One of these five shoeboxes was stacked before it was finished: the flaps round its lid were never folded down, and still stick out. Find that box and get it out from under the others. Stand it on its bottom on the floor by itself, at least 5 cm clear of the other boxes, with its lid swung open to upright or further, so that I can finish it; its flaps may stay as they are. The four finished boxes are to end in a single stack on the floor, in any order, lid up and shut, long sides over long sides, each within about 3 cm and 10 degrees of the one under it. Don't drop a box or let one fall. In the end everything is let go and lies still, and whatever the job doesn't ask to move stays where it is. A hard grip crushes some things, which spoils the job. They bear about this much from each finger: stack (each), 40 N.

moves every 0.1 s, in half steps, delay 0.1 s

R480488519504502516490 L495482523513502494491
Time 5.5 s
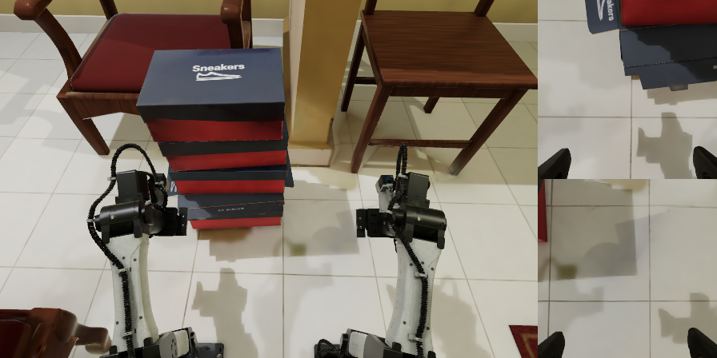C553 R571678348502588547600498499094 L433679349502588547600498500094

R462476535510504533490 L490464544528506486491
R447464556516506546484 L482446561542506480483
R436450565521508554489 L473432570550506479488
R431442572524510555483 L473422572554506479482
R427438576526508557488 L473416572556506478488
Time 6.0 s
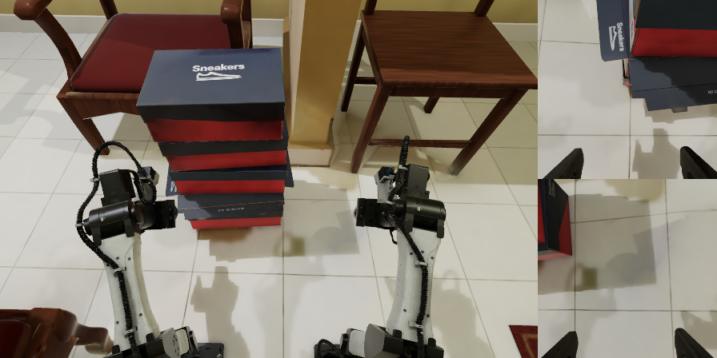C553 R564675356486584552598519495068 L428674357508579561599489501069

R427438576524508559482 L473410572558506478481
R429434576524508561488 L473406570558508478487
R429430576522508562481 L473406572557510476481
R429424574522506562487 L475404570555510474487
R429420574522506562480 L477402570555512474480
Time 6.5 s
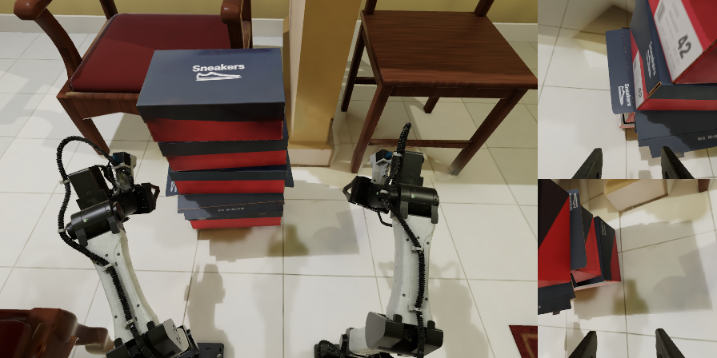C553 R553668369465571561586550492038 L420663368517557580597477496039

R431418572520504562486 L479400567555514473486
R433418570518502560479 L478402563551516473479
R438420567518502558486 L480410559547518474486
R452434549514500545493 L489426542536516481492
R459436540513498541494 L493432535532518484494
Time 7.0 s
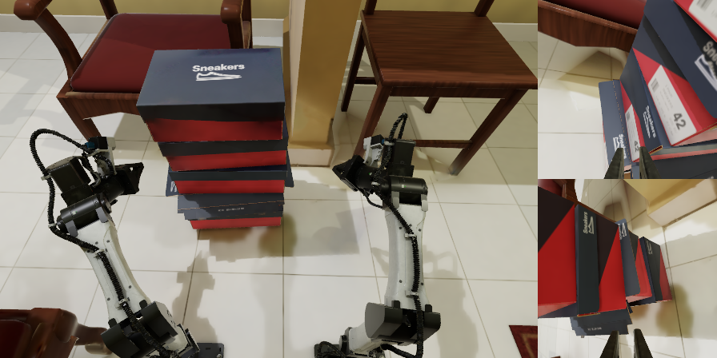C553 R543659381448553567566574493011 L414654380528534590592463485012

R462444535511496537494 L496434529530516486494
R462448535510496533500 L492436529528516486500
R466454533510496529500 L491446525525514489500
R473460522509496521500 L494454515519512491500
R473456526509494525500 L494450519519514491500
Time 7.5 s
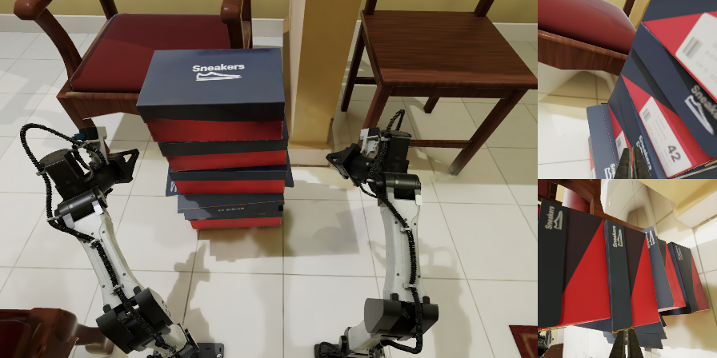C553 R539655387442542569553584493002 L413649386536521591587458475002

R468452531508494529500 L491444523523516491500
R471458528509494525500 L492452519519514493500
R476462517508494517500 L493464509516510496500
R483464506510494511500 L498468498512506498500
R486470502509494507500 L499470494510506501500
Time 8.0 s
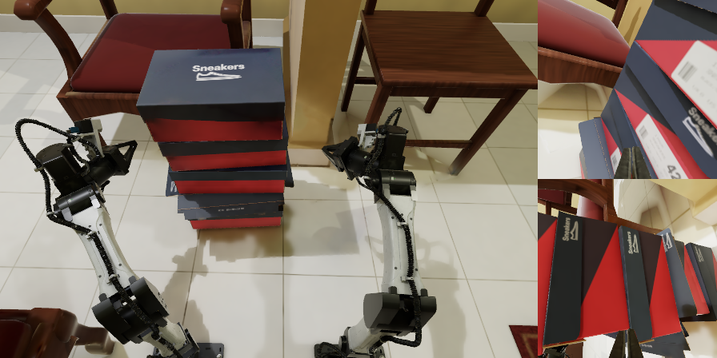C553 R537652390438536569544589493002 L412645390541514590584456468002

R488472502509494507500 L499474494508504501500
R488472502509494505500 L497478494506504499500
R490476501508494503500 L497480496506502501500
R492482501506496501500 L500488498
R496492501
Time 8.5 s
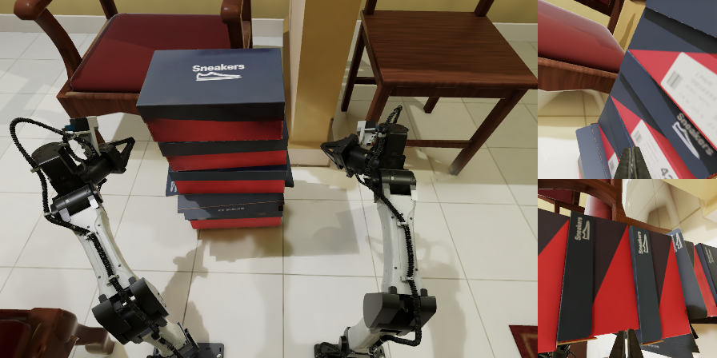C553 R535649391435532569542591498002 L412642389543510590583457465002

hold
hold
L498504500
L498504500
L498504500
L498504500
L498504500
hold
L498504502
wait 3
R492476513504498516500 L500480512512508500500
R481450527510496529500 L499456522525516503500
R473430542514492543500 L499436534537522503500
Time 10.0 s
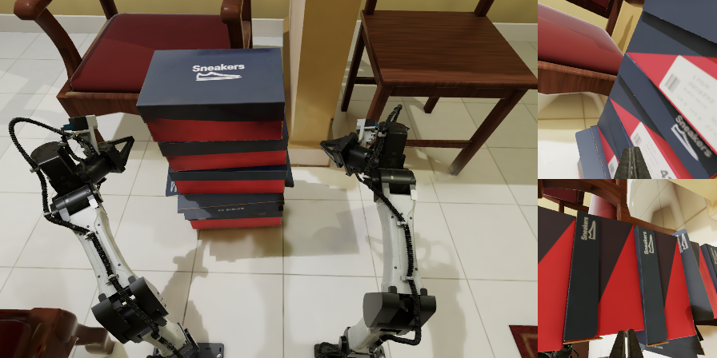C553 R534646392434528569538593499002 L411641391545508589582458462002

R466420549517488548500 L501420536543528504500
R462416549515486552500 L505412536547530504500
R460414548515486554500 L510410533549530502500
R458416546513488555500 L511424537542530494500
R459418542509490553500 L512436543535528489500
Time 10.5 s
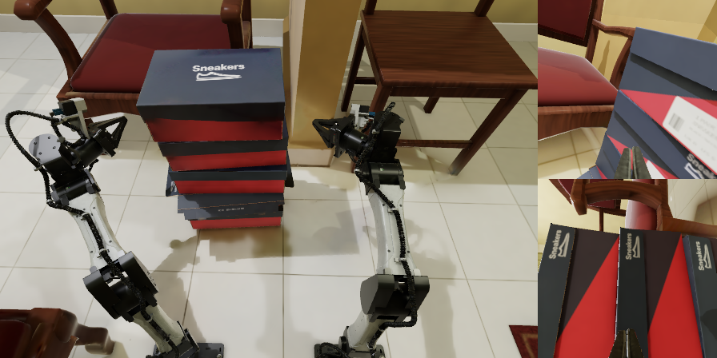C553 R528636403425502567508600505002 L407632401557487581575468442002

R461428540507490550500 L521448540527526488500
R469438536506494544500 L534458532521522489500
R476448531505498538500 L541464521515518490500
R489460524506502527500 L536466509511510492500
R492468515505504520500 L531476506507506493500
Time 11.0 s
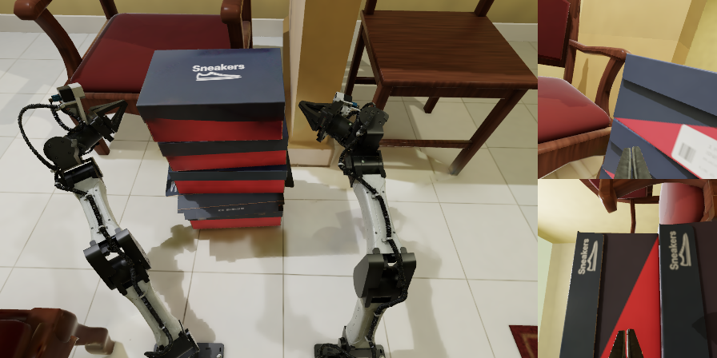C553 R519629410422484560483598505002 L409627408566475570565474429002

R491474509506506511500 L527486506503502492500
R489480508505508507500 L527488508501500492500
R487488508503508506500 L527490508501500490500
R489494511501508504500 L527490506501498490500
R492496513501508504500 L527480503503496492500
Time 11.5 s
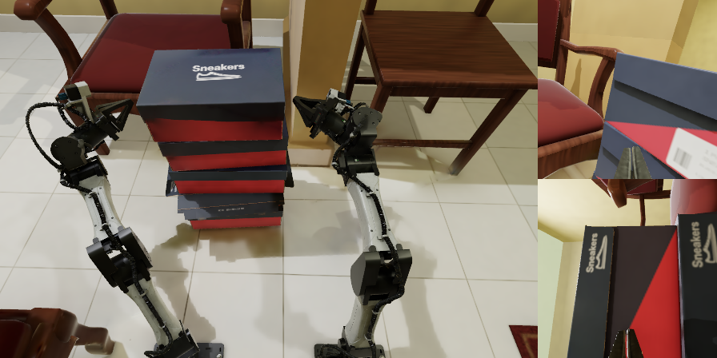C553 R515626409422480559479598506002 L411629410568475569563472428002

R492496513501508504500 L530470496505496495500
R496500515501508504500 L529458488508496497500
R500502516501508504500 L526456486508496497500
R506502515500510502500 L522458487505496495500
R508500515500510502500 L521460489505496493500
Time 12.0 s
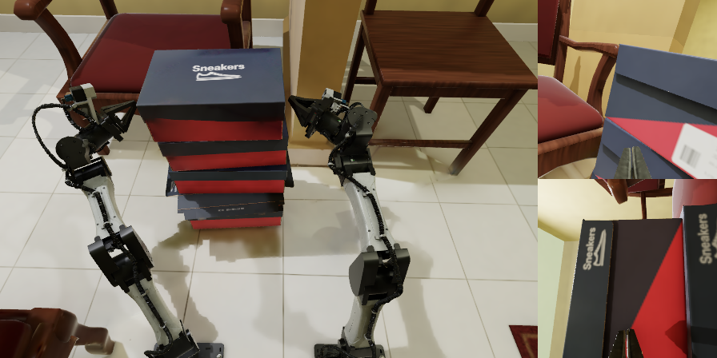C553 R513625410422479559479597507002 L413630411568475569563472427002

R508500513500508502500 L521462489505496493500
R508500513500508502500 L521462489505496493500
R506500511500506502500 L519464489503496496500
R505500507 L511474492
R503500504 L500490498
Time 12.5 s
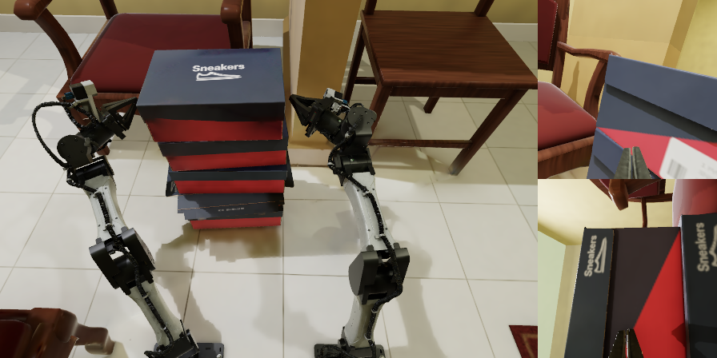C553 R514626411424479562478597507002 L416624408567472569564474427002

L493506507
L491516511
L493516509
L495514509
L495512507
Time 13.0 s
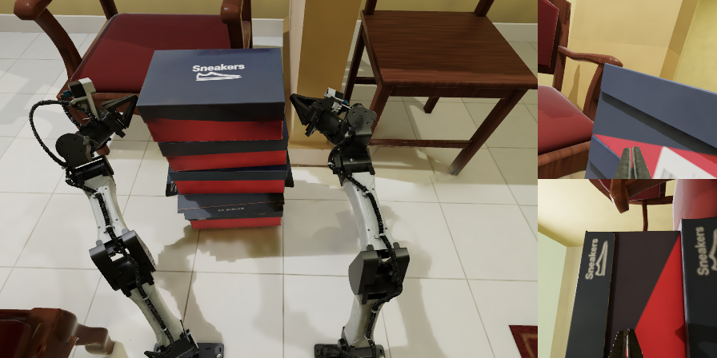C553 R514625411425478562478597508002 L416624409566472570564473428002

L497510504
L497508504
L497510504
L497508504
L497508504
L497508504
L497508504
L499508504
L499508504
L500504502
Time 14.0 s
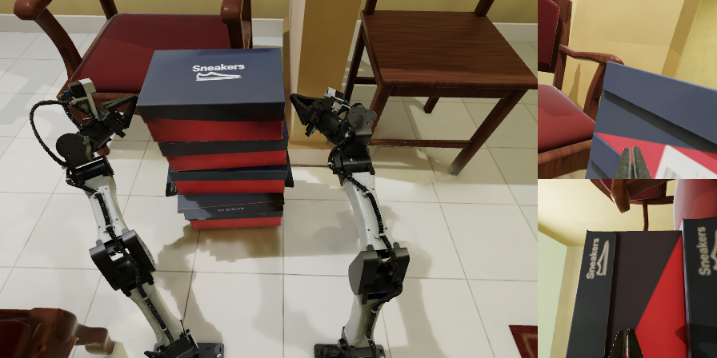C553 R514625411425478562478597508002 L416625409566472570564472428002

hold
hold
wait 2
R486502500 L520500499
R476502499 L536500501
R468502500 L547498502
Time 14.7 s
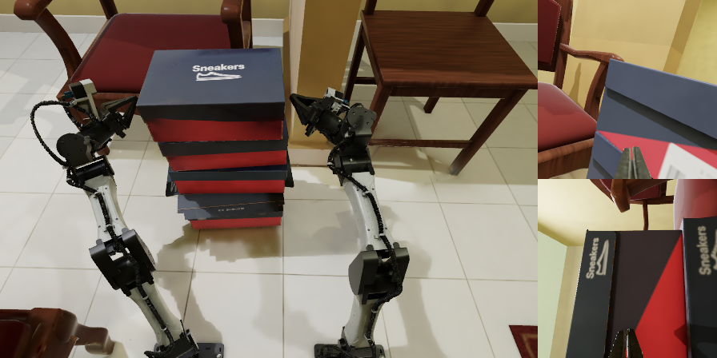C553 R513625411424478561478597508002 L416627411566473570564471429002

R472502502 L552482493
R483502506500506500500 L546460480508498503500
R491502509500508498500 L538446469512496502500
R491502511500508498500 L536438465515494504500
R489502510498506498500 L536442467512494502500
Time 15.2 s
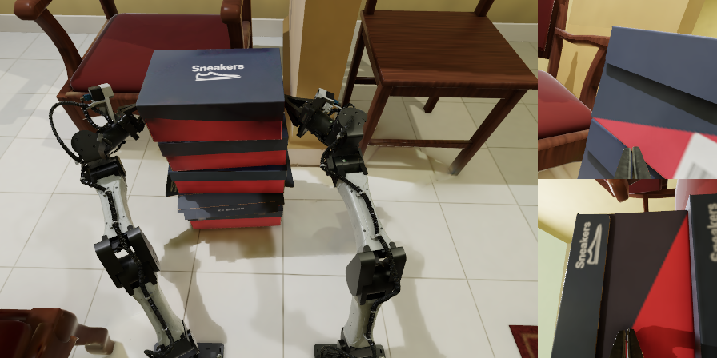C553 R508625410424477561477597508002 L422632414567475570562468428002

R487502508 L536446469512496502500
R485504506 L534450471510496501500
R487504506 L529452474510496501500
R491504505 L523452473510496501500
R490504503 L524450471510498503500
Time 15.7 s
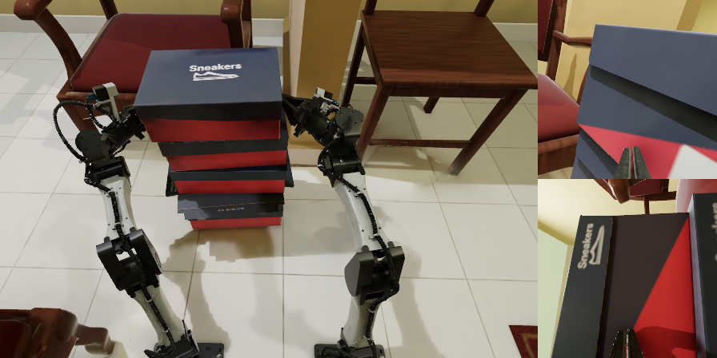C553 R507625411425477562477597509002 L424631414567474570563468429002

R490504503 L524450469510498503500
R490504503 L524450469510498503500
R492506503 L524450469510498503500
R494504501 L526452468511500505500
R494504499 L524458471511502505500
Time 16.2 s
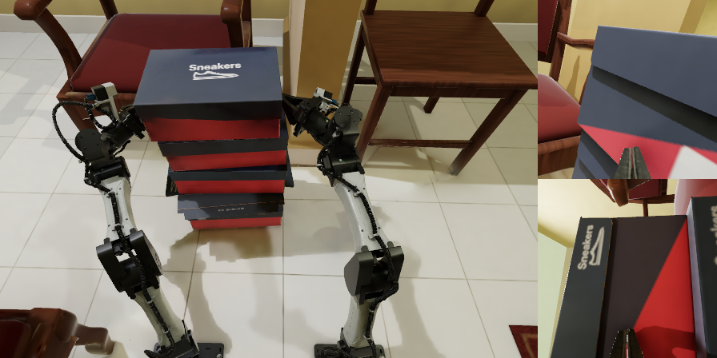C553 R507625412426478564478597508002 L424629413564473572564468430002

R492504497 L523470477509504505500
R489502495 L520488487505506505500
R489502493502494498500 L517500494501508506500
R489502491502494500500 L518504496501508506500
R489502491502494500500 L518504496501508504500
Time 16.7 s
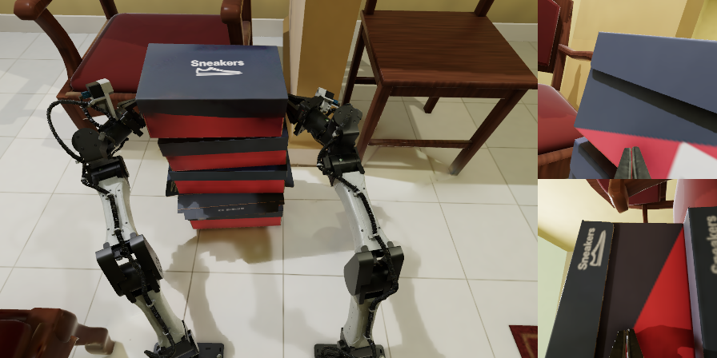C553 R508625412428478565478597508002 L425625411563471572566470431002

R489502491502494500500 L518504496501508504500
R489502491500494500500 L514524512496508503500
R489502491500494500500 L508546529492508501500
R489502491500494500500 L508566541488510498500
R489502491502494500500 L507584556483510496500
R493502495 L497586555483510496500
R496502497500496500500 L488580548485506496500
R498502498500498500500 L463554525490500499500
R500502500 L439532508494494501500
R500502500500500500500 L434526505496492501500
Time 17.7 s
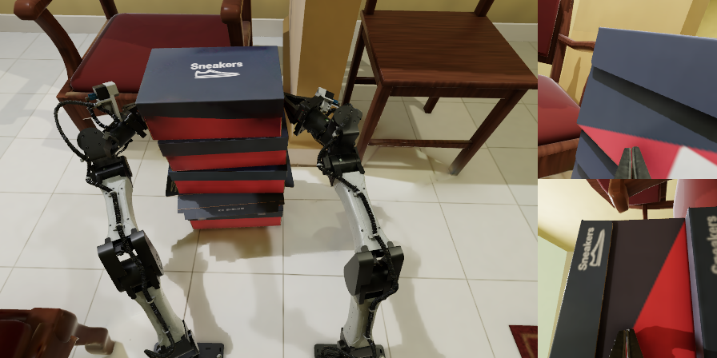C553 R507625412428478565478597508002 L425631414565474572564467430002

L431510497500490500500
L436496492502488500500
R506500503 L438490490502488500500
R511500505 L450484490504490497500
R513500506 L458480489504490497500
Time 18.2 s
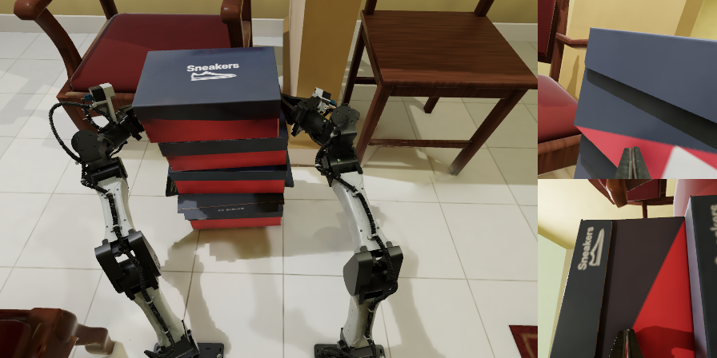C553 R506625412426478564478597508002 L423630412566475570564471429002

R513500506 L462480491503490496500
R513500504 L464478491503490496500
R511500505 L468474488504492497500
R509500505 L472472486506492497500
R506500503 L478468485506492497500
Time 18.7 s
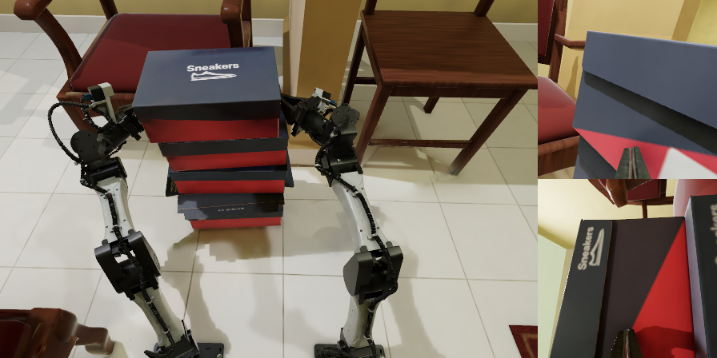C553 R506625412426478564478597508002 L423630411567475570564471429002

R506500503 L476466483506492497500
R504500503 L472472486506490497500
L469478492504490497500
L467482494503490496500
L466486499501490496500
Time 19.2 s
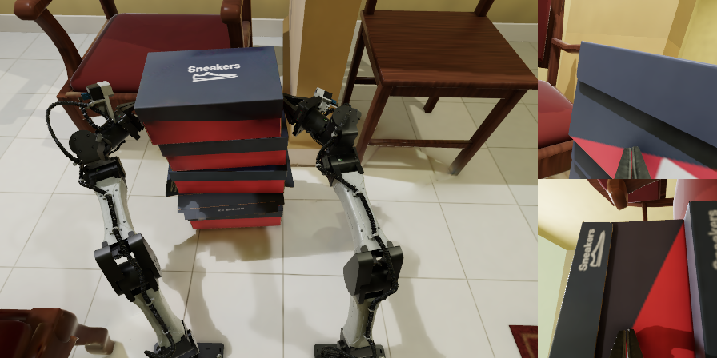C553 R507625412427478565478597508002 L424627409567474570564473428002

L466486499501490496500
L471486498501492496500
L472490500501492496500
L472500504499492494500
L477504507497494494500
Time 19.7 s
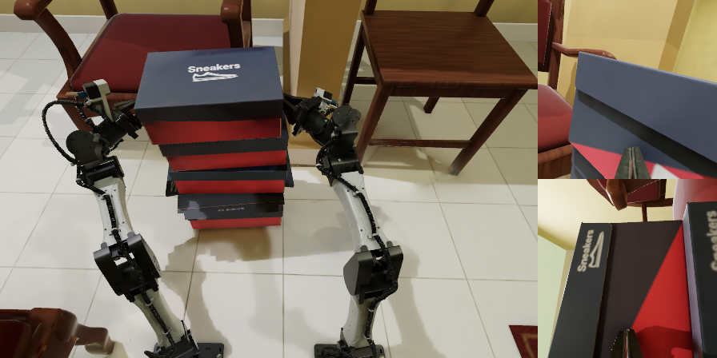C553 R507626412427478565478597508002 L422625408566473570565474429002

L487506508497496496500
L495506507
L497508506
L497508506
L497508506
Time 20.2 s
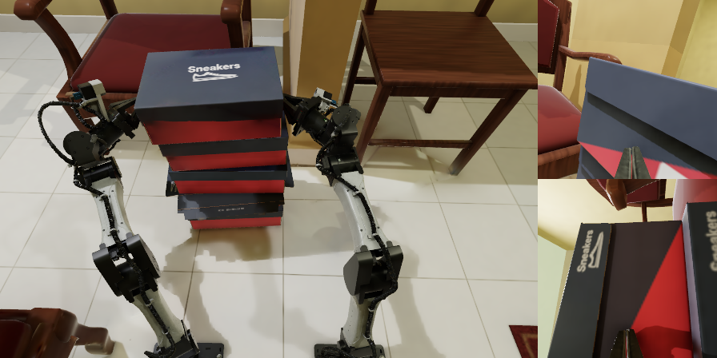C553 R507626412427478565478597508002 L421624408564472571566473430002

L499508506
L499508506
L499508506
L499508506
L499506504
L499506504
L499506504
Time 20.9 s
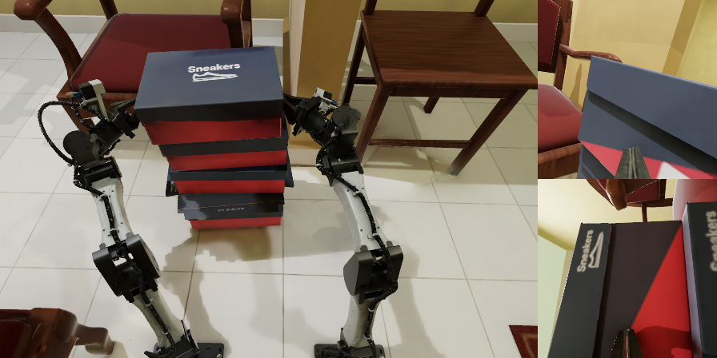C553 R507626412427478565478597508002 L421624409564472572566472430002

L498504502
L499504504
L498504502
L498504502
L499506504
L499506504
L502506498
L503506492500498500500
L504506487
L508506481500496500500
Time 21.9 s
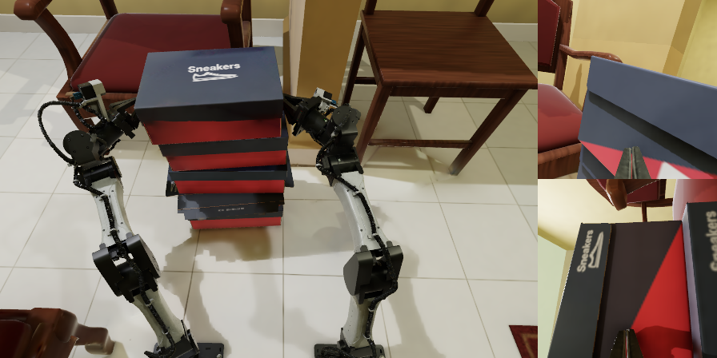C553 R507626412427478565478597508002 L420626409564473572566471431002

L511490476
L514476470506496503500
L514466470508496503500
L512472472506496503500
L511478476
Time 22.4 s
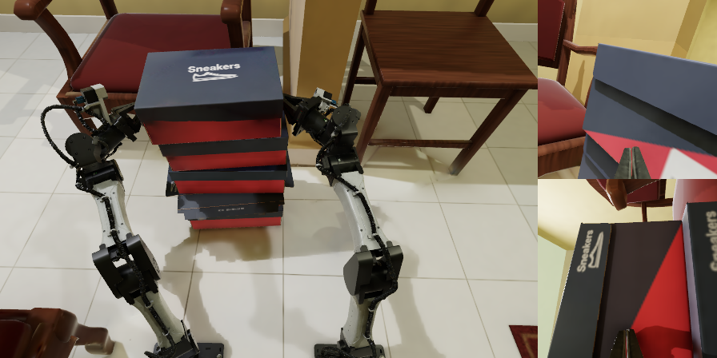C553 R507626412427478565478597508002 L421627409563473573567471432002

L510484481
L508484483
L507486489
L503494496
hold
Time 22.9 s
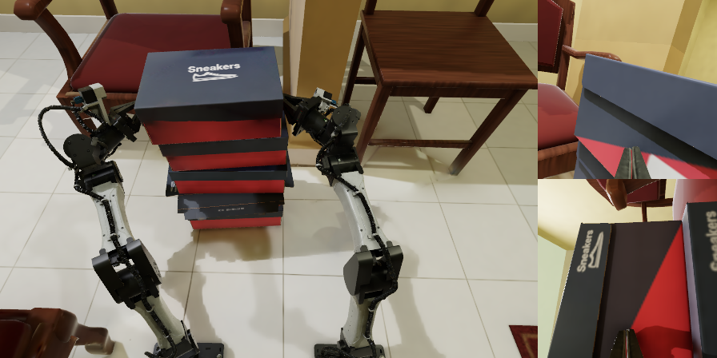C553 R507626412427478565478597508002 L422624406562472573568473432002

L499506504
L499506504
L500504502
L500504502
hold
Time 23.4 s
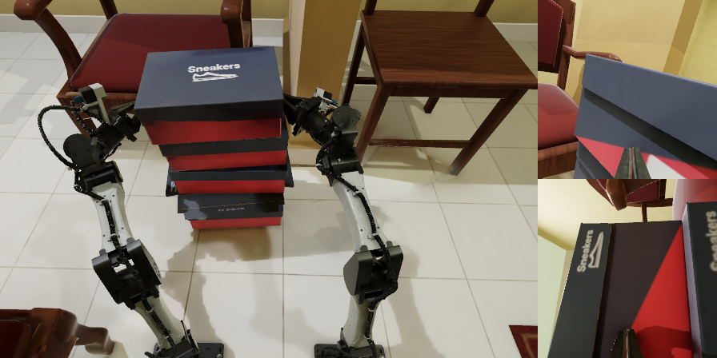C553 R507626412427478565478597508002 L422625406562472574568473432002

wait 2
R495500495500496500500 L508502503500504500500
R491500493500492500500 L515502504
R489500491500490500500 L521502503500506500500
R485500490500486500500 L521502505500506500500
R483502490500484500500 L527502504500508500500
R485506494500486500500 L525502505500508498500
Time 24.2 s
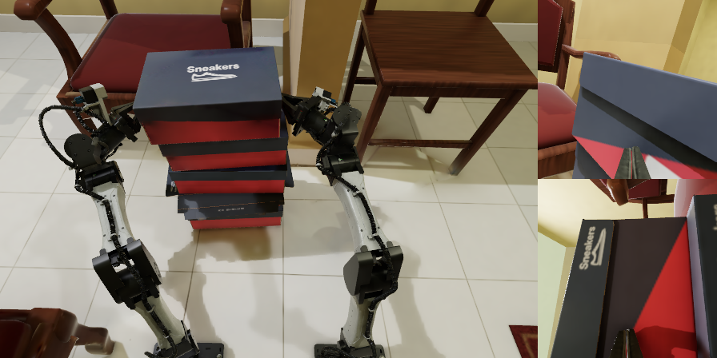C553 R506624411425478562478597509002 L423625406563472573568472432002

R488510500498490500500 L521502505500506500500
R490512499496492501500 L523502503500506500500
R490510499496492503500 L523502503500506500500
R490512501496492503500 L523502503500506500500
R490510501496492503500 L523502503500508500500
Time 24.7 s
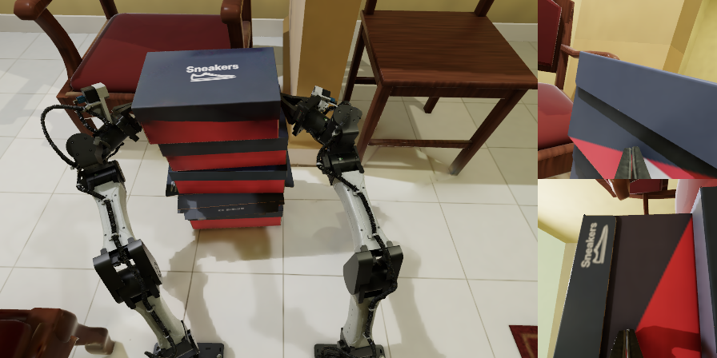C553 R505624410424478561478597509002 L423625407562472573568472432002

R492510501498494500500 L523502503500508500500
R492510501 L524502501500508500500
R492510501 L524502501500508502500
R494510501 L522502501500508502500
R494510501 L522502501500508502500
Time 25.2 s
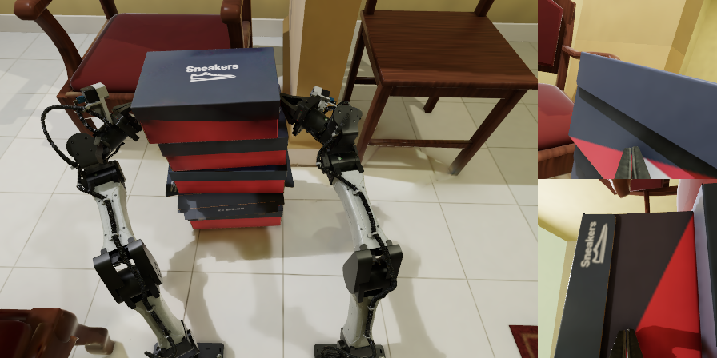C553 R505624411423477559477597509002 L423625407562471573568472432002

R494510501 L522502499500508502500
R492510499 L518502500500508502500
R490508499 L516502498501506504500
R490508497 L516502498501506504500
R490508497 L516502498503506504500
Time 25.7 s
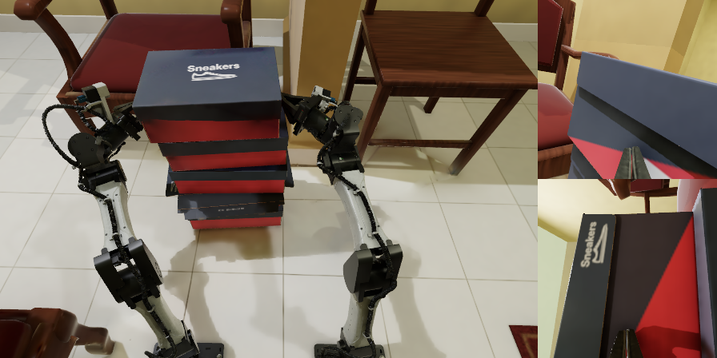C553 R506624411423477560477597509002 L424625407562471573567470432002

R483500490500494498500 L526504497501510506500
R477490481502492500500 L538504497499516508500
R478478483500492498500 L535496503497516506500
R476468485498492498500 L532486510495516507500
R481444480500492498500 L534468512495516507505
R486424474502492500500 L538454509495516507500
R488434469504492499500 L538466501497514506500
R490456469502492500500 L538484499495514507500
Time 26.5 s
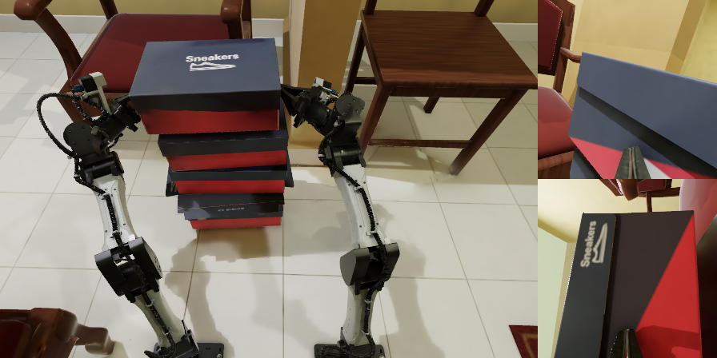C553 R506615411423476559477597510002 L424617409562471573566470432002

R487488478498492498500 L538502499495514507500
R486500484494492497500 L536502497497514508500
R486498484498492498500 L535496493501514510500
R487494481500492498500 L537494491504514512500
R487492481500494498500 L537492489506514511500
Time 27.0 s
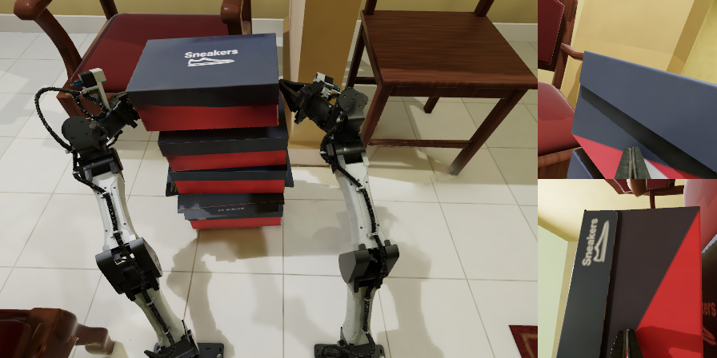C553 R506614411423477559477597508002 L424618411562473574565465433002

R487492481500494500500 L537494489506514511500
R487490481502494500500 L539494489506514511500
R487488481502494500500 L539492489506514511500
R487488481502494500500 L539492489506514511500
R503474463504494499500 L556480468508516515500
R519460445508496499500 L574466448511518519500
R527452432508498499500 L586458436513520520500
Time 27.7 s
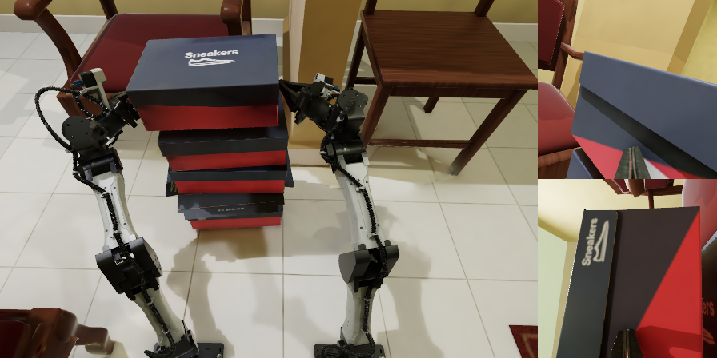C553 R507615411423478560478597507002 L424619411562473574565465433002

R543440412512500498500 L602452418513522522500
R552420390518502500500 L612442398518524526500
R539418396520500499500 L596444406517522524500
R536418394522500499500 L594448407517522524500
R537438396516500498500 L594464417513522522500
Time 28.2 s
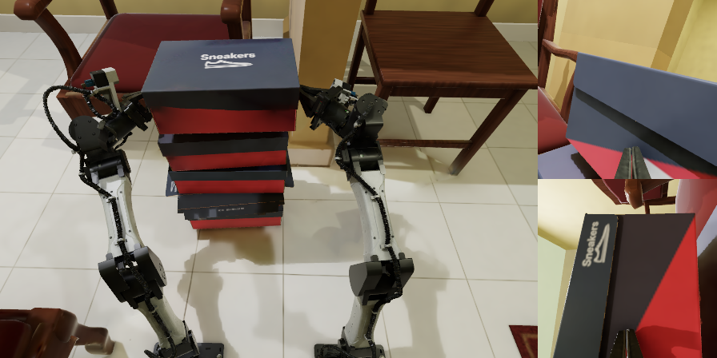C553 R517612404426479564479597507002 L435613403567474570563470428002

R547462395509504495500 L603478422509524521500
R554464392507506493500 L609478421509526519500
R553458384509508491500 L608474417511526521500
R548458379509508491500 L605472413511524521500
R545464381509508489500 L600474416511524521500
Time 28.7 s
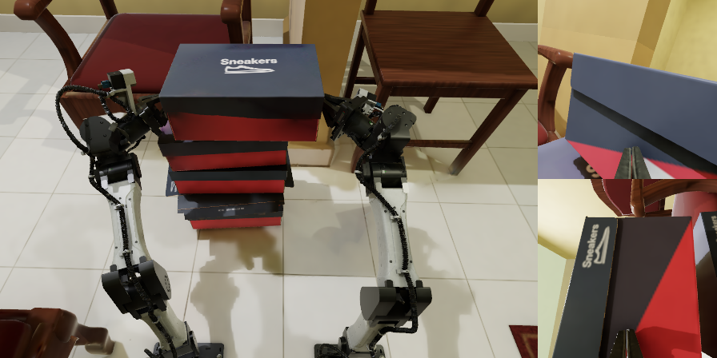C553 R530611393433483572481598505002 L448612397573477565558472424002

R543468381506508487500 L600470414511524519500
R541472386504508487500 L598466416513526519500
R538478388504508487500 L596464417515524518500
R531476385504508485500 L592460415517524518500
R527470383506510485500 L587452414519522518500
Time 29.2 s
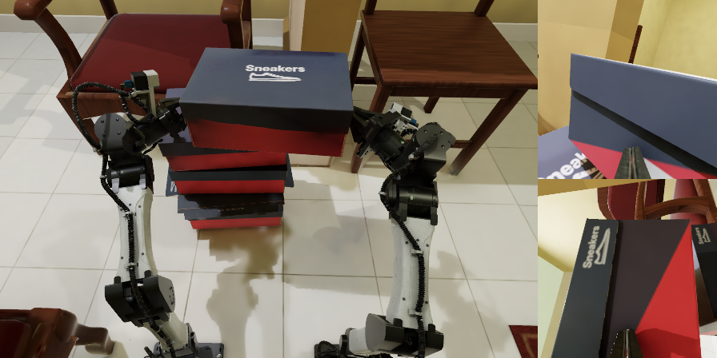C553 R544608378442487580485599506002 L462611391579480558553474419002

R524464380508510483500 L585440410520522517500
R522460376508510483500 L585444414520522515500
R519458372508510481500 L586454422518522516500
R513456369507510479500 L584470434512522515500
R511462367505510477500 L591480443510522517500
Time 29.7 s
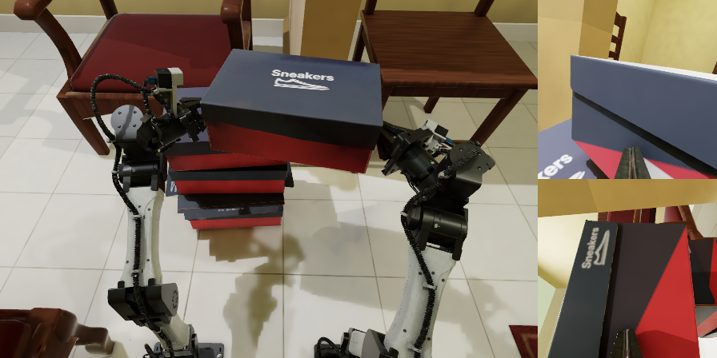C553 R555605365454492588492600504002 L476607385584483551547478415002

R509470368503512475500 L599490453508524517500
R502480379501508478500 L592502465506524517500
R500492395497504478500 L595516473504522518500
R501500405495502478500 L598524475504522518500
R507504414495502478500 L601522470506522515500
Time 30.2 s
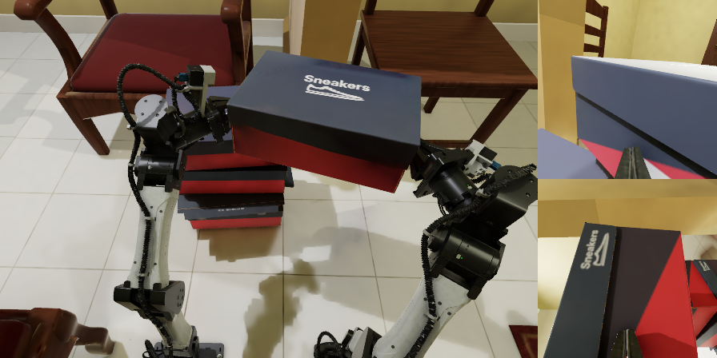C553 R568603350470500595501600501002 L492606382589488545542482411002

R511512430495500478500 L600522464510520515500
R512522442493498481500 L598524463514518514500
R507524447495496480500 L592524464516516514500
R506528453497494480500 L587520460522516511500
R502530457499492480500 L583522459523514509500
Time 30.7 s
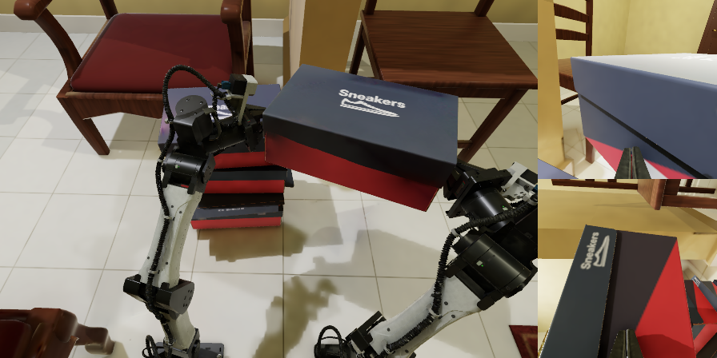C553 R584609344483509598507599493002 L509611379591494541540487409002

R501530462501490480500 L579520455525512507500
R502532469501490480500 L568506449529510502500
R503536475502488482500 L557486440534510497500
R504538481502488486500 L548470435536510495500
R508542483502490488500 L548470435538510495500
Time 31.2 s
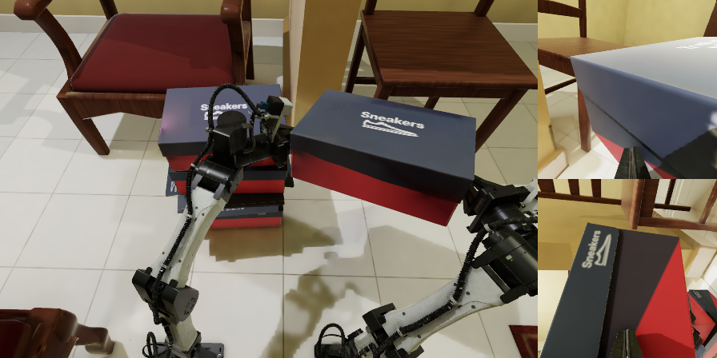C553 R596619342485515598513598487002 L524628379591502542542487410002

R510548487502490488500 L551476441538510495500
R509544489503490490500 L551486445533510494500
R494528489505488491500 L540474450531512494500
R486518488505488493500 L534472455529512492500
R480512487507488493500 L528464456531512492500
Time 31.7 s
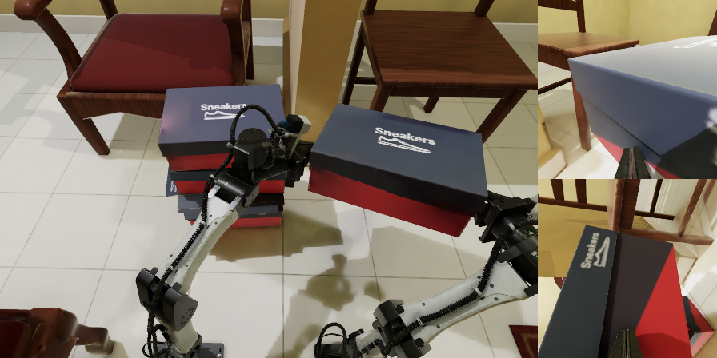C553 R606630343485519597518597484002 L532635377590503544544492411002

R478512487507490495500 L528470456527514492500
R478510487506492499500 L528470456525514493500
R476504487506492499500 L524464454525514493500
R474496487508492499500 L524462454525516493500
R474498487508492499500 L522462453523516493500
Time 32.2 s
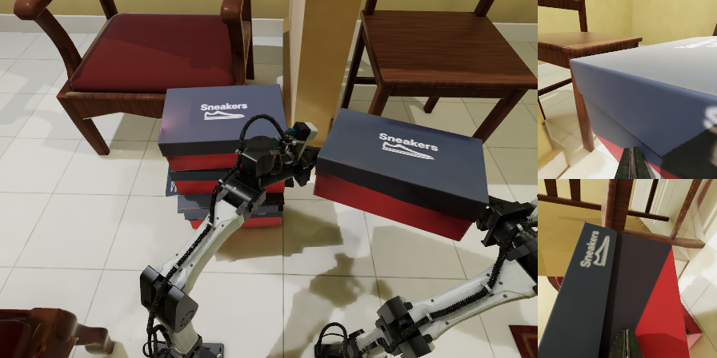C553 R610635343484520597521596483002 L535640378588503547547494412002

R474498487506492501500 L522460453523518491500
R474496487506492501500 L524462452523518491500
R474494487506492501500 L522462453523518491500
R468488486508494503500 L518456453523518493500
R463482483508494503500 L514452456521518493500
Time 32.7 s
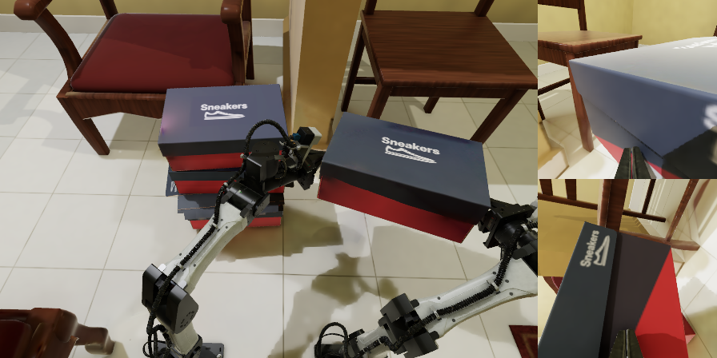C553 R612639344483521596523596483002 L537643377588503547547495412002

R459478483508494503500 L512448456521518491500
R457472481508496501500 L510448456521518491500
R459472483508496501500 L510448456521518491500
R459472483508496501500 L510448456521518491500
R457472481508496501500 L510450456521518491500
R457472481508496501500 L510450456521518491500
R457474481508494503500 L512450456519518493500
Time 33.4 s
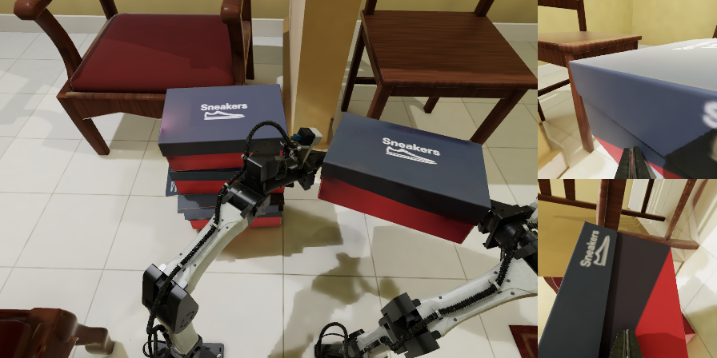C553 R613639344483521596522596482002 L537642377588502547547496412002

R457474483508496501500 L510452456519518493500
R457472483508496501500 L510452456519518493500
R472492486508494501500 L527478458518516496500
R487510490506492501500 L541504462518516496500
R499528494504492499500 L554530465516516498500
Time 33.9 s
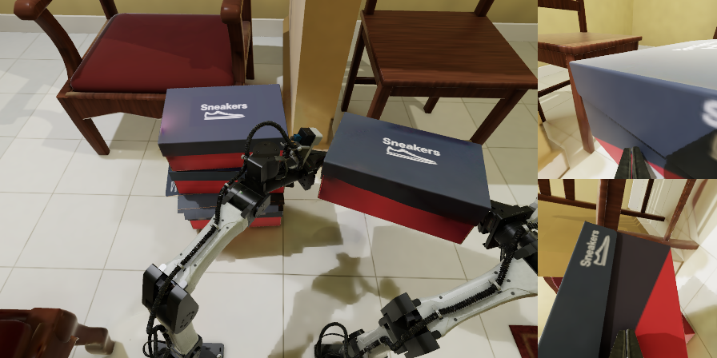C553 R614641344483522596523596482002 L538644377588502547548496412002

R506538497504490499500 L560542468514516500500
R506542497504490499500 L563542473516516498500
R504540497504492499500 L566544481516514498500
R504544497502490500500 L569558485516514498500
R508550499502490498500 L573568486514514498500
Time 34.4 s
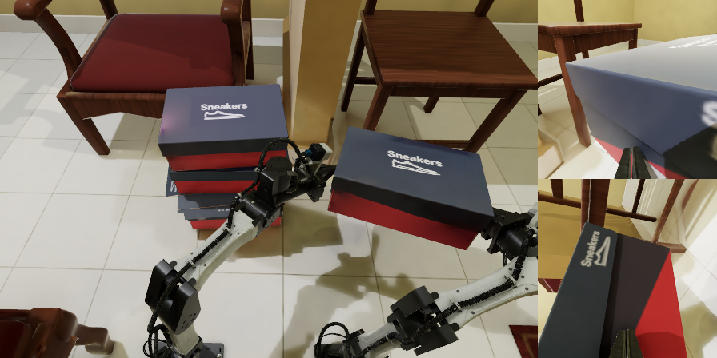C553 R622653346480524595525595481002 L545656377587505549549497413002

R512556500502490498500 L574566480516514498500
R508560501500490500500 L570556479518514496500
R508562501500490500500 L567546475519516493500
R510562503498490498500 L567538473521518491500
R511568505496490499500 L567538473521518491500
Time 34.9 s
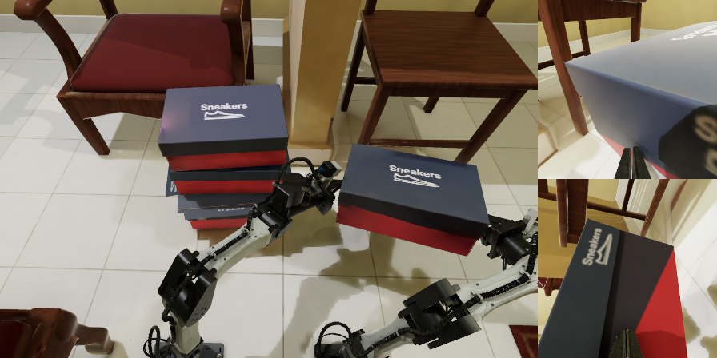C553 R630667349476526594529594482002 L553674378586509551551499414002

R511570505496490499500 L567538473521518491500
R509574505494488499500 L565538473521518491500
R511576507493488495500 L565538475521518489500
R513576508493488493500 L564540477521518489500
R513568510493488491500 L562540480521518489500
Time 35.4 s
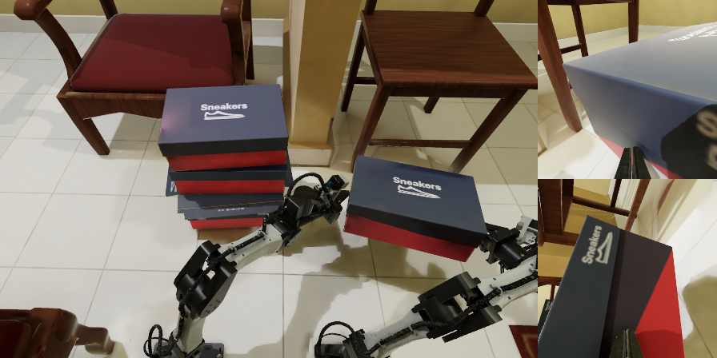C553 R638684352472528592533593482002 L560688378586509551551501414002

R514564512492488487500 L562536482520520487500
R516564514494488485500 L560528484522522487500
R516564514494488485500 L561522486522522487500
R514566514494488487500 L561516488522524485500
R514570512494488489500 L561506490524528483500
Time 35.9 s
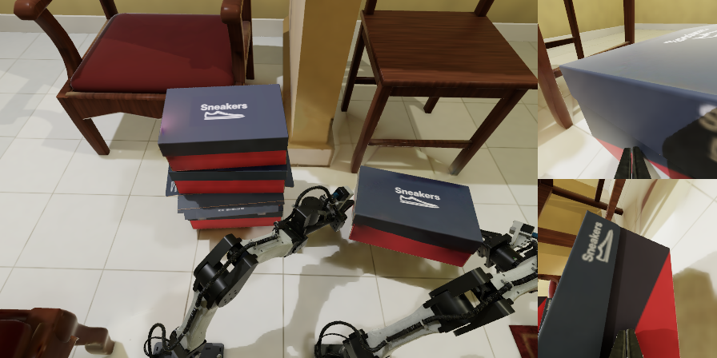C553 R645700355469532590541590483002 L567703380587509549549502413002

R510572511493490493500 L561498490526530482500
R501576510494490497500 L556506495526532482500
R495576509492490501500 L548516500524532485500
R487578510493492505500 L543528502520532487500
R477582509491492509500 L537540505519532491500
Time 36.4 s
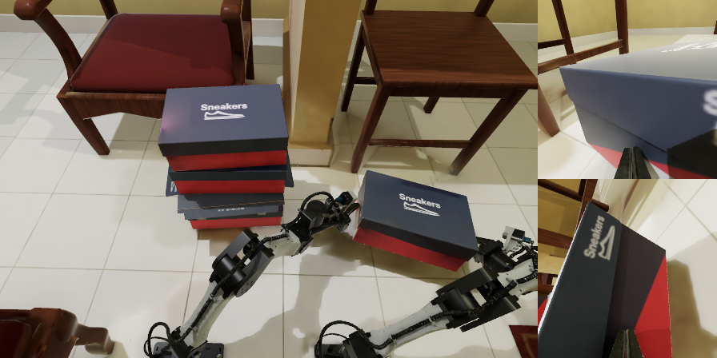C553 R651717357468535588547587483002 L574713384590503544544504410002

R471584508492494513500 L533544506517534494500
R466578504490494515500 L531538502517534494500
R464570503490494517500 L529532494517532494500
R464560503490496517500 L528528486517530492500
R462562501492496517500 L528536480515528492500
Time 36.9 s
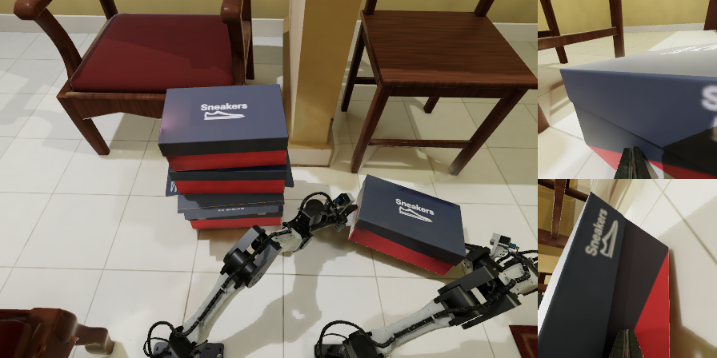C553 R652731359467536587547587482002 L576725390592503538538505408002

R460564501490496517500 L525546474513528494500
R460558501490496519500 L524542471512528496500
R460552501491496521500 L524540467510526497500
R458544500491496521500 L524530465510526497500
R457548498489496524500 L524526465509524495500
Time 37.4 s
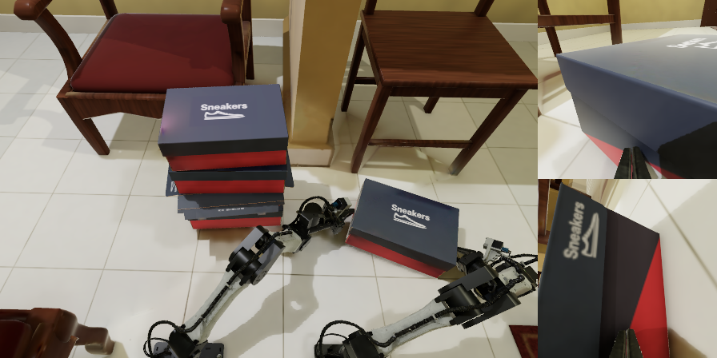C553 R652738359467535588548586483001 L576735392593504536536505407002

R455546496487496524500 L523518463509524495500
R455548496487496524500 L525516462510524497500
R455548494485496524500 L525514462510524497500
R453550494485496524500 L525520462510524497500
R451552492483496526500 L523526461508522497500
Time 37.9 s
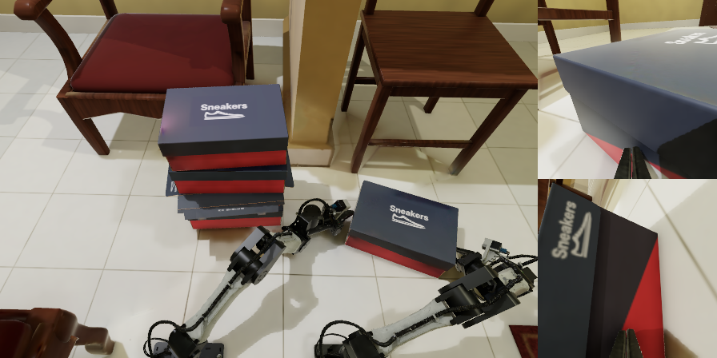C553 R652740359467534588549586485001 L576737392593503535535505407002

R451552492483496526500 L523528461508522499500
R450554490484496528500 L523534461506522501500
R448556491482496529500 L523538461504522501500
R448552491482496529500 L523536461504522501500
R448548491481496527500 L521536461503522504500
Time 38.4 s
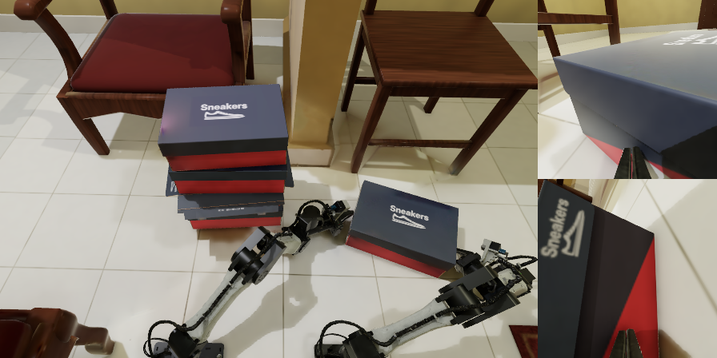C553 R652741360467533588549586486001 L576737392594500535535506406002

R448546489481496527500 L521536461503522504500
R446546489481496527500 L521536461503522504500
R448546489480496529500 L521536461503522504500
R446544489480496529500 L521536461503522504500
R446544489480496529500 L521536461503522504500
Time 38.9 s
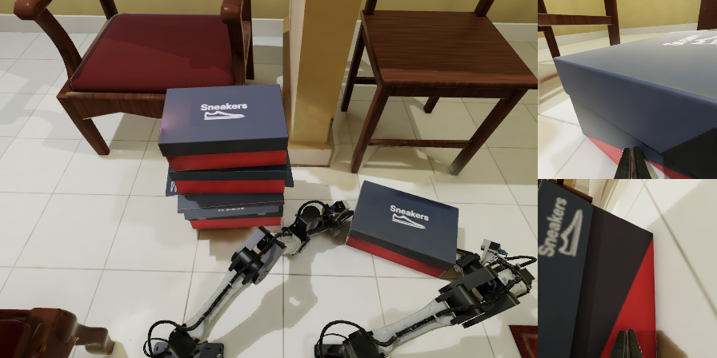C553 R652742360468533589549586486001 L576737392594500535535506406002

R446544489480496529500 L521536461503522504500
R464528485485498522500 L506526485504512501500
R481514480490500517500 L489518510506504499500
R497500478493502511500 L474508532508496499500
R522492465493504509500 L455490538512492496500
R546482453493504509500 L435472543513490494500
R563476443493506505500 L421460547515486492500
R561458443491510495500 L414444534515470492500
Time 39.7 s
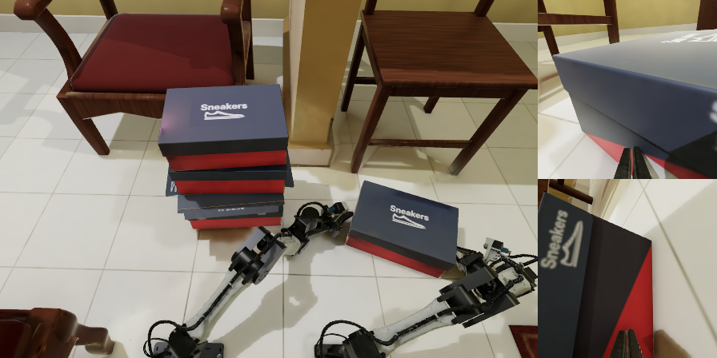C553 R658740361467533588551585487001 L574741391594501535535506406002

R551446445489512489500 L410410524520454487500
R535432457482516488500 L411404502519448491500
R526414468480516487500 L416402491517448494500
R525396473478520487500 L426408476514452498500
R519378477481524490500 L428414471510456503500
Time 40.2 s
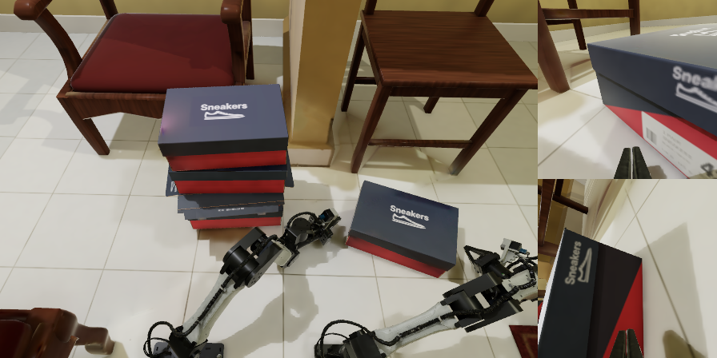C553 R664732357473538589554582481001 L562735383585505553553507415002

R513378480481526496500 L420422476509458507500
R504388483480526505500 L417430481506460511500
R491402493481524511500 L417432481504466516500
R480408499482524517500 L419440481502470518500
R474406501482524517500 L420446476501474520500
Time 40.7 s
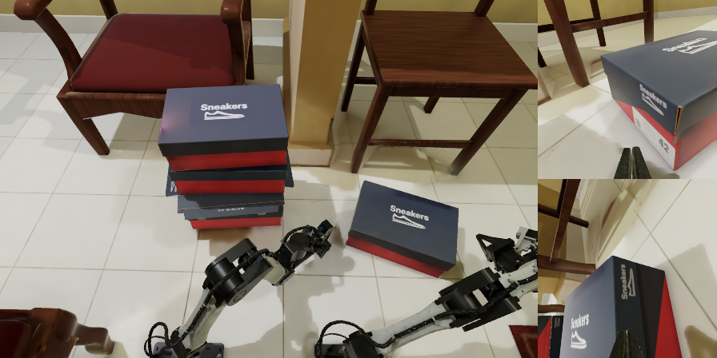C553 R663715360480543588548583471001 L552724369576511565564511424002

R455402510482522519500 L409442472499478524500
R442402518483520520500 L398438463498482529500
R438416516484516518500 L397436471499484524500
R441428514484514516500 L403442481499486522500
R448440505486514514500 L412462488499488522500
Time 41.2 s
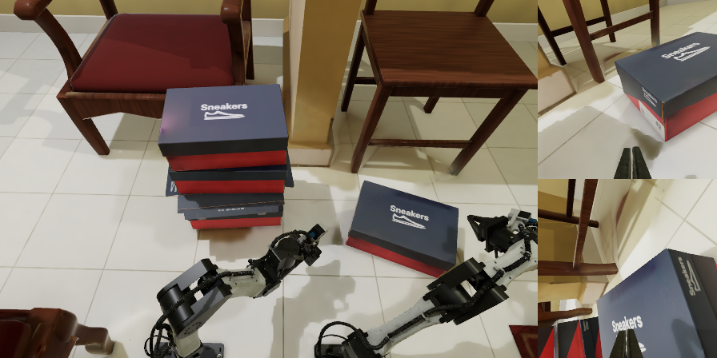C553 R650701370476545586535587465001 L538707358571516568567516427002

R450448501485514512500 L410478492497488523500
R448448501485514508500 L405476497499488520500
R446444505486512504500 L405468499500490516500
R446442507488510502500 L400462507502488512500
R448446505490510499500 L399464512501488510500
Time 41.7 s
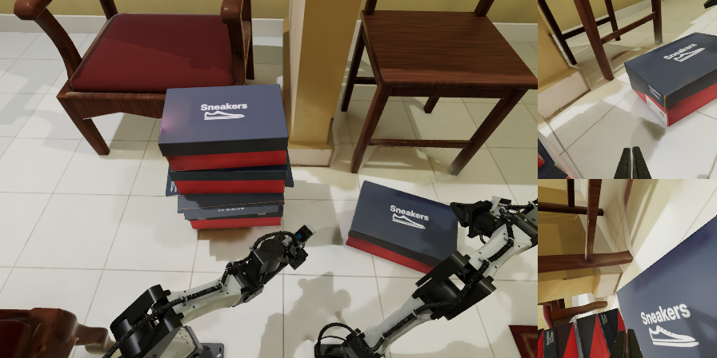C553 R636695377470547583526588460001 L525697353569520570567520429002

R450450503490510499500 L402468509501490510500
R450454503490510499500 L402472509503490510500
R450452505490510497500 L400472509503490508500
R450452505492510497500 L403472511503490508500
R450452503493510495500 L403472513505488507500
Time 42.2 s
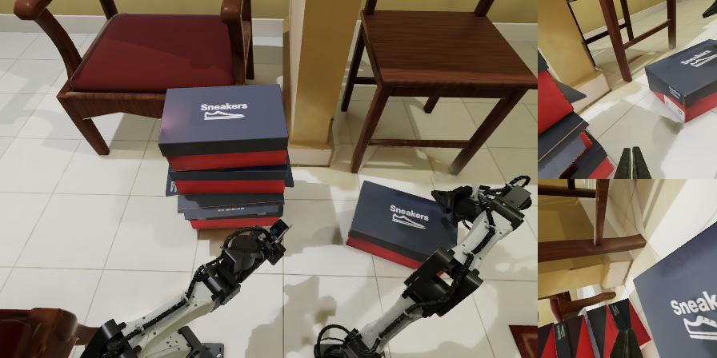C553 R622691383464548580522588457001 L509686353565517574571522433002

R450452503493510495500 L403474513505488507500
R452452504495510493500 L405474513505486507500
R454450504497510492500 L403474513507486507500
R454452504497510492500 L403472513507484507500
R456452504499512492500 L403470515507484507500
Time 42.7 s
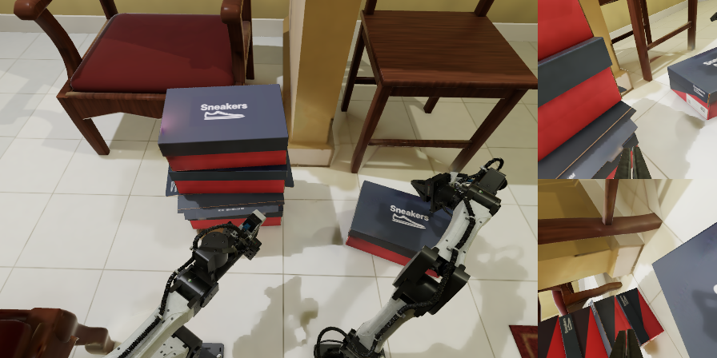C553 R606686389458549577521587456001 L492680354557515581577525441002

R456452506499512490500 L405468513507484507500
R456450506501512490500 L405462513509482507500
R461448507503512490500 L405454511511482507500
R460448505505512491500 L403448511511482509500
R462448505505512491500 L403448511511482511500
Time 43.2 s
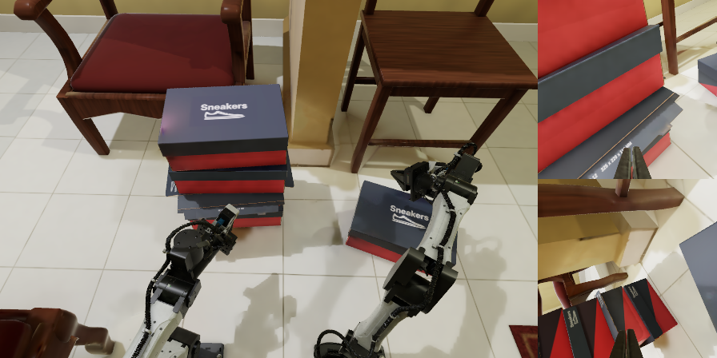C553 R591682395454549574522587456001 L474676357546514588583528452002

R463446507507514491500 L405450511510482511500
R463444509509514491500 L406456508508484511500
R463442511511514490500 L406458508506484511500
R465440511511514490500 L406460508506484511500
R467440512513516492500 L409464514504486512500
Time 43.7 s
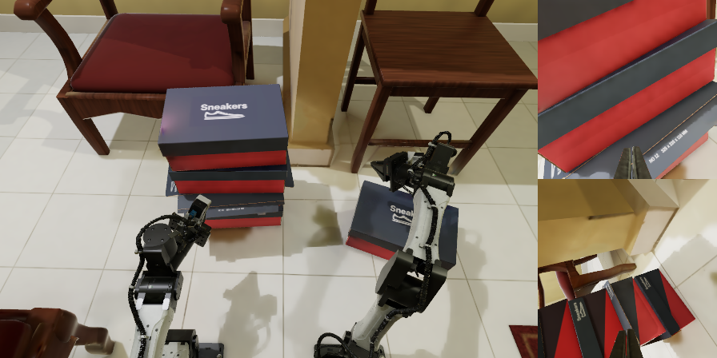C553 R575677400450547573522588458001 L455669360533513594588533465002

R467438512513516494500 L408468518500488512500
R470434514515518494500 L408470520498490512500
R470430516518518496500 L410474524495494511500
R470428516520518495500 L413474526497498508500
R472426518522518497500 L415474527497500506500
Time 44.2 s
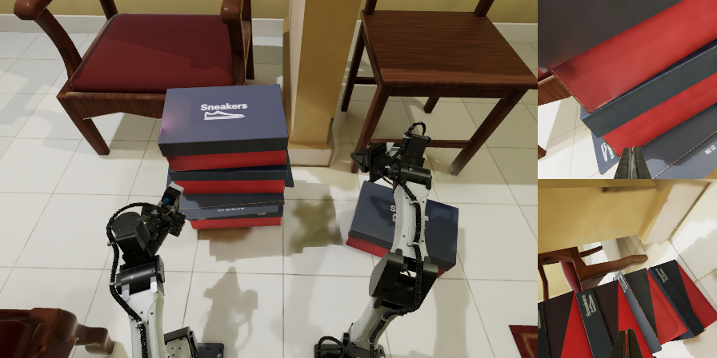C553 R560674406446544572520590461001 L438665365524517596589535471002

R474424518522518499500 L419466531499504506500
R474424520522518499500 L422464539501510504500
R474422520524520501500 L423466543500514502500
R475420524525518503500 L430470552500518500500
R475418526527518504500 L439472557500522498500
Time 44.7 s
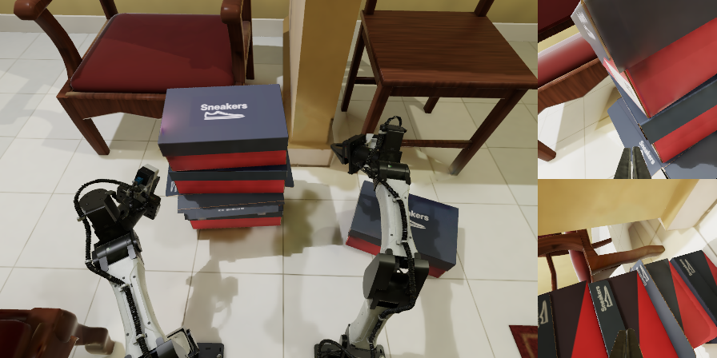C553 R545668410442537572517592466001 L424660376529518594588534467002

R478420529527518506500 L447472559501524496500
R476420533529518506500 L454476565501524492500
R476424535529516508500 L459478568501524490500
R475428540529516508500 L463480570500526488500
R475438540525514509500 L475484572498526486500
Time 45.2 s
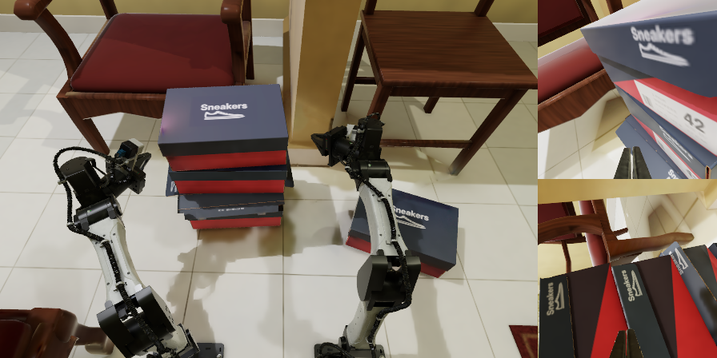C553 R529661413436527572512596475001 L418655392544515588582532453002

R479446537523514507500 L485490567496524484500
R488448532523514505500 L492494558496520484500
R500446528521516505500 L494498547494516485500
R520446526521518503500 L487502526494510487500
R523448521518518502500 L492504515494508489500
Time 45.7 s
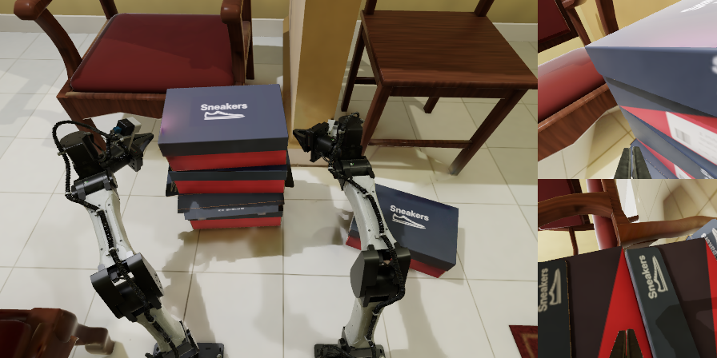C553 R518660415431521570509597479001 L419652405556512582577528443002

R522454517516518500500 L497508508493506491500
R518456516516516500500 L500506512495506495500
R518460514514516500500 L498506512495506495500
R522460515514516500500 L493512511493504495500
R524462517514518500500 L489514510493504493500
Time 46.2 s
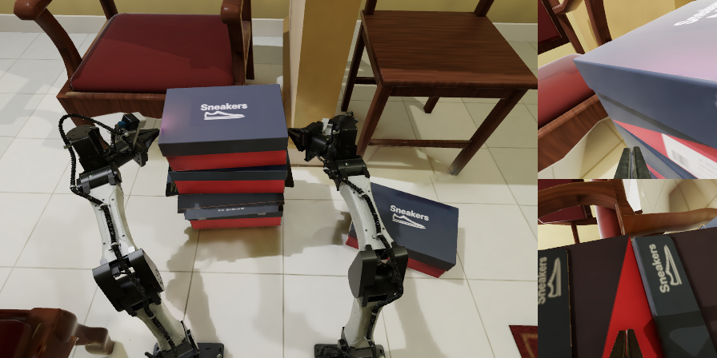C553 R514659414430520568509598480001 L423651407560511579575527439002

R524462517514518500500 L489516510493504493500
R522462517514516500500 L489514510493502495500
R529464518514518498500 L485512510495502495500
R535464520512520498500 L481510507496500497500
R537464521512520498500 L474512505496498497500
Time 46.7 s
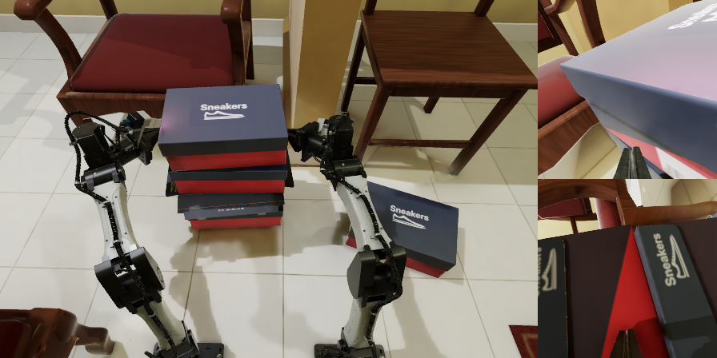C553 R511659413429519567509598481001 L426651408563511577573525437002

R537464521512520498500 L472512504496498497500
R539466519512520498500 L472512504496498497500
R539468519512518498500 L472512504496498497500
R537470517512518498500 L476512503496498497500
R528472512510514501500 L480510501496498497500
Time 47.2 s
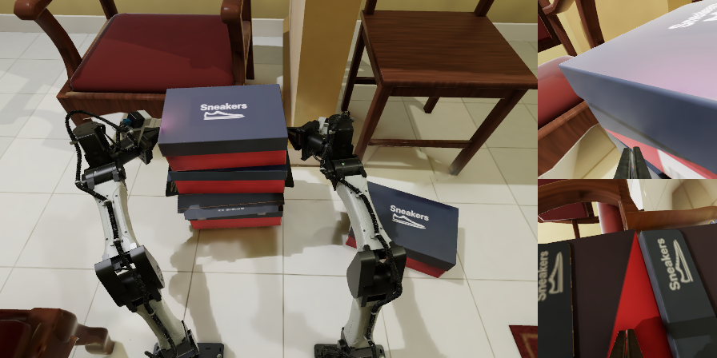C553 R512657415431518570509598483001 L426652409564511576573524436002

R523478509508510501500 L482504498
R519482504506506501500 L486500498
R514486500 L494498497
R506490497
R499492494
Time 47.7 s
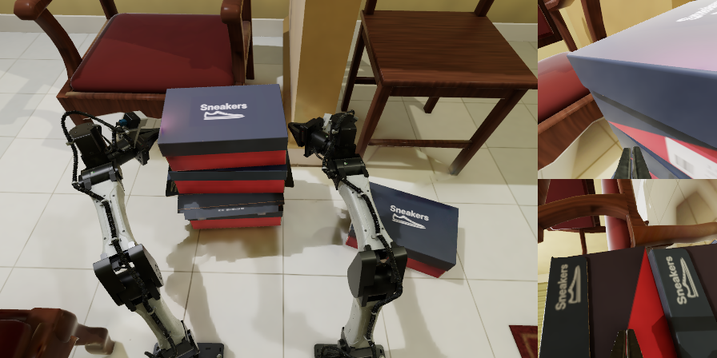C553 R515655417434516574508599486001 L423653408563511577574523436002

R497494492
R497494492
R497496492
R497496492
R497496492
R497496494
R499496494
R499496494
R499498496
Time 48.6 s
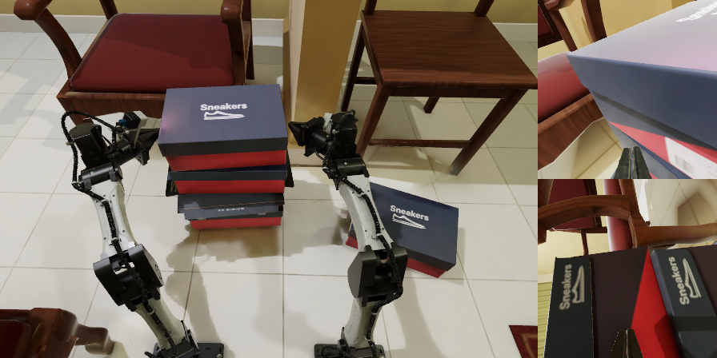C553 R515654416434515574508599486001 L423653408563511577574523436002

hold
R498506500
R498508502
R498508502
R487506494496492501500 L510498497500504500500
R478506485496486501500 L517498494500510498500
R474506483496484501500 L521496493502510498500
R472506484496486501500 L527496494502512500500
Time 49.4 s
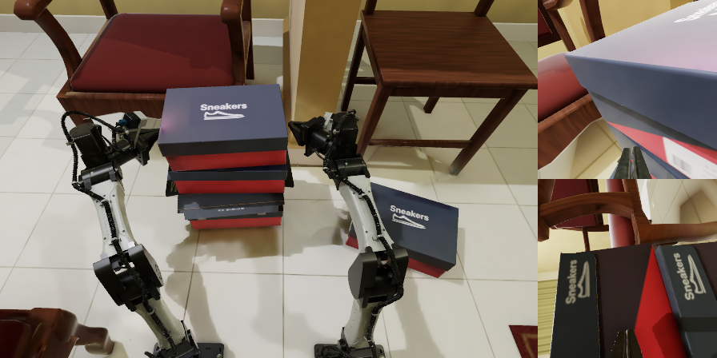C553 R515653415433515573507599487001 L424653408565511576573522435002

R474506485496488501500 L530498498502510500500
R472506486498488500500 L532498500502510500500
R472506488498490500500 L529498502502508500500
R472506488498490500500 L533498502502508500500
R472506488498490500500 L535498503502508502500
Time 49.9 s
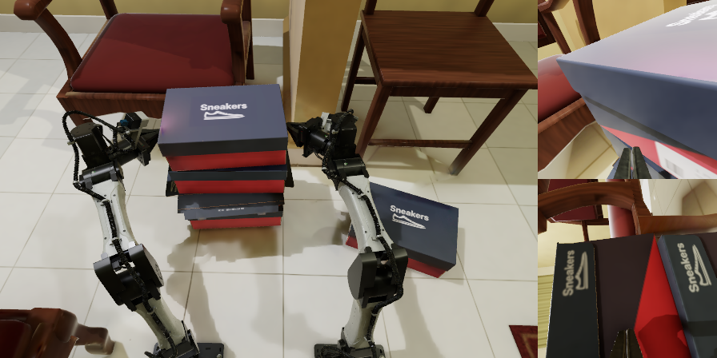C553 R513653414431514571507599487001 L426653408566511574571521433002

R470508488498490500500 L535498503502508502500
R474508489498492500500 L529498502502508502500
R479506491498492500500 L522498501502506502500
R483508492498494500500 L516498500
R485508492498494500500 L516498500
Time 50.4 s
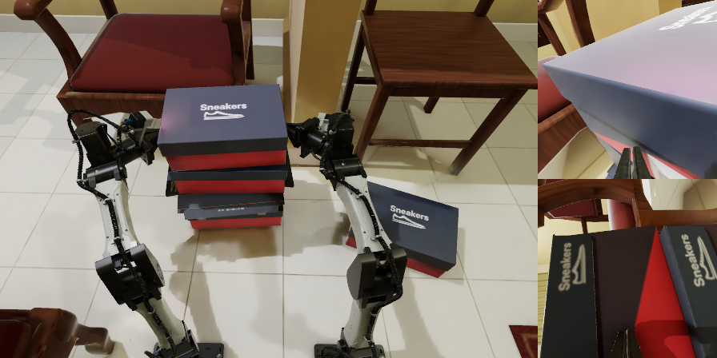C553 R511653414430514570508599487001 L428653408568510573570521432002

R485508492498494500500 L516498500
R485506492498494500500 L516498500
R485502492498494500500 L514498500
R485502494498494500500 L512498500
R487502494498494500500 L512498500
R487502494 L512498500
R487502494 L512498500
R487502494 L512498500
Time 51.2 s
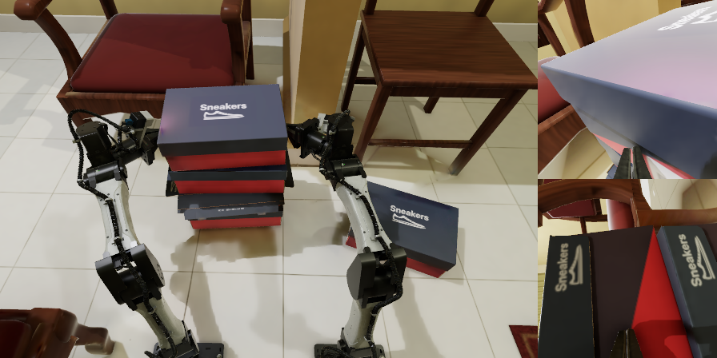C553 R511654414430515569508599487001 L429653408568510573570522432002

R487502494 L512498500
R489502493 L510498501
R480496489500492500500 L525490493504510499500
R472490484502488502500 L538482485506516499500
R470486484500486500500 L540470485506516499500
R467482482498486500500 L544460484506518499500
R469458482498486500500 L544438484506518499500
R472442486500486502500 L546422484506518499500
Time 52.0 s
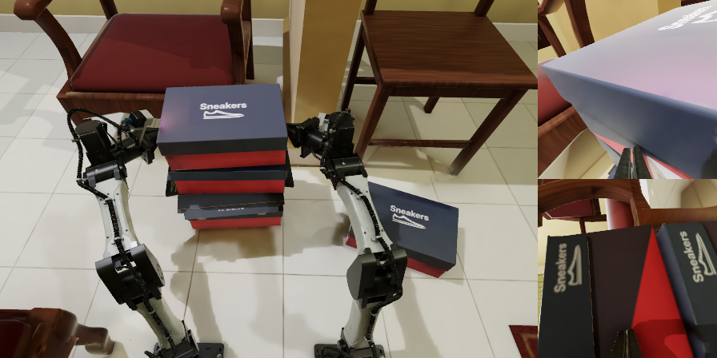C553 R511651412430516569508599485001 L429649408568510573569524432002

R472450490500486502500 L548434481504518497500
R473480496498486500500 L550454481499518496500
R472520502492486499500 L548480481495518495500
R471540510490486499500 L547490486495520495500
R471542510490486499500 L546492484497520494500
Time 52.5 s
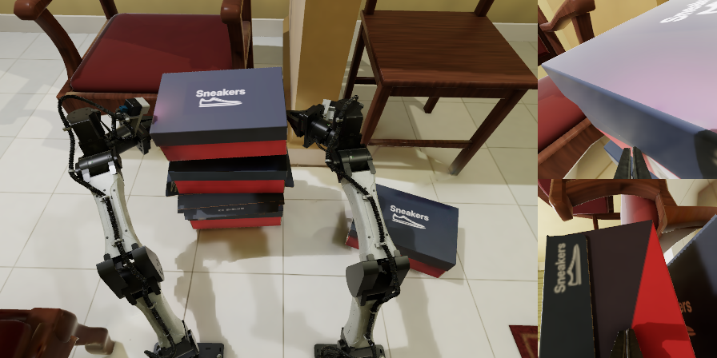C553 R511639410429513570507599489001 L429641408567510574570525433002

R471534510494486499500 L546486484501520496500
R471528508496486501500 L548482481504520497500
R471524508496486501500 L548482481504520497500
R471522506498486500500 L548482481504520497500
R471522506498486500500 L548482480504520497500
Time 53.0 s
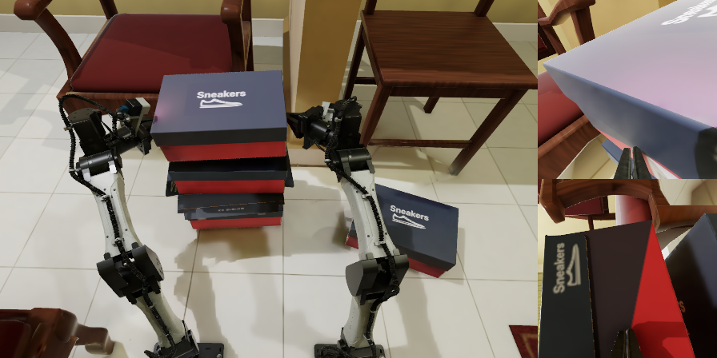C553 R511641410430515569508599487001 L429642408567510573570524433002

R471522506498486500500 L548482480504520497500
R473522506498486500500 L548482480504520497500
R490508487500484500500 L568468465504520499500
R510496468502482500500 L588454448506520499500
R519488459504480497500 L597446439506520501500
R536488449506484497500 L607442425508518501500
R547484441508486497500 L612434416510516503500
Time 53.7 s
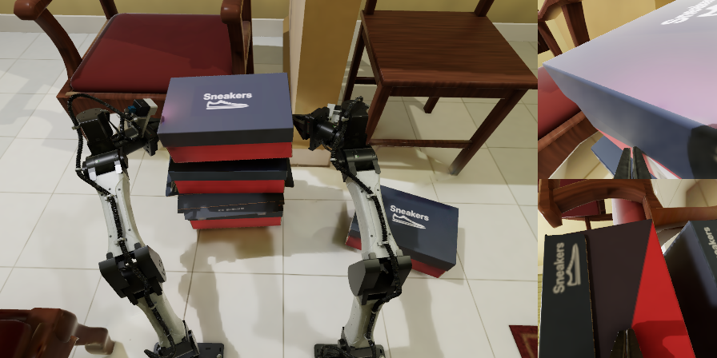C553 R517642409429516569508598484001 L435643407568513572569522431002

R554486438509488495500 L613440412510514503500
R557484442509488495500 L616444418510516503500
R557490444507486495500 L613456422506516501500
R555494444505486495500 L608464429504514501500
R553494441503486496500 L606468433502516500500
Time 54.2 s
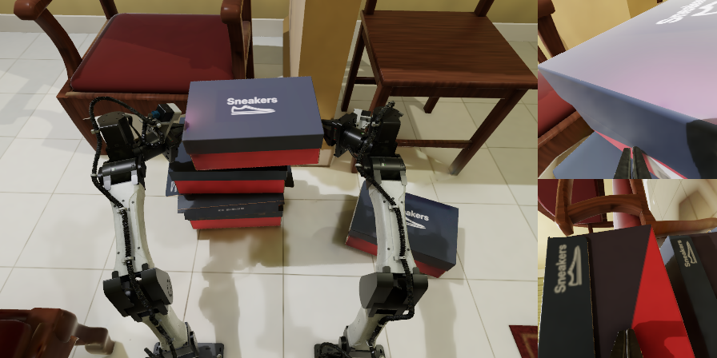C553 R535640402432517572508599485001 L452640398569515570566525429002

R552490437505486495500 L604466434502516500500
R550484433506484497500 L600464436502516500500
R547478429507486495500 L597458441504516499500
R547472429509488495500 L595454443506518501500
R545466429509490495500 L592448447510518501500
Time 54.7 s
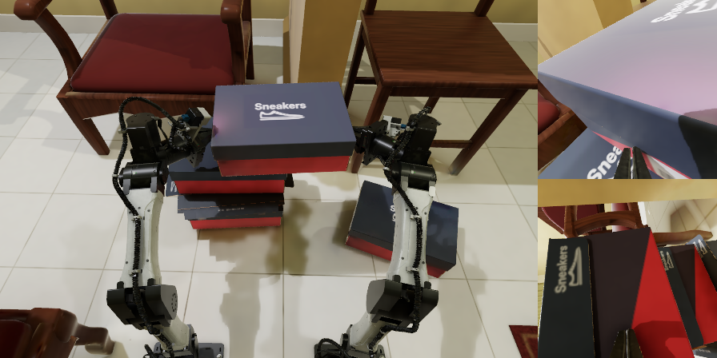C553 R552639395436518574509598484001 L469640393573519566561525425002

R545458425511492494500 L591452458508518501500
R544452421513494492500 L593462469508520503500
R542448420515496492500 L592476482506520503500
R543454418515496492500 L596492491503520504500
R543462418513498492500 L598506497501522504500
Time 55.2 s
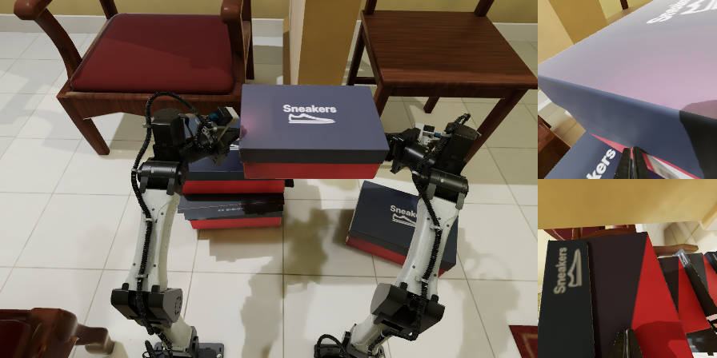C553 R568636387443519580511598484001 L486635389577520560554529421002

R540466420511498492500 L598506493501522504500
R538472422511498492500 L599500487504522503500
R538476424509498493500 L600492481506522503500
R537482427509498493500 L600488479508524503500
R537492432507498495500 L600490479510524501500
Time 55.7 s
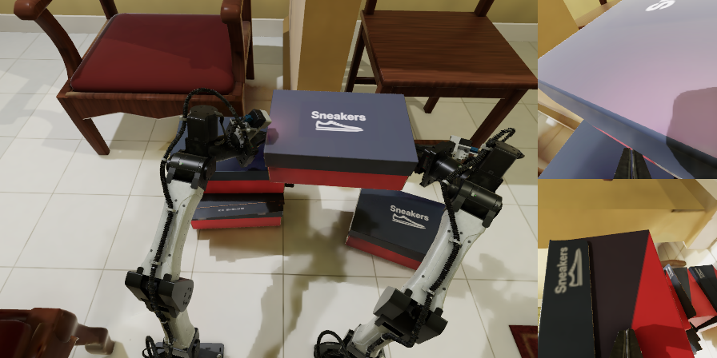C553 R585636377454521586512598483001 L504639390581526553545530416002

R536506441506496497500 L600494479512524498500
R537514447504496501500 L602498478512524498500
R540524454503496504500 L601498483514522496500
R541536462499494508500 L601498483515522494500
R542548470497492510500 L599498483517522494500
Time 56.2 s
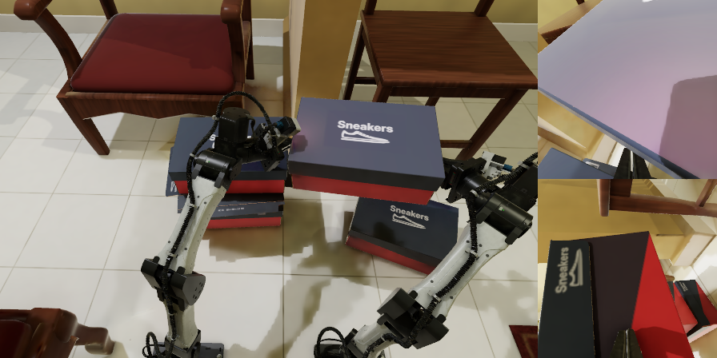C553 R599638368464522591516597483001 L519645388583530546537532413002

R547558474496492513500 L600504481517522492500
R547558472498494512500 L604518480515522494500
R544550464500496512500 L603528482513520494500
R541546462501496510500 L603532482513518494500
R544554464501494510500 L603534482515518492500
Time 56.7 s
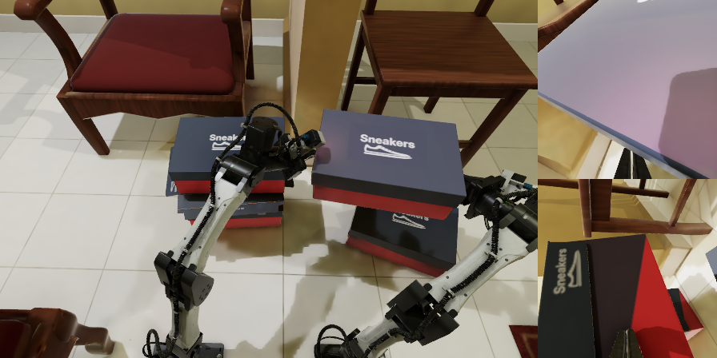C553 R613648363469525592516597480001 L533653385585533541530534411002

R546560468502494512500 L604530478515518492500
R546560470502496512500 L602524478517518490500
R542558470501496510500 L600520479519516487500
R539556473501496510500 L596518479518514485500
R540562479502496512500 L594520481518514485500
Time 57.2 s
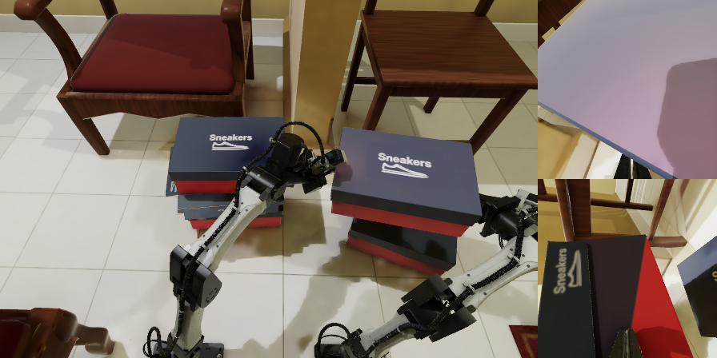C553 R627660358472527592518596477001 L547665382585537537524535410002

R540568481500496512500 L595518483518516485500
R538568481500496514500 L593516484518516483500
R538570485500496512500 L591514486520516483500
R541570487499498510500 L589512486520516481500
R541568488501498510500 L587510490520516481500
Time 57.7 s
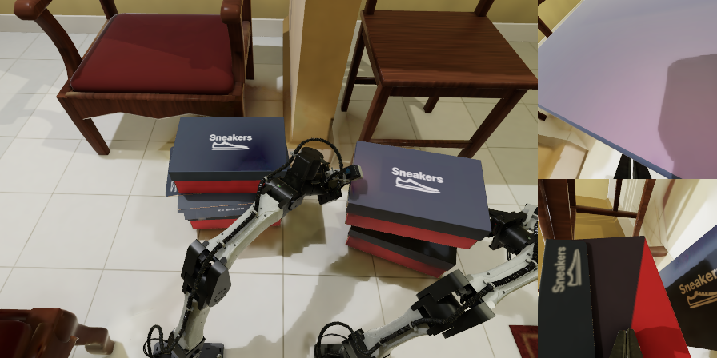C553 R638674356473529592521595477001 L559676380586538536521538410002

R541574492499498510500 L586500495519516479500
R542580494499500510500 L584492495521518479500
R544584496499500510500 L582478497523518477500
R540590499497502510500 L583474499521520477500
R538602501496504515500 L583476499519524477500
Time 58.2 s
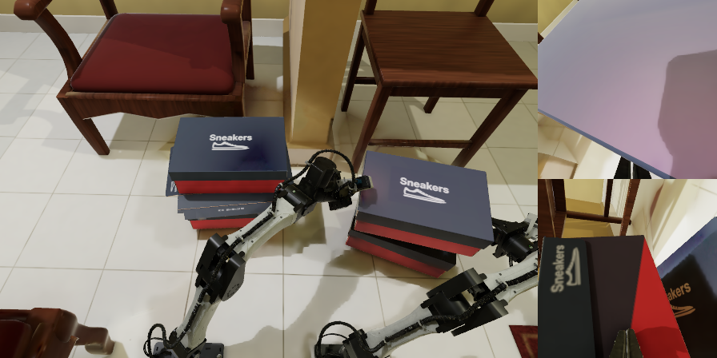C553 R647685357474529592524594477001 L569688383586538533517540410002

R537612503492506519500 L580486497515526480500
R529608504491506523500 L576498494514528482500
R523602505491504523500 L571506490512528482500
R512592502491504523500 L563506488512526482500
R504586501491504523500 L555504487512524482500
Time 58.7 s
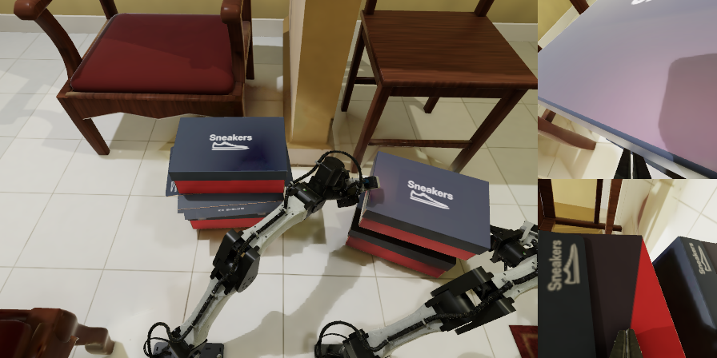C553 R654699359476530593525594476001 L576695388588537530513542410002

R496590501491502523500 L549516485510522483500
R492594501493502523500 L546526484510520481500
R488584500493500523500 L542518482510520481500
R484584498494500527500 L535526477506520483500
R479574497494498527500 L533532473504520485500
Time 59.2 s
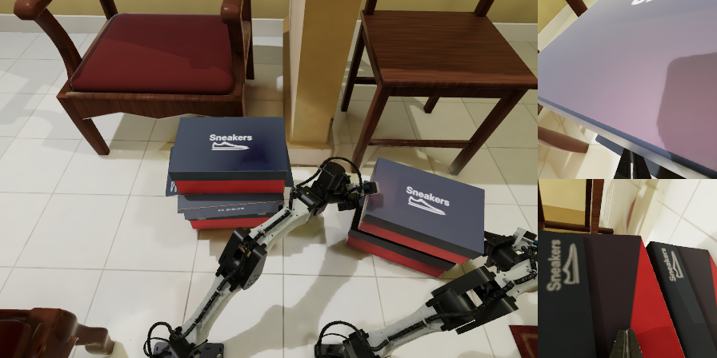C553 R656708359478531593525593475001 L579704390588536529512543411002

R475574495494498529500 L529534472502518488500
R473574496492498529500 L529532472502518488500
R473574496492498529500 L531522474504518487500
R473576494490500532500 L531518472502518488500
R473580494488500532500 L528524470501518490500
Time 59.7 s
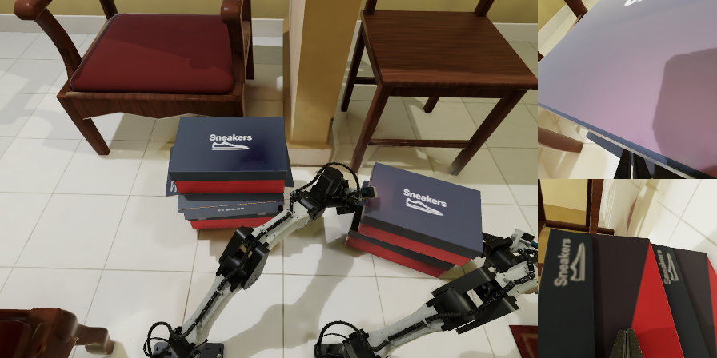C553 R656710359478528593526594478001 L579708390589536529511544411002

R471582492486500532500 L528530470499518492500
R471584492484500534500 L526536468497516492500
R469586492482500535500 L526542468497516494500
R469588492482500535500 L524546469495516495500
R468588490482500535500 L524546467496516497500
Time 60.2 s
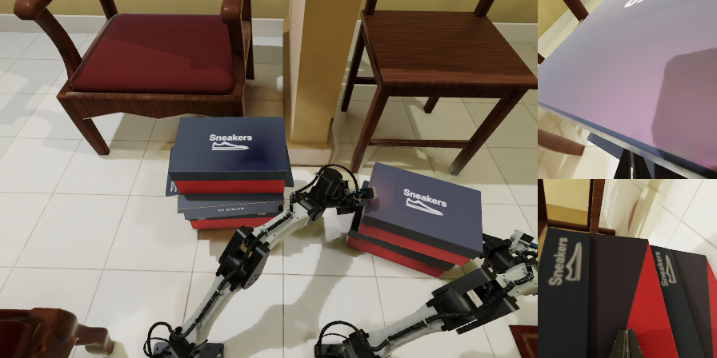C553 R656711359478527594527594479001 L579708390590533529512545411002

R466588490483500537500 L524548467494516499500
R466586490483500537500 L524548467494516499500
R466584490481500537500 L524548467492516499500
R467584492481500537500 L522548467492516499500
R466582490481500537500 L524548467492516499500
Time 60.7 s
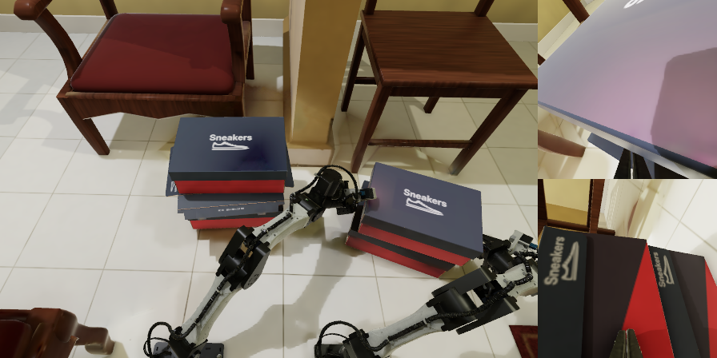C553 R656712359479527594528594480001 L579709390590533529512545412002

R466582490481500537500 L524548467492516499500
R466582490481500537500 L524548467492516499500
R466582490481500537500 L522548467492516499500
R466582490481500537500 L522548467494516499500
R482572486484502530500 L507536491496508499500
R495560480487504522500 L492526515500498498500
R509550477490506515500 L479518537502492498500
R524540467490506517500 L461494543505490495500
R541530456490506519500 L444472550507490493500
R551522447492506519500 L431454556509488491500
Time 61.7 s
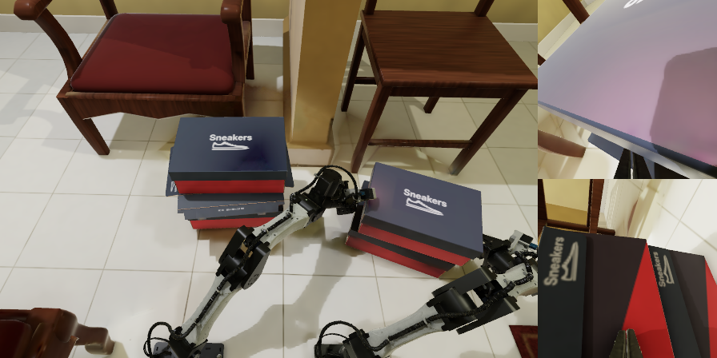C553 R657711360477527594526594480001 L579710390590533528511545411002

R563512445495508505500 L412446552500480500500
R573504442497512496500 L390440551493468509500
R568490447496516488500 L386426525486464514500
R556476454494516485500 L393416500484460516500
R549472459492518483500 L403416487484460516500
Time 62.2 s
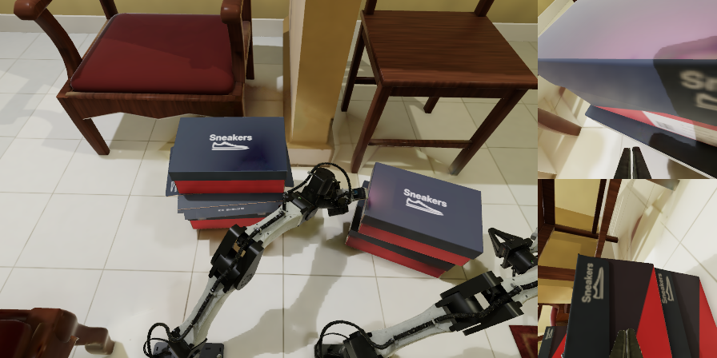C553 R666703357481525595534592482001 L569707388585543531513539409002

R546440464487524476500 L399416469480460517500
R544414466481530466500 L397420451478460515500
R531398472477532463500 L396430449477462511500
R519396477475532463500 L396434459481464507500
R512414484473532467500 L398438475482464502500
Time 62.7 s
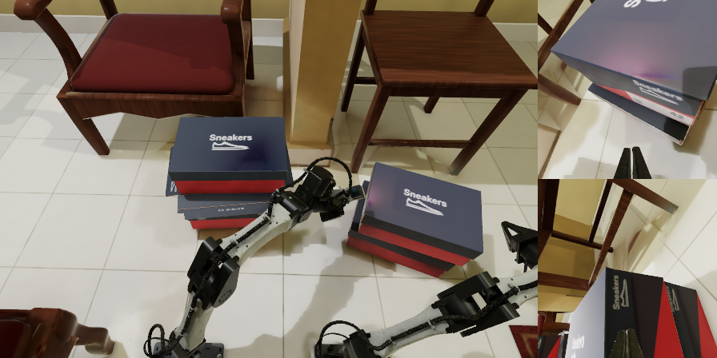C553 R667687357493532595547585475001 L557693374577553535521530407002

R499440494473530477500 L395446486484464498500
R490456499474530483500 L391448488483462494500
R486462498472530488500 L388444491485462492500
R478476499475530493500 L385438501488462487500
R472488500475528497500 L381436512490460483500
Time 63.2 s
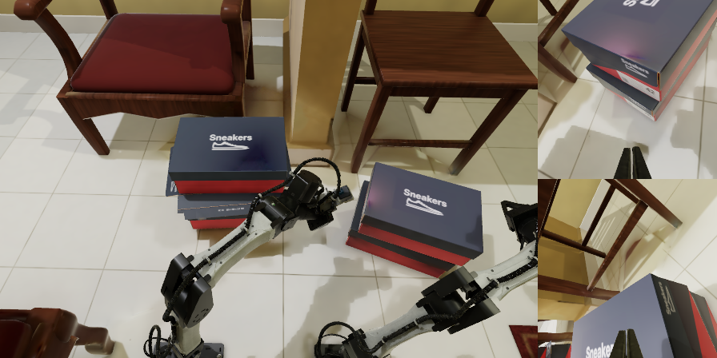C553 R657672364502540591556575466001 L545685364574557536530520407002

R470500500476528503500 L374442521489458481500
R470506504476524505500 L372450525487458480500
R470512504479524507500 L374452523487460478500
R468520502479522509500 L376454521489464475500
R466524501479522511500 L378458520488464473500
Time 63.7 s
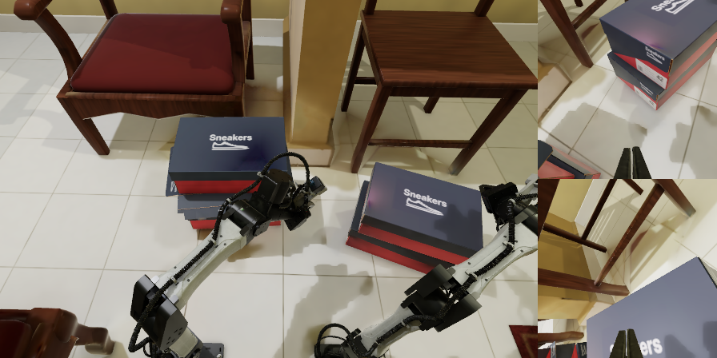C553 R641669372501547588554574460001 L526677364572553545547509412002

R466520503479520511500 L380458520490466473500
R466520503481520511500 L384460520490466473500
R466522501481520511500 L384460522494466471500
R466526501481520511500 L384464520494466471500
R468524500483518508500 L384464520496468470500
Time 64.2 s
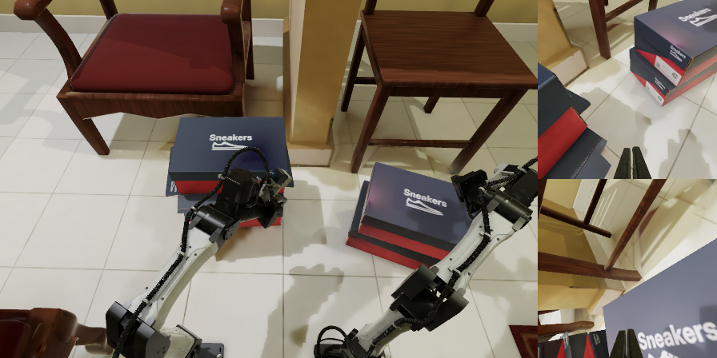C553 R624668380495551586550576458001 L507674365571548552561495421002

R468524502485518508500 L386460521500468470500
R468522504485518508500 L386460519504468469500
R471520506487518508500 L389462517504470469500
R471516508489516506500 L389462515506470471500
R473516508491516505500 L389462513508470471500
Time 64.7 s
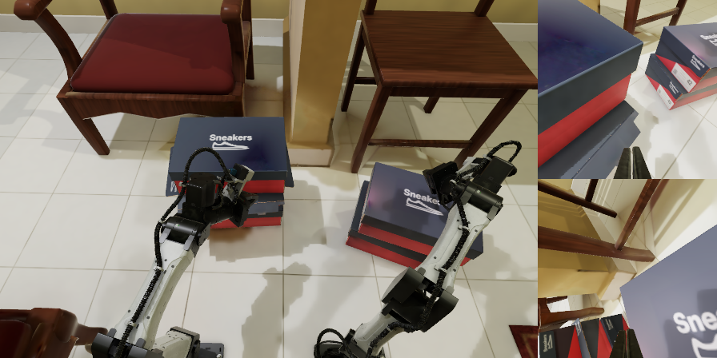C553 R607670385486555583545578456001 L488672367568541561571482432002

R475514511492516503500 L388464509510470472500
R476512513494516503500 L390466507513472474500
R476508517496516503500 L390466505513472476500
R476506519496516503500 L391470502513472476500
R477506521498514500500 L389472501515474478500
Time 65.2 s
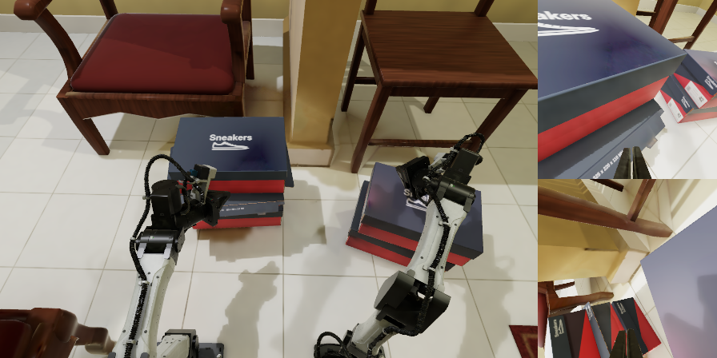C553 R589671390477555580541580456001 L469671367563532571578471444002

R477506521500514500500 L391474498517474480500
R479508523500516502500 L391474496518474483500
R479506525502516502500 L392474494520476485500
R480504529504516501500 L392474492523478489500
R480502531504514501500 L392476490523478491500
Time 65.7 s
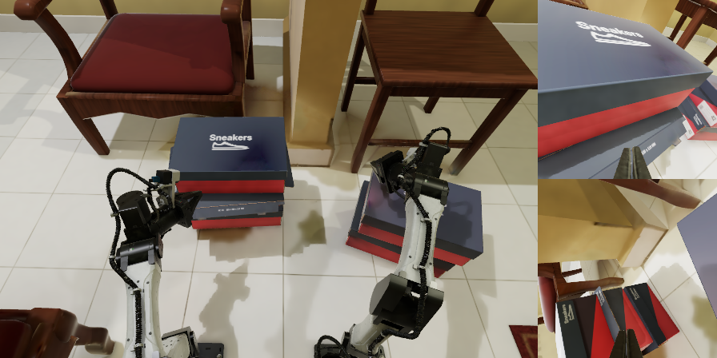C553 R572672394467554578538583459001 L449671368555522580581464454002

R478502533506514501500 L394476494526482495500
R479504537506514501500 L393478498526484499500
R479508539506514503500 L394482504527488503500
R481510543508514503500 L396494524525492507500
R482512547511512505500 L400500538526496511500
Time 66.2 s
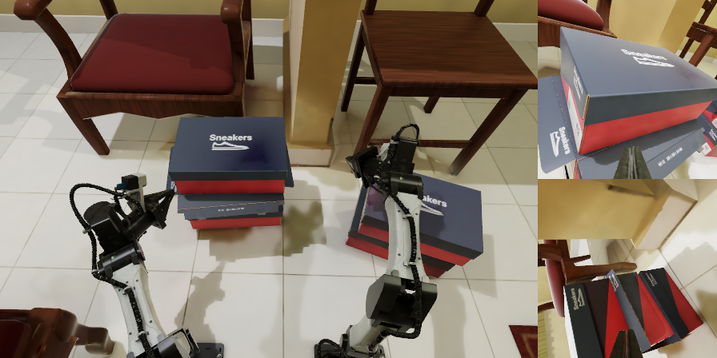C553 R555671399458549576535586464001 L432669369550510586584468455002

R483516551511512505500 L405500545526498515500
R481518555511510507500 L417496556529500520500
R480522561511508507500 L430484564534502526500
R478532565511506509500 L439478571536502529500
R475544568510502511500 L452486575536502529500
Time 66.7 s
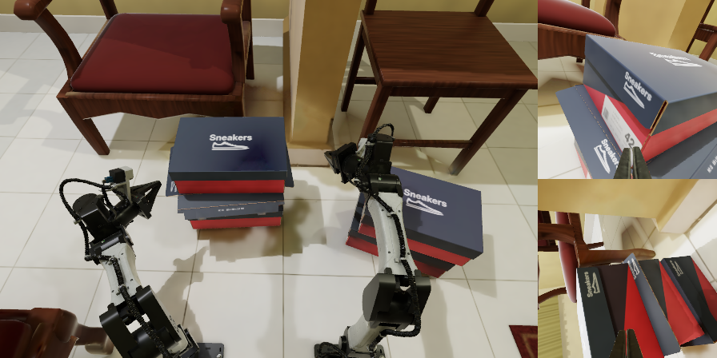C553 R540670403449540576531591473001 L420675382555505583582476448002

R473554568510498513500 L464494577534502530500
R471550568512496515500 L470500579534500530500
R471550558510494513500 L474506576534496528500
R474546550510494511500 L473508568532492526500
R481546543507496509500 L470506561527490523500
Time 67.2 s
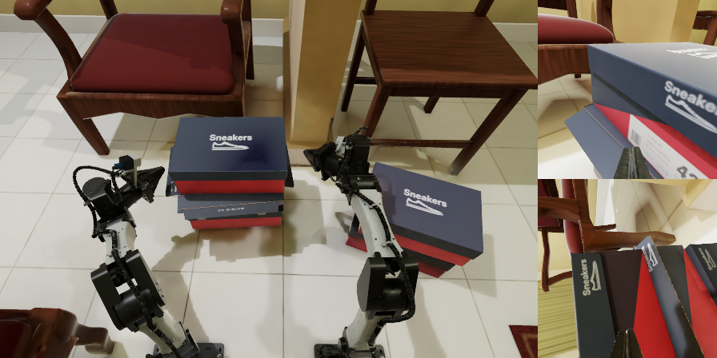C553 R525677409435531569525595480001 L422681397563501578578494438002

R493544541505500507500 L465500553525486519500
R509542539503504504500 L459494540522484515500
R515538534500508502500 L467492527517484510500
R516538530498510500500 L474490520513486508500
R516538528498510498500 L478488517511486507500
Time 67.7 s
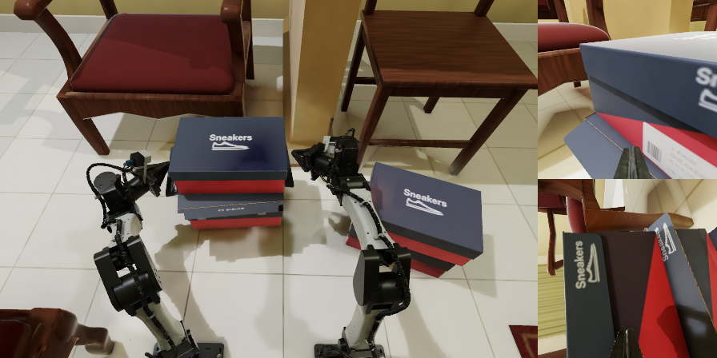C553 R518677409428526565522597485001 L424683403565499576576504435002

R518540528497510496500 L476490517509486505500
R520542530497512496500 L472492518508486503500
R522542531496514497500 L470492518508486503500
R522542531496514497500 L472494518506486503500
R527542533496514497500 L470494516506484501500
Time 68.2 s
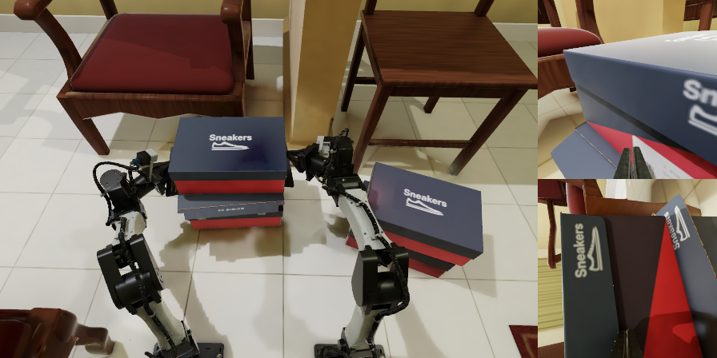C553 R514677408426525562522597486001 L428683405567498574574506433002

R529542534496514497500 L464492515506484501500
R531544534496514497500 L461494513506484501500
R531544534496516497500 L461494513504484501500
R533542534496516497500 L461494513504484501500
R533544536496516497500 L461494513504484501500
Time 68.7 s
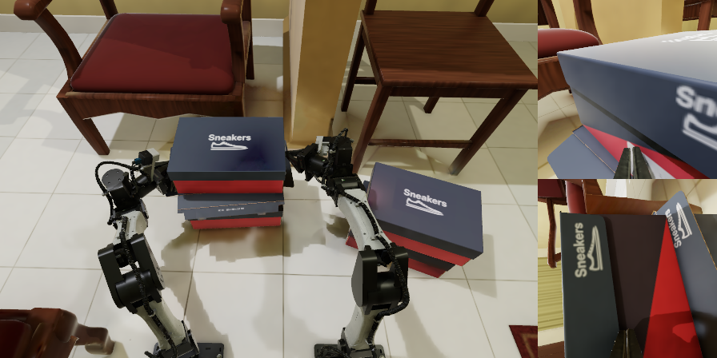C553 R513677408426525562522597486001 L429682405567498574574507433002

R533544534496514497500 L461494511504484501500
R531540532496514497500 L463496511504486499500
R529528524497514496500 L473498508502488500500
R524508517501512496500 L476498503502492500500
R522494511504508497500 L482496498502494500500
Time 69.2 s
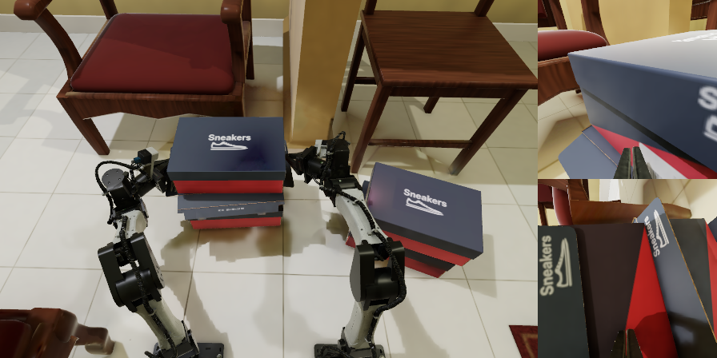C553 R514684411428528563522596483001 L426682407564497577577508437002

R517492508504506499500 L488496498
R508492503 L496498499
R502494500
R497496496
R497498496
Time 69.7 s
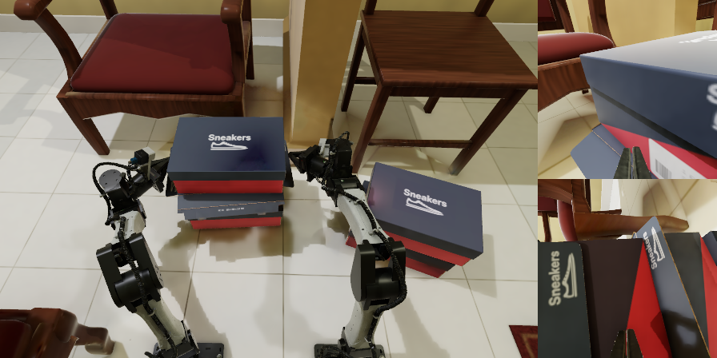C553 R517683412430528566522596484001 L424681407562496578578510438002

R497498496
R497498496
R497498496
R497498496
R498496498
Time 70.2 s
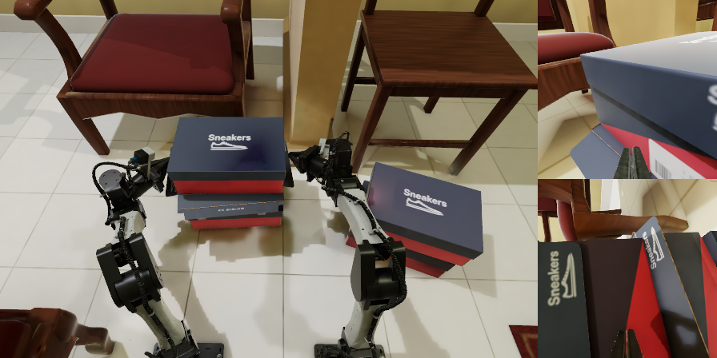C553 R517683412430528566522596483001 L424681407562496578578509438002

R498496498
R498494498
R498494498
R498496498
R498496498
R489494491500494502500 L501500506498496500500
R478492485500488502500 L500500514500490498500
R472492484500488502500 L512500515500494498500
R469492482500486502500 L520500513498498500500
R465492482500486502500 L530502510
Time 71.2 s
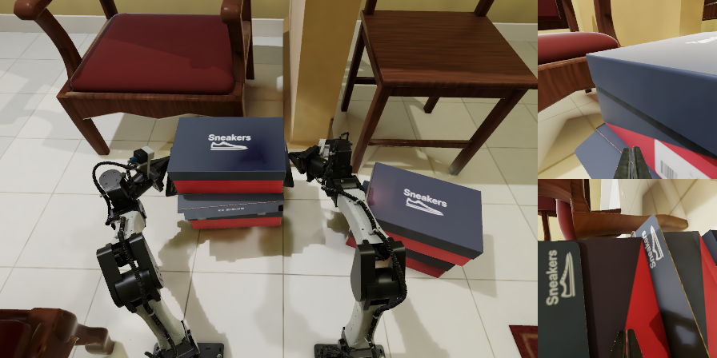C553 R516683412429528565522596483001 L424681408560496580580509440002

R470492484500488502500 L529502508498502500500
R472492486500488502500 L525502507498502500500
R474492485500490502500 L523502505498502500500
R474492485500490502500 L525502505498504500500
R474494485500488502500 L527502504
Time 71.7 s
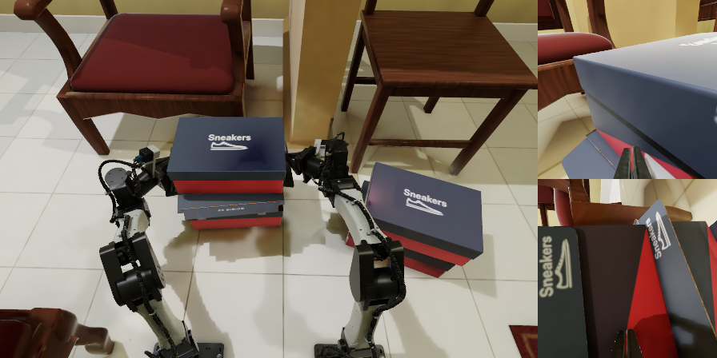C553 R512683411428528563523596484001 L428681409562496578578509438002

R476492485500490502500 L523502505
R478492487500490502500 L521502503
R478492487500490502500 L521502503
R478492487500490502500 L520502501
R478494487500490502500 L520502501
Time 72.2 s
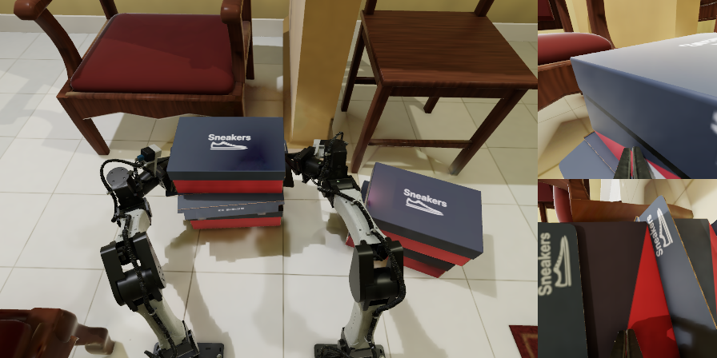C553 R512683410427528563523596484001 L428681409561496579579509439002

R478492487500490502500 L520502501
R480492487500490502500 L520502499
R480494489500490502500 L520500497500506500500
R482494488500492502500 L520500497500508500500
R482494488500492502500 L518500496500508502500
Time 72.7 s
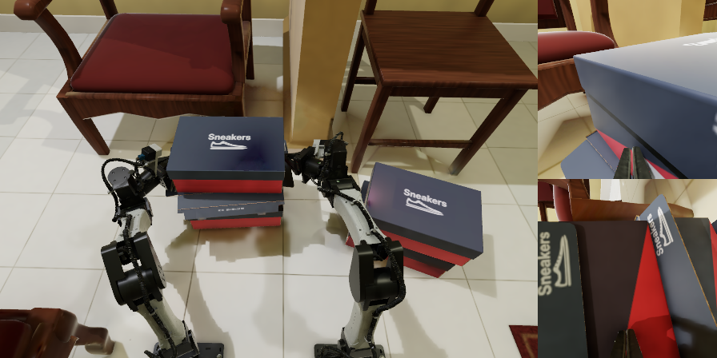C553 R512683410427527563523596484001 L428682410560496580580508441002

R483494490500492502500 L518500496500508502500
R478490487500490502500 L531490490503514504500
R472486484503488504500 L545482486506520503500
R471474482502486502500 L548468483504520503500
R471462482500486502500 L550454481504520503500
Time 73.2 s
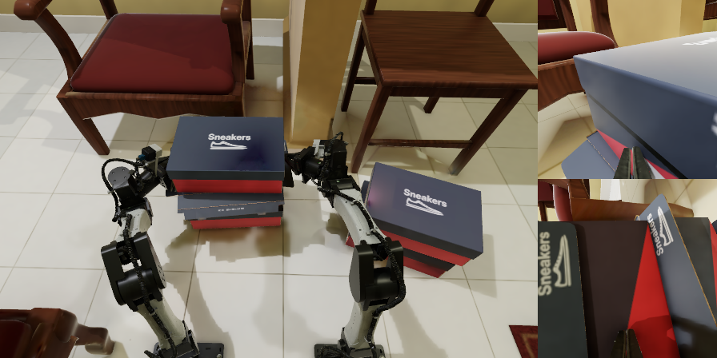C553 R512683410427528563523596484001 L428682410560496580580508441002

R471446482503486504500 L551432477506520503500
R471436482504486503500 L553410471511520505500
R475430481504488503500 L558384466515520508500
R481424478504488503500 L564362463519520510500
R481444478503488504500 L562376464521520509500
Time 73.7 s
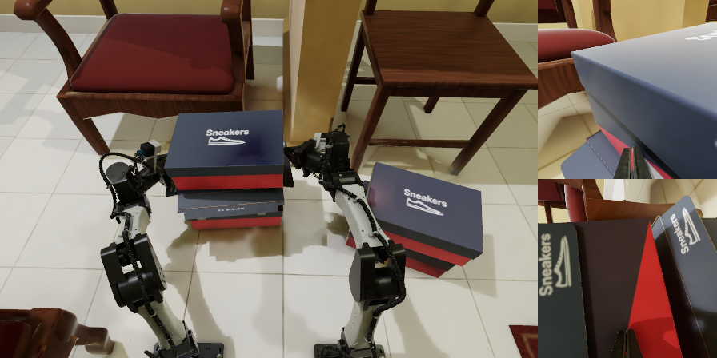C553 R512673410427527563522596485001 L428676410559498581581505441002

R481468478500488502500 L562404464519522510500
R479490479498486502500 L560434468517524508500
R477492479498486502500 L559444470515524508500
R477486481503486504500 L559442470517524508500
R478482483504486503500 L559442470517524508500
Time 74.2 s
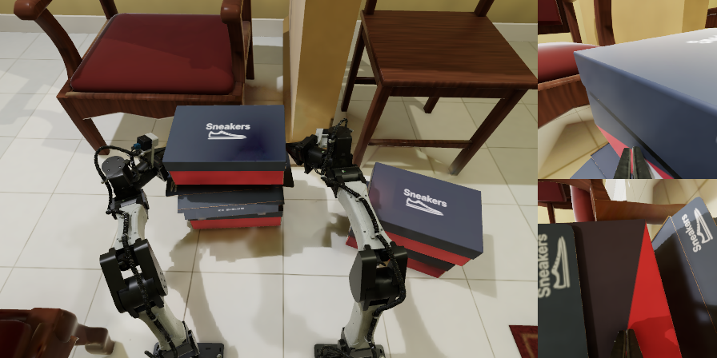C553 R513671410427528563523596484001 L429671410558498581581506442002

R478482483504486503500 L559442470517524508500
R478482483504486503500 L559442470517524508500
R502470469504488503500 L581434469517528508500
R526460456507488505500 L605426468517532506500
R530456454507488505500 L609424467517532506500
R540462454507490505500 L615424469517534506500
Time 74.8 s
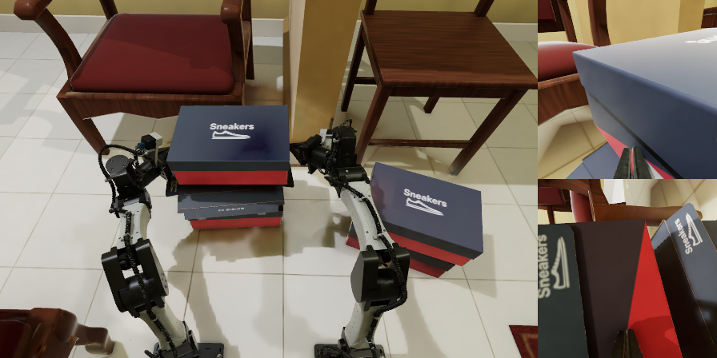C553 R519669409428527564521596483001 L435672410562498578578505438002

R545478462506492503500 L613428469517534506500
R554502469500494502500 L617430472517536506500
R563504475500494502500 L623430471519534506500
R564494477502494502500 L624432473519532506500
R559484474504492501500 L620436476519528506500
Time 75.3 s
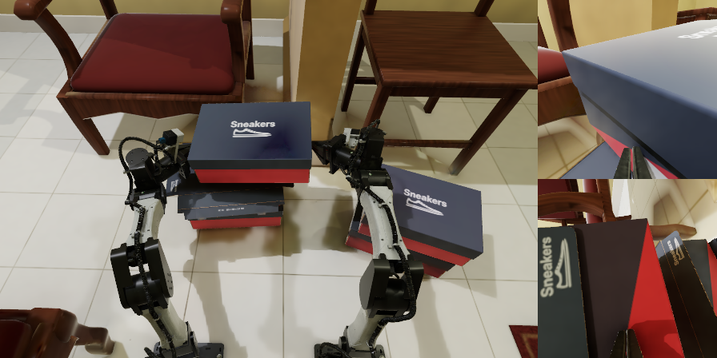C553 R535665407432524569518597484001 L452670411571499571571504429002

R556474468504490501500 L618438478517526506500
R556462464506490503500 L616440478517526504500
R552450463510490503500 L614446481517526504500
R551452461510490503500 L615456485515528504500
R551456457508492503500 L616468489510528503500
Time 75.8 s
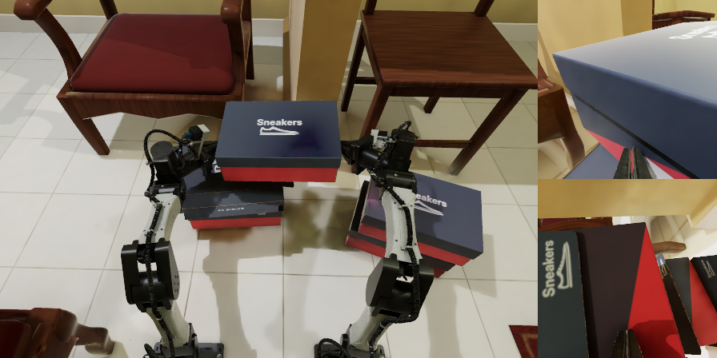C553 R553663406436523573516597483001 L470666411577499564563506423002

R552460453508492503500 L616482495506528503500
R552462449506494503500 L618490494504530503500
R551460447506494503500 L618486492504530503500
R547454445508496501500 L616478489506530503500
R547454441508498501500 L617470482508530501500
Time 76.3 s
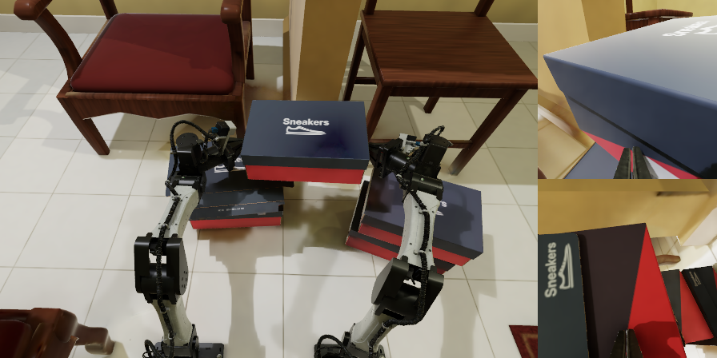C553 R571661402442521578512598482001 L489666412584502554553505416002

R546458437508498501500 L616470478510530501500
R546460437506498501500 L616472478510532501500
R544464438506500501500 L618472476510532501500
R542466438504500503500 L618472474510532501500
R542470436504500503500 L617472468510530501500
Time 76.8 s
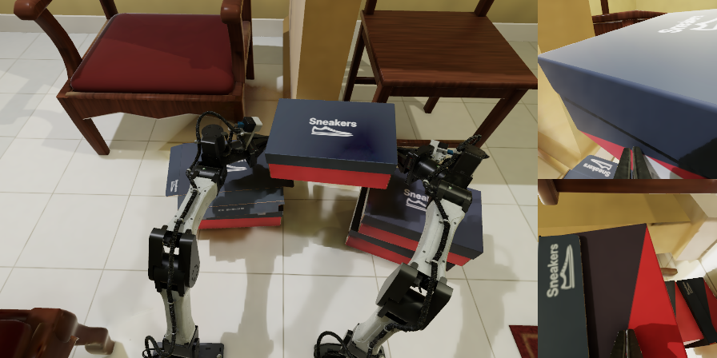C553 R588657394450520585509598483001 L507664412591503542542507410002

R542474436504500503500 L616470464510530499500
R544478438503500504500 L618470462512528498500
R540478440503500504500 L616470462512528498500
R541488446501500506500 L612472461512524496500
R542502454499498508500 L608474459512522496500
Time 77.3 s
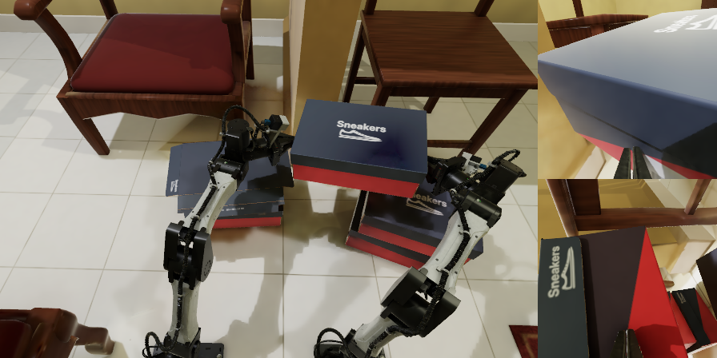C553 R605655385460519590507598482001 L525662409595503532531508405002

R543514460496496513500 L605478458512522496500
R549518459496496513500 L609476455513520494500
R553526461496496515500 L614476450513520494500
R555532456494498515500 L616478446513518492500
R555530456496498515500 L616474444515516490500
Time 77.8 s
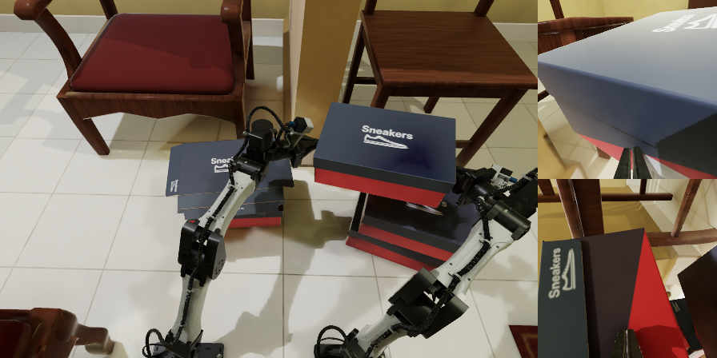C553 R620657377469520593505598481001 L542662405597503526525509404002

R552526455498496514500 L613472443517514488500
R549524455500496514500 L612468445518512485500
R547528457500496514500 L610470447518510481500
R547532459500498514500 L608470447517510480500
R547532461500498514500 L606472448515510478500
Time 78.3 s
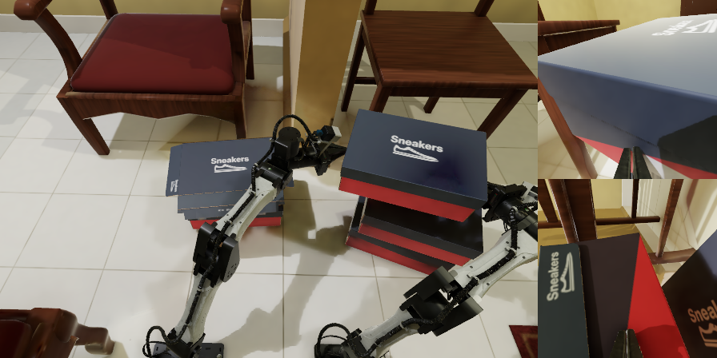C553 R637660369477521595504598479001 L559663398597501524523511403002

R548536463502498512500 L602478450515508478500
R548540463501500510500 L600484450513508480500
R546542464501500510500 L595488453511508480500
R536542471503498510500 L583494457510508481500
R527542478503498510500 L571502460508508483500
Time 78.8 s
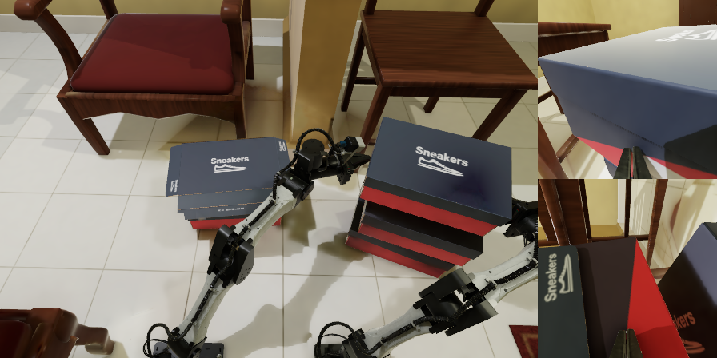C553 R652667362485522596506597478001 L574667394597496523524512404002

R512540484503496510500 L556510466506508485500
R502542488503494510500 L547516472506510487500
R492548489505494507500 L542536468505510489500
R488550487507494505500 L540554466503510492500
R484538488506494503500 L538554465501510492500
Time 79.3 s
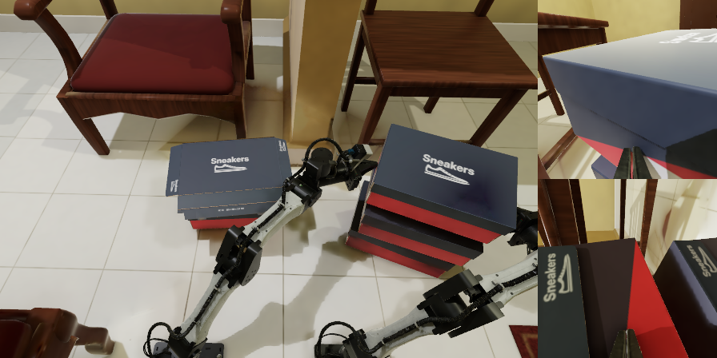C553 R656677360486523596503597477001 L579674393597496524525512404002

R478508487508494499500 L532546467501512494500
R472488488509494495500 L530532468503512492500
R468490488508494499500 L528534468503512492500
R466494488508492501500 L528542468499512494500
R468494490506492503500 L528542468499512496500
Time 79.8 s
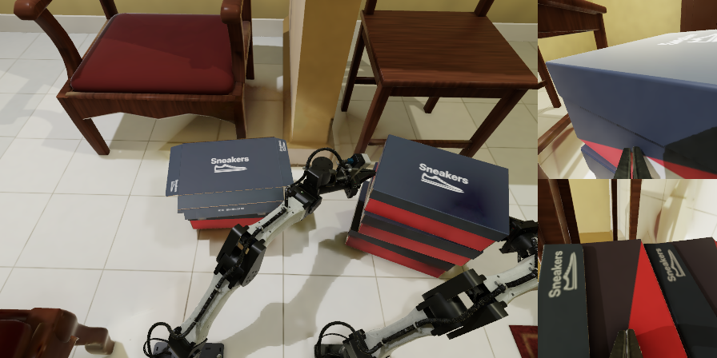C553 R656682359487523596504597478001 L579681393597496525525511404002

R468494490506492503500 L528544468498512498500
R468498490505494505500 L528550468496512501500
R468502490505494507500 L530556470494512501500
R468506490503494510500 L530562470492512503500
R468506490502494514500 L530564470490512503500
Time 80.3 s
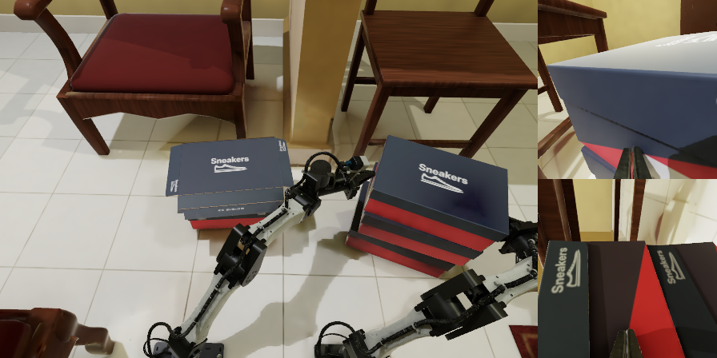C553 R656682359487521597510597480001 L579681393597493525525513404002

R468508490502494516500 L530566470491512505500
R468510490500494516500 L530566470489512506500
R468510490500494516500 L530566470489512506500
R468508490500494518500 L530566470489512506500
R468508490500494518500 L531564472489512506500
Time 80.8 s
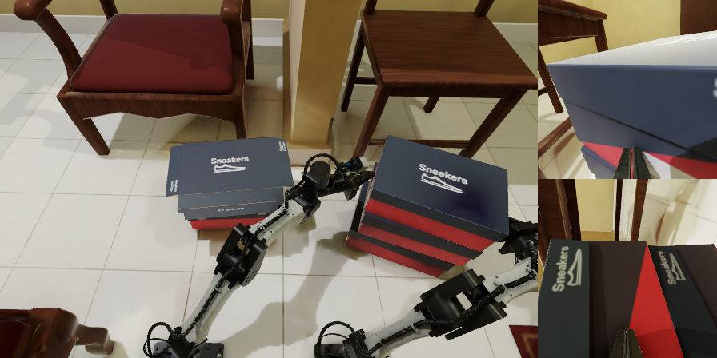C553 R656682359487521597511597480001 L579682393597492525526513404002

R468508490500494518500 L531564472489512508500
R468508490498494518500 L530562470489512508500
R468508490498494518500 L530562470489512508500
R468508490500494518500 L531562472489512508500
R468508490500494518500 L531564472489512508500
R486508484497500510500 L517542490492506503500
R501510478497504504500 L501522508496498499500
R515510474494510499500 L489504524501492494500
R528518468493510505500 L472482530501492492500
R539526460489510511500 L454462536503490492500
R547530457488510516500 L443448540503490492500
R558534450490512515500 L419434545501492494500
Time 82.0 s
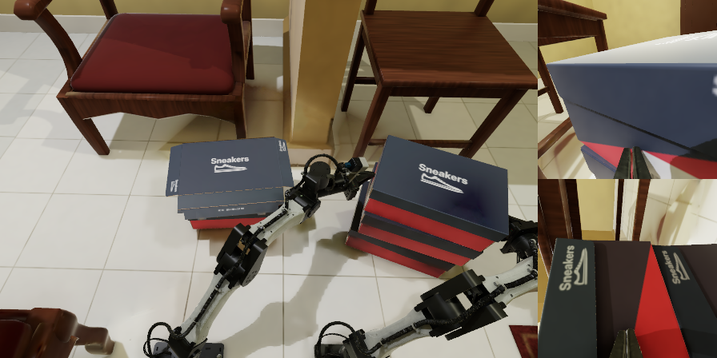C553 R657679359486521597513597481001 L579682393597492524525513404002

R568546434488516516500 L399418544497494496500
R569544428488516514500 L384404550498492498500
R556540438489514511500 L395406548501490494500
R532534425489518511500 L392416537496492497500
R514532407490524515500 L388438525488496502500
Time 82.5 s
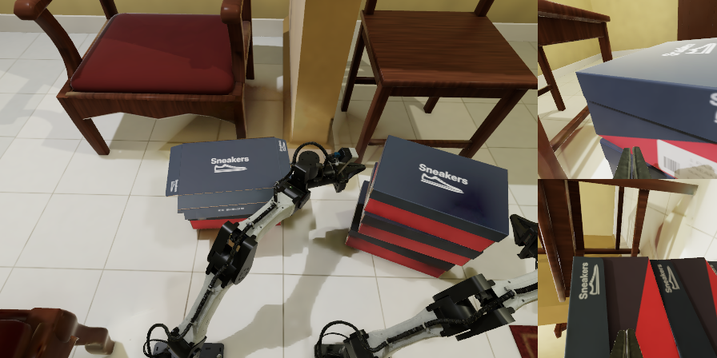C553 R664678353489521597511597480001 L569674395597494522523512403002

R510524390490530513500 L378450522481498507500
R496504377491534507500 L366444522480496505500
R484486379493532495500 L361444519482494502500
R474486384493532493500 L364448510482494500500
R464498400492528489500 L368454510484494498500
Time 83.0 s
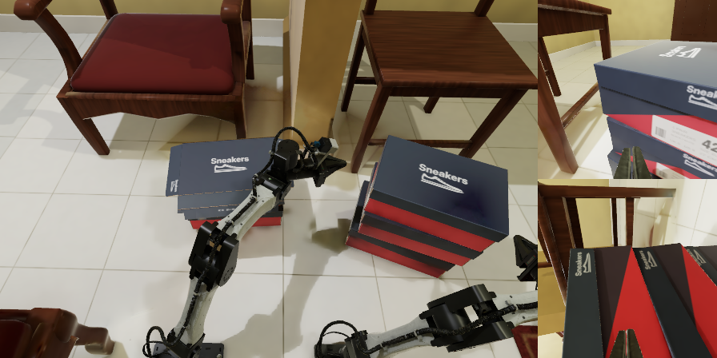C553 R659679337501522597502597478001 L552671395598503519519501402002

R456512411492526489500 L370460511486492498500
R449520420492524487500 L371464513487490496500
R443522435491520481500 L369464515489488495500
R439522448491516475500 L369460515493486493500
R436524458490514473500 L371458515495484493500
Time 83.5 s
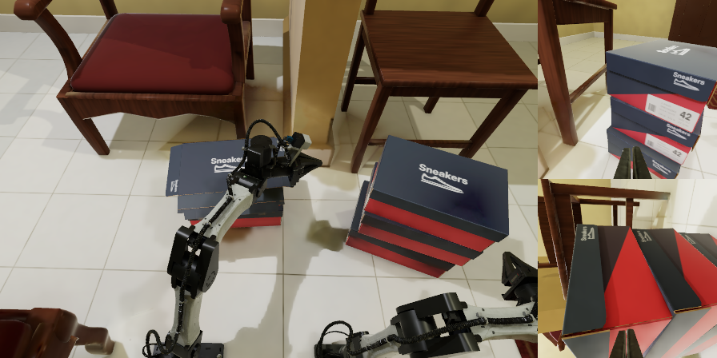C553 R644679327510522597506597478001 L534670394598506519520491402002

R436530472490510469500 L371456515497482492500
R439532482490508467500 L373454515501480492500
R442536490487506465500 L373454515503480492500
R443536497487502465500 L373454517505478491500
R443538508485498464500 L373452517509478491500
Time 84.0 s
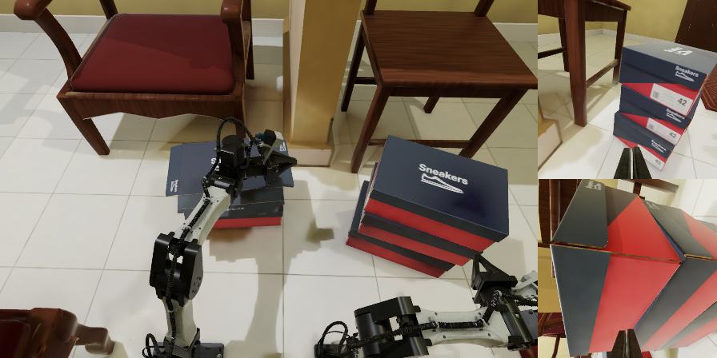C553 R626680328510520598524595478001 L516669395597506525526484405002

R445542511485498464500 L375454515509478491500
R447546513485498464500 L375456513511476492500
R448546515487498461500 L374456511511476492500
R459542513487498463500 L382456510513476492500
R462542515489498463500 L382456510513476494500
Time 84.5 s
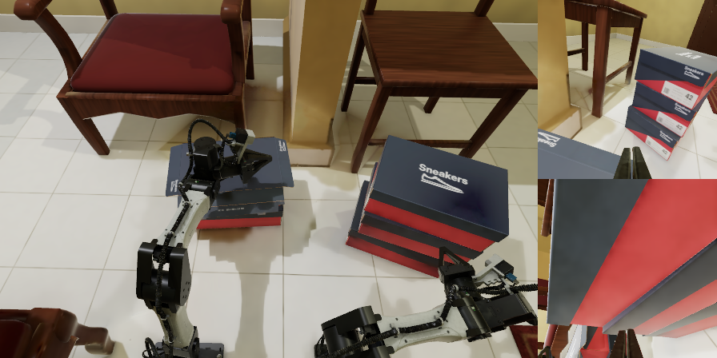C553 R608684334500520598546587482001 L498667397594504534535482408002

R462544519489496461500 L380458508513476494500
R470544516489500465500 L390460507513476494500
R470540516491498463500 L386462505514474496500
R470540518493498461500 L385464503514474496500
R480540515494500467500 L395464502514476496500
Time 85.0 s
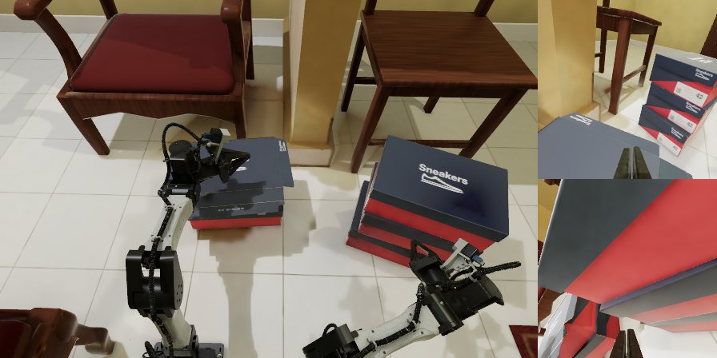C553 R593686341489520597565575492001 L482666398590502543543483411002

R478542515495500464500 L391466500514476496500
R476540519497500462500 L389466499514474496500
R482538517496502466500 L399466497514476498500
R480536519499500464500 L393466496514474498500
R481536523501500462500 L390466494514474500500
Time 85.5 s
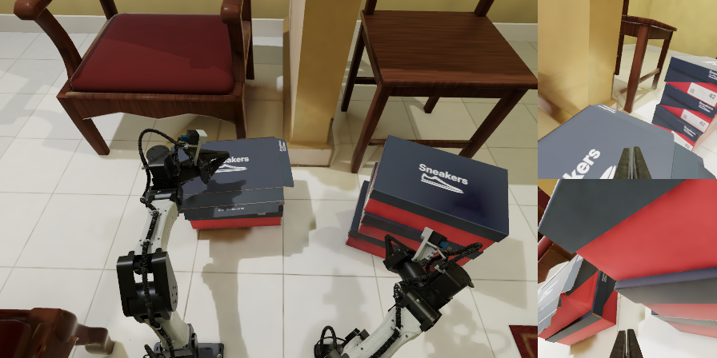C553 R579689345477520595578563506001 L468666399586500552551483416002

R489538520499504466500 L400468495514476498500
R483534524503504463500 L394470494514474498500
R484532528507504461500 L390474492514472498500
R488534528507506465500 L396474492512474500500
R486532534510506466500 L390474489514472500500
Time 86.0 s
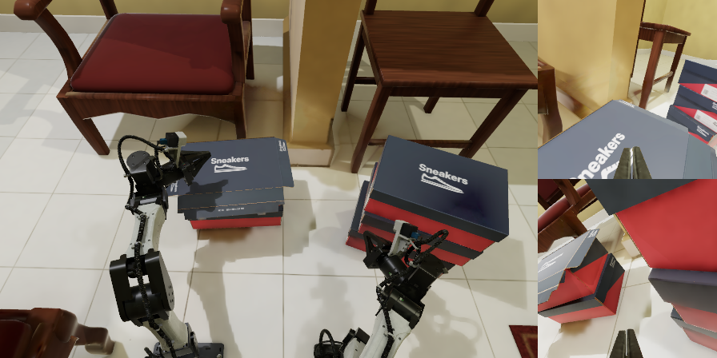C553 R564693350463520591584548524001 L453667399580498560559484421003

R487528540511508464500 L389474487514472500500
R481526543514506466500 L387478487512472500500
R483524551516510468500 L383482485512470500500
R488528558516516472500 L381488486510470501500
R488530564517518474500 L381496486510472499500
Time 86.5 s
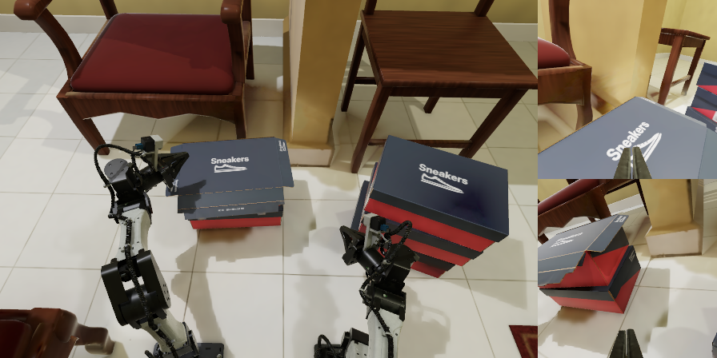C553 R548695355452518586585532541001 L438667398572497569568486428003

R494528573519524479500 L381504488508472497500
R498520579522528483500 L380516492505472495500
R499514583525530489500 L380532496501472494500
R504508588526532495500 L381550500497472492500
R508506592525534503500 L385560501497474490500
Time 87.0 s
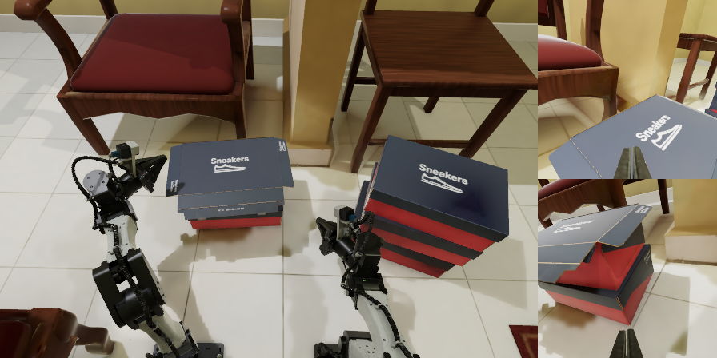C553 R534702366447516584584523549001 L422669396564494576575487435003

R512504593523534509500 L389562501496474488500
R515494595524530515500 L401570501496476488500
R515484601525528519500 L409576502494478487500
R516470605527526523500 L417576501496480488500
R514468605527518525500 L432580503496480488500
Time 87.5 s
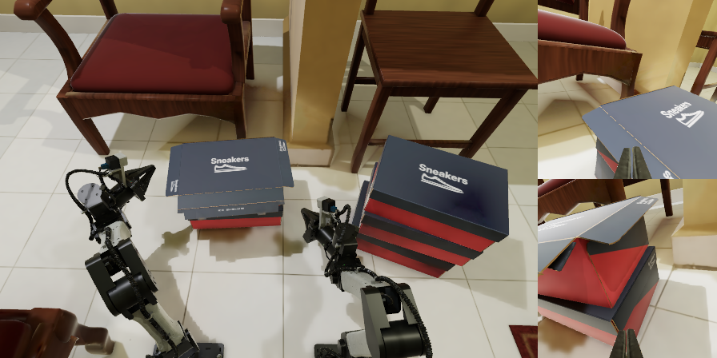C553 R526710381447510584583527549001 L411683398559495580578478441003

R513476601524512525500 L442582504496482488500
R513484599521508523500 L452582504499484490500
R507490596517500522500 L467578508501486494500
R502496593515494520500 L483576508504486497500
R502502589513490520500 L493570509506488499500
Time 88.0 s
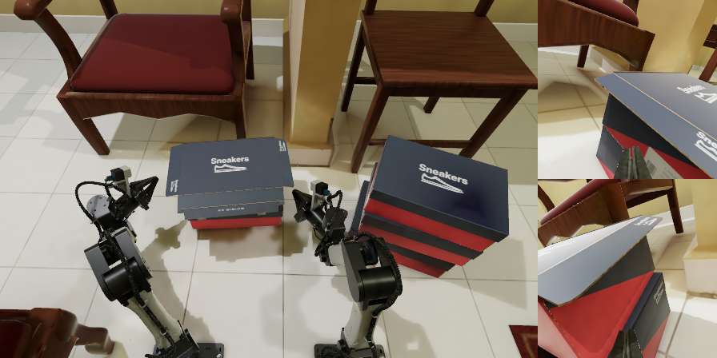C553 R519709399441496581576532557001 L410701400559495581576471443003

R514504563508496515500 L489546508508486501500
R520510556506496511500 L493534509510488503500
R523510553505494509500 L493524509510486503500
R523512564505494509500 L497524508510488503500
R530520559501498508500 L495528509508488501500
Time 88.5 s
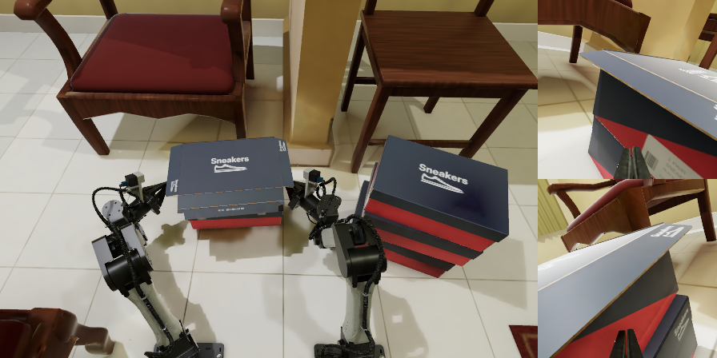C553 R512708408429487569563532571001 L418707402563494578574473438003

R539524551499502508500 L487526508506486501500
R546522542499508506500 L474520505506484499500
R545522536497510506500 L472512504506484499500
R543522533497512504500 L474510503504484499500
R540520531497512504500 L476510505504486499500
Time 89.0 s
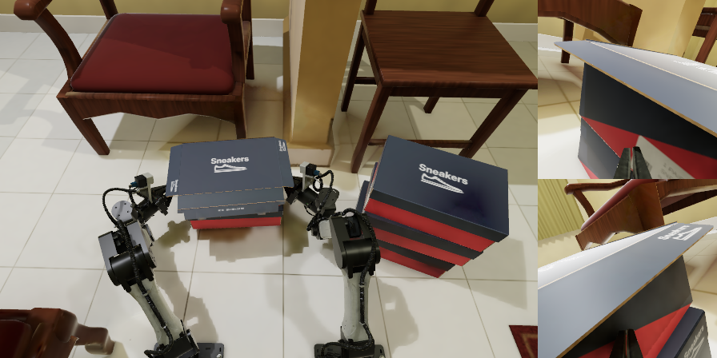C553 R509709411424485563556532576001 L422710402565493576573475436003

R536522531497512504500 L478510505502486498500
R534524530497512504500 L478508505504486497500
R534524530495512505500 L474508505504486497500
R538524531495516505500 L468508504502484498500
R542524531495516505500 L464510505502484498500
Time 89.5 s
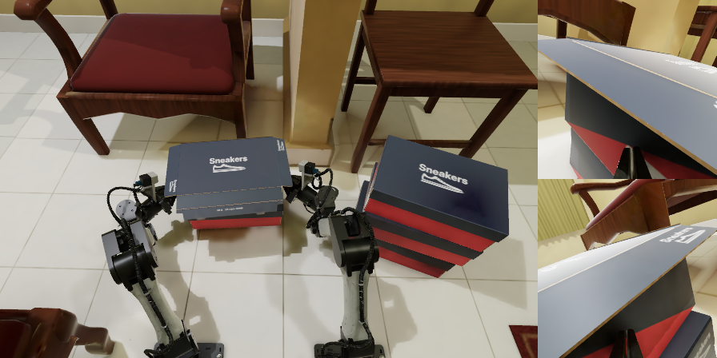C553 R508708412422484560554531578001 L426709403567493574571476434003

R542526531495518505500 L460512503502482498500
R542526529495518505500 L460512503502482498500
R544526528495518505500 L460512503502482498500
R544526528495518505500 L460512503502482498500
R538522525494516503500 L466510503500486498500
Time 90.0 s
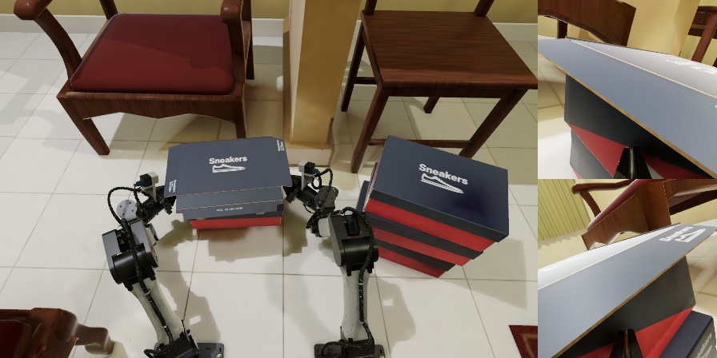C553 R508710412422484560553532578001 L425710403565492575572476435003

R535510524496516503500 L472506502500488498500
R531498518500514502500 L476500499502492500500
R518496512500510502500 L484498498
R507498505 L494500499
hold
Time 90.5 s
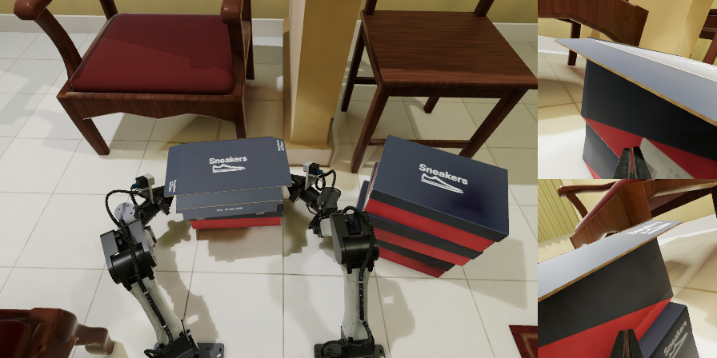C553 R513712415426484566558534574001 L422711404561492579576476439003

hold
hold
R496500499
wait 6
R487502490500492498500 L512500496498506500500
R480502485500486498500 L520502495498510500500
R480502483500486498500 L520502495498510500500
R476502483500486498500 L524502497498510500500
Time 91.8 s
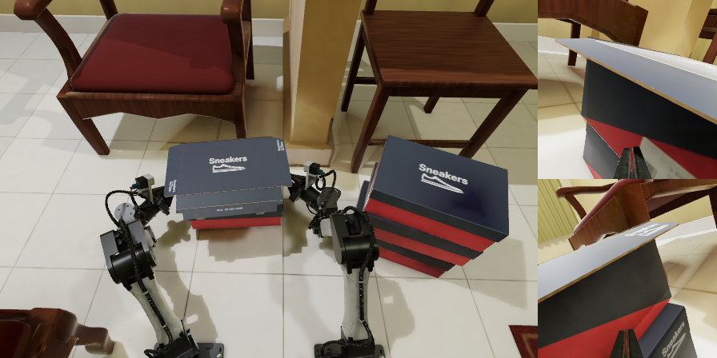C553 R513712415426484565558534574001 L422711403562492578575476438003

R472502484500488498500 L524500499498510500500
R467502482500488498500 L528500500498510500500
R470502484500488498500 L528500500498510500500
R470502484500488498500 L531500502498508500500
R472502486500490498500 L529500502500508500500
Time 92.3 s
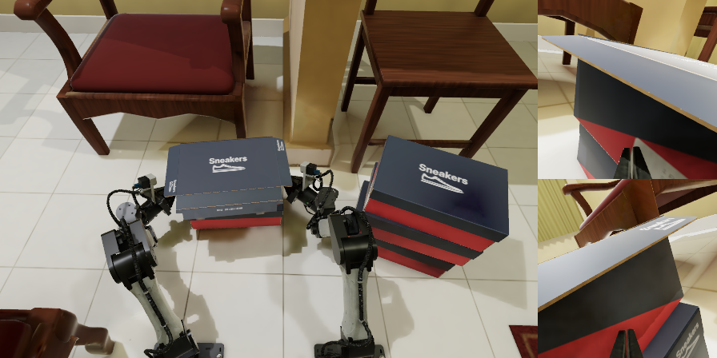C553 R510712414424484563556534576001 L424711403564492577573476436003

R472502486500490498500 L531500502500508500500
R474502487500490498500 L524500501500508500500
R482502488500492498500 L518500500500506500500
R485502490500492498500 L516498500
R485502490500492498500 L516498500
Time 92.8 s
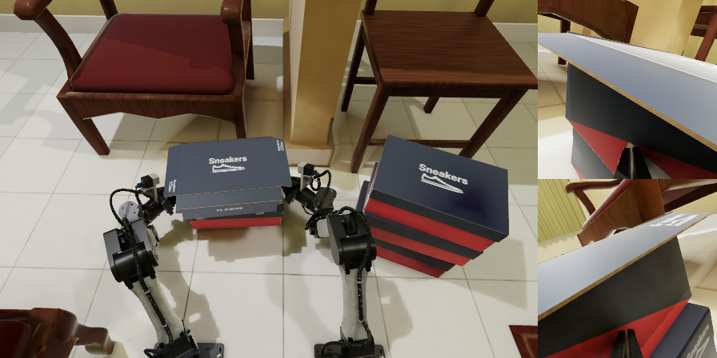C553 R508712413423484562555534577001 L426711404565492576572476436003

R485502490500492498500 L516498500
R485502490500492498500 L516500500
R485502490500492498500 L516500500
R485502490500492498500 L514500500
R487502490500494498500 L514498500
R487502492500494498500 L514498500
R487502492500494498500 L514500500
R487502492500494500500 L514500500
R478498485500490498500 L526500497498510500500
R467492480500484498500 L539500491496516501500
R467476478502486498500 L539484491496518501500
R467460478502486498500 L539470491496516503500
R469438476504486499500 L539450491498516502500
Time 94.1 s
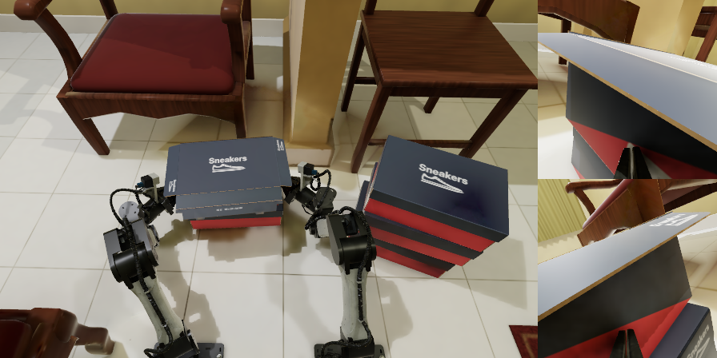C553 R508712413423485562555534577001 L426711404564492576573475436003

R469418476508486499500 L539430491501516504500
R470400470510486499500 L539406487507518507500
R471384466512486498500 L538386485511518509500
R471398466512486500500 L540398485513518510500
R471422467512486498500 L540422483511518509500
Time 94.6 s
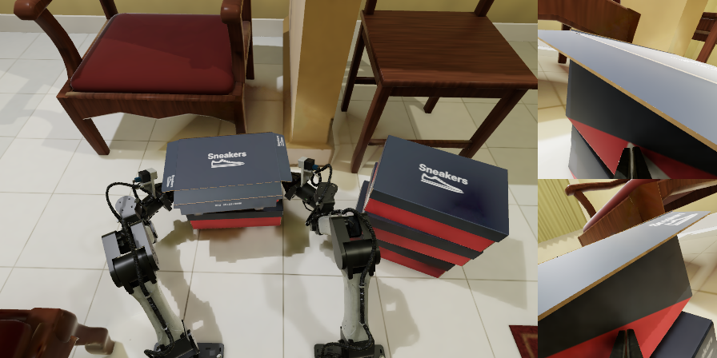C553 R508703413423485562554534577001 L426703404564493576572474436003

R470452472508486499500 L540448483507518507500
R470466472506486499500 L538460485507518507500
R470464472508486499500 L540458485507518507500
R470460472508486499500 L540456483509518507500
R470460472508486499500 L540456483509518507500
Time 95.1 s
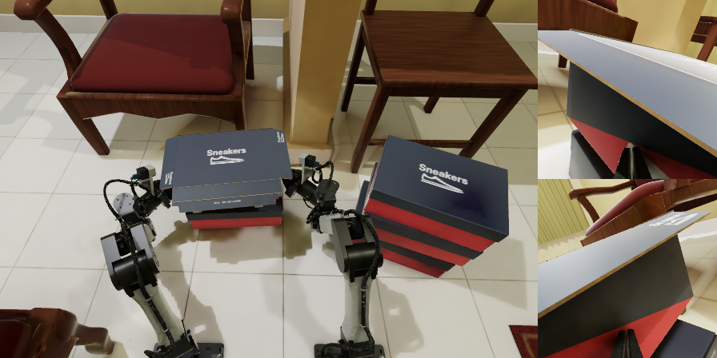C553 R508701413423485562554534577001 L426702404564493576572473436003

R470462472508486499500 L540456483509518507500
R470460472510486499500 L540456483509518509500
R470458472510486499500 L540456483509518509500
R470458472510486499500 L540456483509518509500
R478460453506490497500 L545450458509520509500
R485460433503494494500 L549444431507522507500
R496452410503496494500 L554432406511522509500
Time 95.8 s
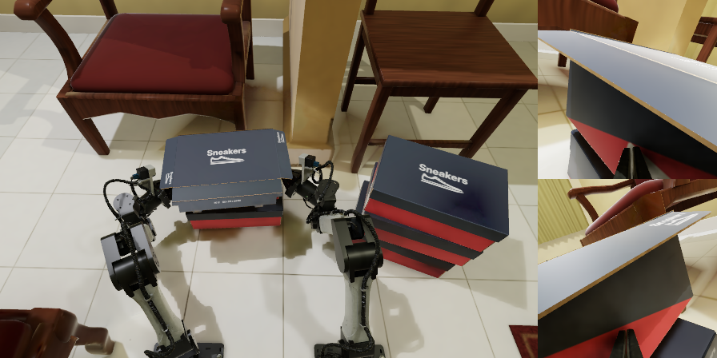C553 R509702411423487562555536575001 L426702403564493576572471437003

R501442399507498493500 L554422392516522512500
R506442396509498493500 L556420388520522513500
R513448397509500493500 L557426385520524513500
R513458397507496493500 L562436387516524514500
R512466395505492495500 L562442389514524514500
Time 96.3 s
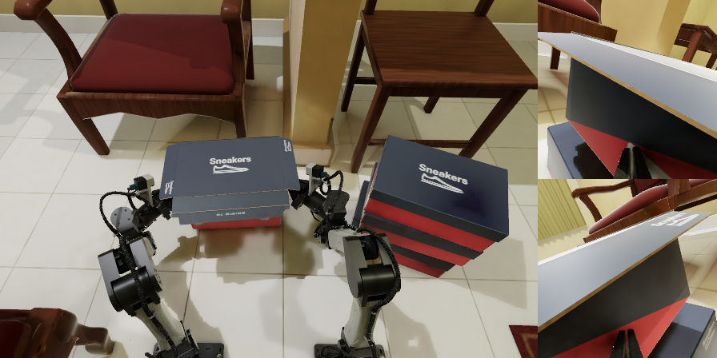C553 R514695395425489565559534573001 L431694387566490575570472435003

R510468394505486495500 L564446391512522515500
R507470388504482497500 L564452393512522513500
R509470386504480499500 L565460395510520511500
R511470384502478500500 L565466397508520511500
R515472383502478502500 L567474398503520508500
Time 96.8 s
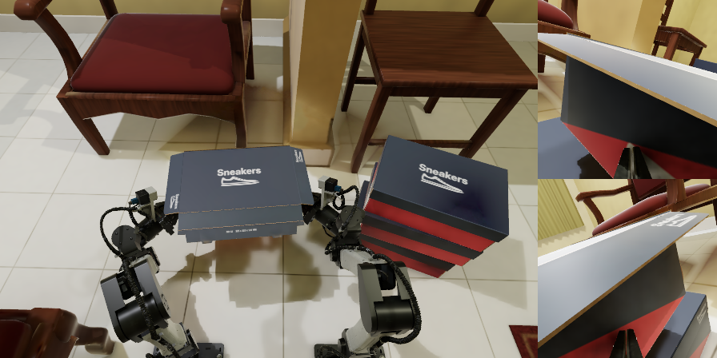C553 R522690380426490567561533572001 L439688372568489572568473432003

R519474384502478502500 L570482402499522506500
R519480384504478501500 L574494407497522506500
R521482386506480499500 L577500411497524506500
R523484388512480496500 L580508417497526508500
R523484388515480494500 L580516419497526510500
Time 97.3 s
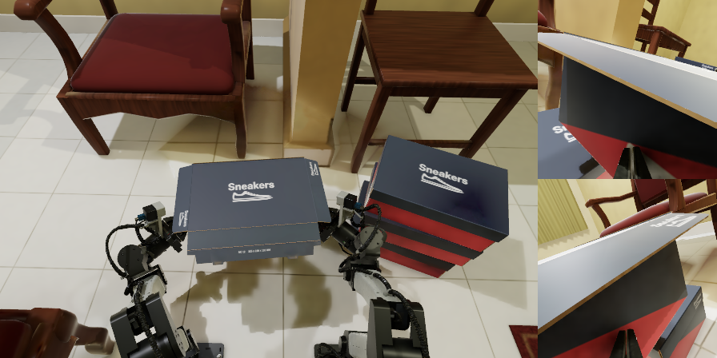C553 R532686365427487567561533573001 L450686358571489569565473429003

R524500392515480490500 L579528423498526514500
R524516394514480486500 L579538423500528516500
R518540411510480483500 L571550430500528518500
R514558425505480479500 L564562437501528520500
R504572439501480478500 L551568445503526522500
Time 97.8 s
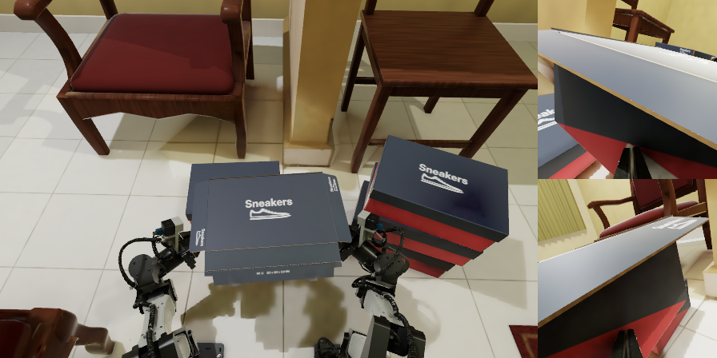C553 R543690354428487568563527573001 L461691349578494563560476424003

R499588450497480478500 L545572448503526522500
R490598455493480481500 L536576453503524522500
R487602459492480485500 L532578453505524520500
R479600460494480485500 L524584452502522518500
R473602461494480483500 L518590453500520514500
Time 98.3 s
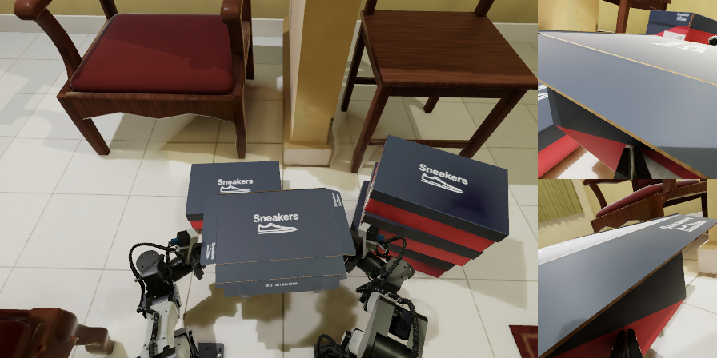C553 R547706352425497566563526573001 L465705345581505559559482421003

R465596462499480480500 L510588454498518512500
R459596463499478480500 L506584453499516510500
R455598466500478482500 L502576451501512510500
R456594470500480482500 L500568452505512507500
R458582469506482481500 L502560455507512507500
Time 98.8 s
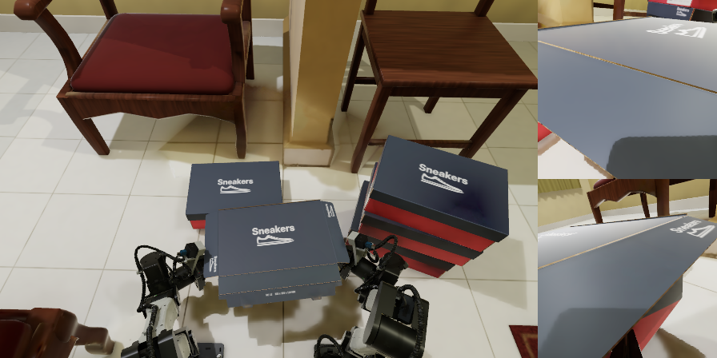C553 R544721352423507564564516575001 L463722342580517557560487421003

R460568469510482483500 L501554462509510507500
R462558469510484487500 L502542469515508506500
R463552467509484491500 L501536476519506506500
R465550462505484495500 L503538477514506500500
R466546460504484499500 L504532481514506498500
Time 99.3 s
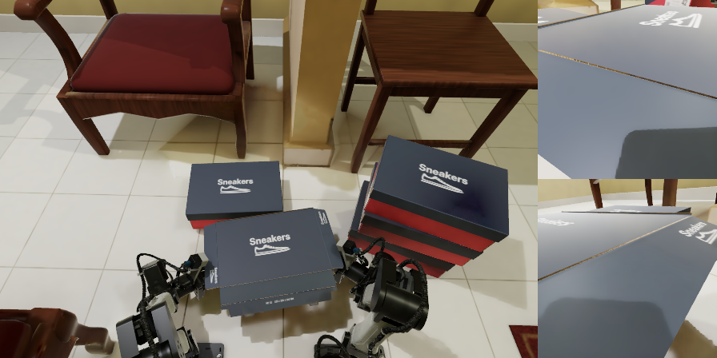C553 R543733353423513563564507577001 L462734339579523557559492420003

R466542458500484502500 L506524483511506494500
R468524458502484502500 L506508483513506494500
R468516460502484502500 L508502481509504493500
R468514460501484504500 L507502479507504491500
R468522460497484506500 L509508477503504490500
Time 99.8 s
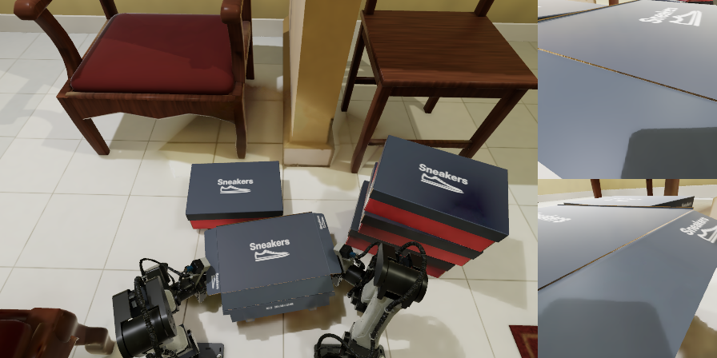C553 R543739353423514563564505577001 L462739340580522557558497419003

R468520460495484507500 L509514477498504488500
R468522460491484507500 L511516474494502489500
R468522458487486510500 L511514474495502491500
R468524458485486510500 L510512472493500491500
R470526460485486510500 L512512472491502491500
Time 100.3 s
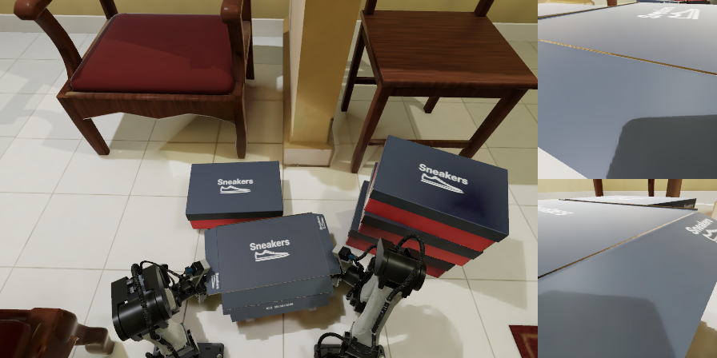C553 R542741353423512562563500578001 L462741340580519556558499418003

R471522462483488510500 L512512472490500489500
R470520460483488510500 L510510472489500489500
R472516459483488510500 L510508472489502489500
R472516459481488511500 L510504472489502489500
R472516459481488511500 L512506472486502488500
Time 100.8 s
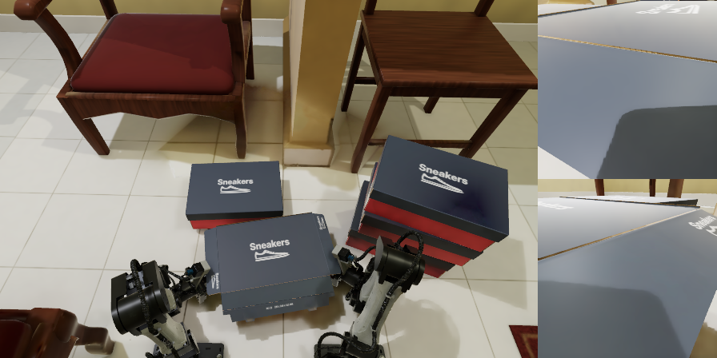C553 R542741353422511562562499578001 L462742340580519557557501418003

R472516459481488511500 L512504472486500488500
R472516459481488511500 L512504472486500488500
R472516459481488511500 L512504472486500488500
R472516459481488511500 L510504472486500488500
R472516459481488511500 L510504472486502488500
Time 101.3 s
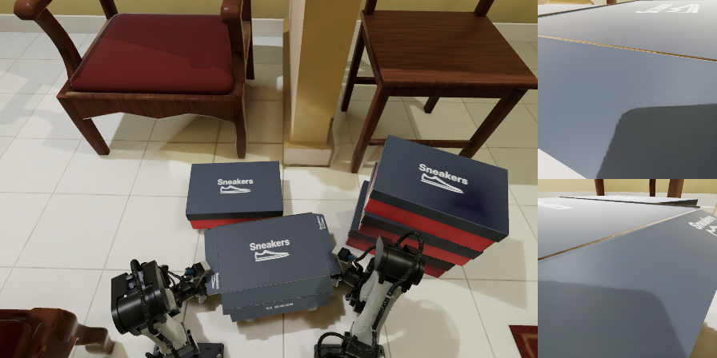C553 R542741353422511562562499578001 L462742340580519557558501418003

R490524471479496507500 L501512478485498492500
R508532483478504503500 L492518483483494496500
R524528465469500508500 L482506474478496489500
R537520447464498515500 L473492467476498483500
R552488449475504511500 L459472477484496486500
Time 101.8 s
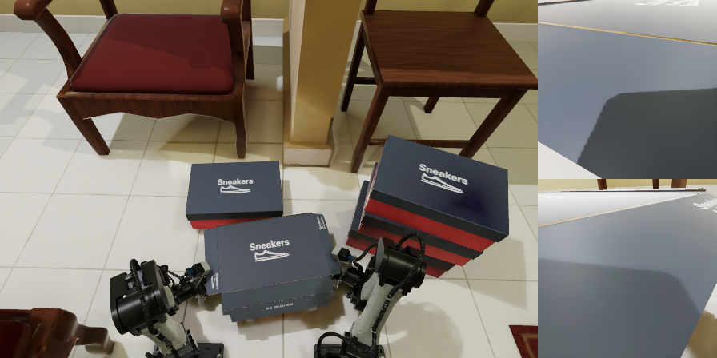C553 R544743352420514559560504580001 L460744339580522555557497418003

R560470454483510508500 L455454482494494489500
R569462460482522500500 L449452495501492496500
R578454465479532495500 L442454506506490503500
R581448469474538487500 L447464513503488508500
R575456472466542484500 L451476515499486508500
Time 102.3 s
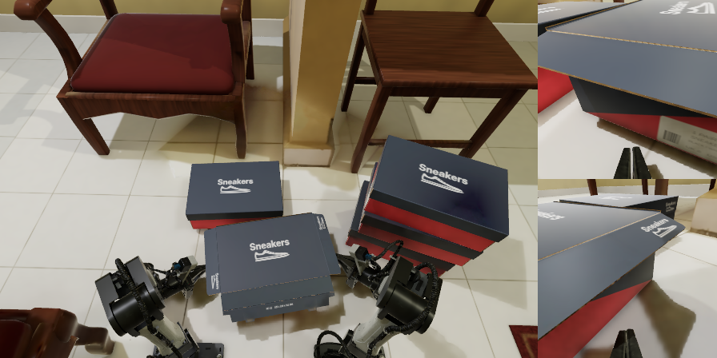C553 R558732351428516568569500573001 L450738343578523558558505419003

R555468474457540480500 L452482519493484505500
R549470475452542474500 L445480527493480505500
R542460480458544469500 L440480536492480503500
R536454485460546469500 L439482538494478503500
R518456485460546473500 L435486543494478503500
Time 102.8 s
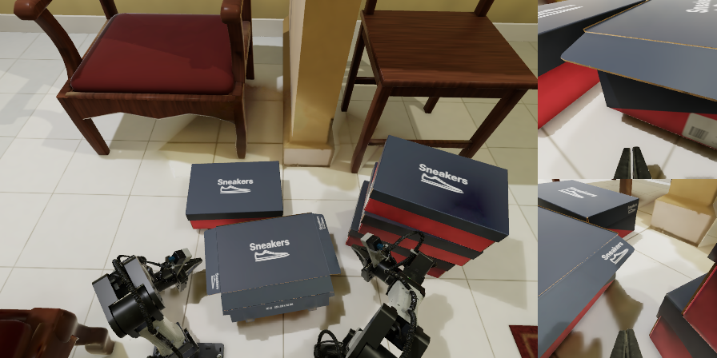C553 R566716351448535578580489559001 L444737349575527561562505422003

R509456489461546477500 L435492541492476501500
R497460494463548481500 L433496543492476499500
R496464501464548485500 L433500541492476499500
R489476510464548491500 L433500541492476499500
R490482517465548493500 L433496541494476501500
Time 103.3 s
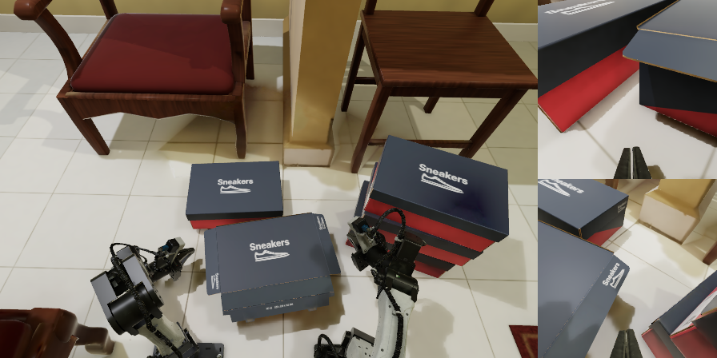C553 R556702354461550577583484553001 L437737357569530566568503427003

R490490528467544492500 L431494542496476501500
R493494537469542492500 L431494542496476501500
R498502547471542492500 L433494539498476498500
R499504551474540489500 L433494539498474500500
R499504557481538490500 L433492541500474500500
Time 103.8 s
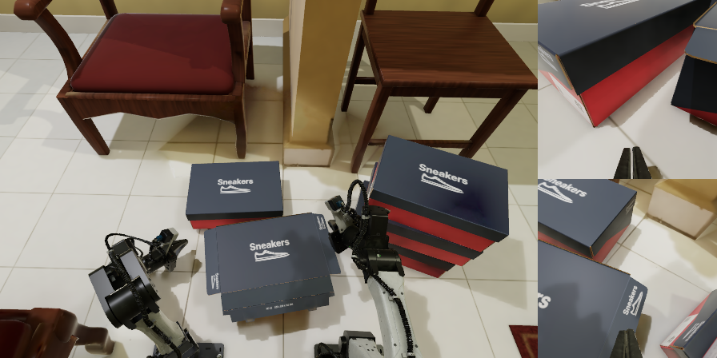C553 R542698362466563570586491550001 L430737365564531571574502433003

R500502563485536490500 L431490543500474500500
R503504568487534492500 L432488547502476500500
R504502572489530493500 L434486549502476500500
R504506574492528497500 L436486549504476499500
R504508574494524499500 L438484549506476499500
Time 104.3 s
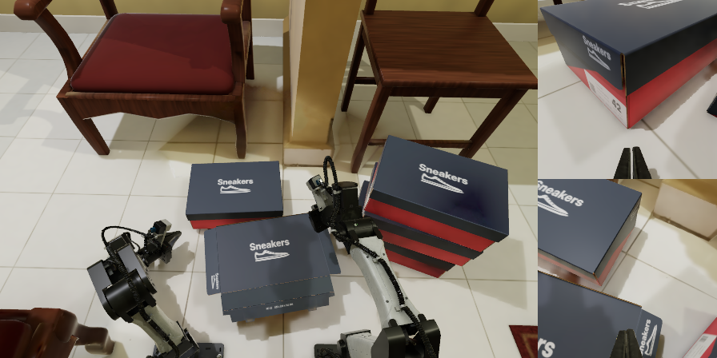C553 R532699375468569565588496547001 L423737373557529577580501441003

R504514576494522501500 L444484552508478497500
R503516582497518504500 L447482556508480497500
R503518584499516508500 L449480557510482497500
R501520587500512512500 L451478559512482496500
R497524587500506518500 L455480556513484494500
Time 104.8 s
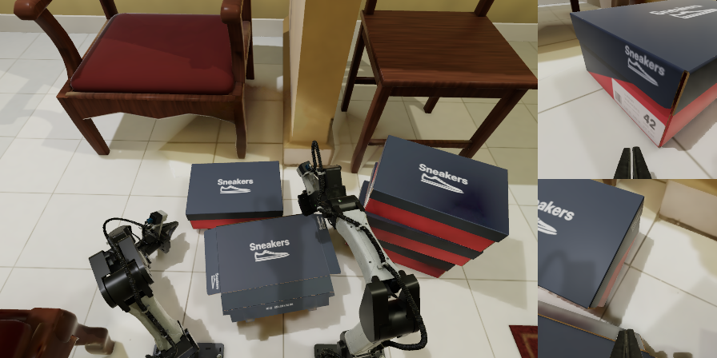C553 R526706389466573559589504546001 L420737383553525581584499445003

R497526587501504522500 L457482558513486492500
R499532585501502526500 L459484558515488492500
R507534584502502528500 L459482558515490492500
R511538583502500532500 L459484556515492490500
R511540581503498536500 L459486556517494488500
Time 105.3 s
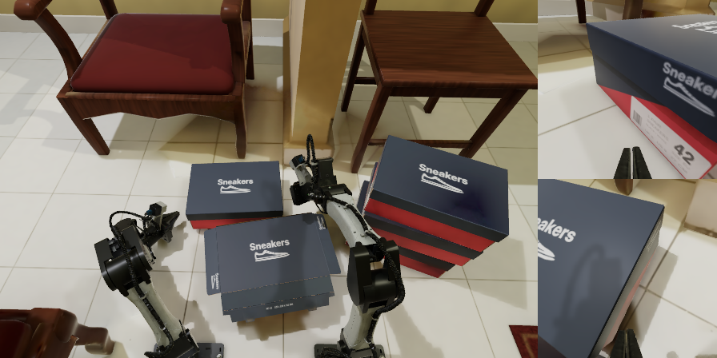C553 R519716402450569553583521551001 L419738393554516582584495446003

R512548575503496538500 L465490553515496488500
R513552569503496538500 L472494548512498486500
R516554558501498536500 L489490536509502491500
R519548550503500534500 L497486523507502495500
R522534543504502528500 L498486512506502499500
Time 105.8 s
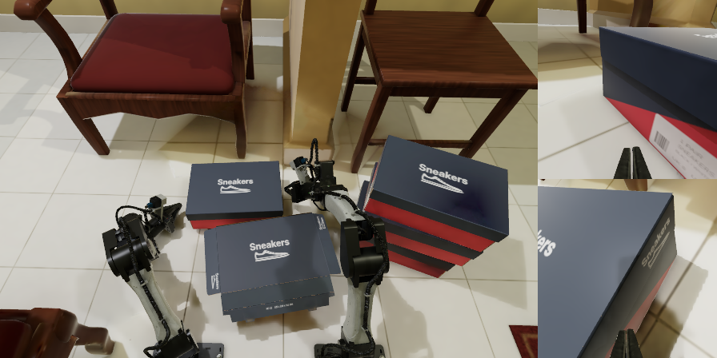C553 R515730410431557545571543555001 L420740402558508581581490443003

R525524537503502524500 L493488507
R526522531503504520500 L487492506504498501500
R530520528502506516500 L484494504
R532520526502508512500 L482494504
R533520524501508510500 L480494505502496502500
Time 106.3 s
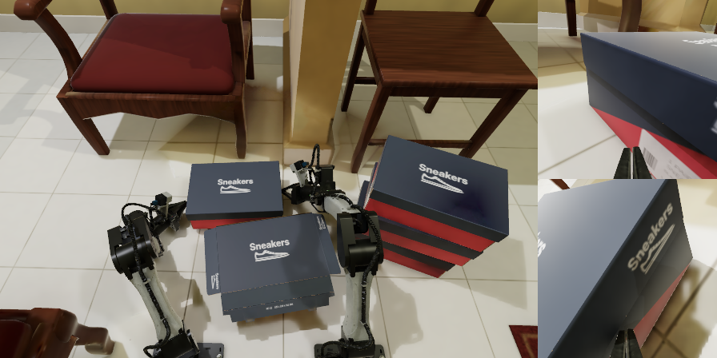C553 R512735413422547541562553558001 L425739403561507579579490439003

R535522522501508508500 L478496505
R537524521499510506500 L476496503
R535522520499510504500 L476496503
R533522518499510504500 L478496505502496502500
R532518516498510502500 L476496503
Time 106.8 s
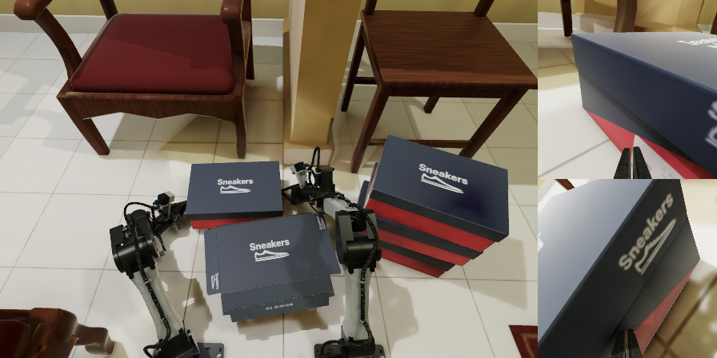C553 R511738413418542539557556560001 L427739404563507578578490438003

R534516516498510500500 L472496504502494502500
R536516515498512498500 L470496502502492502500
R536516515498512498500 L468496502502492502500
R536516515498512498500 L468496502502492502500
R536516515498512498500 L468496502502492502500
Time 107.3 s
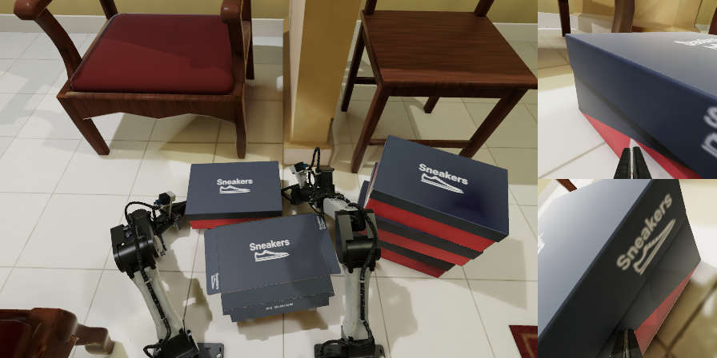C553 R511738414418541539557556560001 L427739404563507577578490438003

R534516514498510498500 L472496504502494502500
R527514508498508498500 L476498503500494502500
R515510504498506498500 L478500501
R504506501 L484502498
R500506498 L492502499
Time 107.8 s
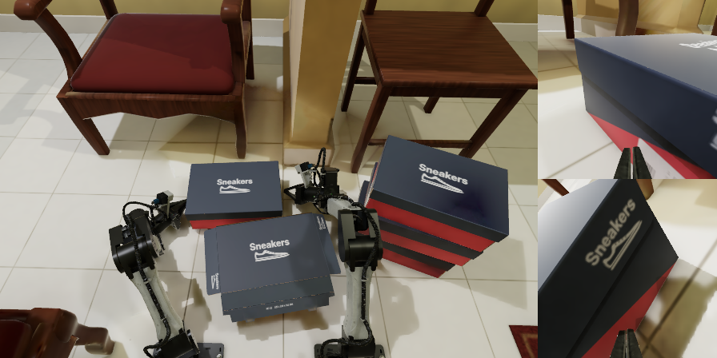C553 R516739415419541542559557557001 L424739404562506579579492439003

R500506498
R500506498
R497506496
R497506496
R497504496
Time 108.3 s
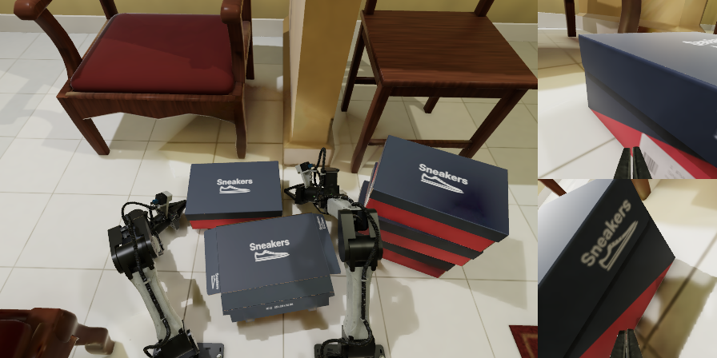C553 R516740416420542543560557556001 L424739404561507579579491439003

L500496502
L500496502
L500496502
L500496500
L500496500
L500496500
L500496500
L502496500
L500496500
L500496500
R498504502501502496500 L501496506502496500500
R497508506501506492500 L502498512500494502500
R486506502501502492500 L514498512502496502500
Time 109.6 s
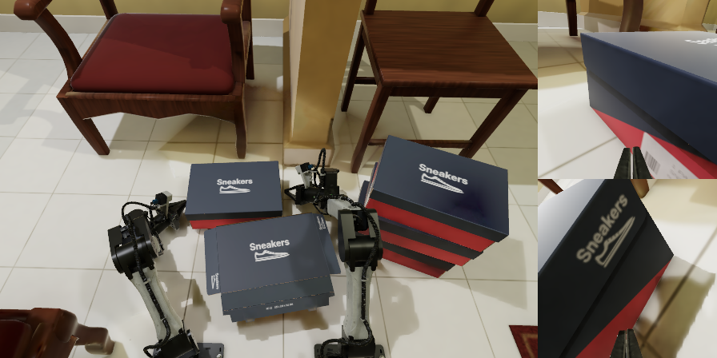C553 R517740416421543544561556555001 L423740404560508580580491441003

R473504497501498494500 L522498511502500502500
R467500492501494496500 L530496510502504500500
R471498494 L531496508
R477498495 L529496506502506500500
R481498494502496498500 L525496505
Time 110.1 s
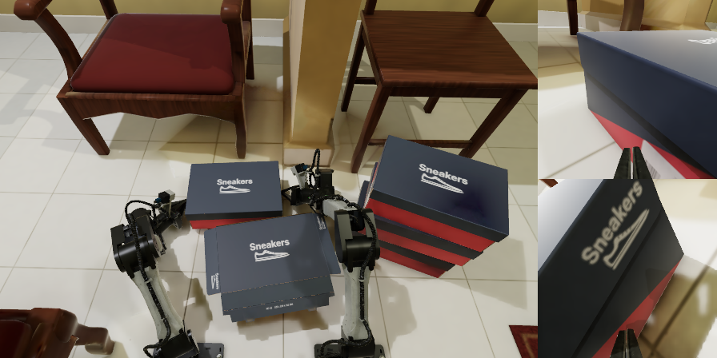C553 R512741415421544543562555557001 L426740406560508580580491441003

R481498494 L525496505502506500500
R479498493500496500500 L527496504502506500500
R479498493 L525496503
R483496494 L521496503
R483496494 L519496504
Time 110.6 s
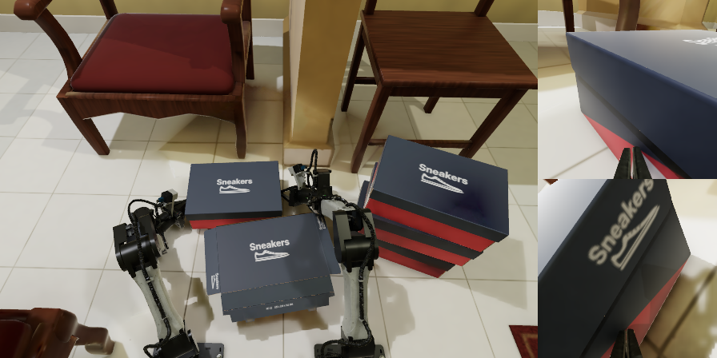C553 R511741415421545542562555557001 L428740406561508579579491440003

R483496494 L518496502
R483496494 L518496502
R483496494 L520496501
R483496494 L518496502
R483494494 L518496500502506500500
R483494494 L518496498502506500500
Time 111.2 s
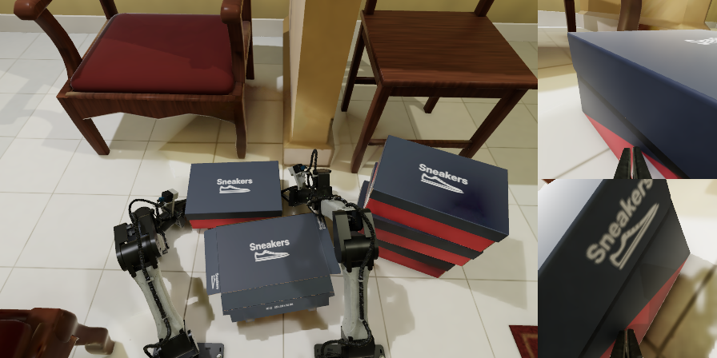C553 R511742415422545543562554556001 L428740407560508580580491441003

R483494494 L516496498502508500500
R485494494500494502500 L516496496502508500500
R485494494502494502500 L516498496500508498500
R485494494500494502500 L516498496500508498500
R475480491504490503500 L527502492498512498500
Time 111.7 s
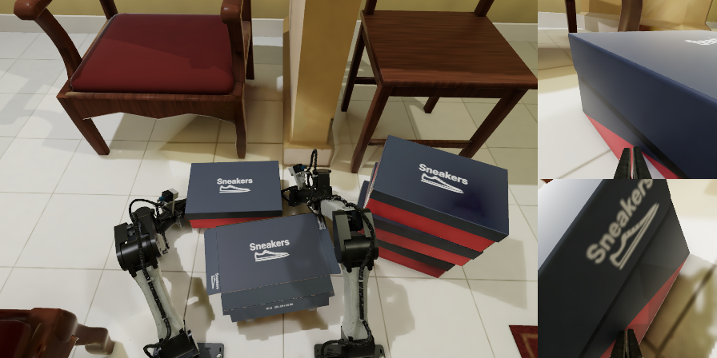C553 R511742415422545543562554556001 L428740407559508580580492441003

R466466490509486507500 L539506489496516497500
R464454491509486507500 L539496491496516497500
R464440491509486507500 L539486493496516497500
R465422495511486507500 L540472497497516496500
R463402497513484508500 L538456499497516496500
R462376499515484508500 L539438503500516498500
R460352499519484510500 L537422505502516498500
R459358495520482511500 L537438503502516498500
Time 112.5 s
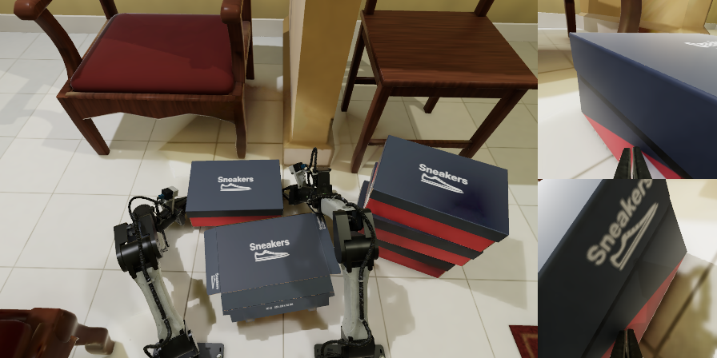C553 R512739416423547544564553555001 L429734408560507580580492440003

R457358492520482511500 L534444501500516498500
R456368488516482512500 L536452499496516497500
R458388485514482512500 L536462495493516495500
R457398483514482512500 L535466493496516497500
R457406483514482512500 L535476493497516496500
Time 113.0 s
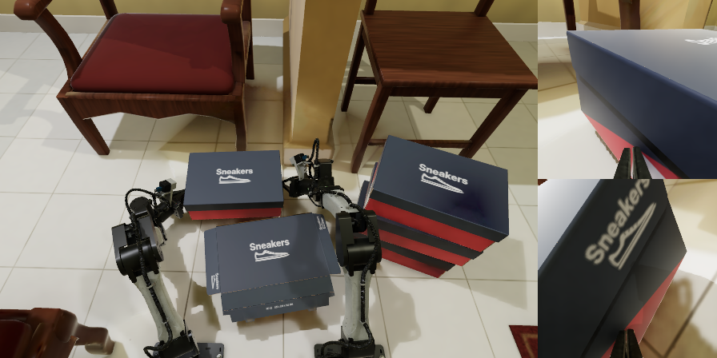C553 R512730418424545546564552557001 L429728410560507579580493440003

R457412483512480513500 L535482491496516497500
R457412483514480512500 L537482491497516496500
R455410484514480512500 L535482491497516496500
R455412484514480512500 L535480491498516498500
R457412483514480512500 L537480491498516498500
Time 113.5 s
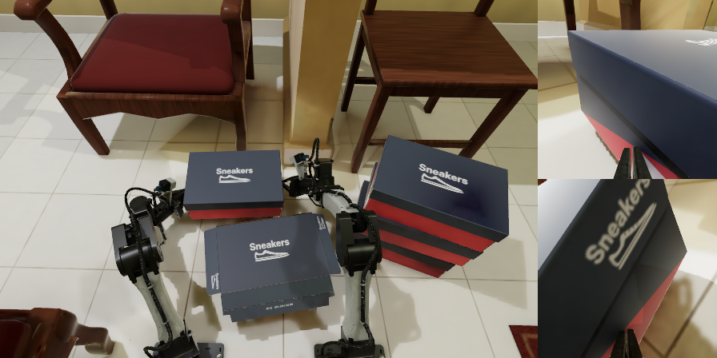C553 R512730418424545546564552556001 L429728410560507579580492440003

R446362487512482517500 L523434503495524491500
R446362487512482517500 L522434501497524490500
R446368487514482516500 L524436499499524492500
R437342480511482521500 L514416496494528487500
R438362476507482519500 L515436492490528487500
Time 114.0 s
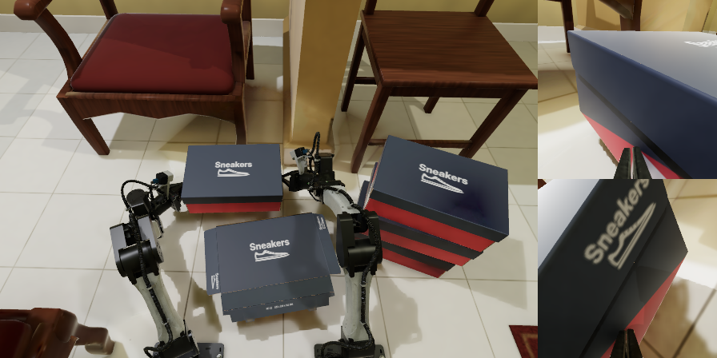C553 R511723420423544547564553555001 L428721413564505577577490437003

R440374474508480517500 L517446488492524489500
R441346469509478521500 L508424485492522487500
R445364467509478519500 L512438482492520489500
R445372467513478519500 L512440484495518493500
R446346461511476523500 L502408488497518490500
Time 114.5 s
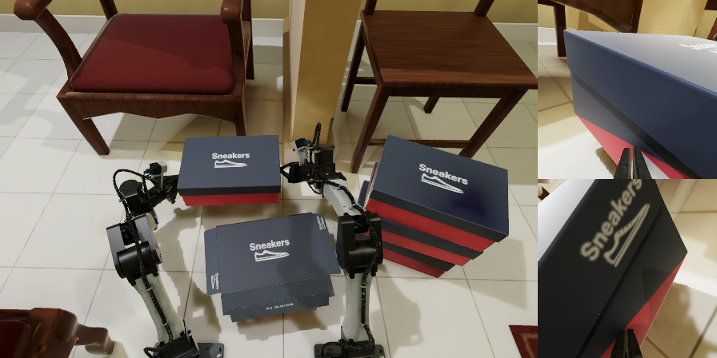C553 R510712422423541548563556553001 L427712415568503573573485433003

R446362461509474521500 L502422488497516492500
R446372461511474519500 L502432488499514494500
R464348456511478519500 L516406482499512492500
R466368456508478517500 L518422481497510492500
R478326455511480519500 L526378482501510492500
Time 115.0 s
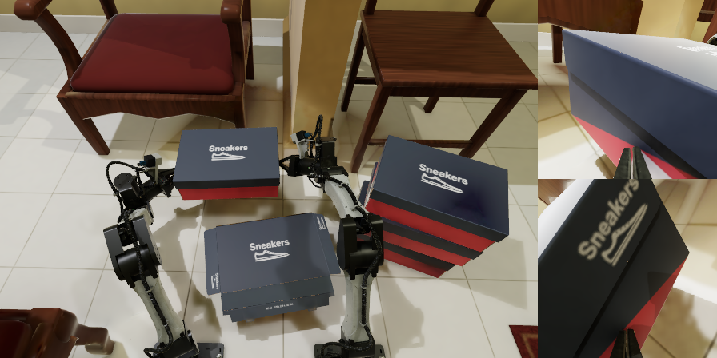C553 R509703422421539548561559552001 L426703416570501571570480431003

R478342455513480519500 L526394482503510496500
R476364453512480517500 L524418485502510498500
R493354444510482517500 L542404480499510496500
R510334440509484519500 L559382476497510492500
R507344445511484519500 L558388478499510492500
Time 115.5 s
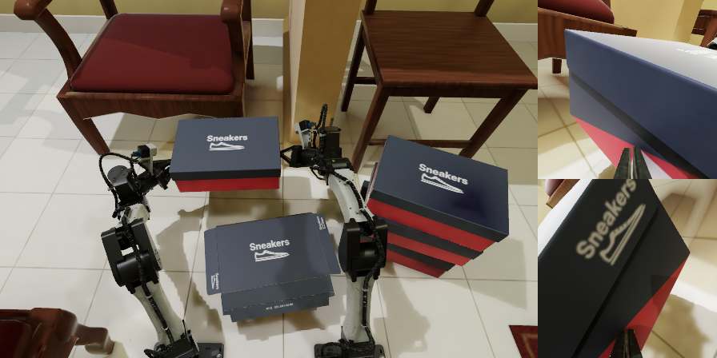C553 R510690421420536548559561552001 L427691414571498571569477431003

R497362448514484516500 L548406481503508496500
R501352431513484519500 L551400475501506494500
R511336420511484519500 L560388468499504490500
R508346424511484519500 L557396470499504492500
R497360432514482516500 L547414474503504496500
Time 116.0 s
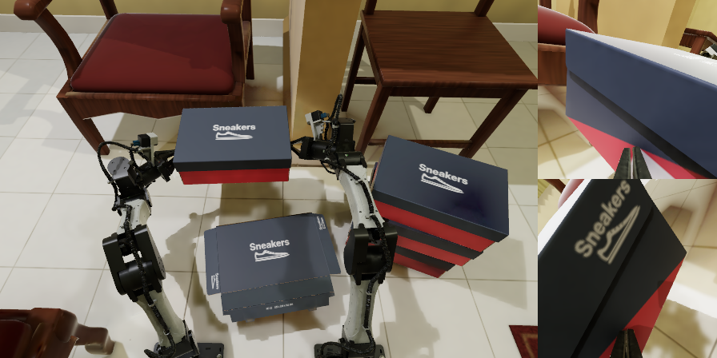C553 R518675419421532553559563550001 L435674411572494569566476429003

R507366416513484519500 L556414464501506494500
R525368402507488521500 L573406458497508490500
R522384408505486520500 L569414460497508492500
R537370400511492519500 L588400446499510492500
R542368391515492520500 L591402443499510490500
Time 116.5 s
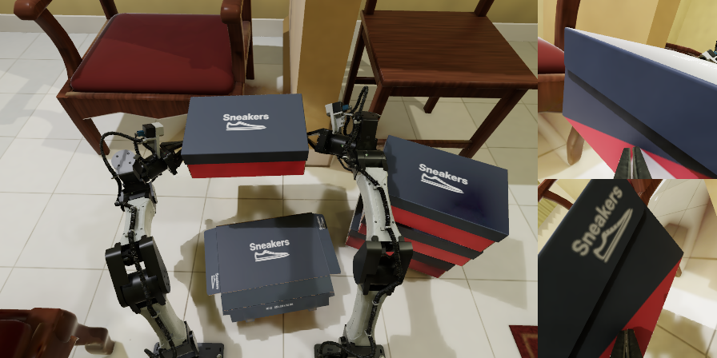C553 R528660412423525559558565549001 L445660406575491566562475426003

R522396404512488517500 L571430458497508490500
R520398407516488516500 L571442460497510492500
R512402408518486516500 L566452465495510493500
R517408401514488516500 L574452464495510493500
R510408410518486514500 L568452463497510494500
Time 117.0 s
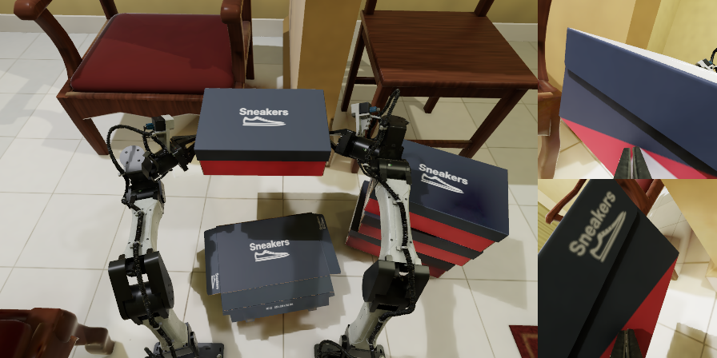C553 R541652403428521566558570542001 L457651401578488561556471423003

R512404406520488513500 L571446458499510496500
R513410399520488513500 L575444456501512496500
R518414395518488512500 L583444457501514494500
R524414392520490511500 L591446456501516494500
R522416392520490511500 L593446457501516494500
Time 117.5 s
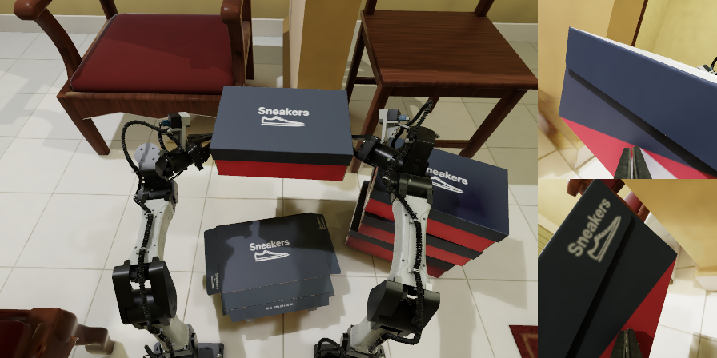C553 R554645394435514575558572537001 L470646397582486556550469419003

R516426395518490512500 L589446458501516494500
R517428399517490510500 L594454465501516494500
R519434401517490510500 L597462471499516494500
R515438403517490508500 L598470475499516494500
R516442407517490506500 L601480483497516494500
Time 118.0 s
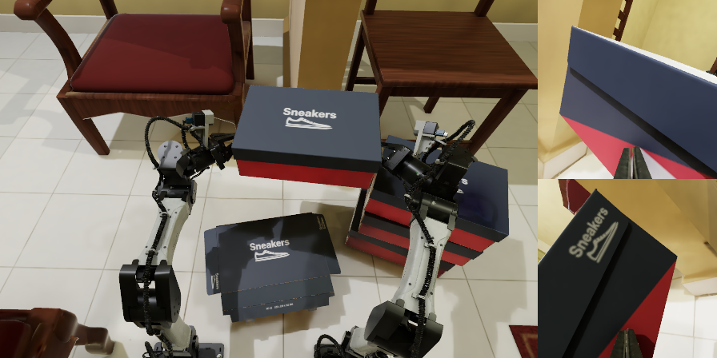C553 R570640383447507584558576530001 L486643395585483549542465416003

R512442412517488504500 L600494493495516495500
R512444412517488504500 L603506502491514495500
R513450418515488504500 L606512506491514495500
R514452423514488502500 L607510504493512495500
R515452429514488500500 L605502498495512495500
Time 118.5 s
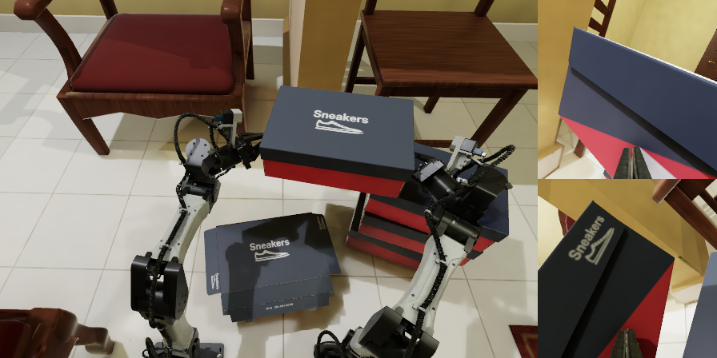C553 R586639375459502591554581523001 L505643394588481543534461414003

R516462439512486500500 L600496495497510494500
R519472447510484501500 L598494493497510496500
R522480457506484501500 L596496493497508496500
R527484464506484499500 L600500493497510496500
R532488469504484499500 L606508492496510497500
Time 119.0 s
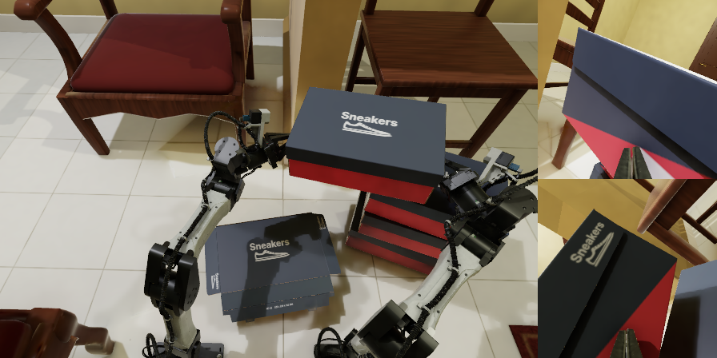C553 R602637369468496594551583521001 L521643394589479540529459413003

R532486467504486499500 L608510494496510497500
R530478466505486495500 L610510491496508497500
R526468464507486491500 L610508489496508497500
R524460467506486487500 L607508488496506497500
R526458468506486487500 L609506487497506494500
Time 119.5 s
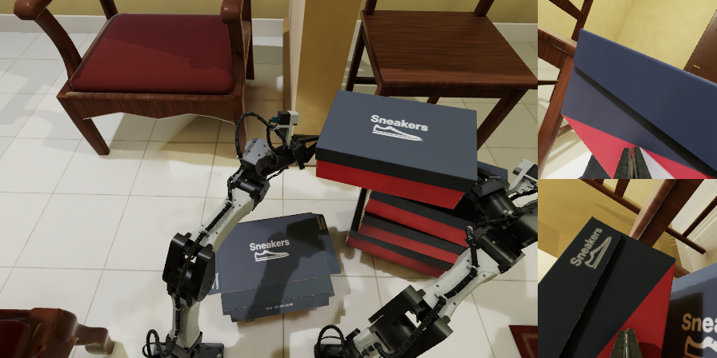C553 R619639367475492597546587519001 L540645395590477537524456414003

R528458470506486485500 L611508487497506494500
R529466472504486487500 L611510487497506494500
R533474475502488488500 L611512485497506496500
R535478477503488490500 L611512483497506496500
R535478477500490488500 L610512481497506496500
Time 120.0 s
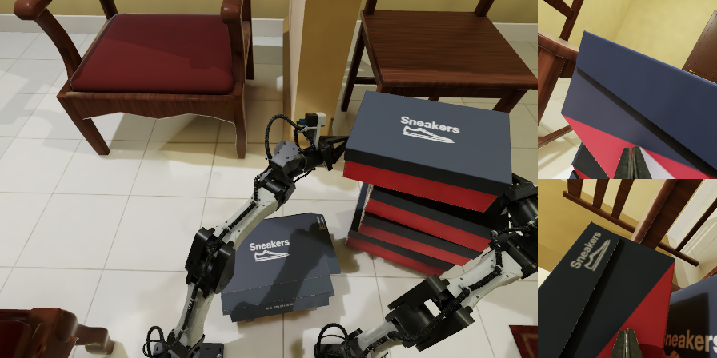C553 R636639364481488597542589519001 L558645395589473536521455413003

R536486479500490488500 L608516478499508494500
R536494479498490488500 L606522476499508494500
R518492481500488486500 L590528478497508496500
R502500486498488484500 L572538480498506498500
R486502488498486482500 L556544482498506500500
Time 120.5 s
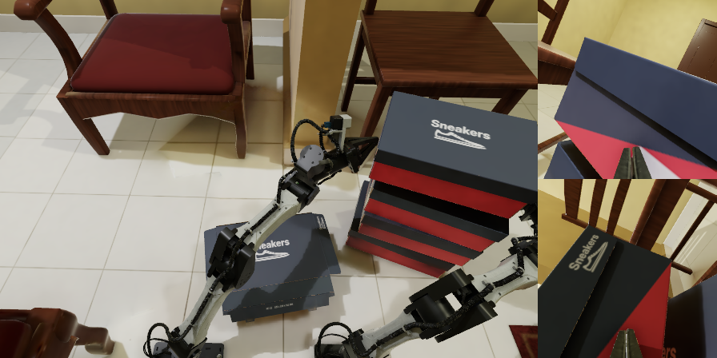C553 R651645363485487598536592518001 L572645392588466533516456412003

R478512489498486482500 L544558482
R477526491498486482500 L540566481498506502500
R479540491496488484500 L539572477499506504500
R479534493496488486500 L539566477497508504500
R477528493496488486500 L535556475497508504500
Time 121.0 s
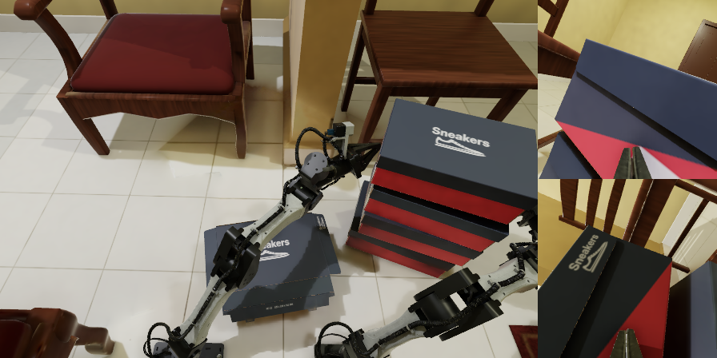C553 R653652362485487598534592518001 L574652393588466534517455412003

R475520493496488484500 L533550473499508504500
R473520492496488484500 L531556476497506506500
R475516493496488484500 L531550476497506506500
R473514494496488484500 L531544474497508506500
R475514493496488484500 L531550474495508509500
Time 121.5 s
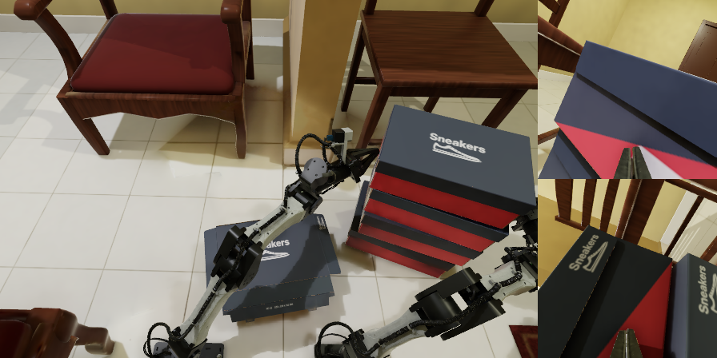C553 R653656362485487598534592518001 L574655393587464534516455412003

R475516493496488486500 L533556475493508511500
R475516493496488486500 L533562475491508511500
R477518495494488487500 L533562477490508513500
R477520497494488489500 L535564477490510515500
R477520497495488491500 L536562479488510518500
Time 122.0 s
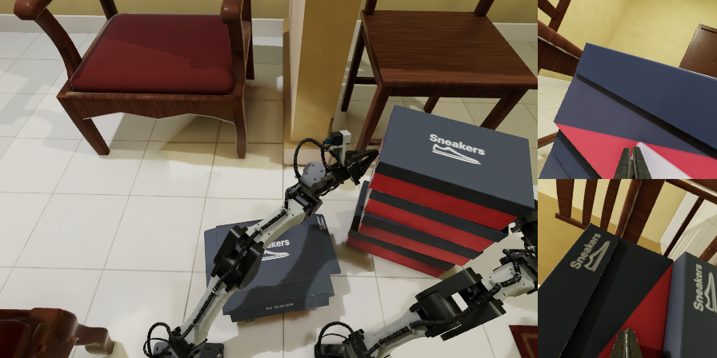C553 R652656362485486598536591519001 L574656392586461534515457411003

R477520497493488491500 L536560479488510518500
R480520499493488493500 L536560479488510518500
R480520501491488495500 L536560479488510518500
R480518499493488493500 L536560479488510518500
R480520501493488493500 L536560479488510518500
R478520501491488493500 L536560479488510518500
R480520501491488495500 L536560479488510518500
R480520501491488495500 L536560479488510518500
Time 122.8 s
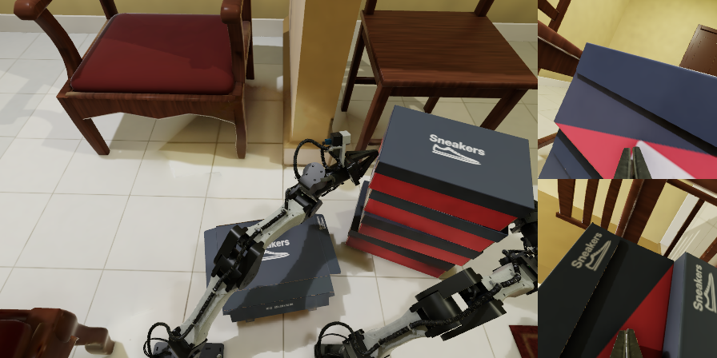C553 R652656361485485598537591519001 L573656392586461533515457411003

R499512494496498499500 L518540496489502511500
R519504487502508500500 L499520510493494505500
R536496483506516503500 L483502524496486501500
R547484476508518501500 L462482531498484498500
R556472466510520499500 L441464540501482494500
R563462461512522498500 L425450544503482492500
R576468450507522505500 L398452552499472496500
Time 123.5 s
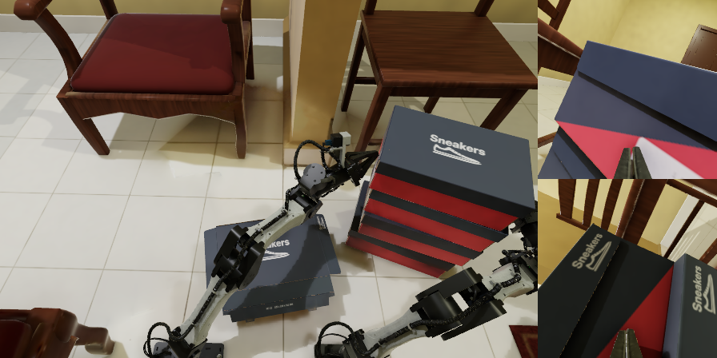C553 R653656362485485598537591520001 L574657392586461533515457411003

R588480434498522512500 L374456555496464501500
R593492429494522519500 L361458561496458503500
R577500443494518519500 L379454563500462498500
R557518440489518524500 L400480538497458506500
R541532432485518526500 L417518513492454517500
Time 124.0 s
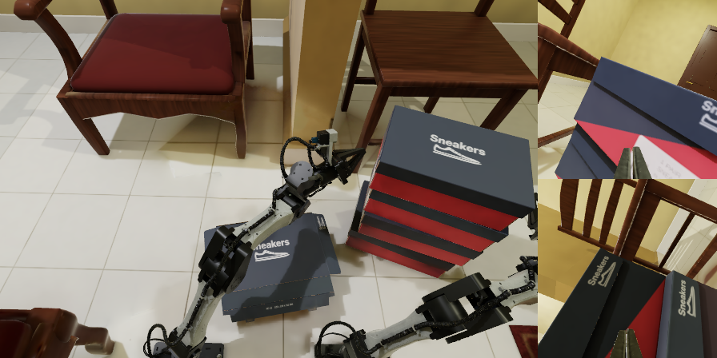C553 R661654355491487599534593516001 L562653392585464540522455414003

R536534423483520524500 L424532502489454522500
R523530412485522520500 L424522490495452525500
R508518410486522514500 L425520480498452529500
R501512417487518512500 L423526484498452531500
R495518418488518514500 L423532486501452534500
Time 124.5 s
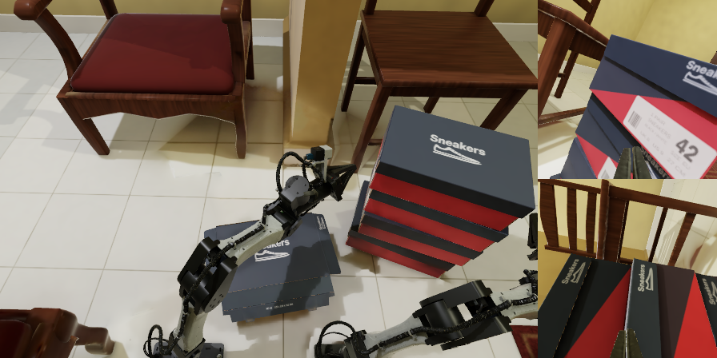C553 R663665345498496600517598504001 L557661380583480552539455420003

R493528416488516516500 L425540486501452540500
R492528424490516515500 L429544495501454540500
R484526423490514517500 L428546489502456544500
R474528425492512517500 L426550488502458546500
R473520431492512515500 L427548494502460544500
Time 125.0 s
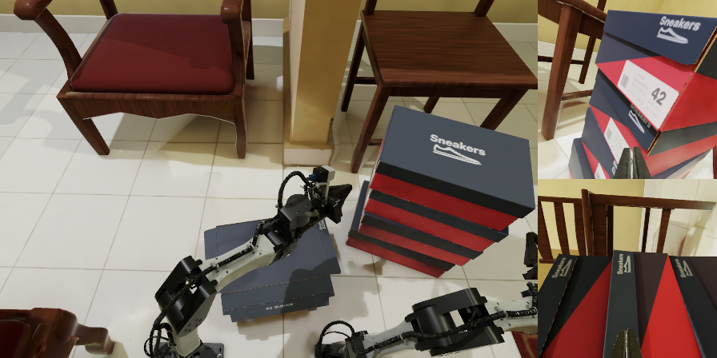C553 R661673336503503600504600497001 L553667367579496561556466425003

R465520432494510517500 L426548490504462546500
R457520433495510521500 L423554486505462550500
R458518439496510519500 L426552492504464548500
R450518442497510521500 L421552486505466550500
R442520445497510525500 L417552485505466554500
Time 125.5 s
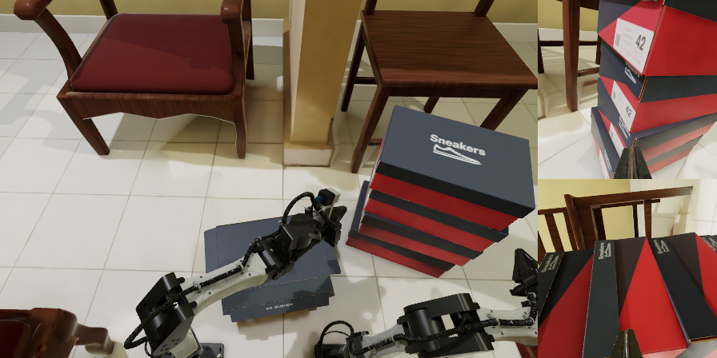C553 R654679329506507600489599493001 L549673355575511565566481427003

R449514450499508520500 L418550493504468548500
R444514455497508523500 L416550489507470552500
R436516460497506525500 L411554486509470555500
R439512464497506523500 L416552489509472551500
R435514468497504525500 L415550483509474553500
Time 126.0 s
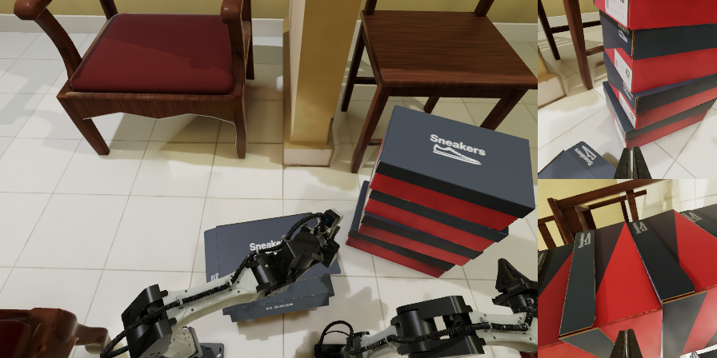C553 R645685325505511599473596491001 L544680343569527567570499429003

R432516475495504525500 L411550480511476555500
R438514476495504523500 L414546487511476551500
R433516483493502523500 L411546482513480555500
R432518489491500521500 L409546480516480556500
R438516490490500519500 L414542487515482550500
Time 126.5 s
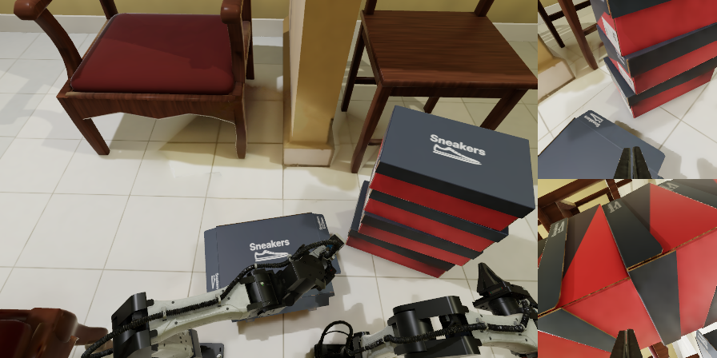C553 R635690325501514599460591488001 L539686331562540567567518428003

R435516495490496519500 L411540484519484552500
R431516499488492518500 L409540482522486556500
R439512498490492515500 L416534489521484550500
R433516497488490518500 L415532485523488551500
R427516500488488518500 L411534484526490555500
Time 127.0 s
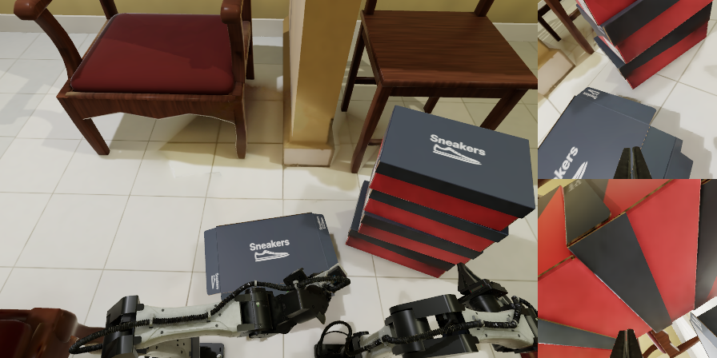C553 R625695327493519598453586480001 L533691318557549566556535425003

R437514496490492515500 L416526493524488547500
R431514497490488515500 L416526491529492549500
R429512497490486513500 L414526489533494552500
R441504496491490511500 L421520500530492544500
R435504497489486510500 L421522496532494544500
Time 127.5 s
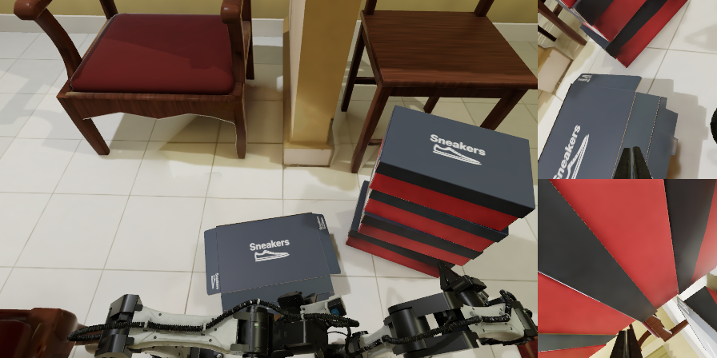C553 R614701331480523595449581470001 L528696304553556564537552423003

R431504495489484508500 L421522496536496546500
R417508499489478508500 L419530485541502551500
R409512498487476508500 L421538480543504553500
R432502493491484505500 L429530510538494543500
R434502491490482501500 L434538517540492545500
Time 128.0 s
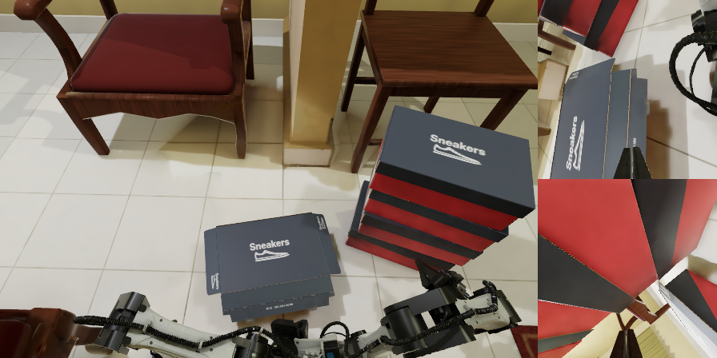C553 R601705334466528590454578458001 L521702291550559563514566426003

R430502491492480499500 L433546515545494547500
R438502490492484501500 L442536520542494539500
R432504491492482499500 L439544524546494542500
R432506491493480495500 L438548533548490542500
R440504492495482493500 L443540538547490538500
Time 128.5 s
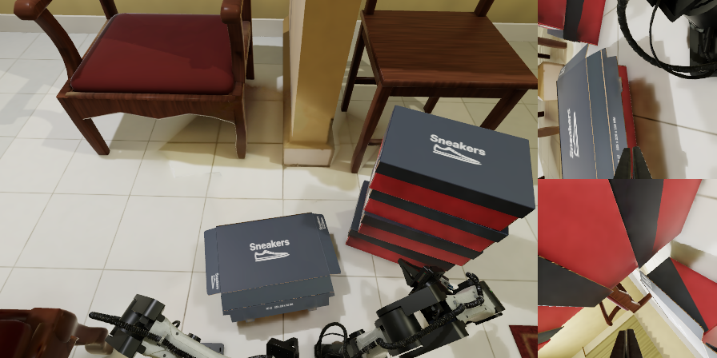C553 R590709335454532583462578450001 L516712284542562567497574433003

R441508494498480486500 L439546544552488540500
R441512496500478482500 L439544559554486539500
R451508494500482484500 L447532559551486534500
R449508497502482482500 L447532570555486537500
R451510496504482481500 L450524575555486533500
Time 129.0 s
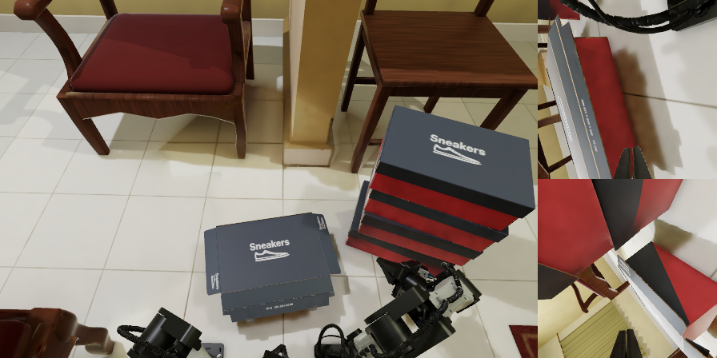C553 R578712337444536575478581445001 L509726284527559577484581443003

R455508496504486483500 L453516575553488533500
R461506497502488488500 L456506579551490532500
R471502496503492490500 L462494576548492528500
R473502496503494490500 L464490577548492528500
R477500495501496492500 L464486575546494528500
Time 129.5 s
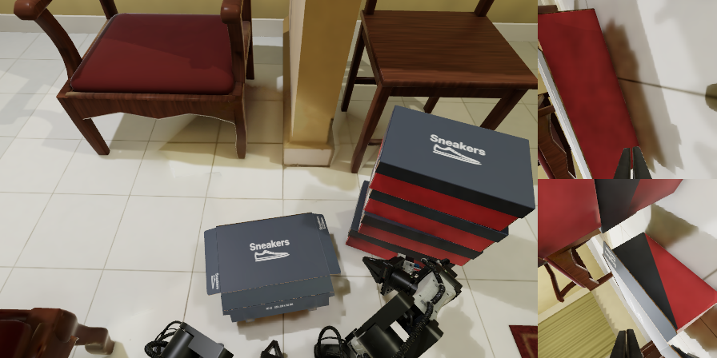C553 R568714339438538569495585448001 L504736288515550585478586454003

R483500494501498494500 L469480571542496527500
R489498495499500496500 L471474566540498525500
R491500493499502496500 L474472564538498525500
R493498493499502496500 L474474562538500527500
R493496493501502496500 L472474562538500529500
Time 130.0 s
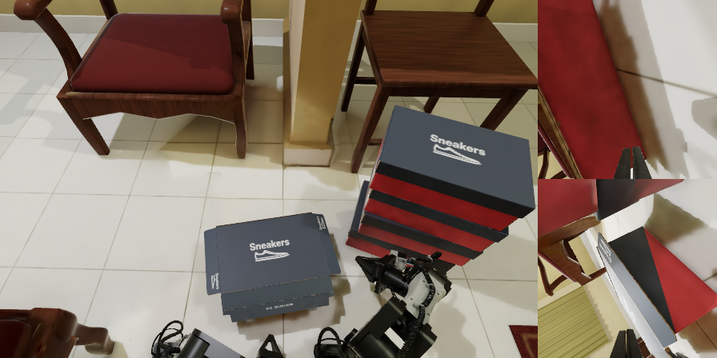C553 R564715339437539567501587450001 L502739292510544589476588459003

R493496495499500496500 L472472560538500529500
R497496492 L475468556534500526500
R501496492 L479464551531502524500
R505496489498506500500 L480460549529502524500
R505496489498506500500 L480460547529504524500
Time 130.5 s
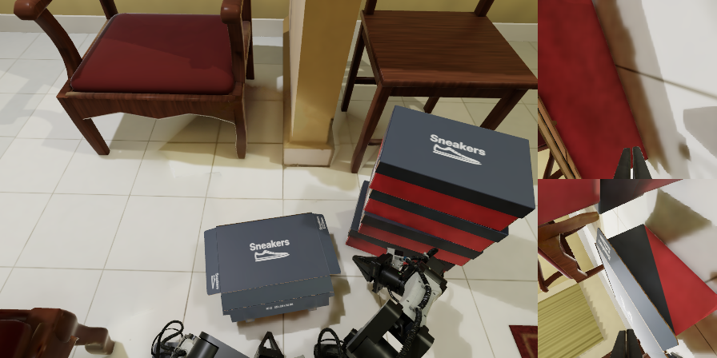C553 R563715340436539566504587451001 L501740294507541591475589461003

R505496489496506501500 L480460547529504524500
R505494489496506501500 L480460547529504524500
R503494490496506501500 L483462541527504525500
R503496492496506503500 L490466528523506519500
R501500492495504505500 L494472515516508516500
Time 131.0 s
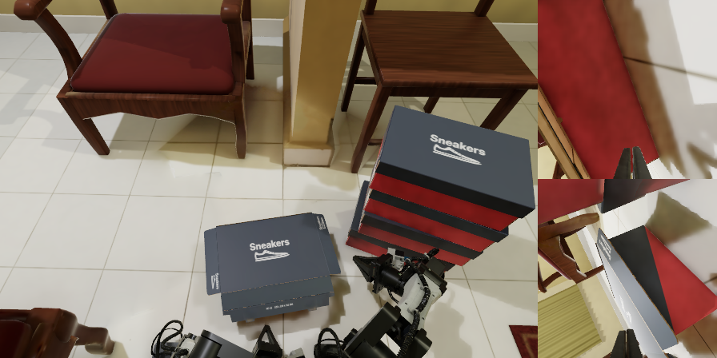C553 R563714339438540567505588452001 L499738299504534594471590468003

R499502494495502505500 L495478509511506511500
R497502496 L497486504507502509500
L496492503503500506500
hold
hold
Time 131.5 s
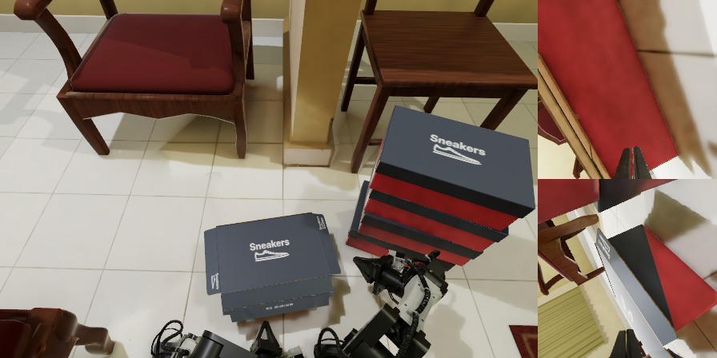C553 R563715338438541567503587450001 L499735300505529595465590474003

hold
hold
L513500522497502496500
L522498547497506496500
L517480566498504498500
L511460565498506500500
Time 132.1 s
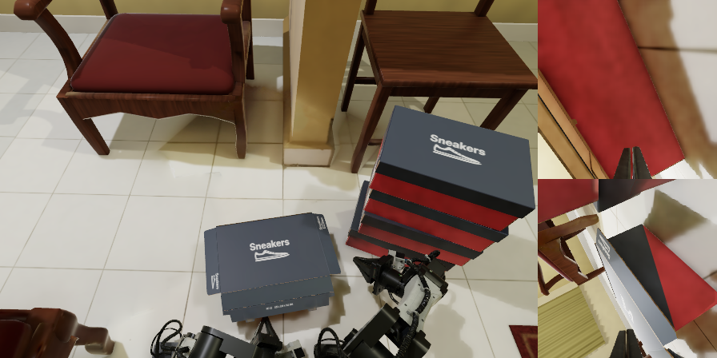C553 R563715338437541567503586450001 L498735307501530596462589473003

L510436541500506500500
L505422522503508504500
L509410507502508502500
L511398505502506500500
L515390506501506496500
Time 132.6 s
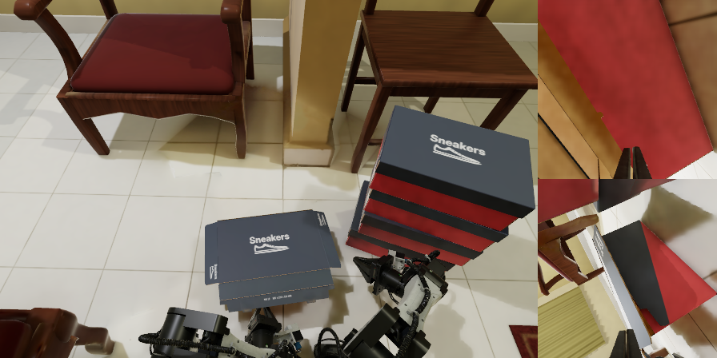C553 R563715338437541567503586450001 L497723312502531595461588472003

L511390511503506496500
L508392517504506497500
L507392521504506497500
L508392527501506496500
L508392531501506494500
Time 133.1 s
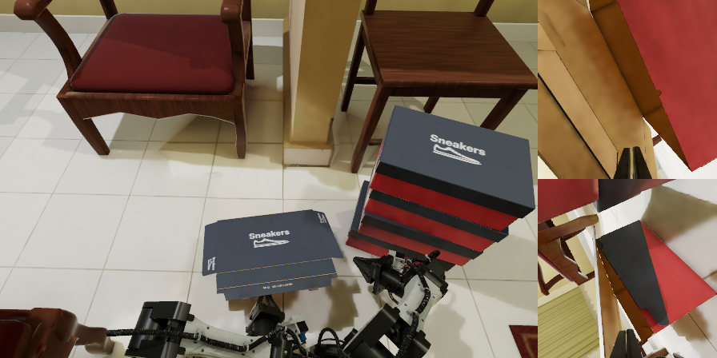C553 R563715338437541567503586450001 L499705316502532595462588472003

R483498510502504500500 L505396536503504494500
R466498521504506497500 L505398540503504492500
R441490524505508495500 L506402544505504489500
R433478529509510493500 L506402548504506485500
R435478529507512495500 L511420535504506485500
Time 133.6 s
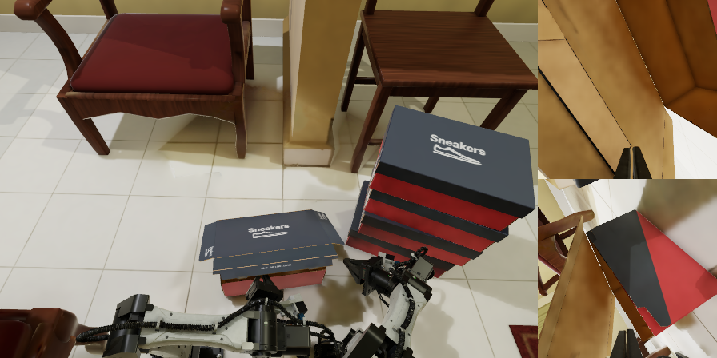C553 R552716338437542565502585448001 L496690324500532595460587470003

R440478532508516497500 L517436522504508483500
R442478534506518499500 L525456509504508483500
R440476534508520499500 L525466503504506481500
R440474534512518500500 L520468501503504477500
R442472534518516500500 L518468502503502475500
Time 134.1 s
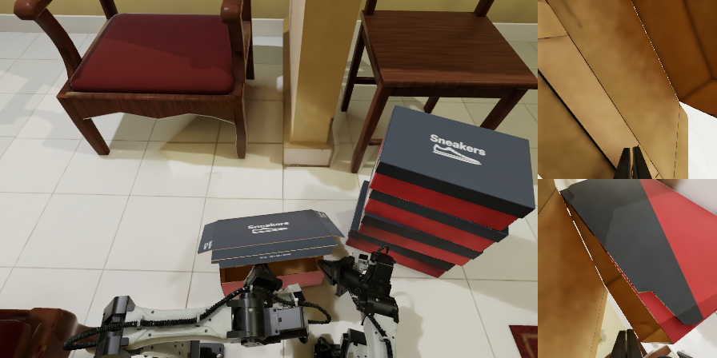C553 R534718337435544562505583445001 L496686327501532595455585472003

R462492531518514502500 L518468502503502473500
R480502529518512502500 L518468502503502473500
R494504529520512501500 L516472500501502476500
R499502524518510500500 L512478500501502480500
R502510516510508497500 L510488501500500486500
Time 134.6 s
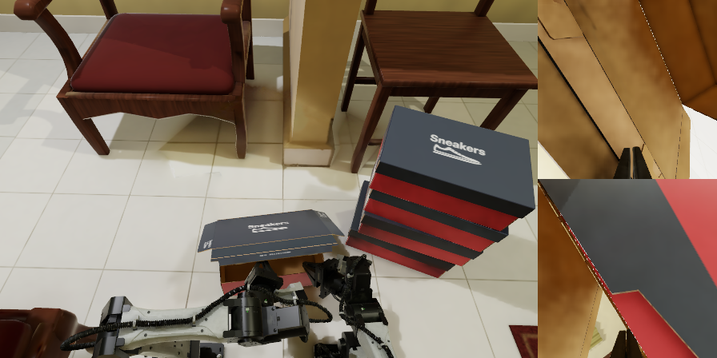C553 R526722338435542563503585448001 L497682327504531595462588473003

R507520509502508498500 L508498501499500492500
R509528505497508496500 L506502499
R508534501495508495500 L504504499
R510540499491508495500 L502504500
R510546497487508494500 L502504500
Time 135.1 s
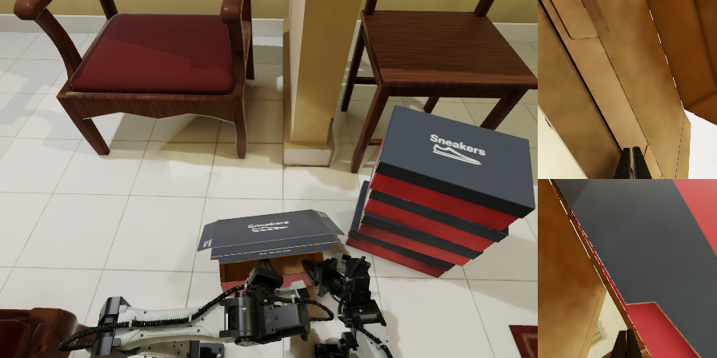C553 R526722339435538566503587452001 L498681327505530595465590473003

R511550492483508494500 L502504500
R511556490481508494500 L500504500
R511556489481508494500 L500504500
R511556489481508494500
R511554489479508493500
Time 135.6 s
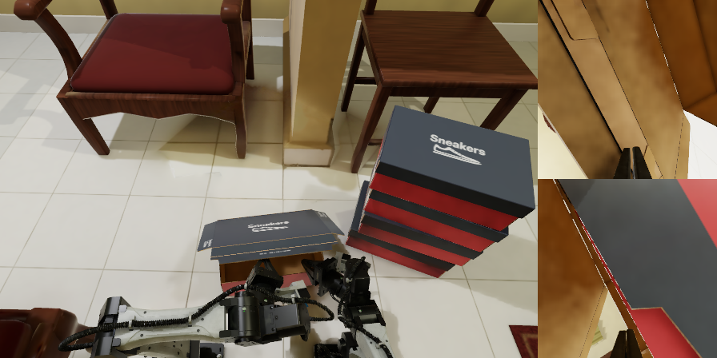C553 R526722339435537566502588453001 L498681327505531595465590473003

R511554489479508493500
R511554489479508493500
R511554489479508493500
R511554489479508493500
R511554489479508493500
R511554489479508493500 L507482521500510500500
R511554489479508493500 L513462541502518498500
R511554489479508493500 L506450562503520496500
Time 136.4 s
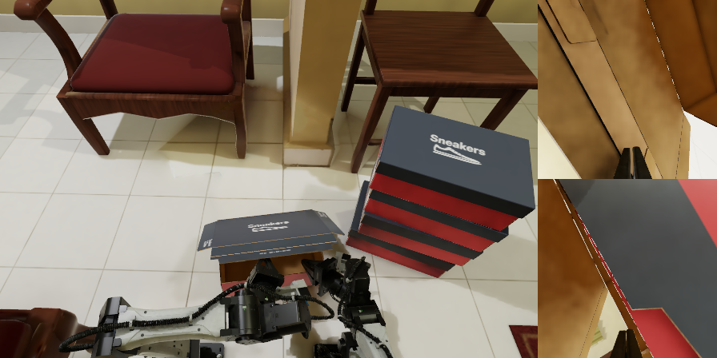C553 R526722339435537566502588453001 L498681330506532595465589472003

R511554489479508493500 L501444568505520495500
R511554489479508493500 L502456574506518499500
R511554489479508493500 L504468576504516501500
R511554489479508493500 L502478576504516501500
R511554489479508493500 L502482576506518499500
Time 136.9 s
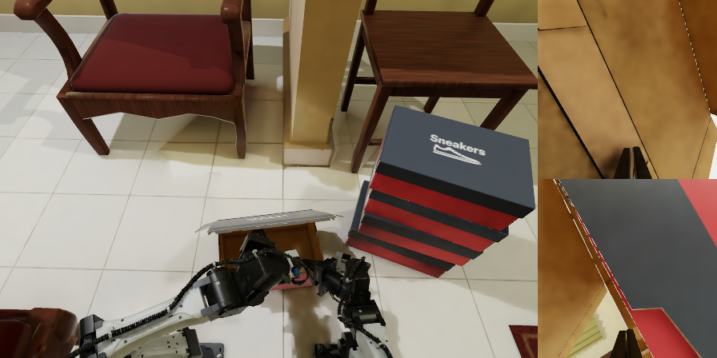C553 R526722339435537566502588453001 L493673347507532594466590472003

R511554489479508493500 L502488578506518499500
R511554489479508493500 L504496578506518499500
R511554489479508493500 L507504580506516499500
R511554489479508493500 L507510580508516499500
R511554489479508493500 L505514580508516499500
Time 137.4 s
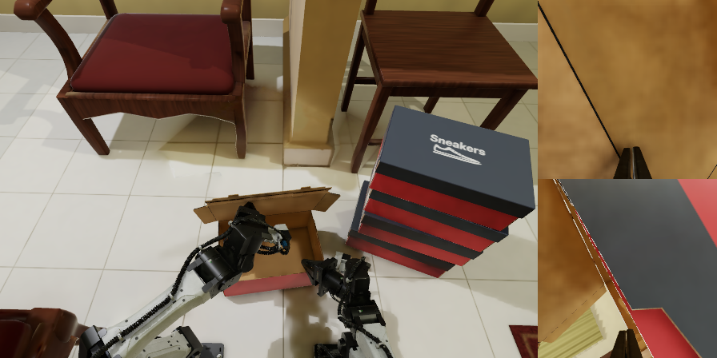C553 R526722339435537566502588453001 L487674364506532594466589472003

R511554489479508493500 L503514580508514499500
R511554489479508493500 L503510580508514499500
R511554489479508493500 L505508582506512499500
R511554489479508493500 L507502584508512499500
R511554489479508493500 L510492587510512497500
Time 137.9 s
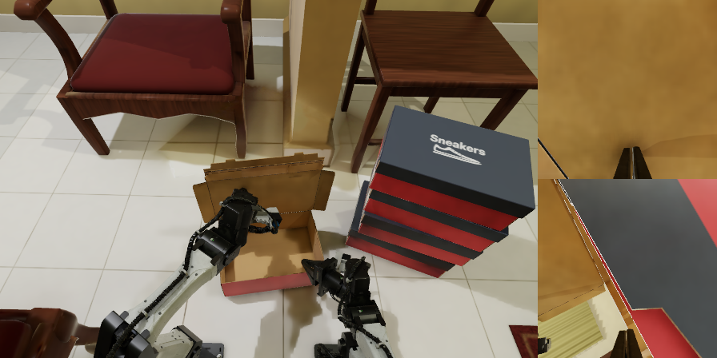C553 R526722339435537566502588453001 L482683380504537593463587467003

R511554489479508493500 L515476579513512494500
R511554489479508493500 L517470566515512494500
R511554489479508493500 L522466541518512496500
R511554489479508493500 L521462523516512496500
R513536488483512494500 L518462496516510496500
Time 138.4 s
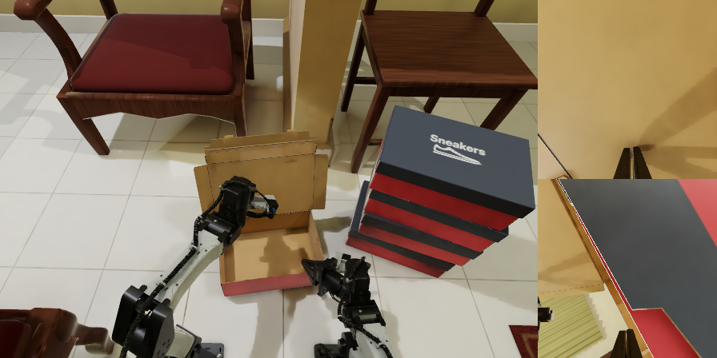C553 R526722339435537566502588453001 L481685390505538593463587467003

R513518490485516496500 L511464476514508496500
R513490492485516496500 L506468455514506496512
R511466494481512496500 L501468435512506496512
R517440488486506498540 L500466425512506496507
R522412485498502498540 L502470425512506496500
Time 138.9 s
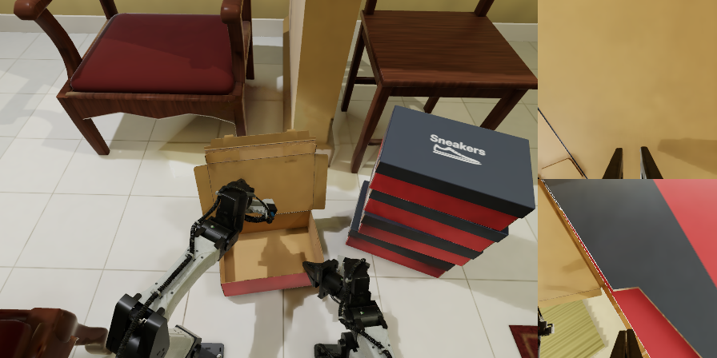C553 R527720337438545565501583444020 L480683384507535593463588469014

R531408478508502499540 L501482431508504497540
R532424469510500499540 L502492439506502499540
R522430471516496498530 L503494449506502497540
R511430478516492496524 L504494457506502497540
R502430486518490496514 L505492463506502497531
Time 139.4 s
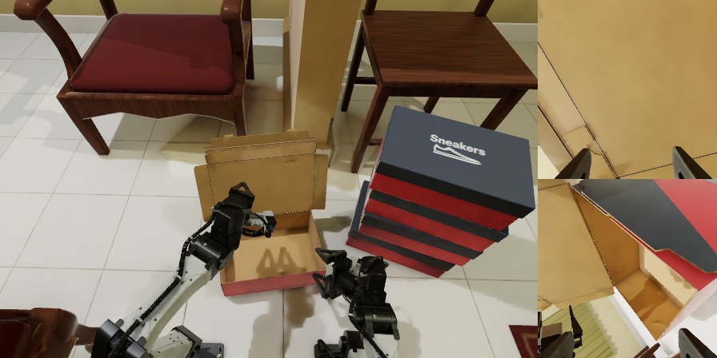C553 R534710334442545568496582442086 L480682374508534594463588471082

R499430492520490495507 L506490467506502497512
R499436496520492495500 L506492469
R500442500520494495500 L504492471
R500442502520496495500 L504492473
R503442504520496495500 L505492475504502497500
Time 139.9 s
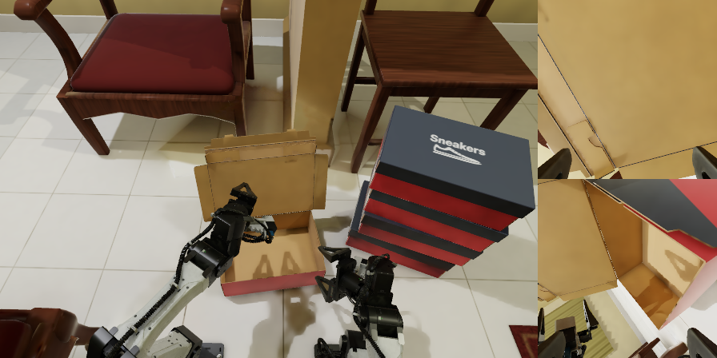C553 R535705332441545567497582443093 L480681371508533594463589472093

R503444504520496495500 L505494477504502497500
R501446506519496493500 L505494479506502497500
R499450506519494493500 L505492479506504497500
R499454506517494494500 L506492481506504497500
R499456506519494493500 L504490483505504495500
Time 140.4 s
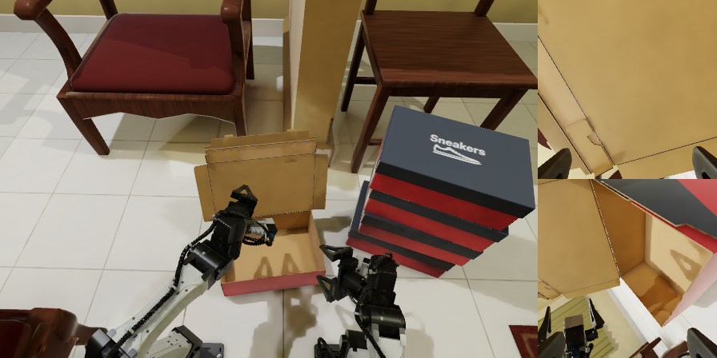C553 R535702332441545567497582443093 L480681370507534594463588471093

R499458506520496495500 L506492485506504497500
R499458508520496495500 L506492485506504497500
R499458508520496495500 L506492485506504497500
R499458508520496495500 L505490489506502497500
R499462508518496496500 L503488496506500497500
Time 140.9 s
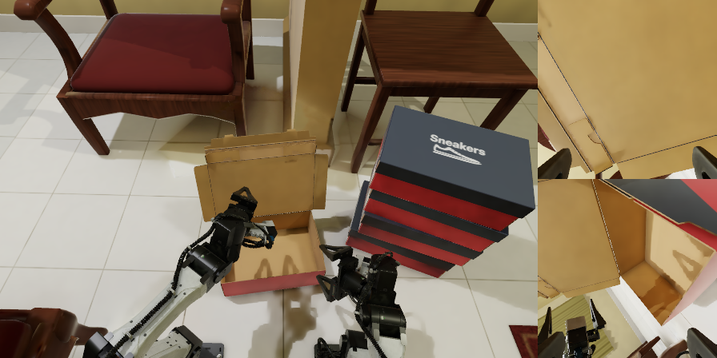C553 R535701332441544567498583444093 L480681368509533594463589472093

R501472506516498496500 L502492500
R501482506512500496500 L502494502
R501488506508500499500 L500494502
R501492504506500499500 L502494502
R500494502 L502496502
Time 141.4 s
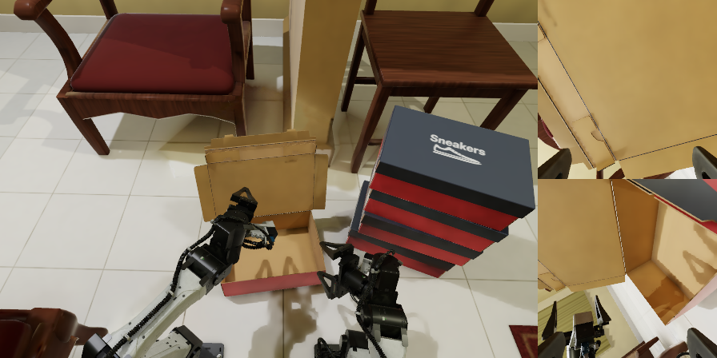C553 R535698333440541569500586449093 L481680368509532594463589474093

hold
hold
hold
hold
hold
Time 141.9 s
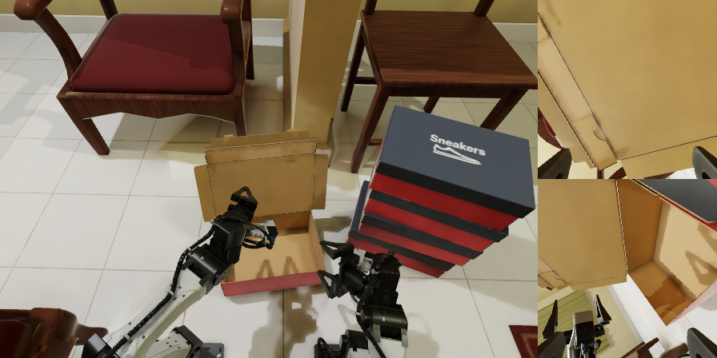C553 R535697333441540570500587450093 L481680368509531595464590474093

hold
hold
hold
hold
hold
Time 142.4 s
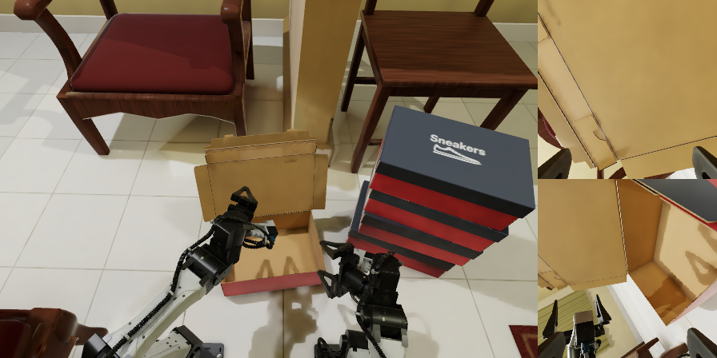C553 R535697333440540570500587450093 L481680368509531595464590474093

hold
hold
hold
hold
hold
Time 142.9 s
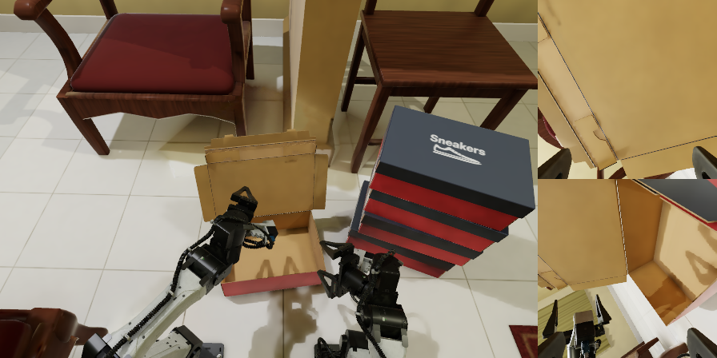C553 R535697333440540570500587450093 L481680368509531595464590474093

done
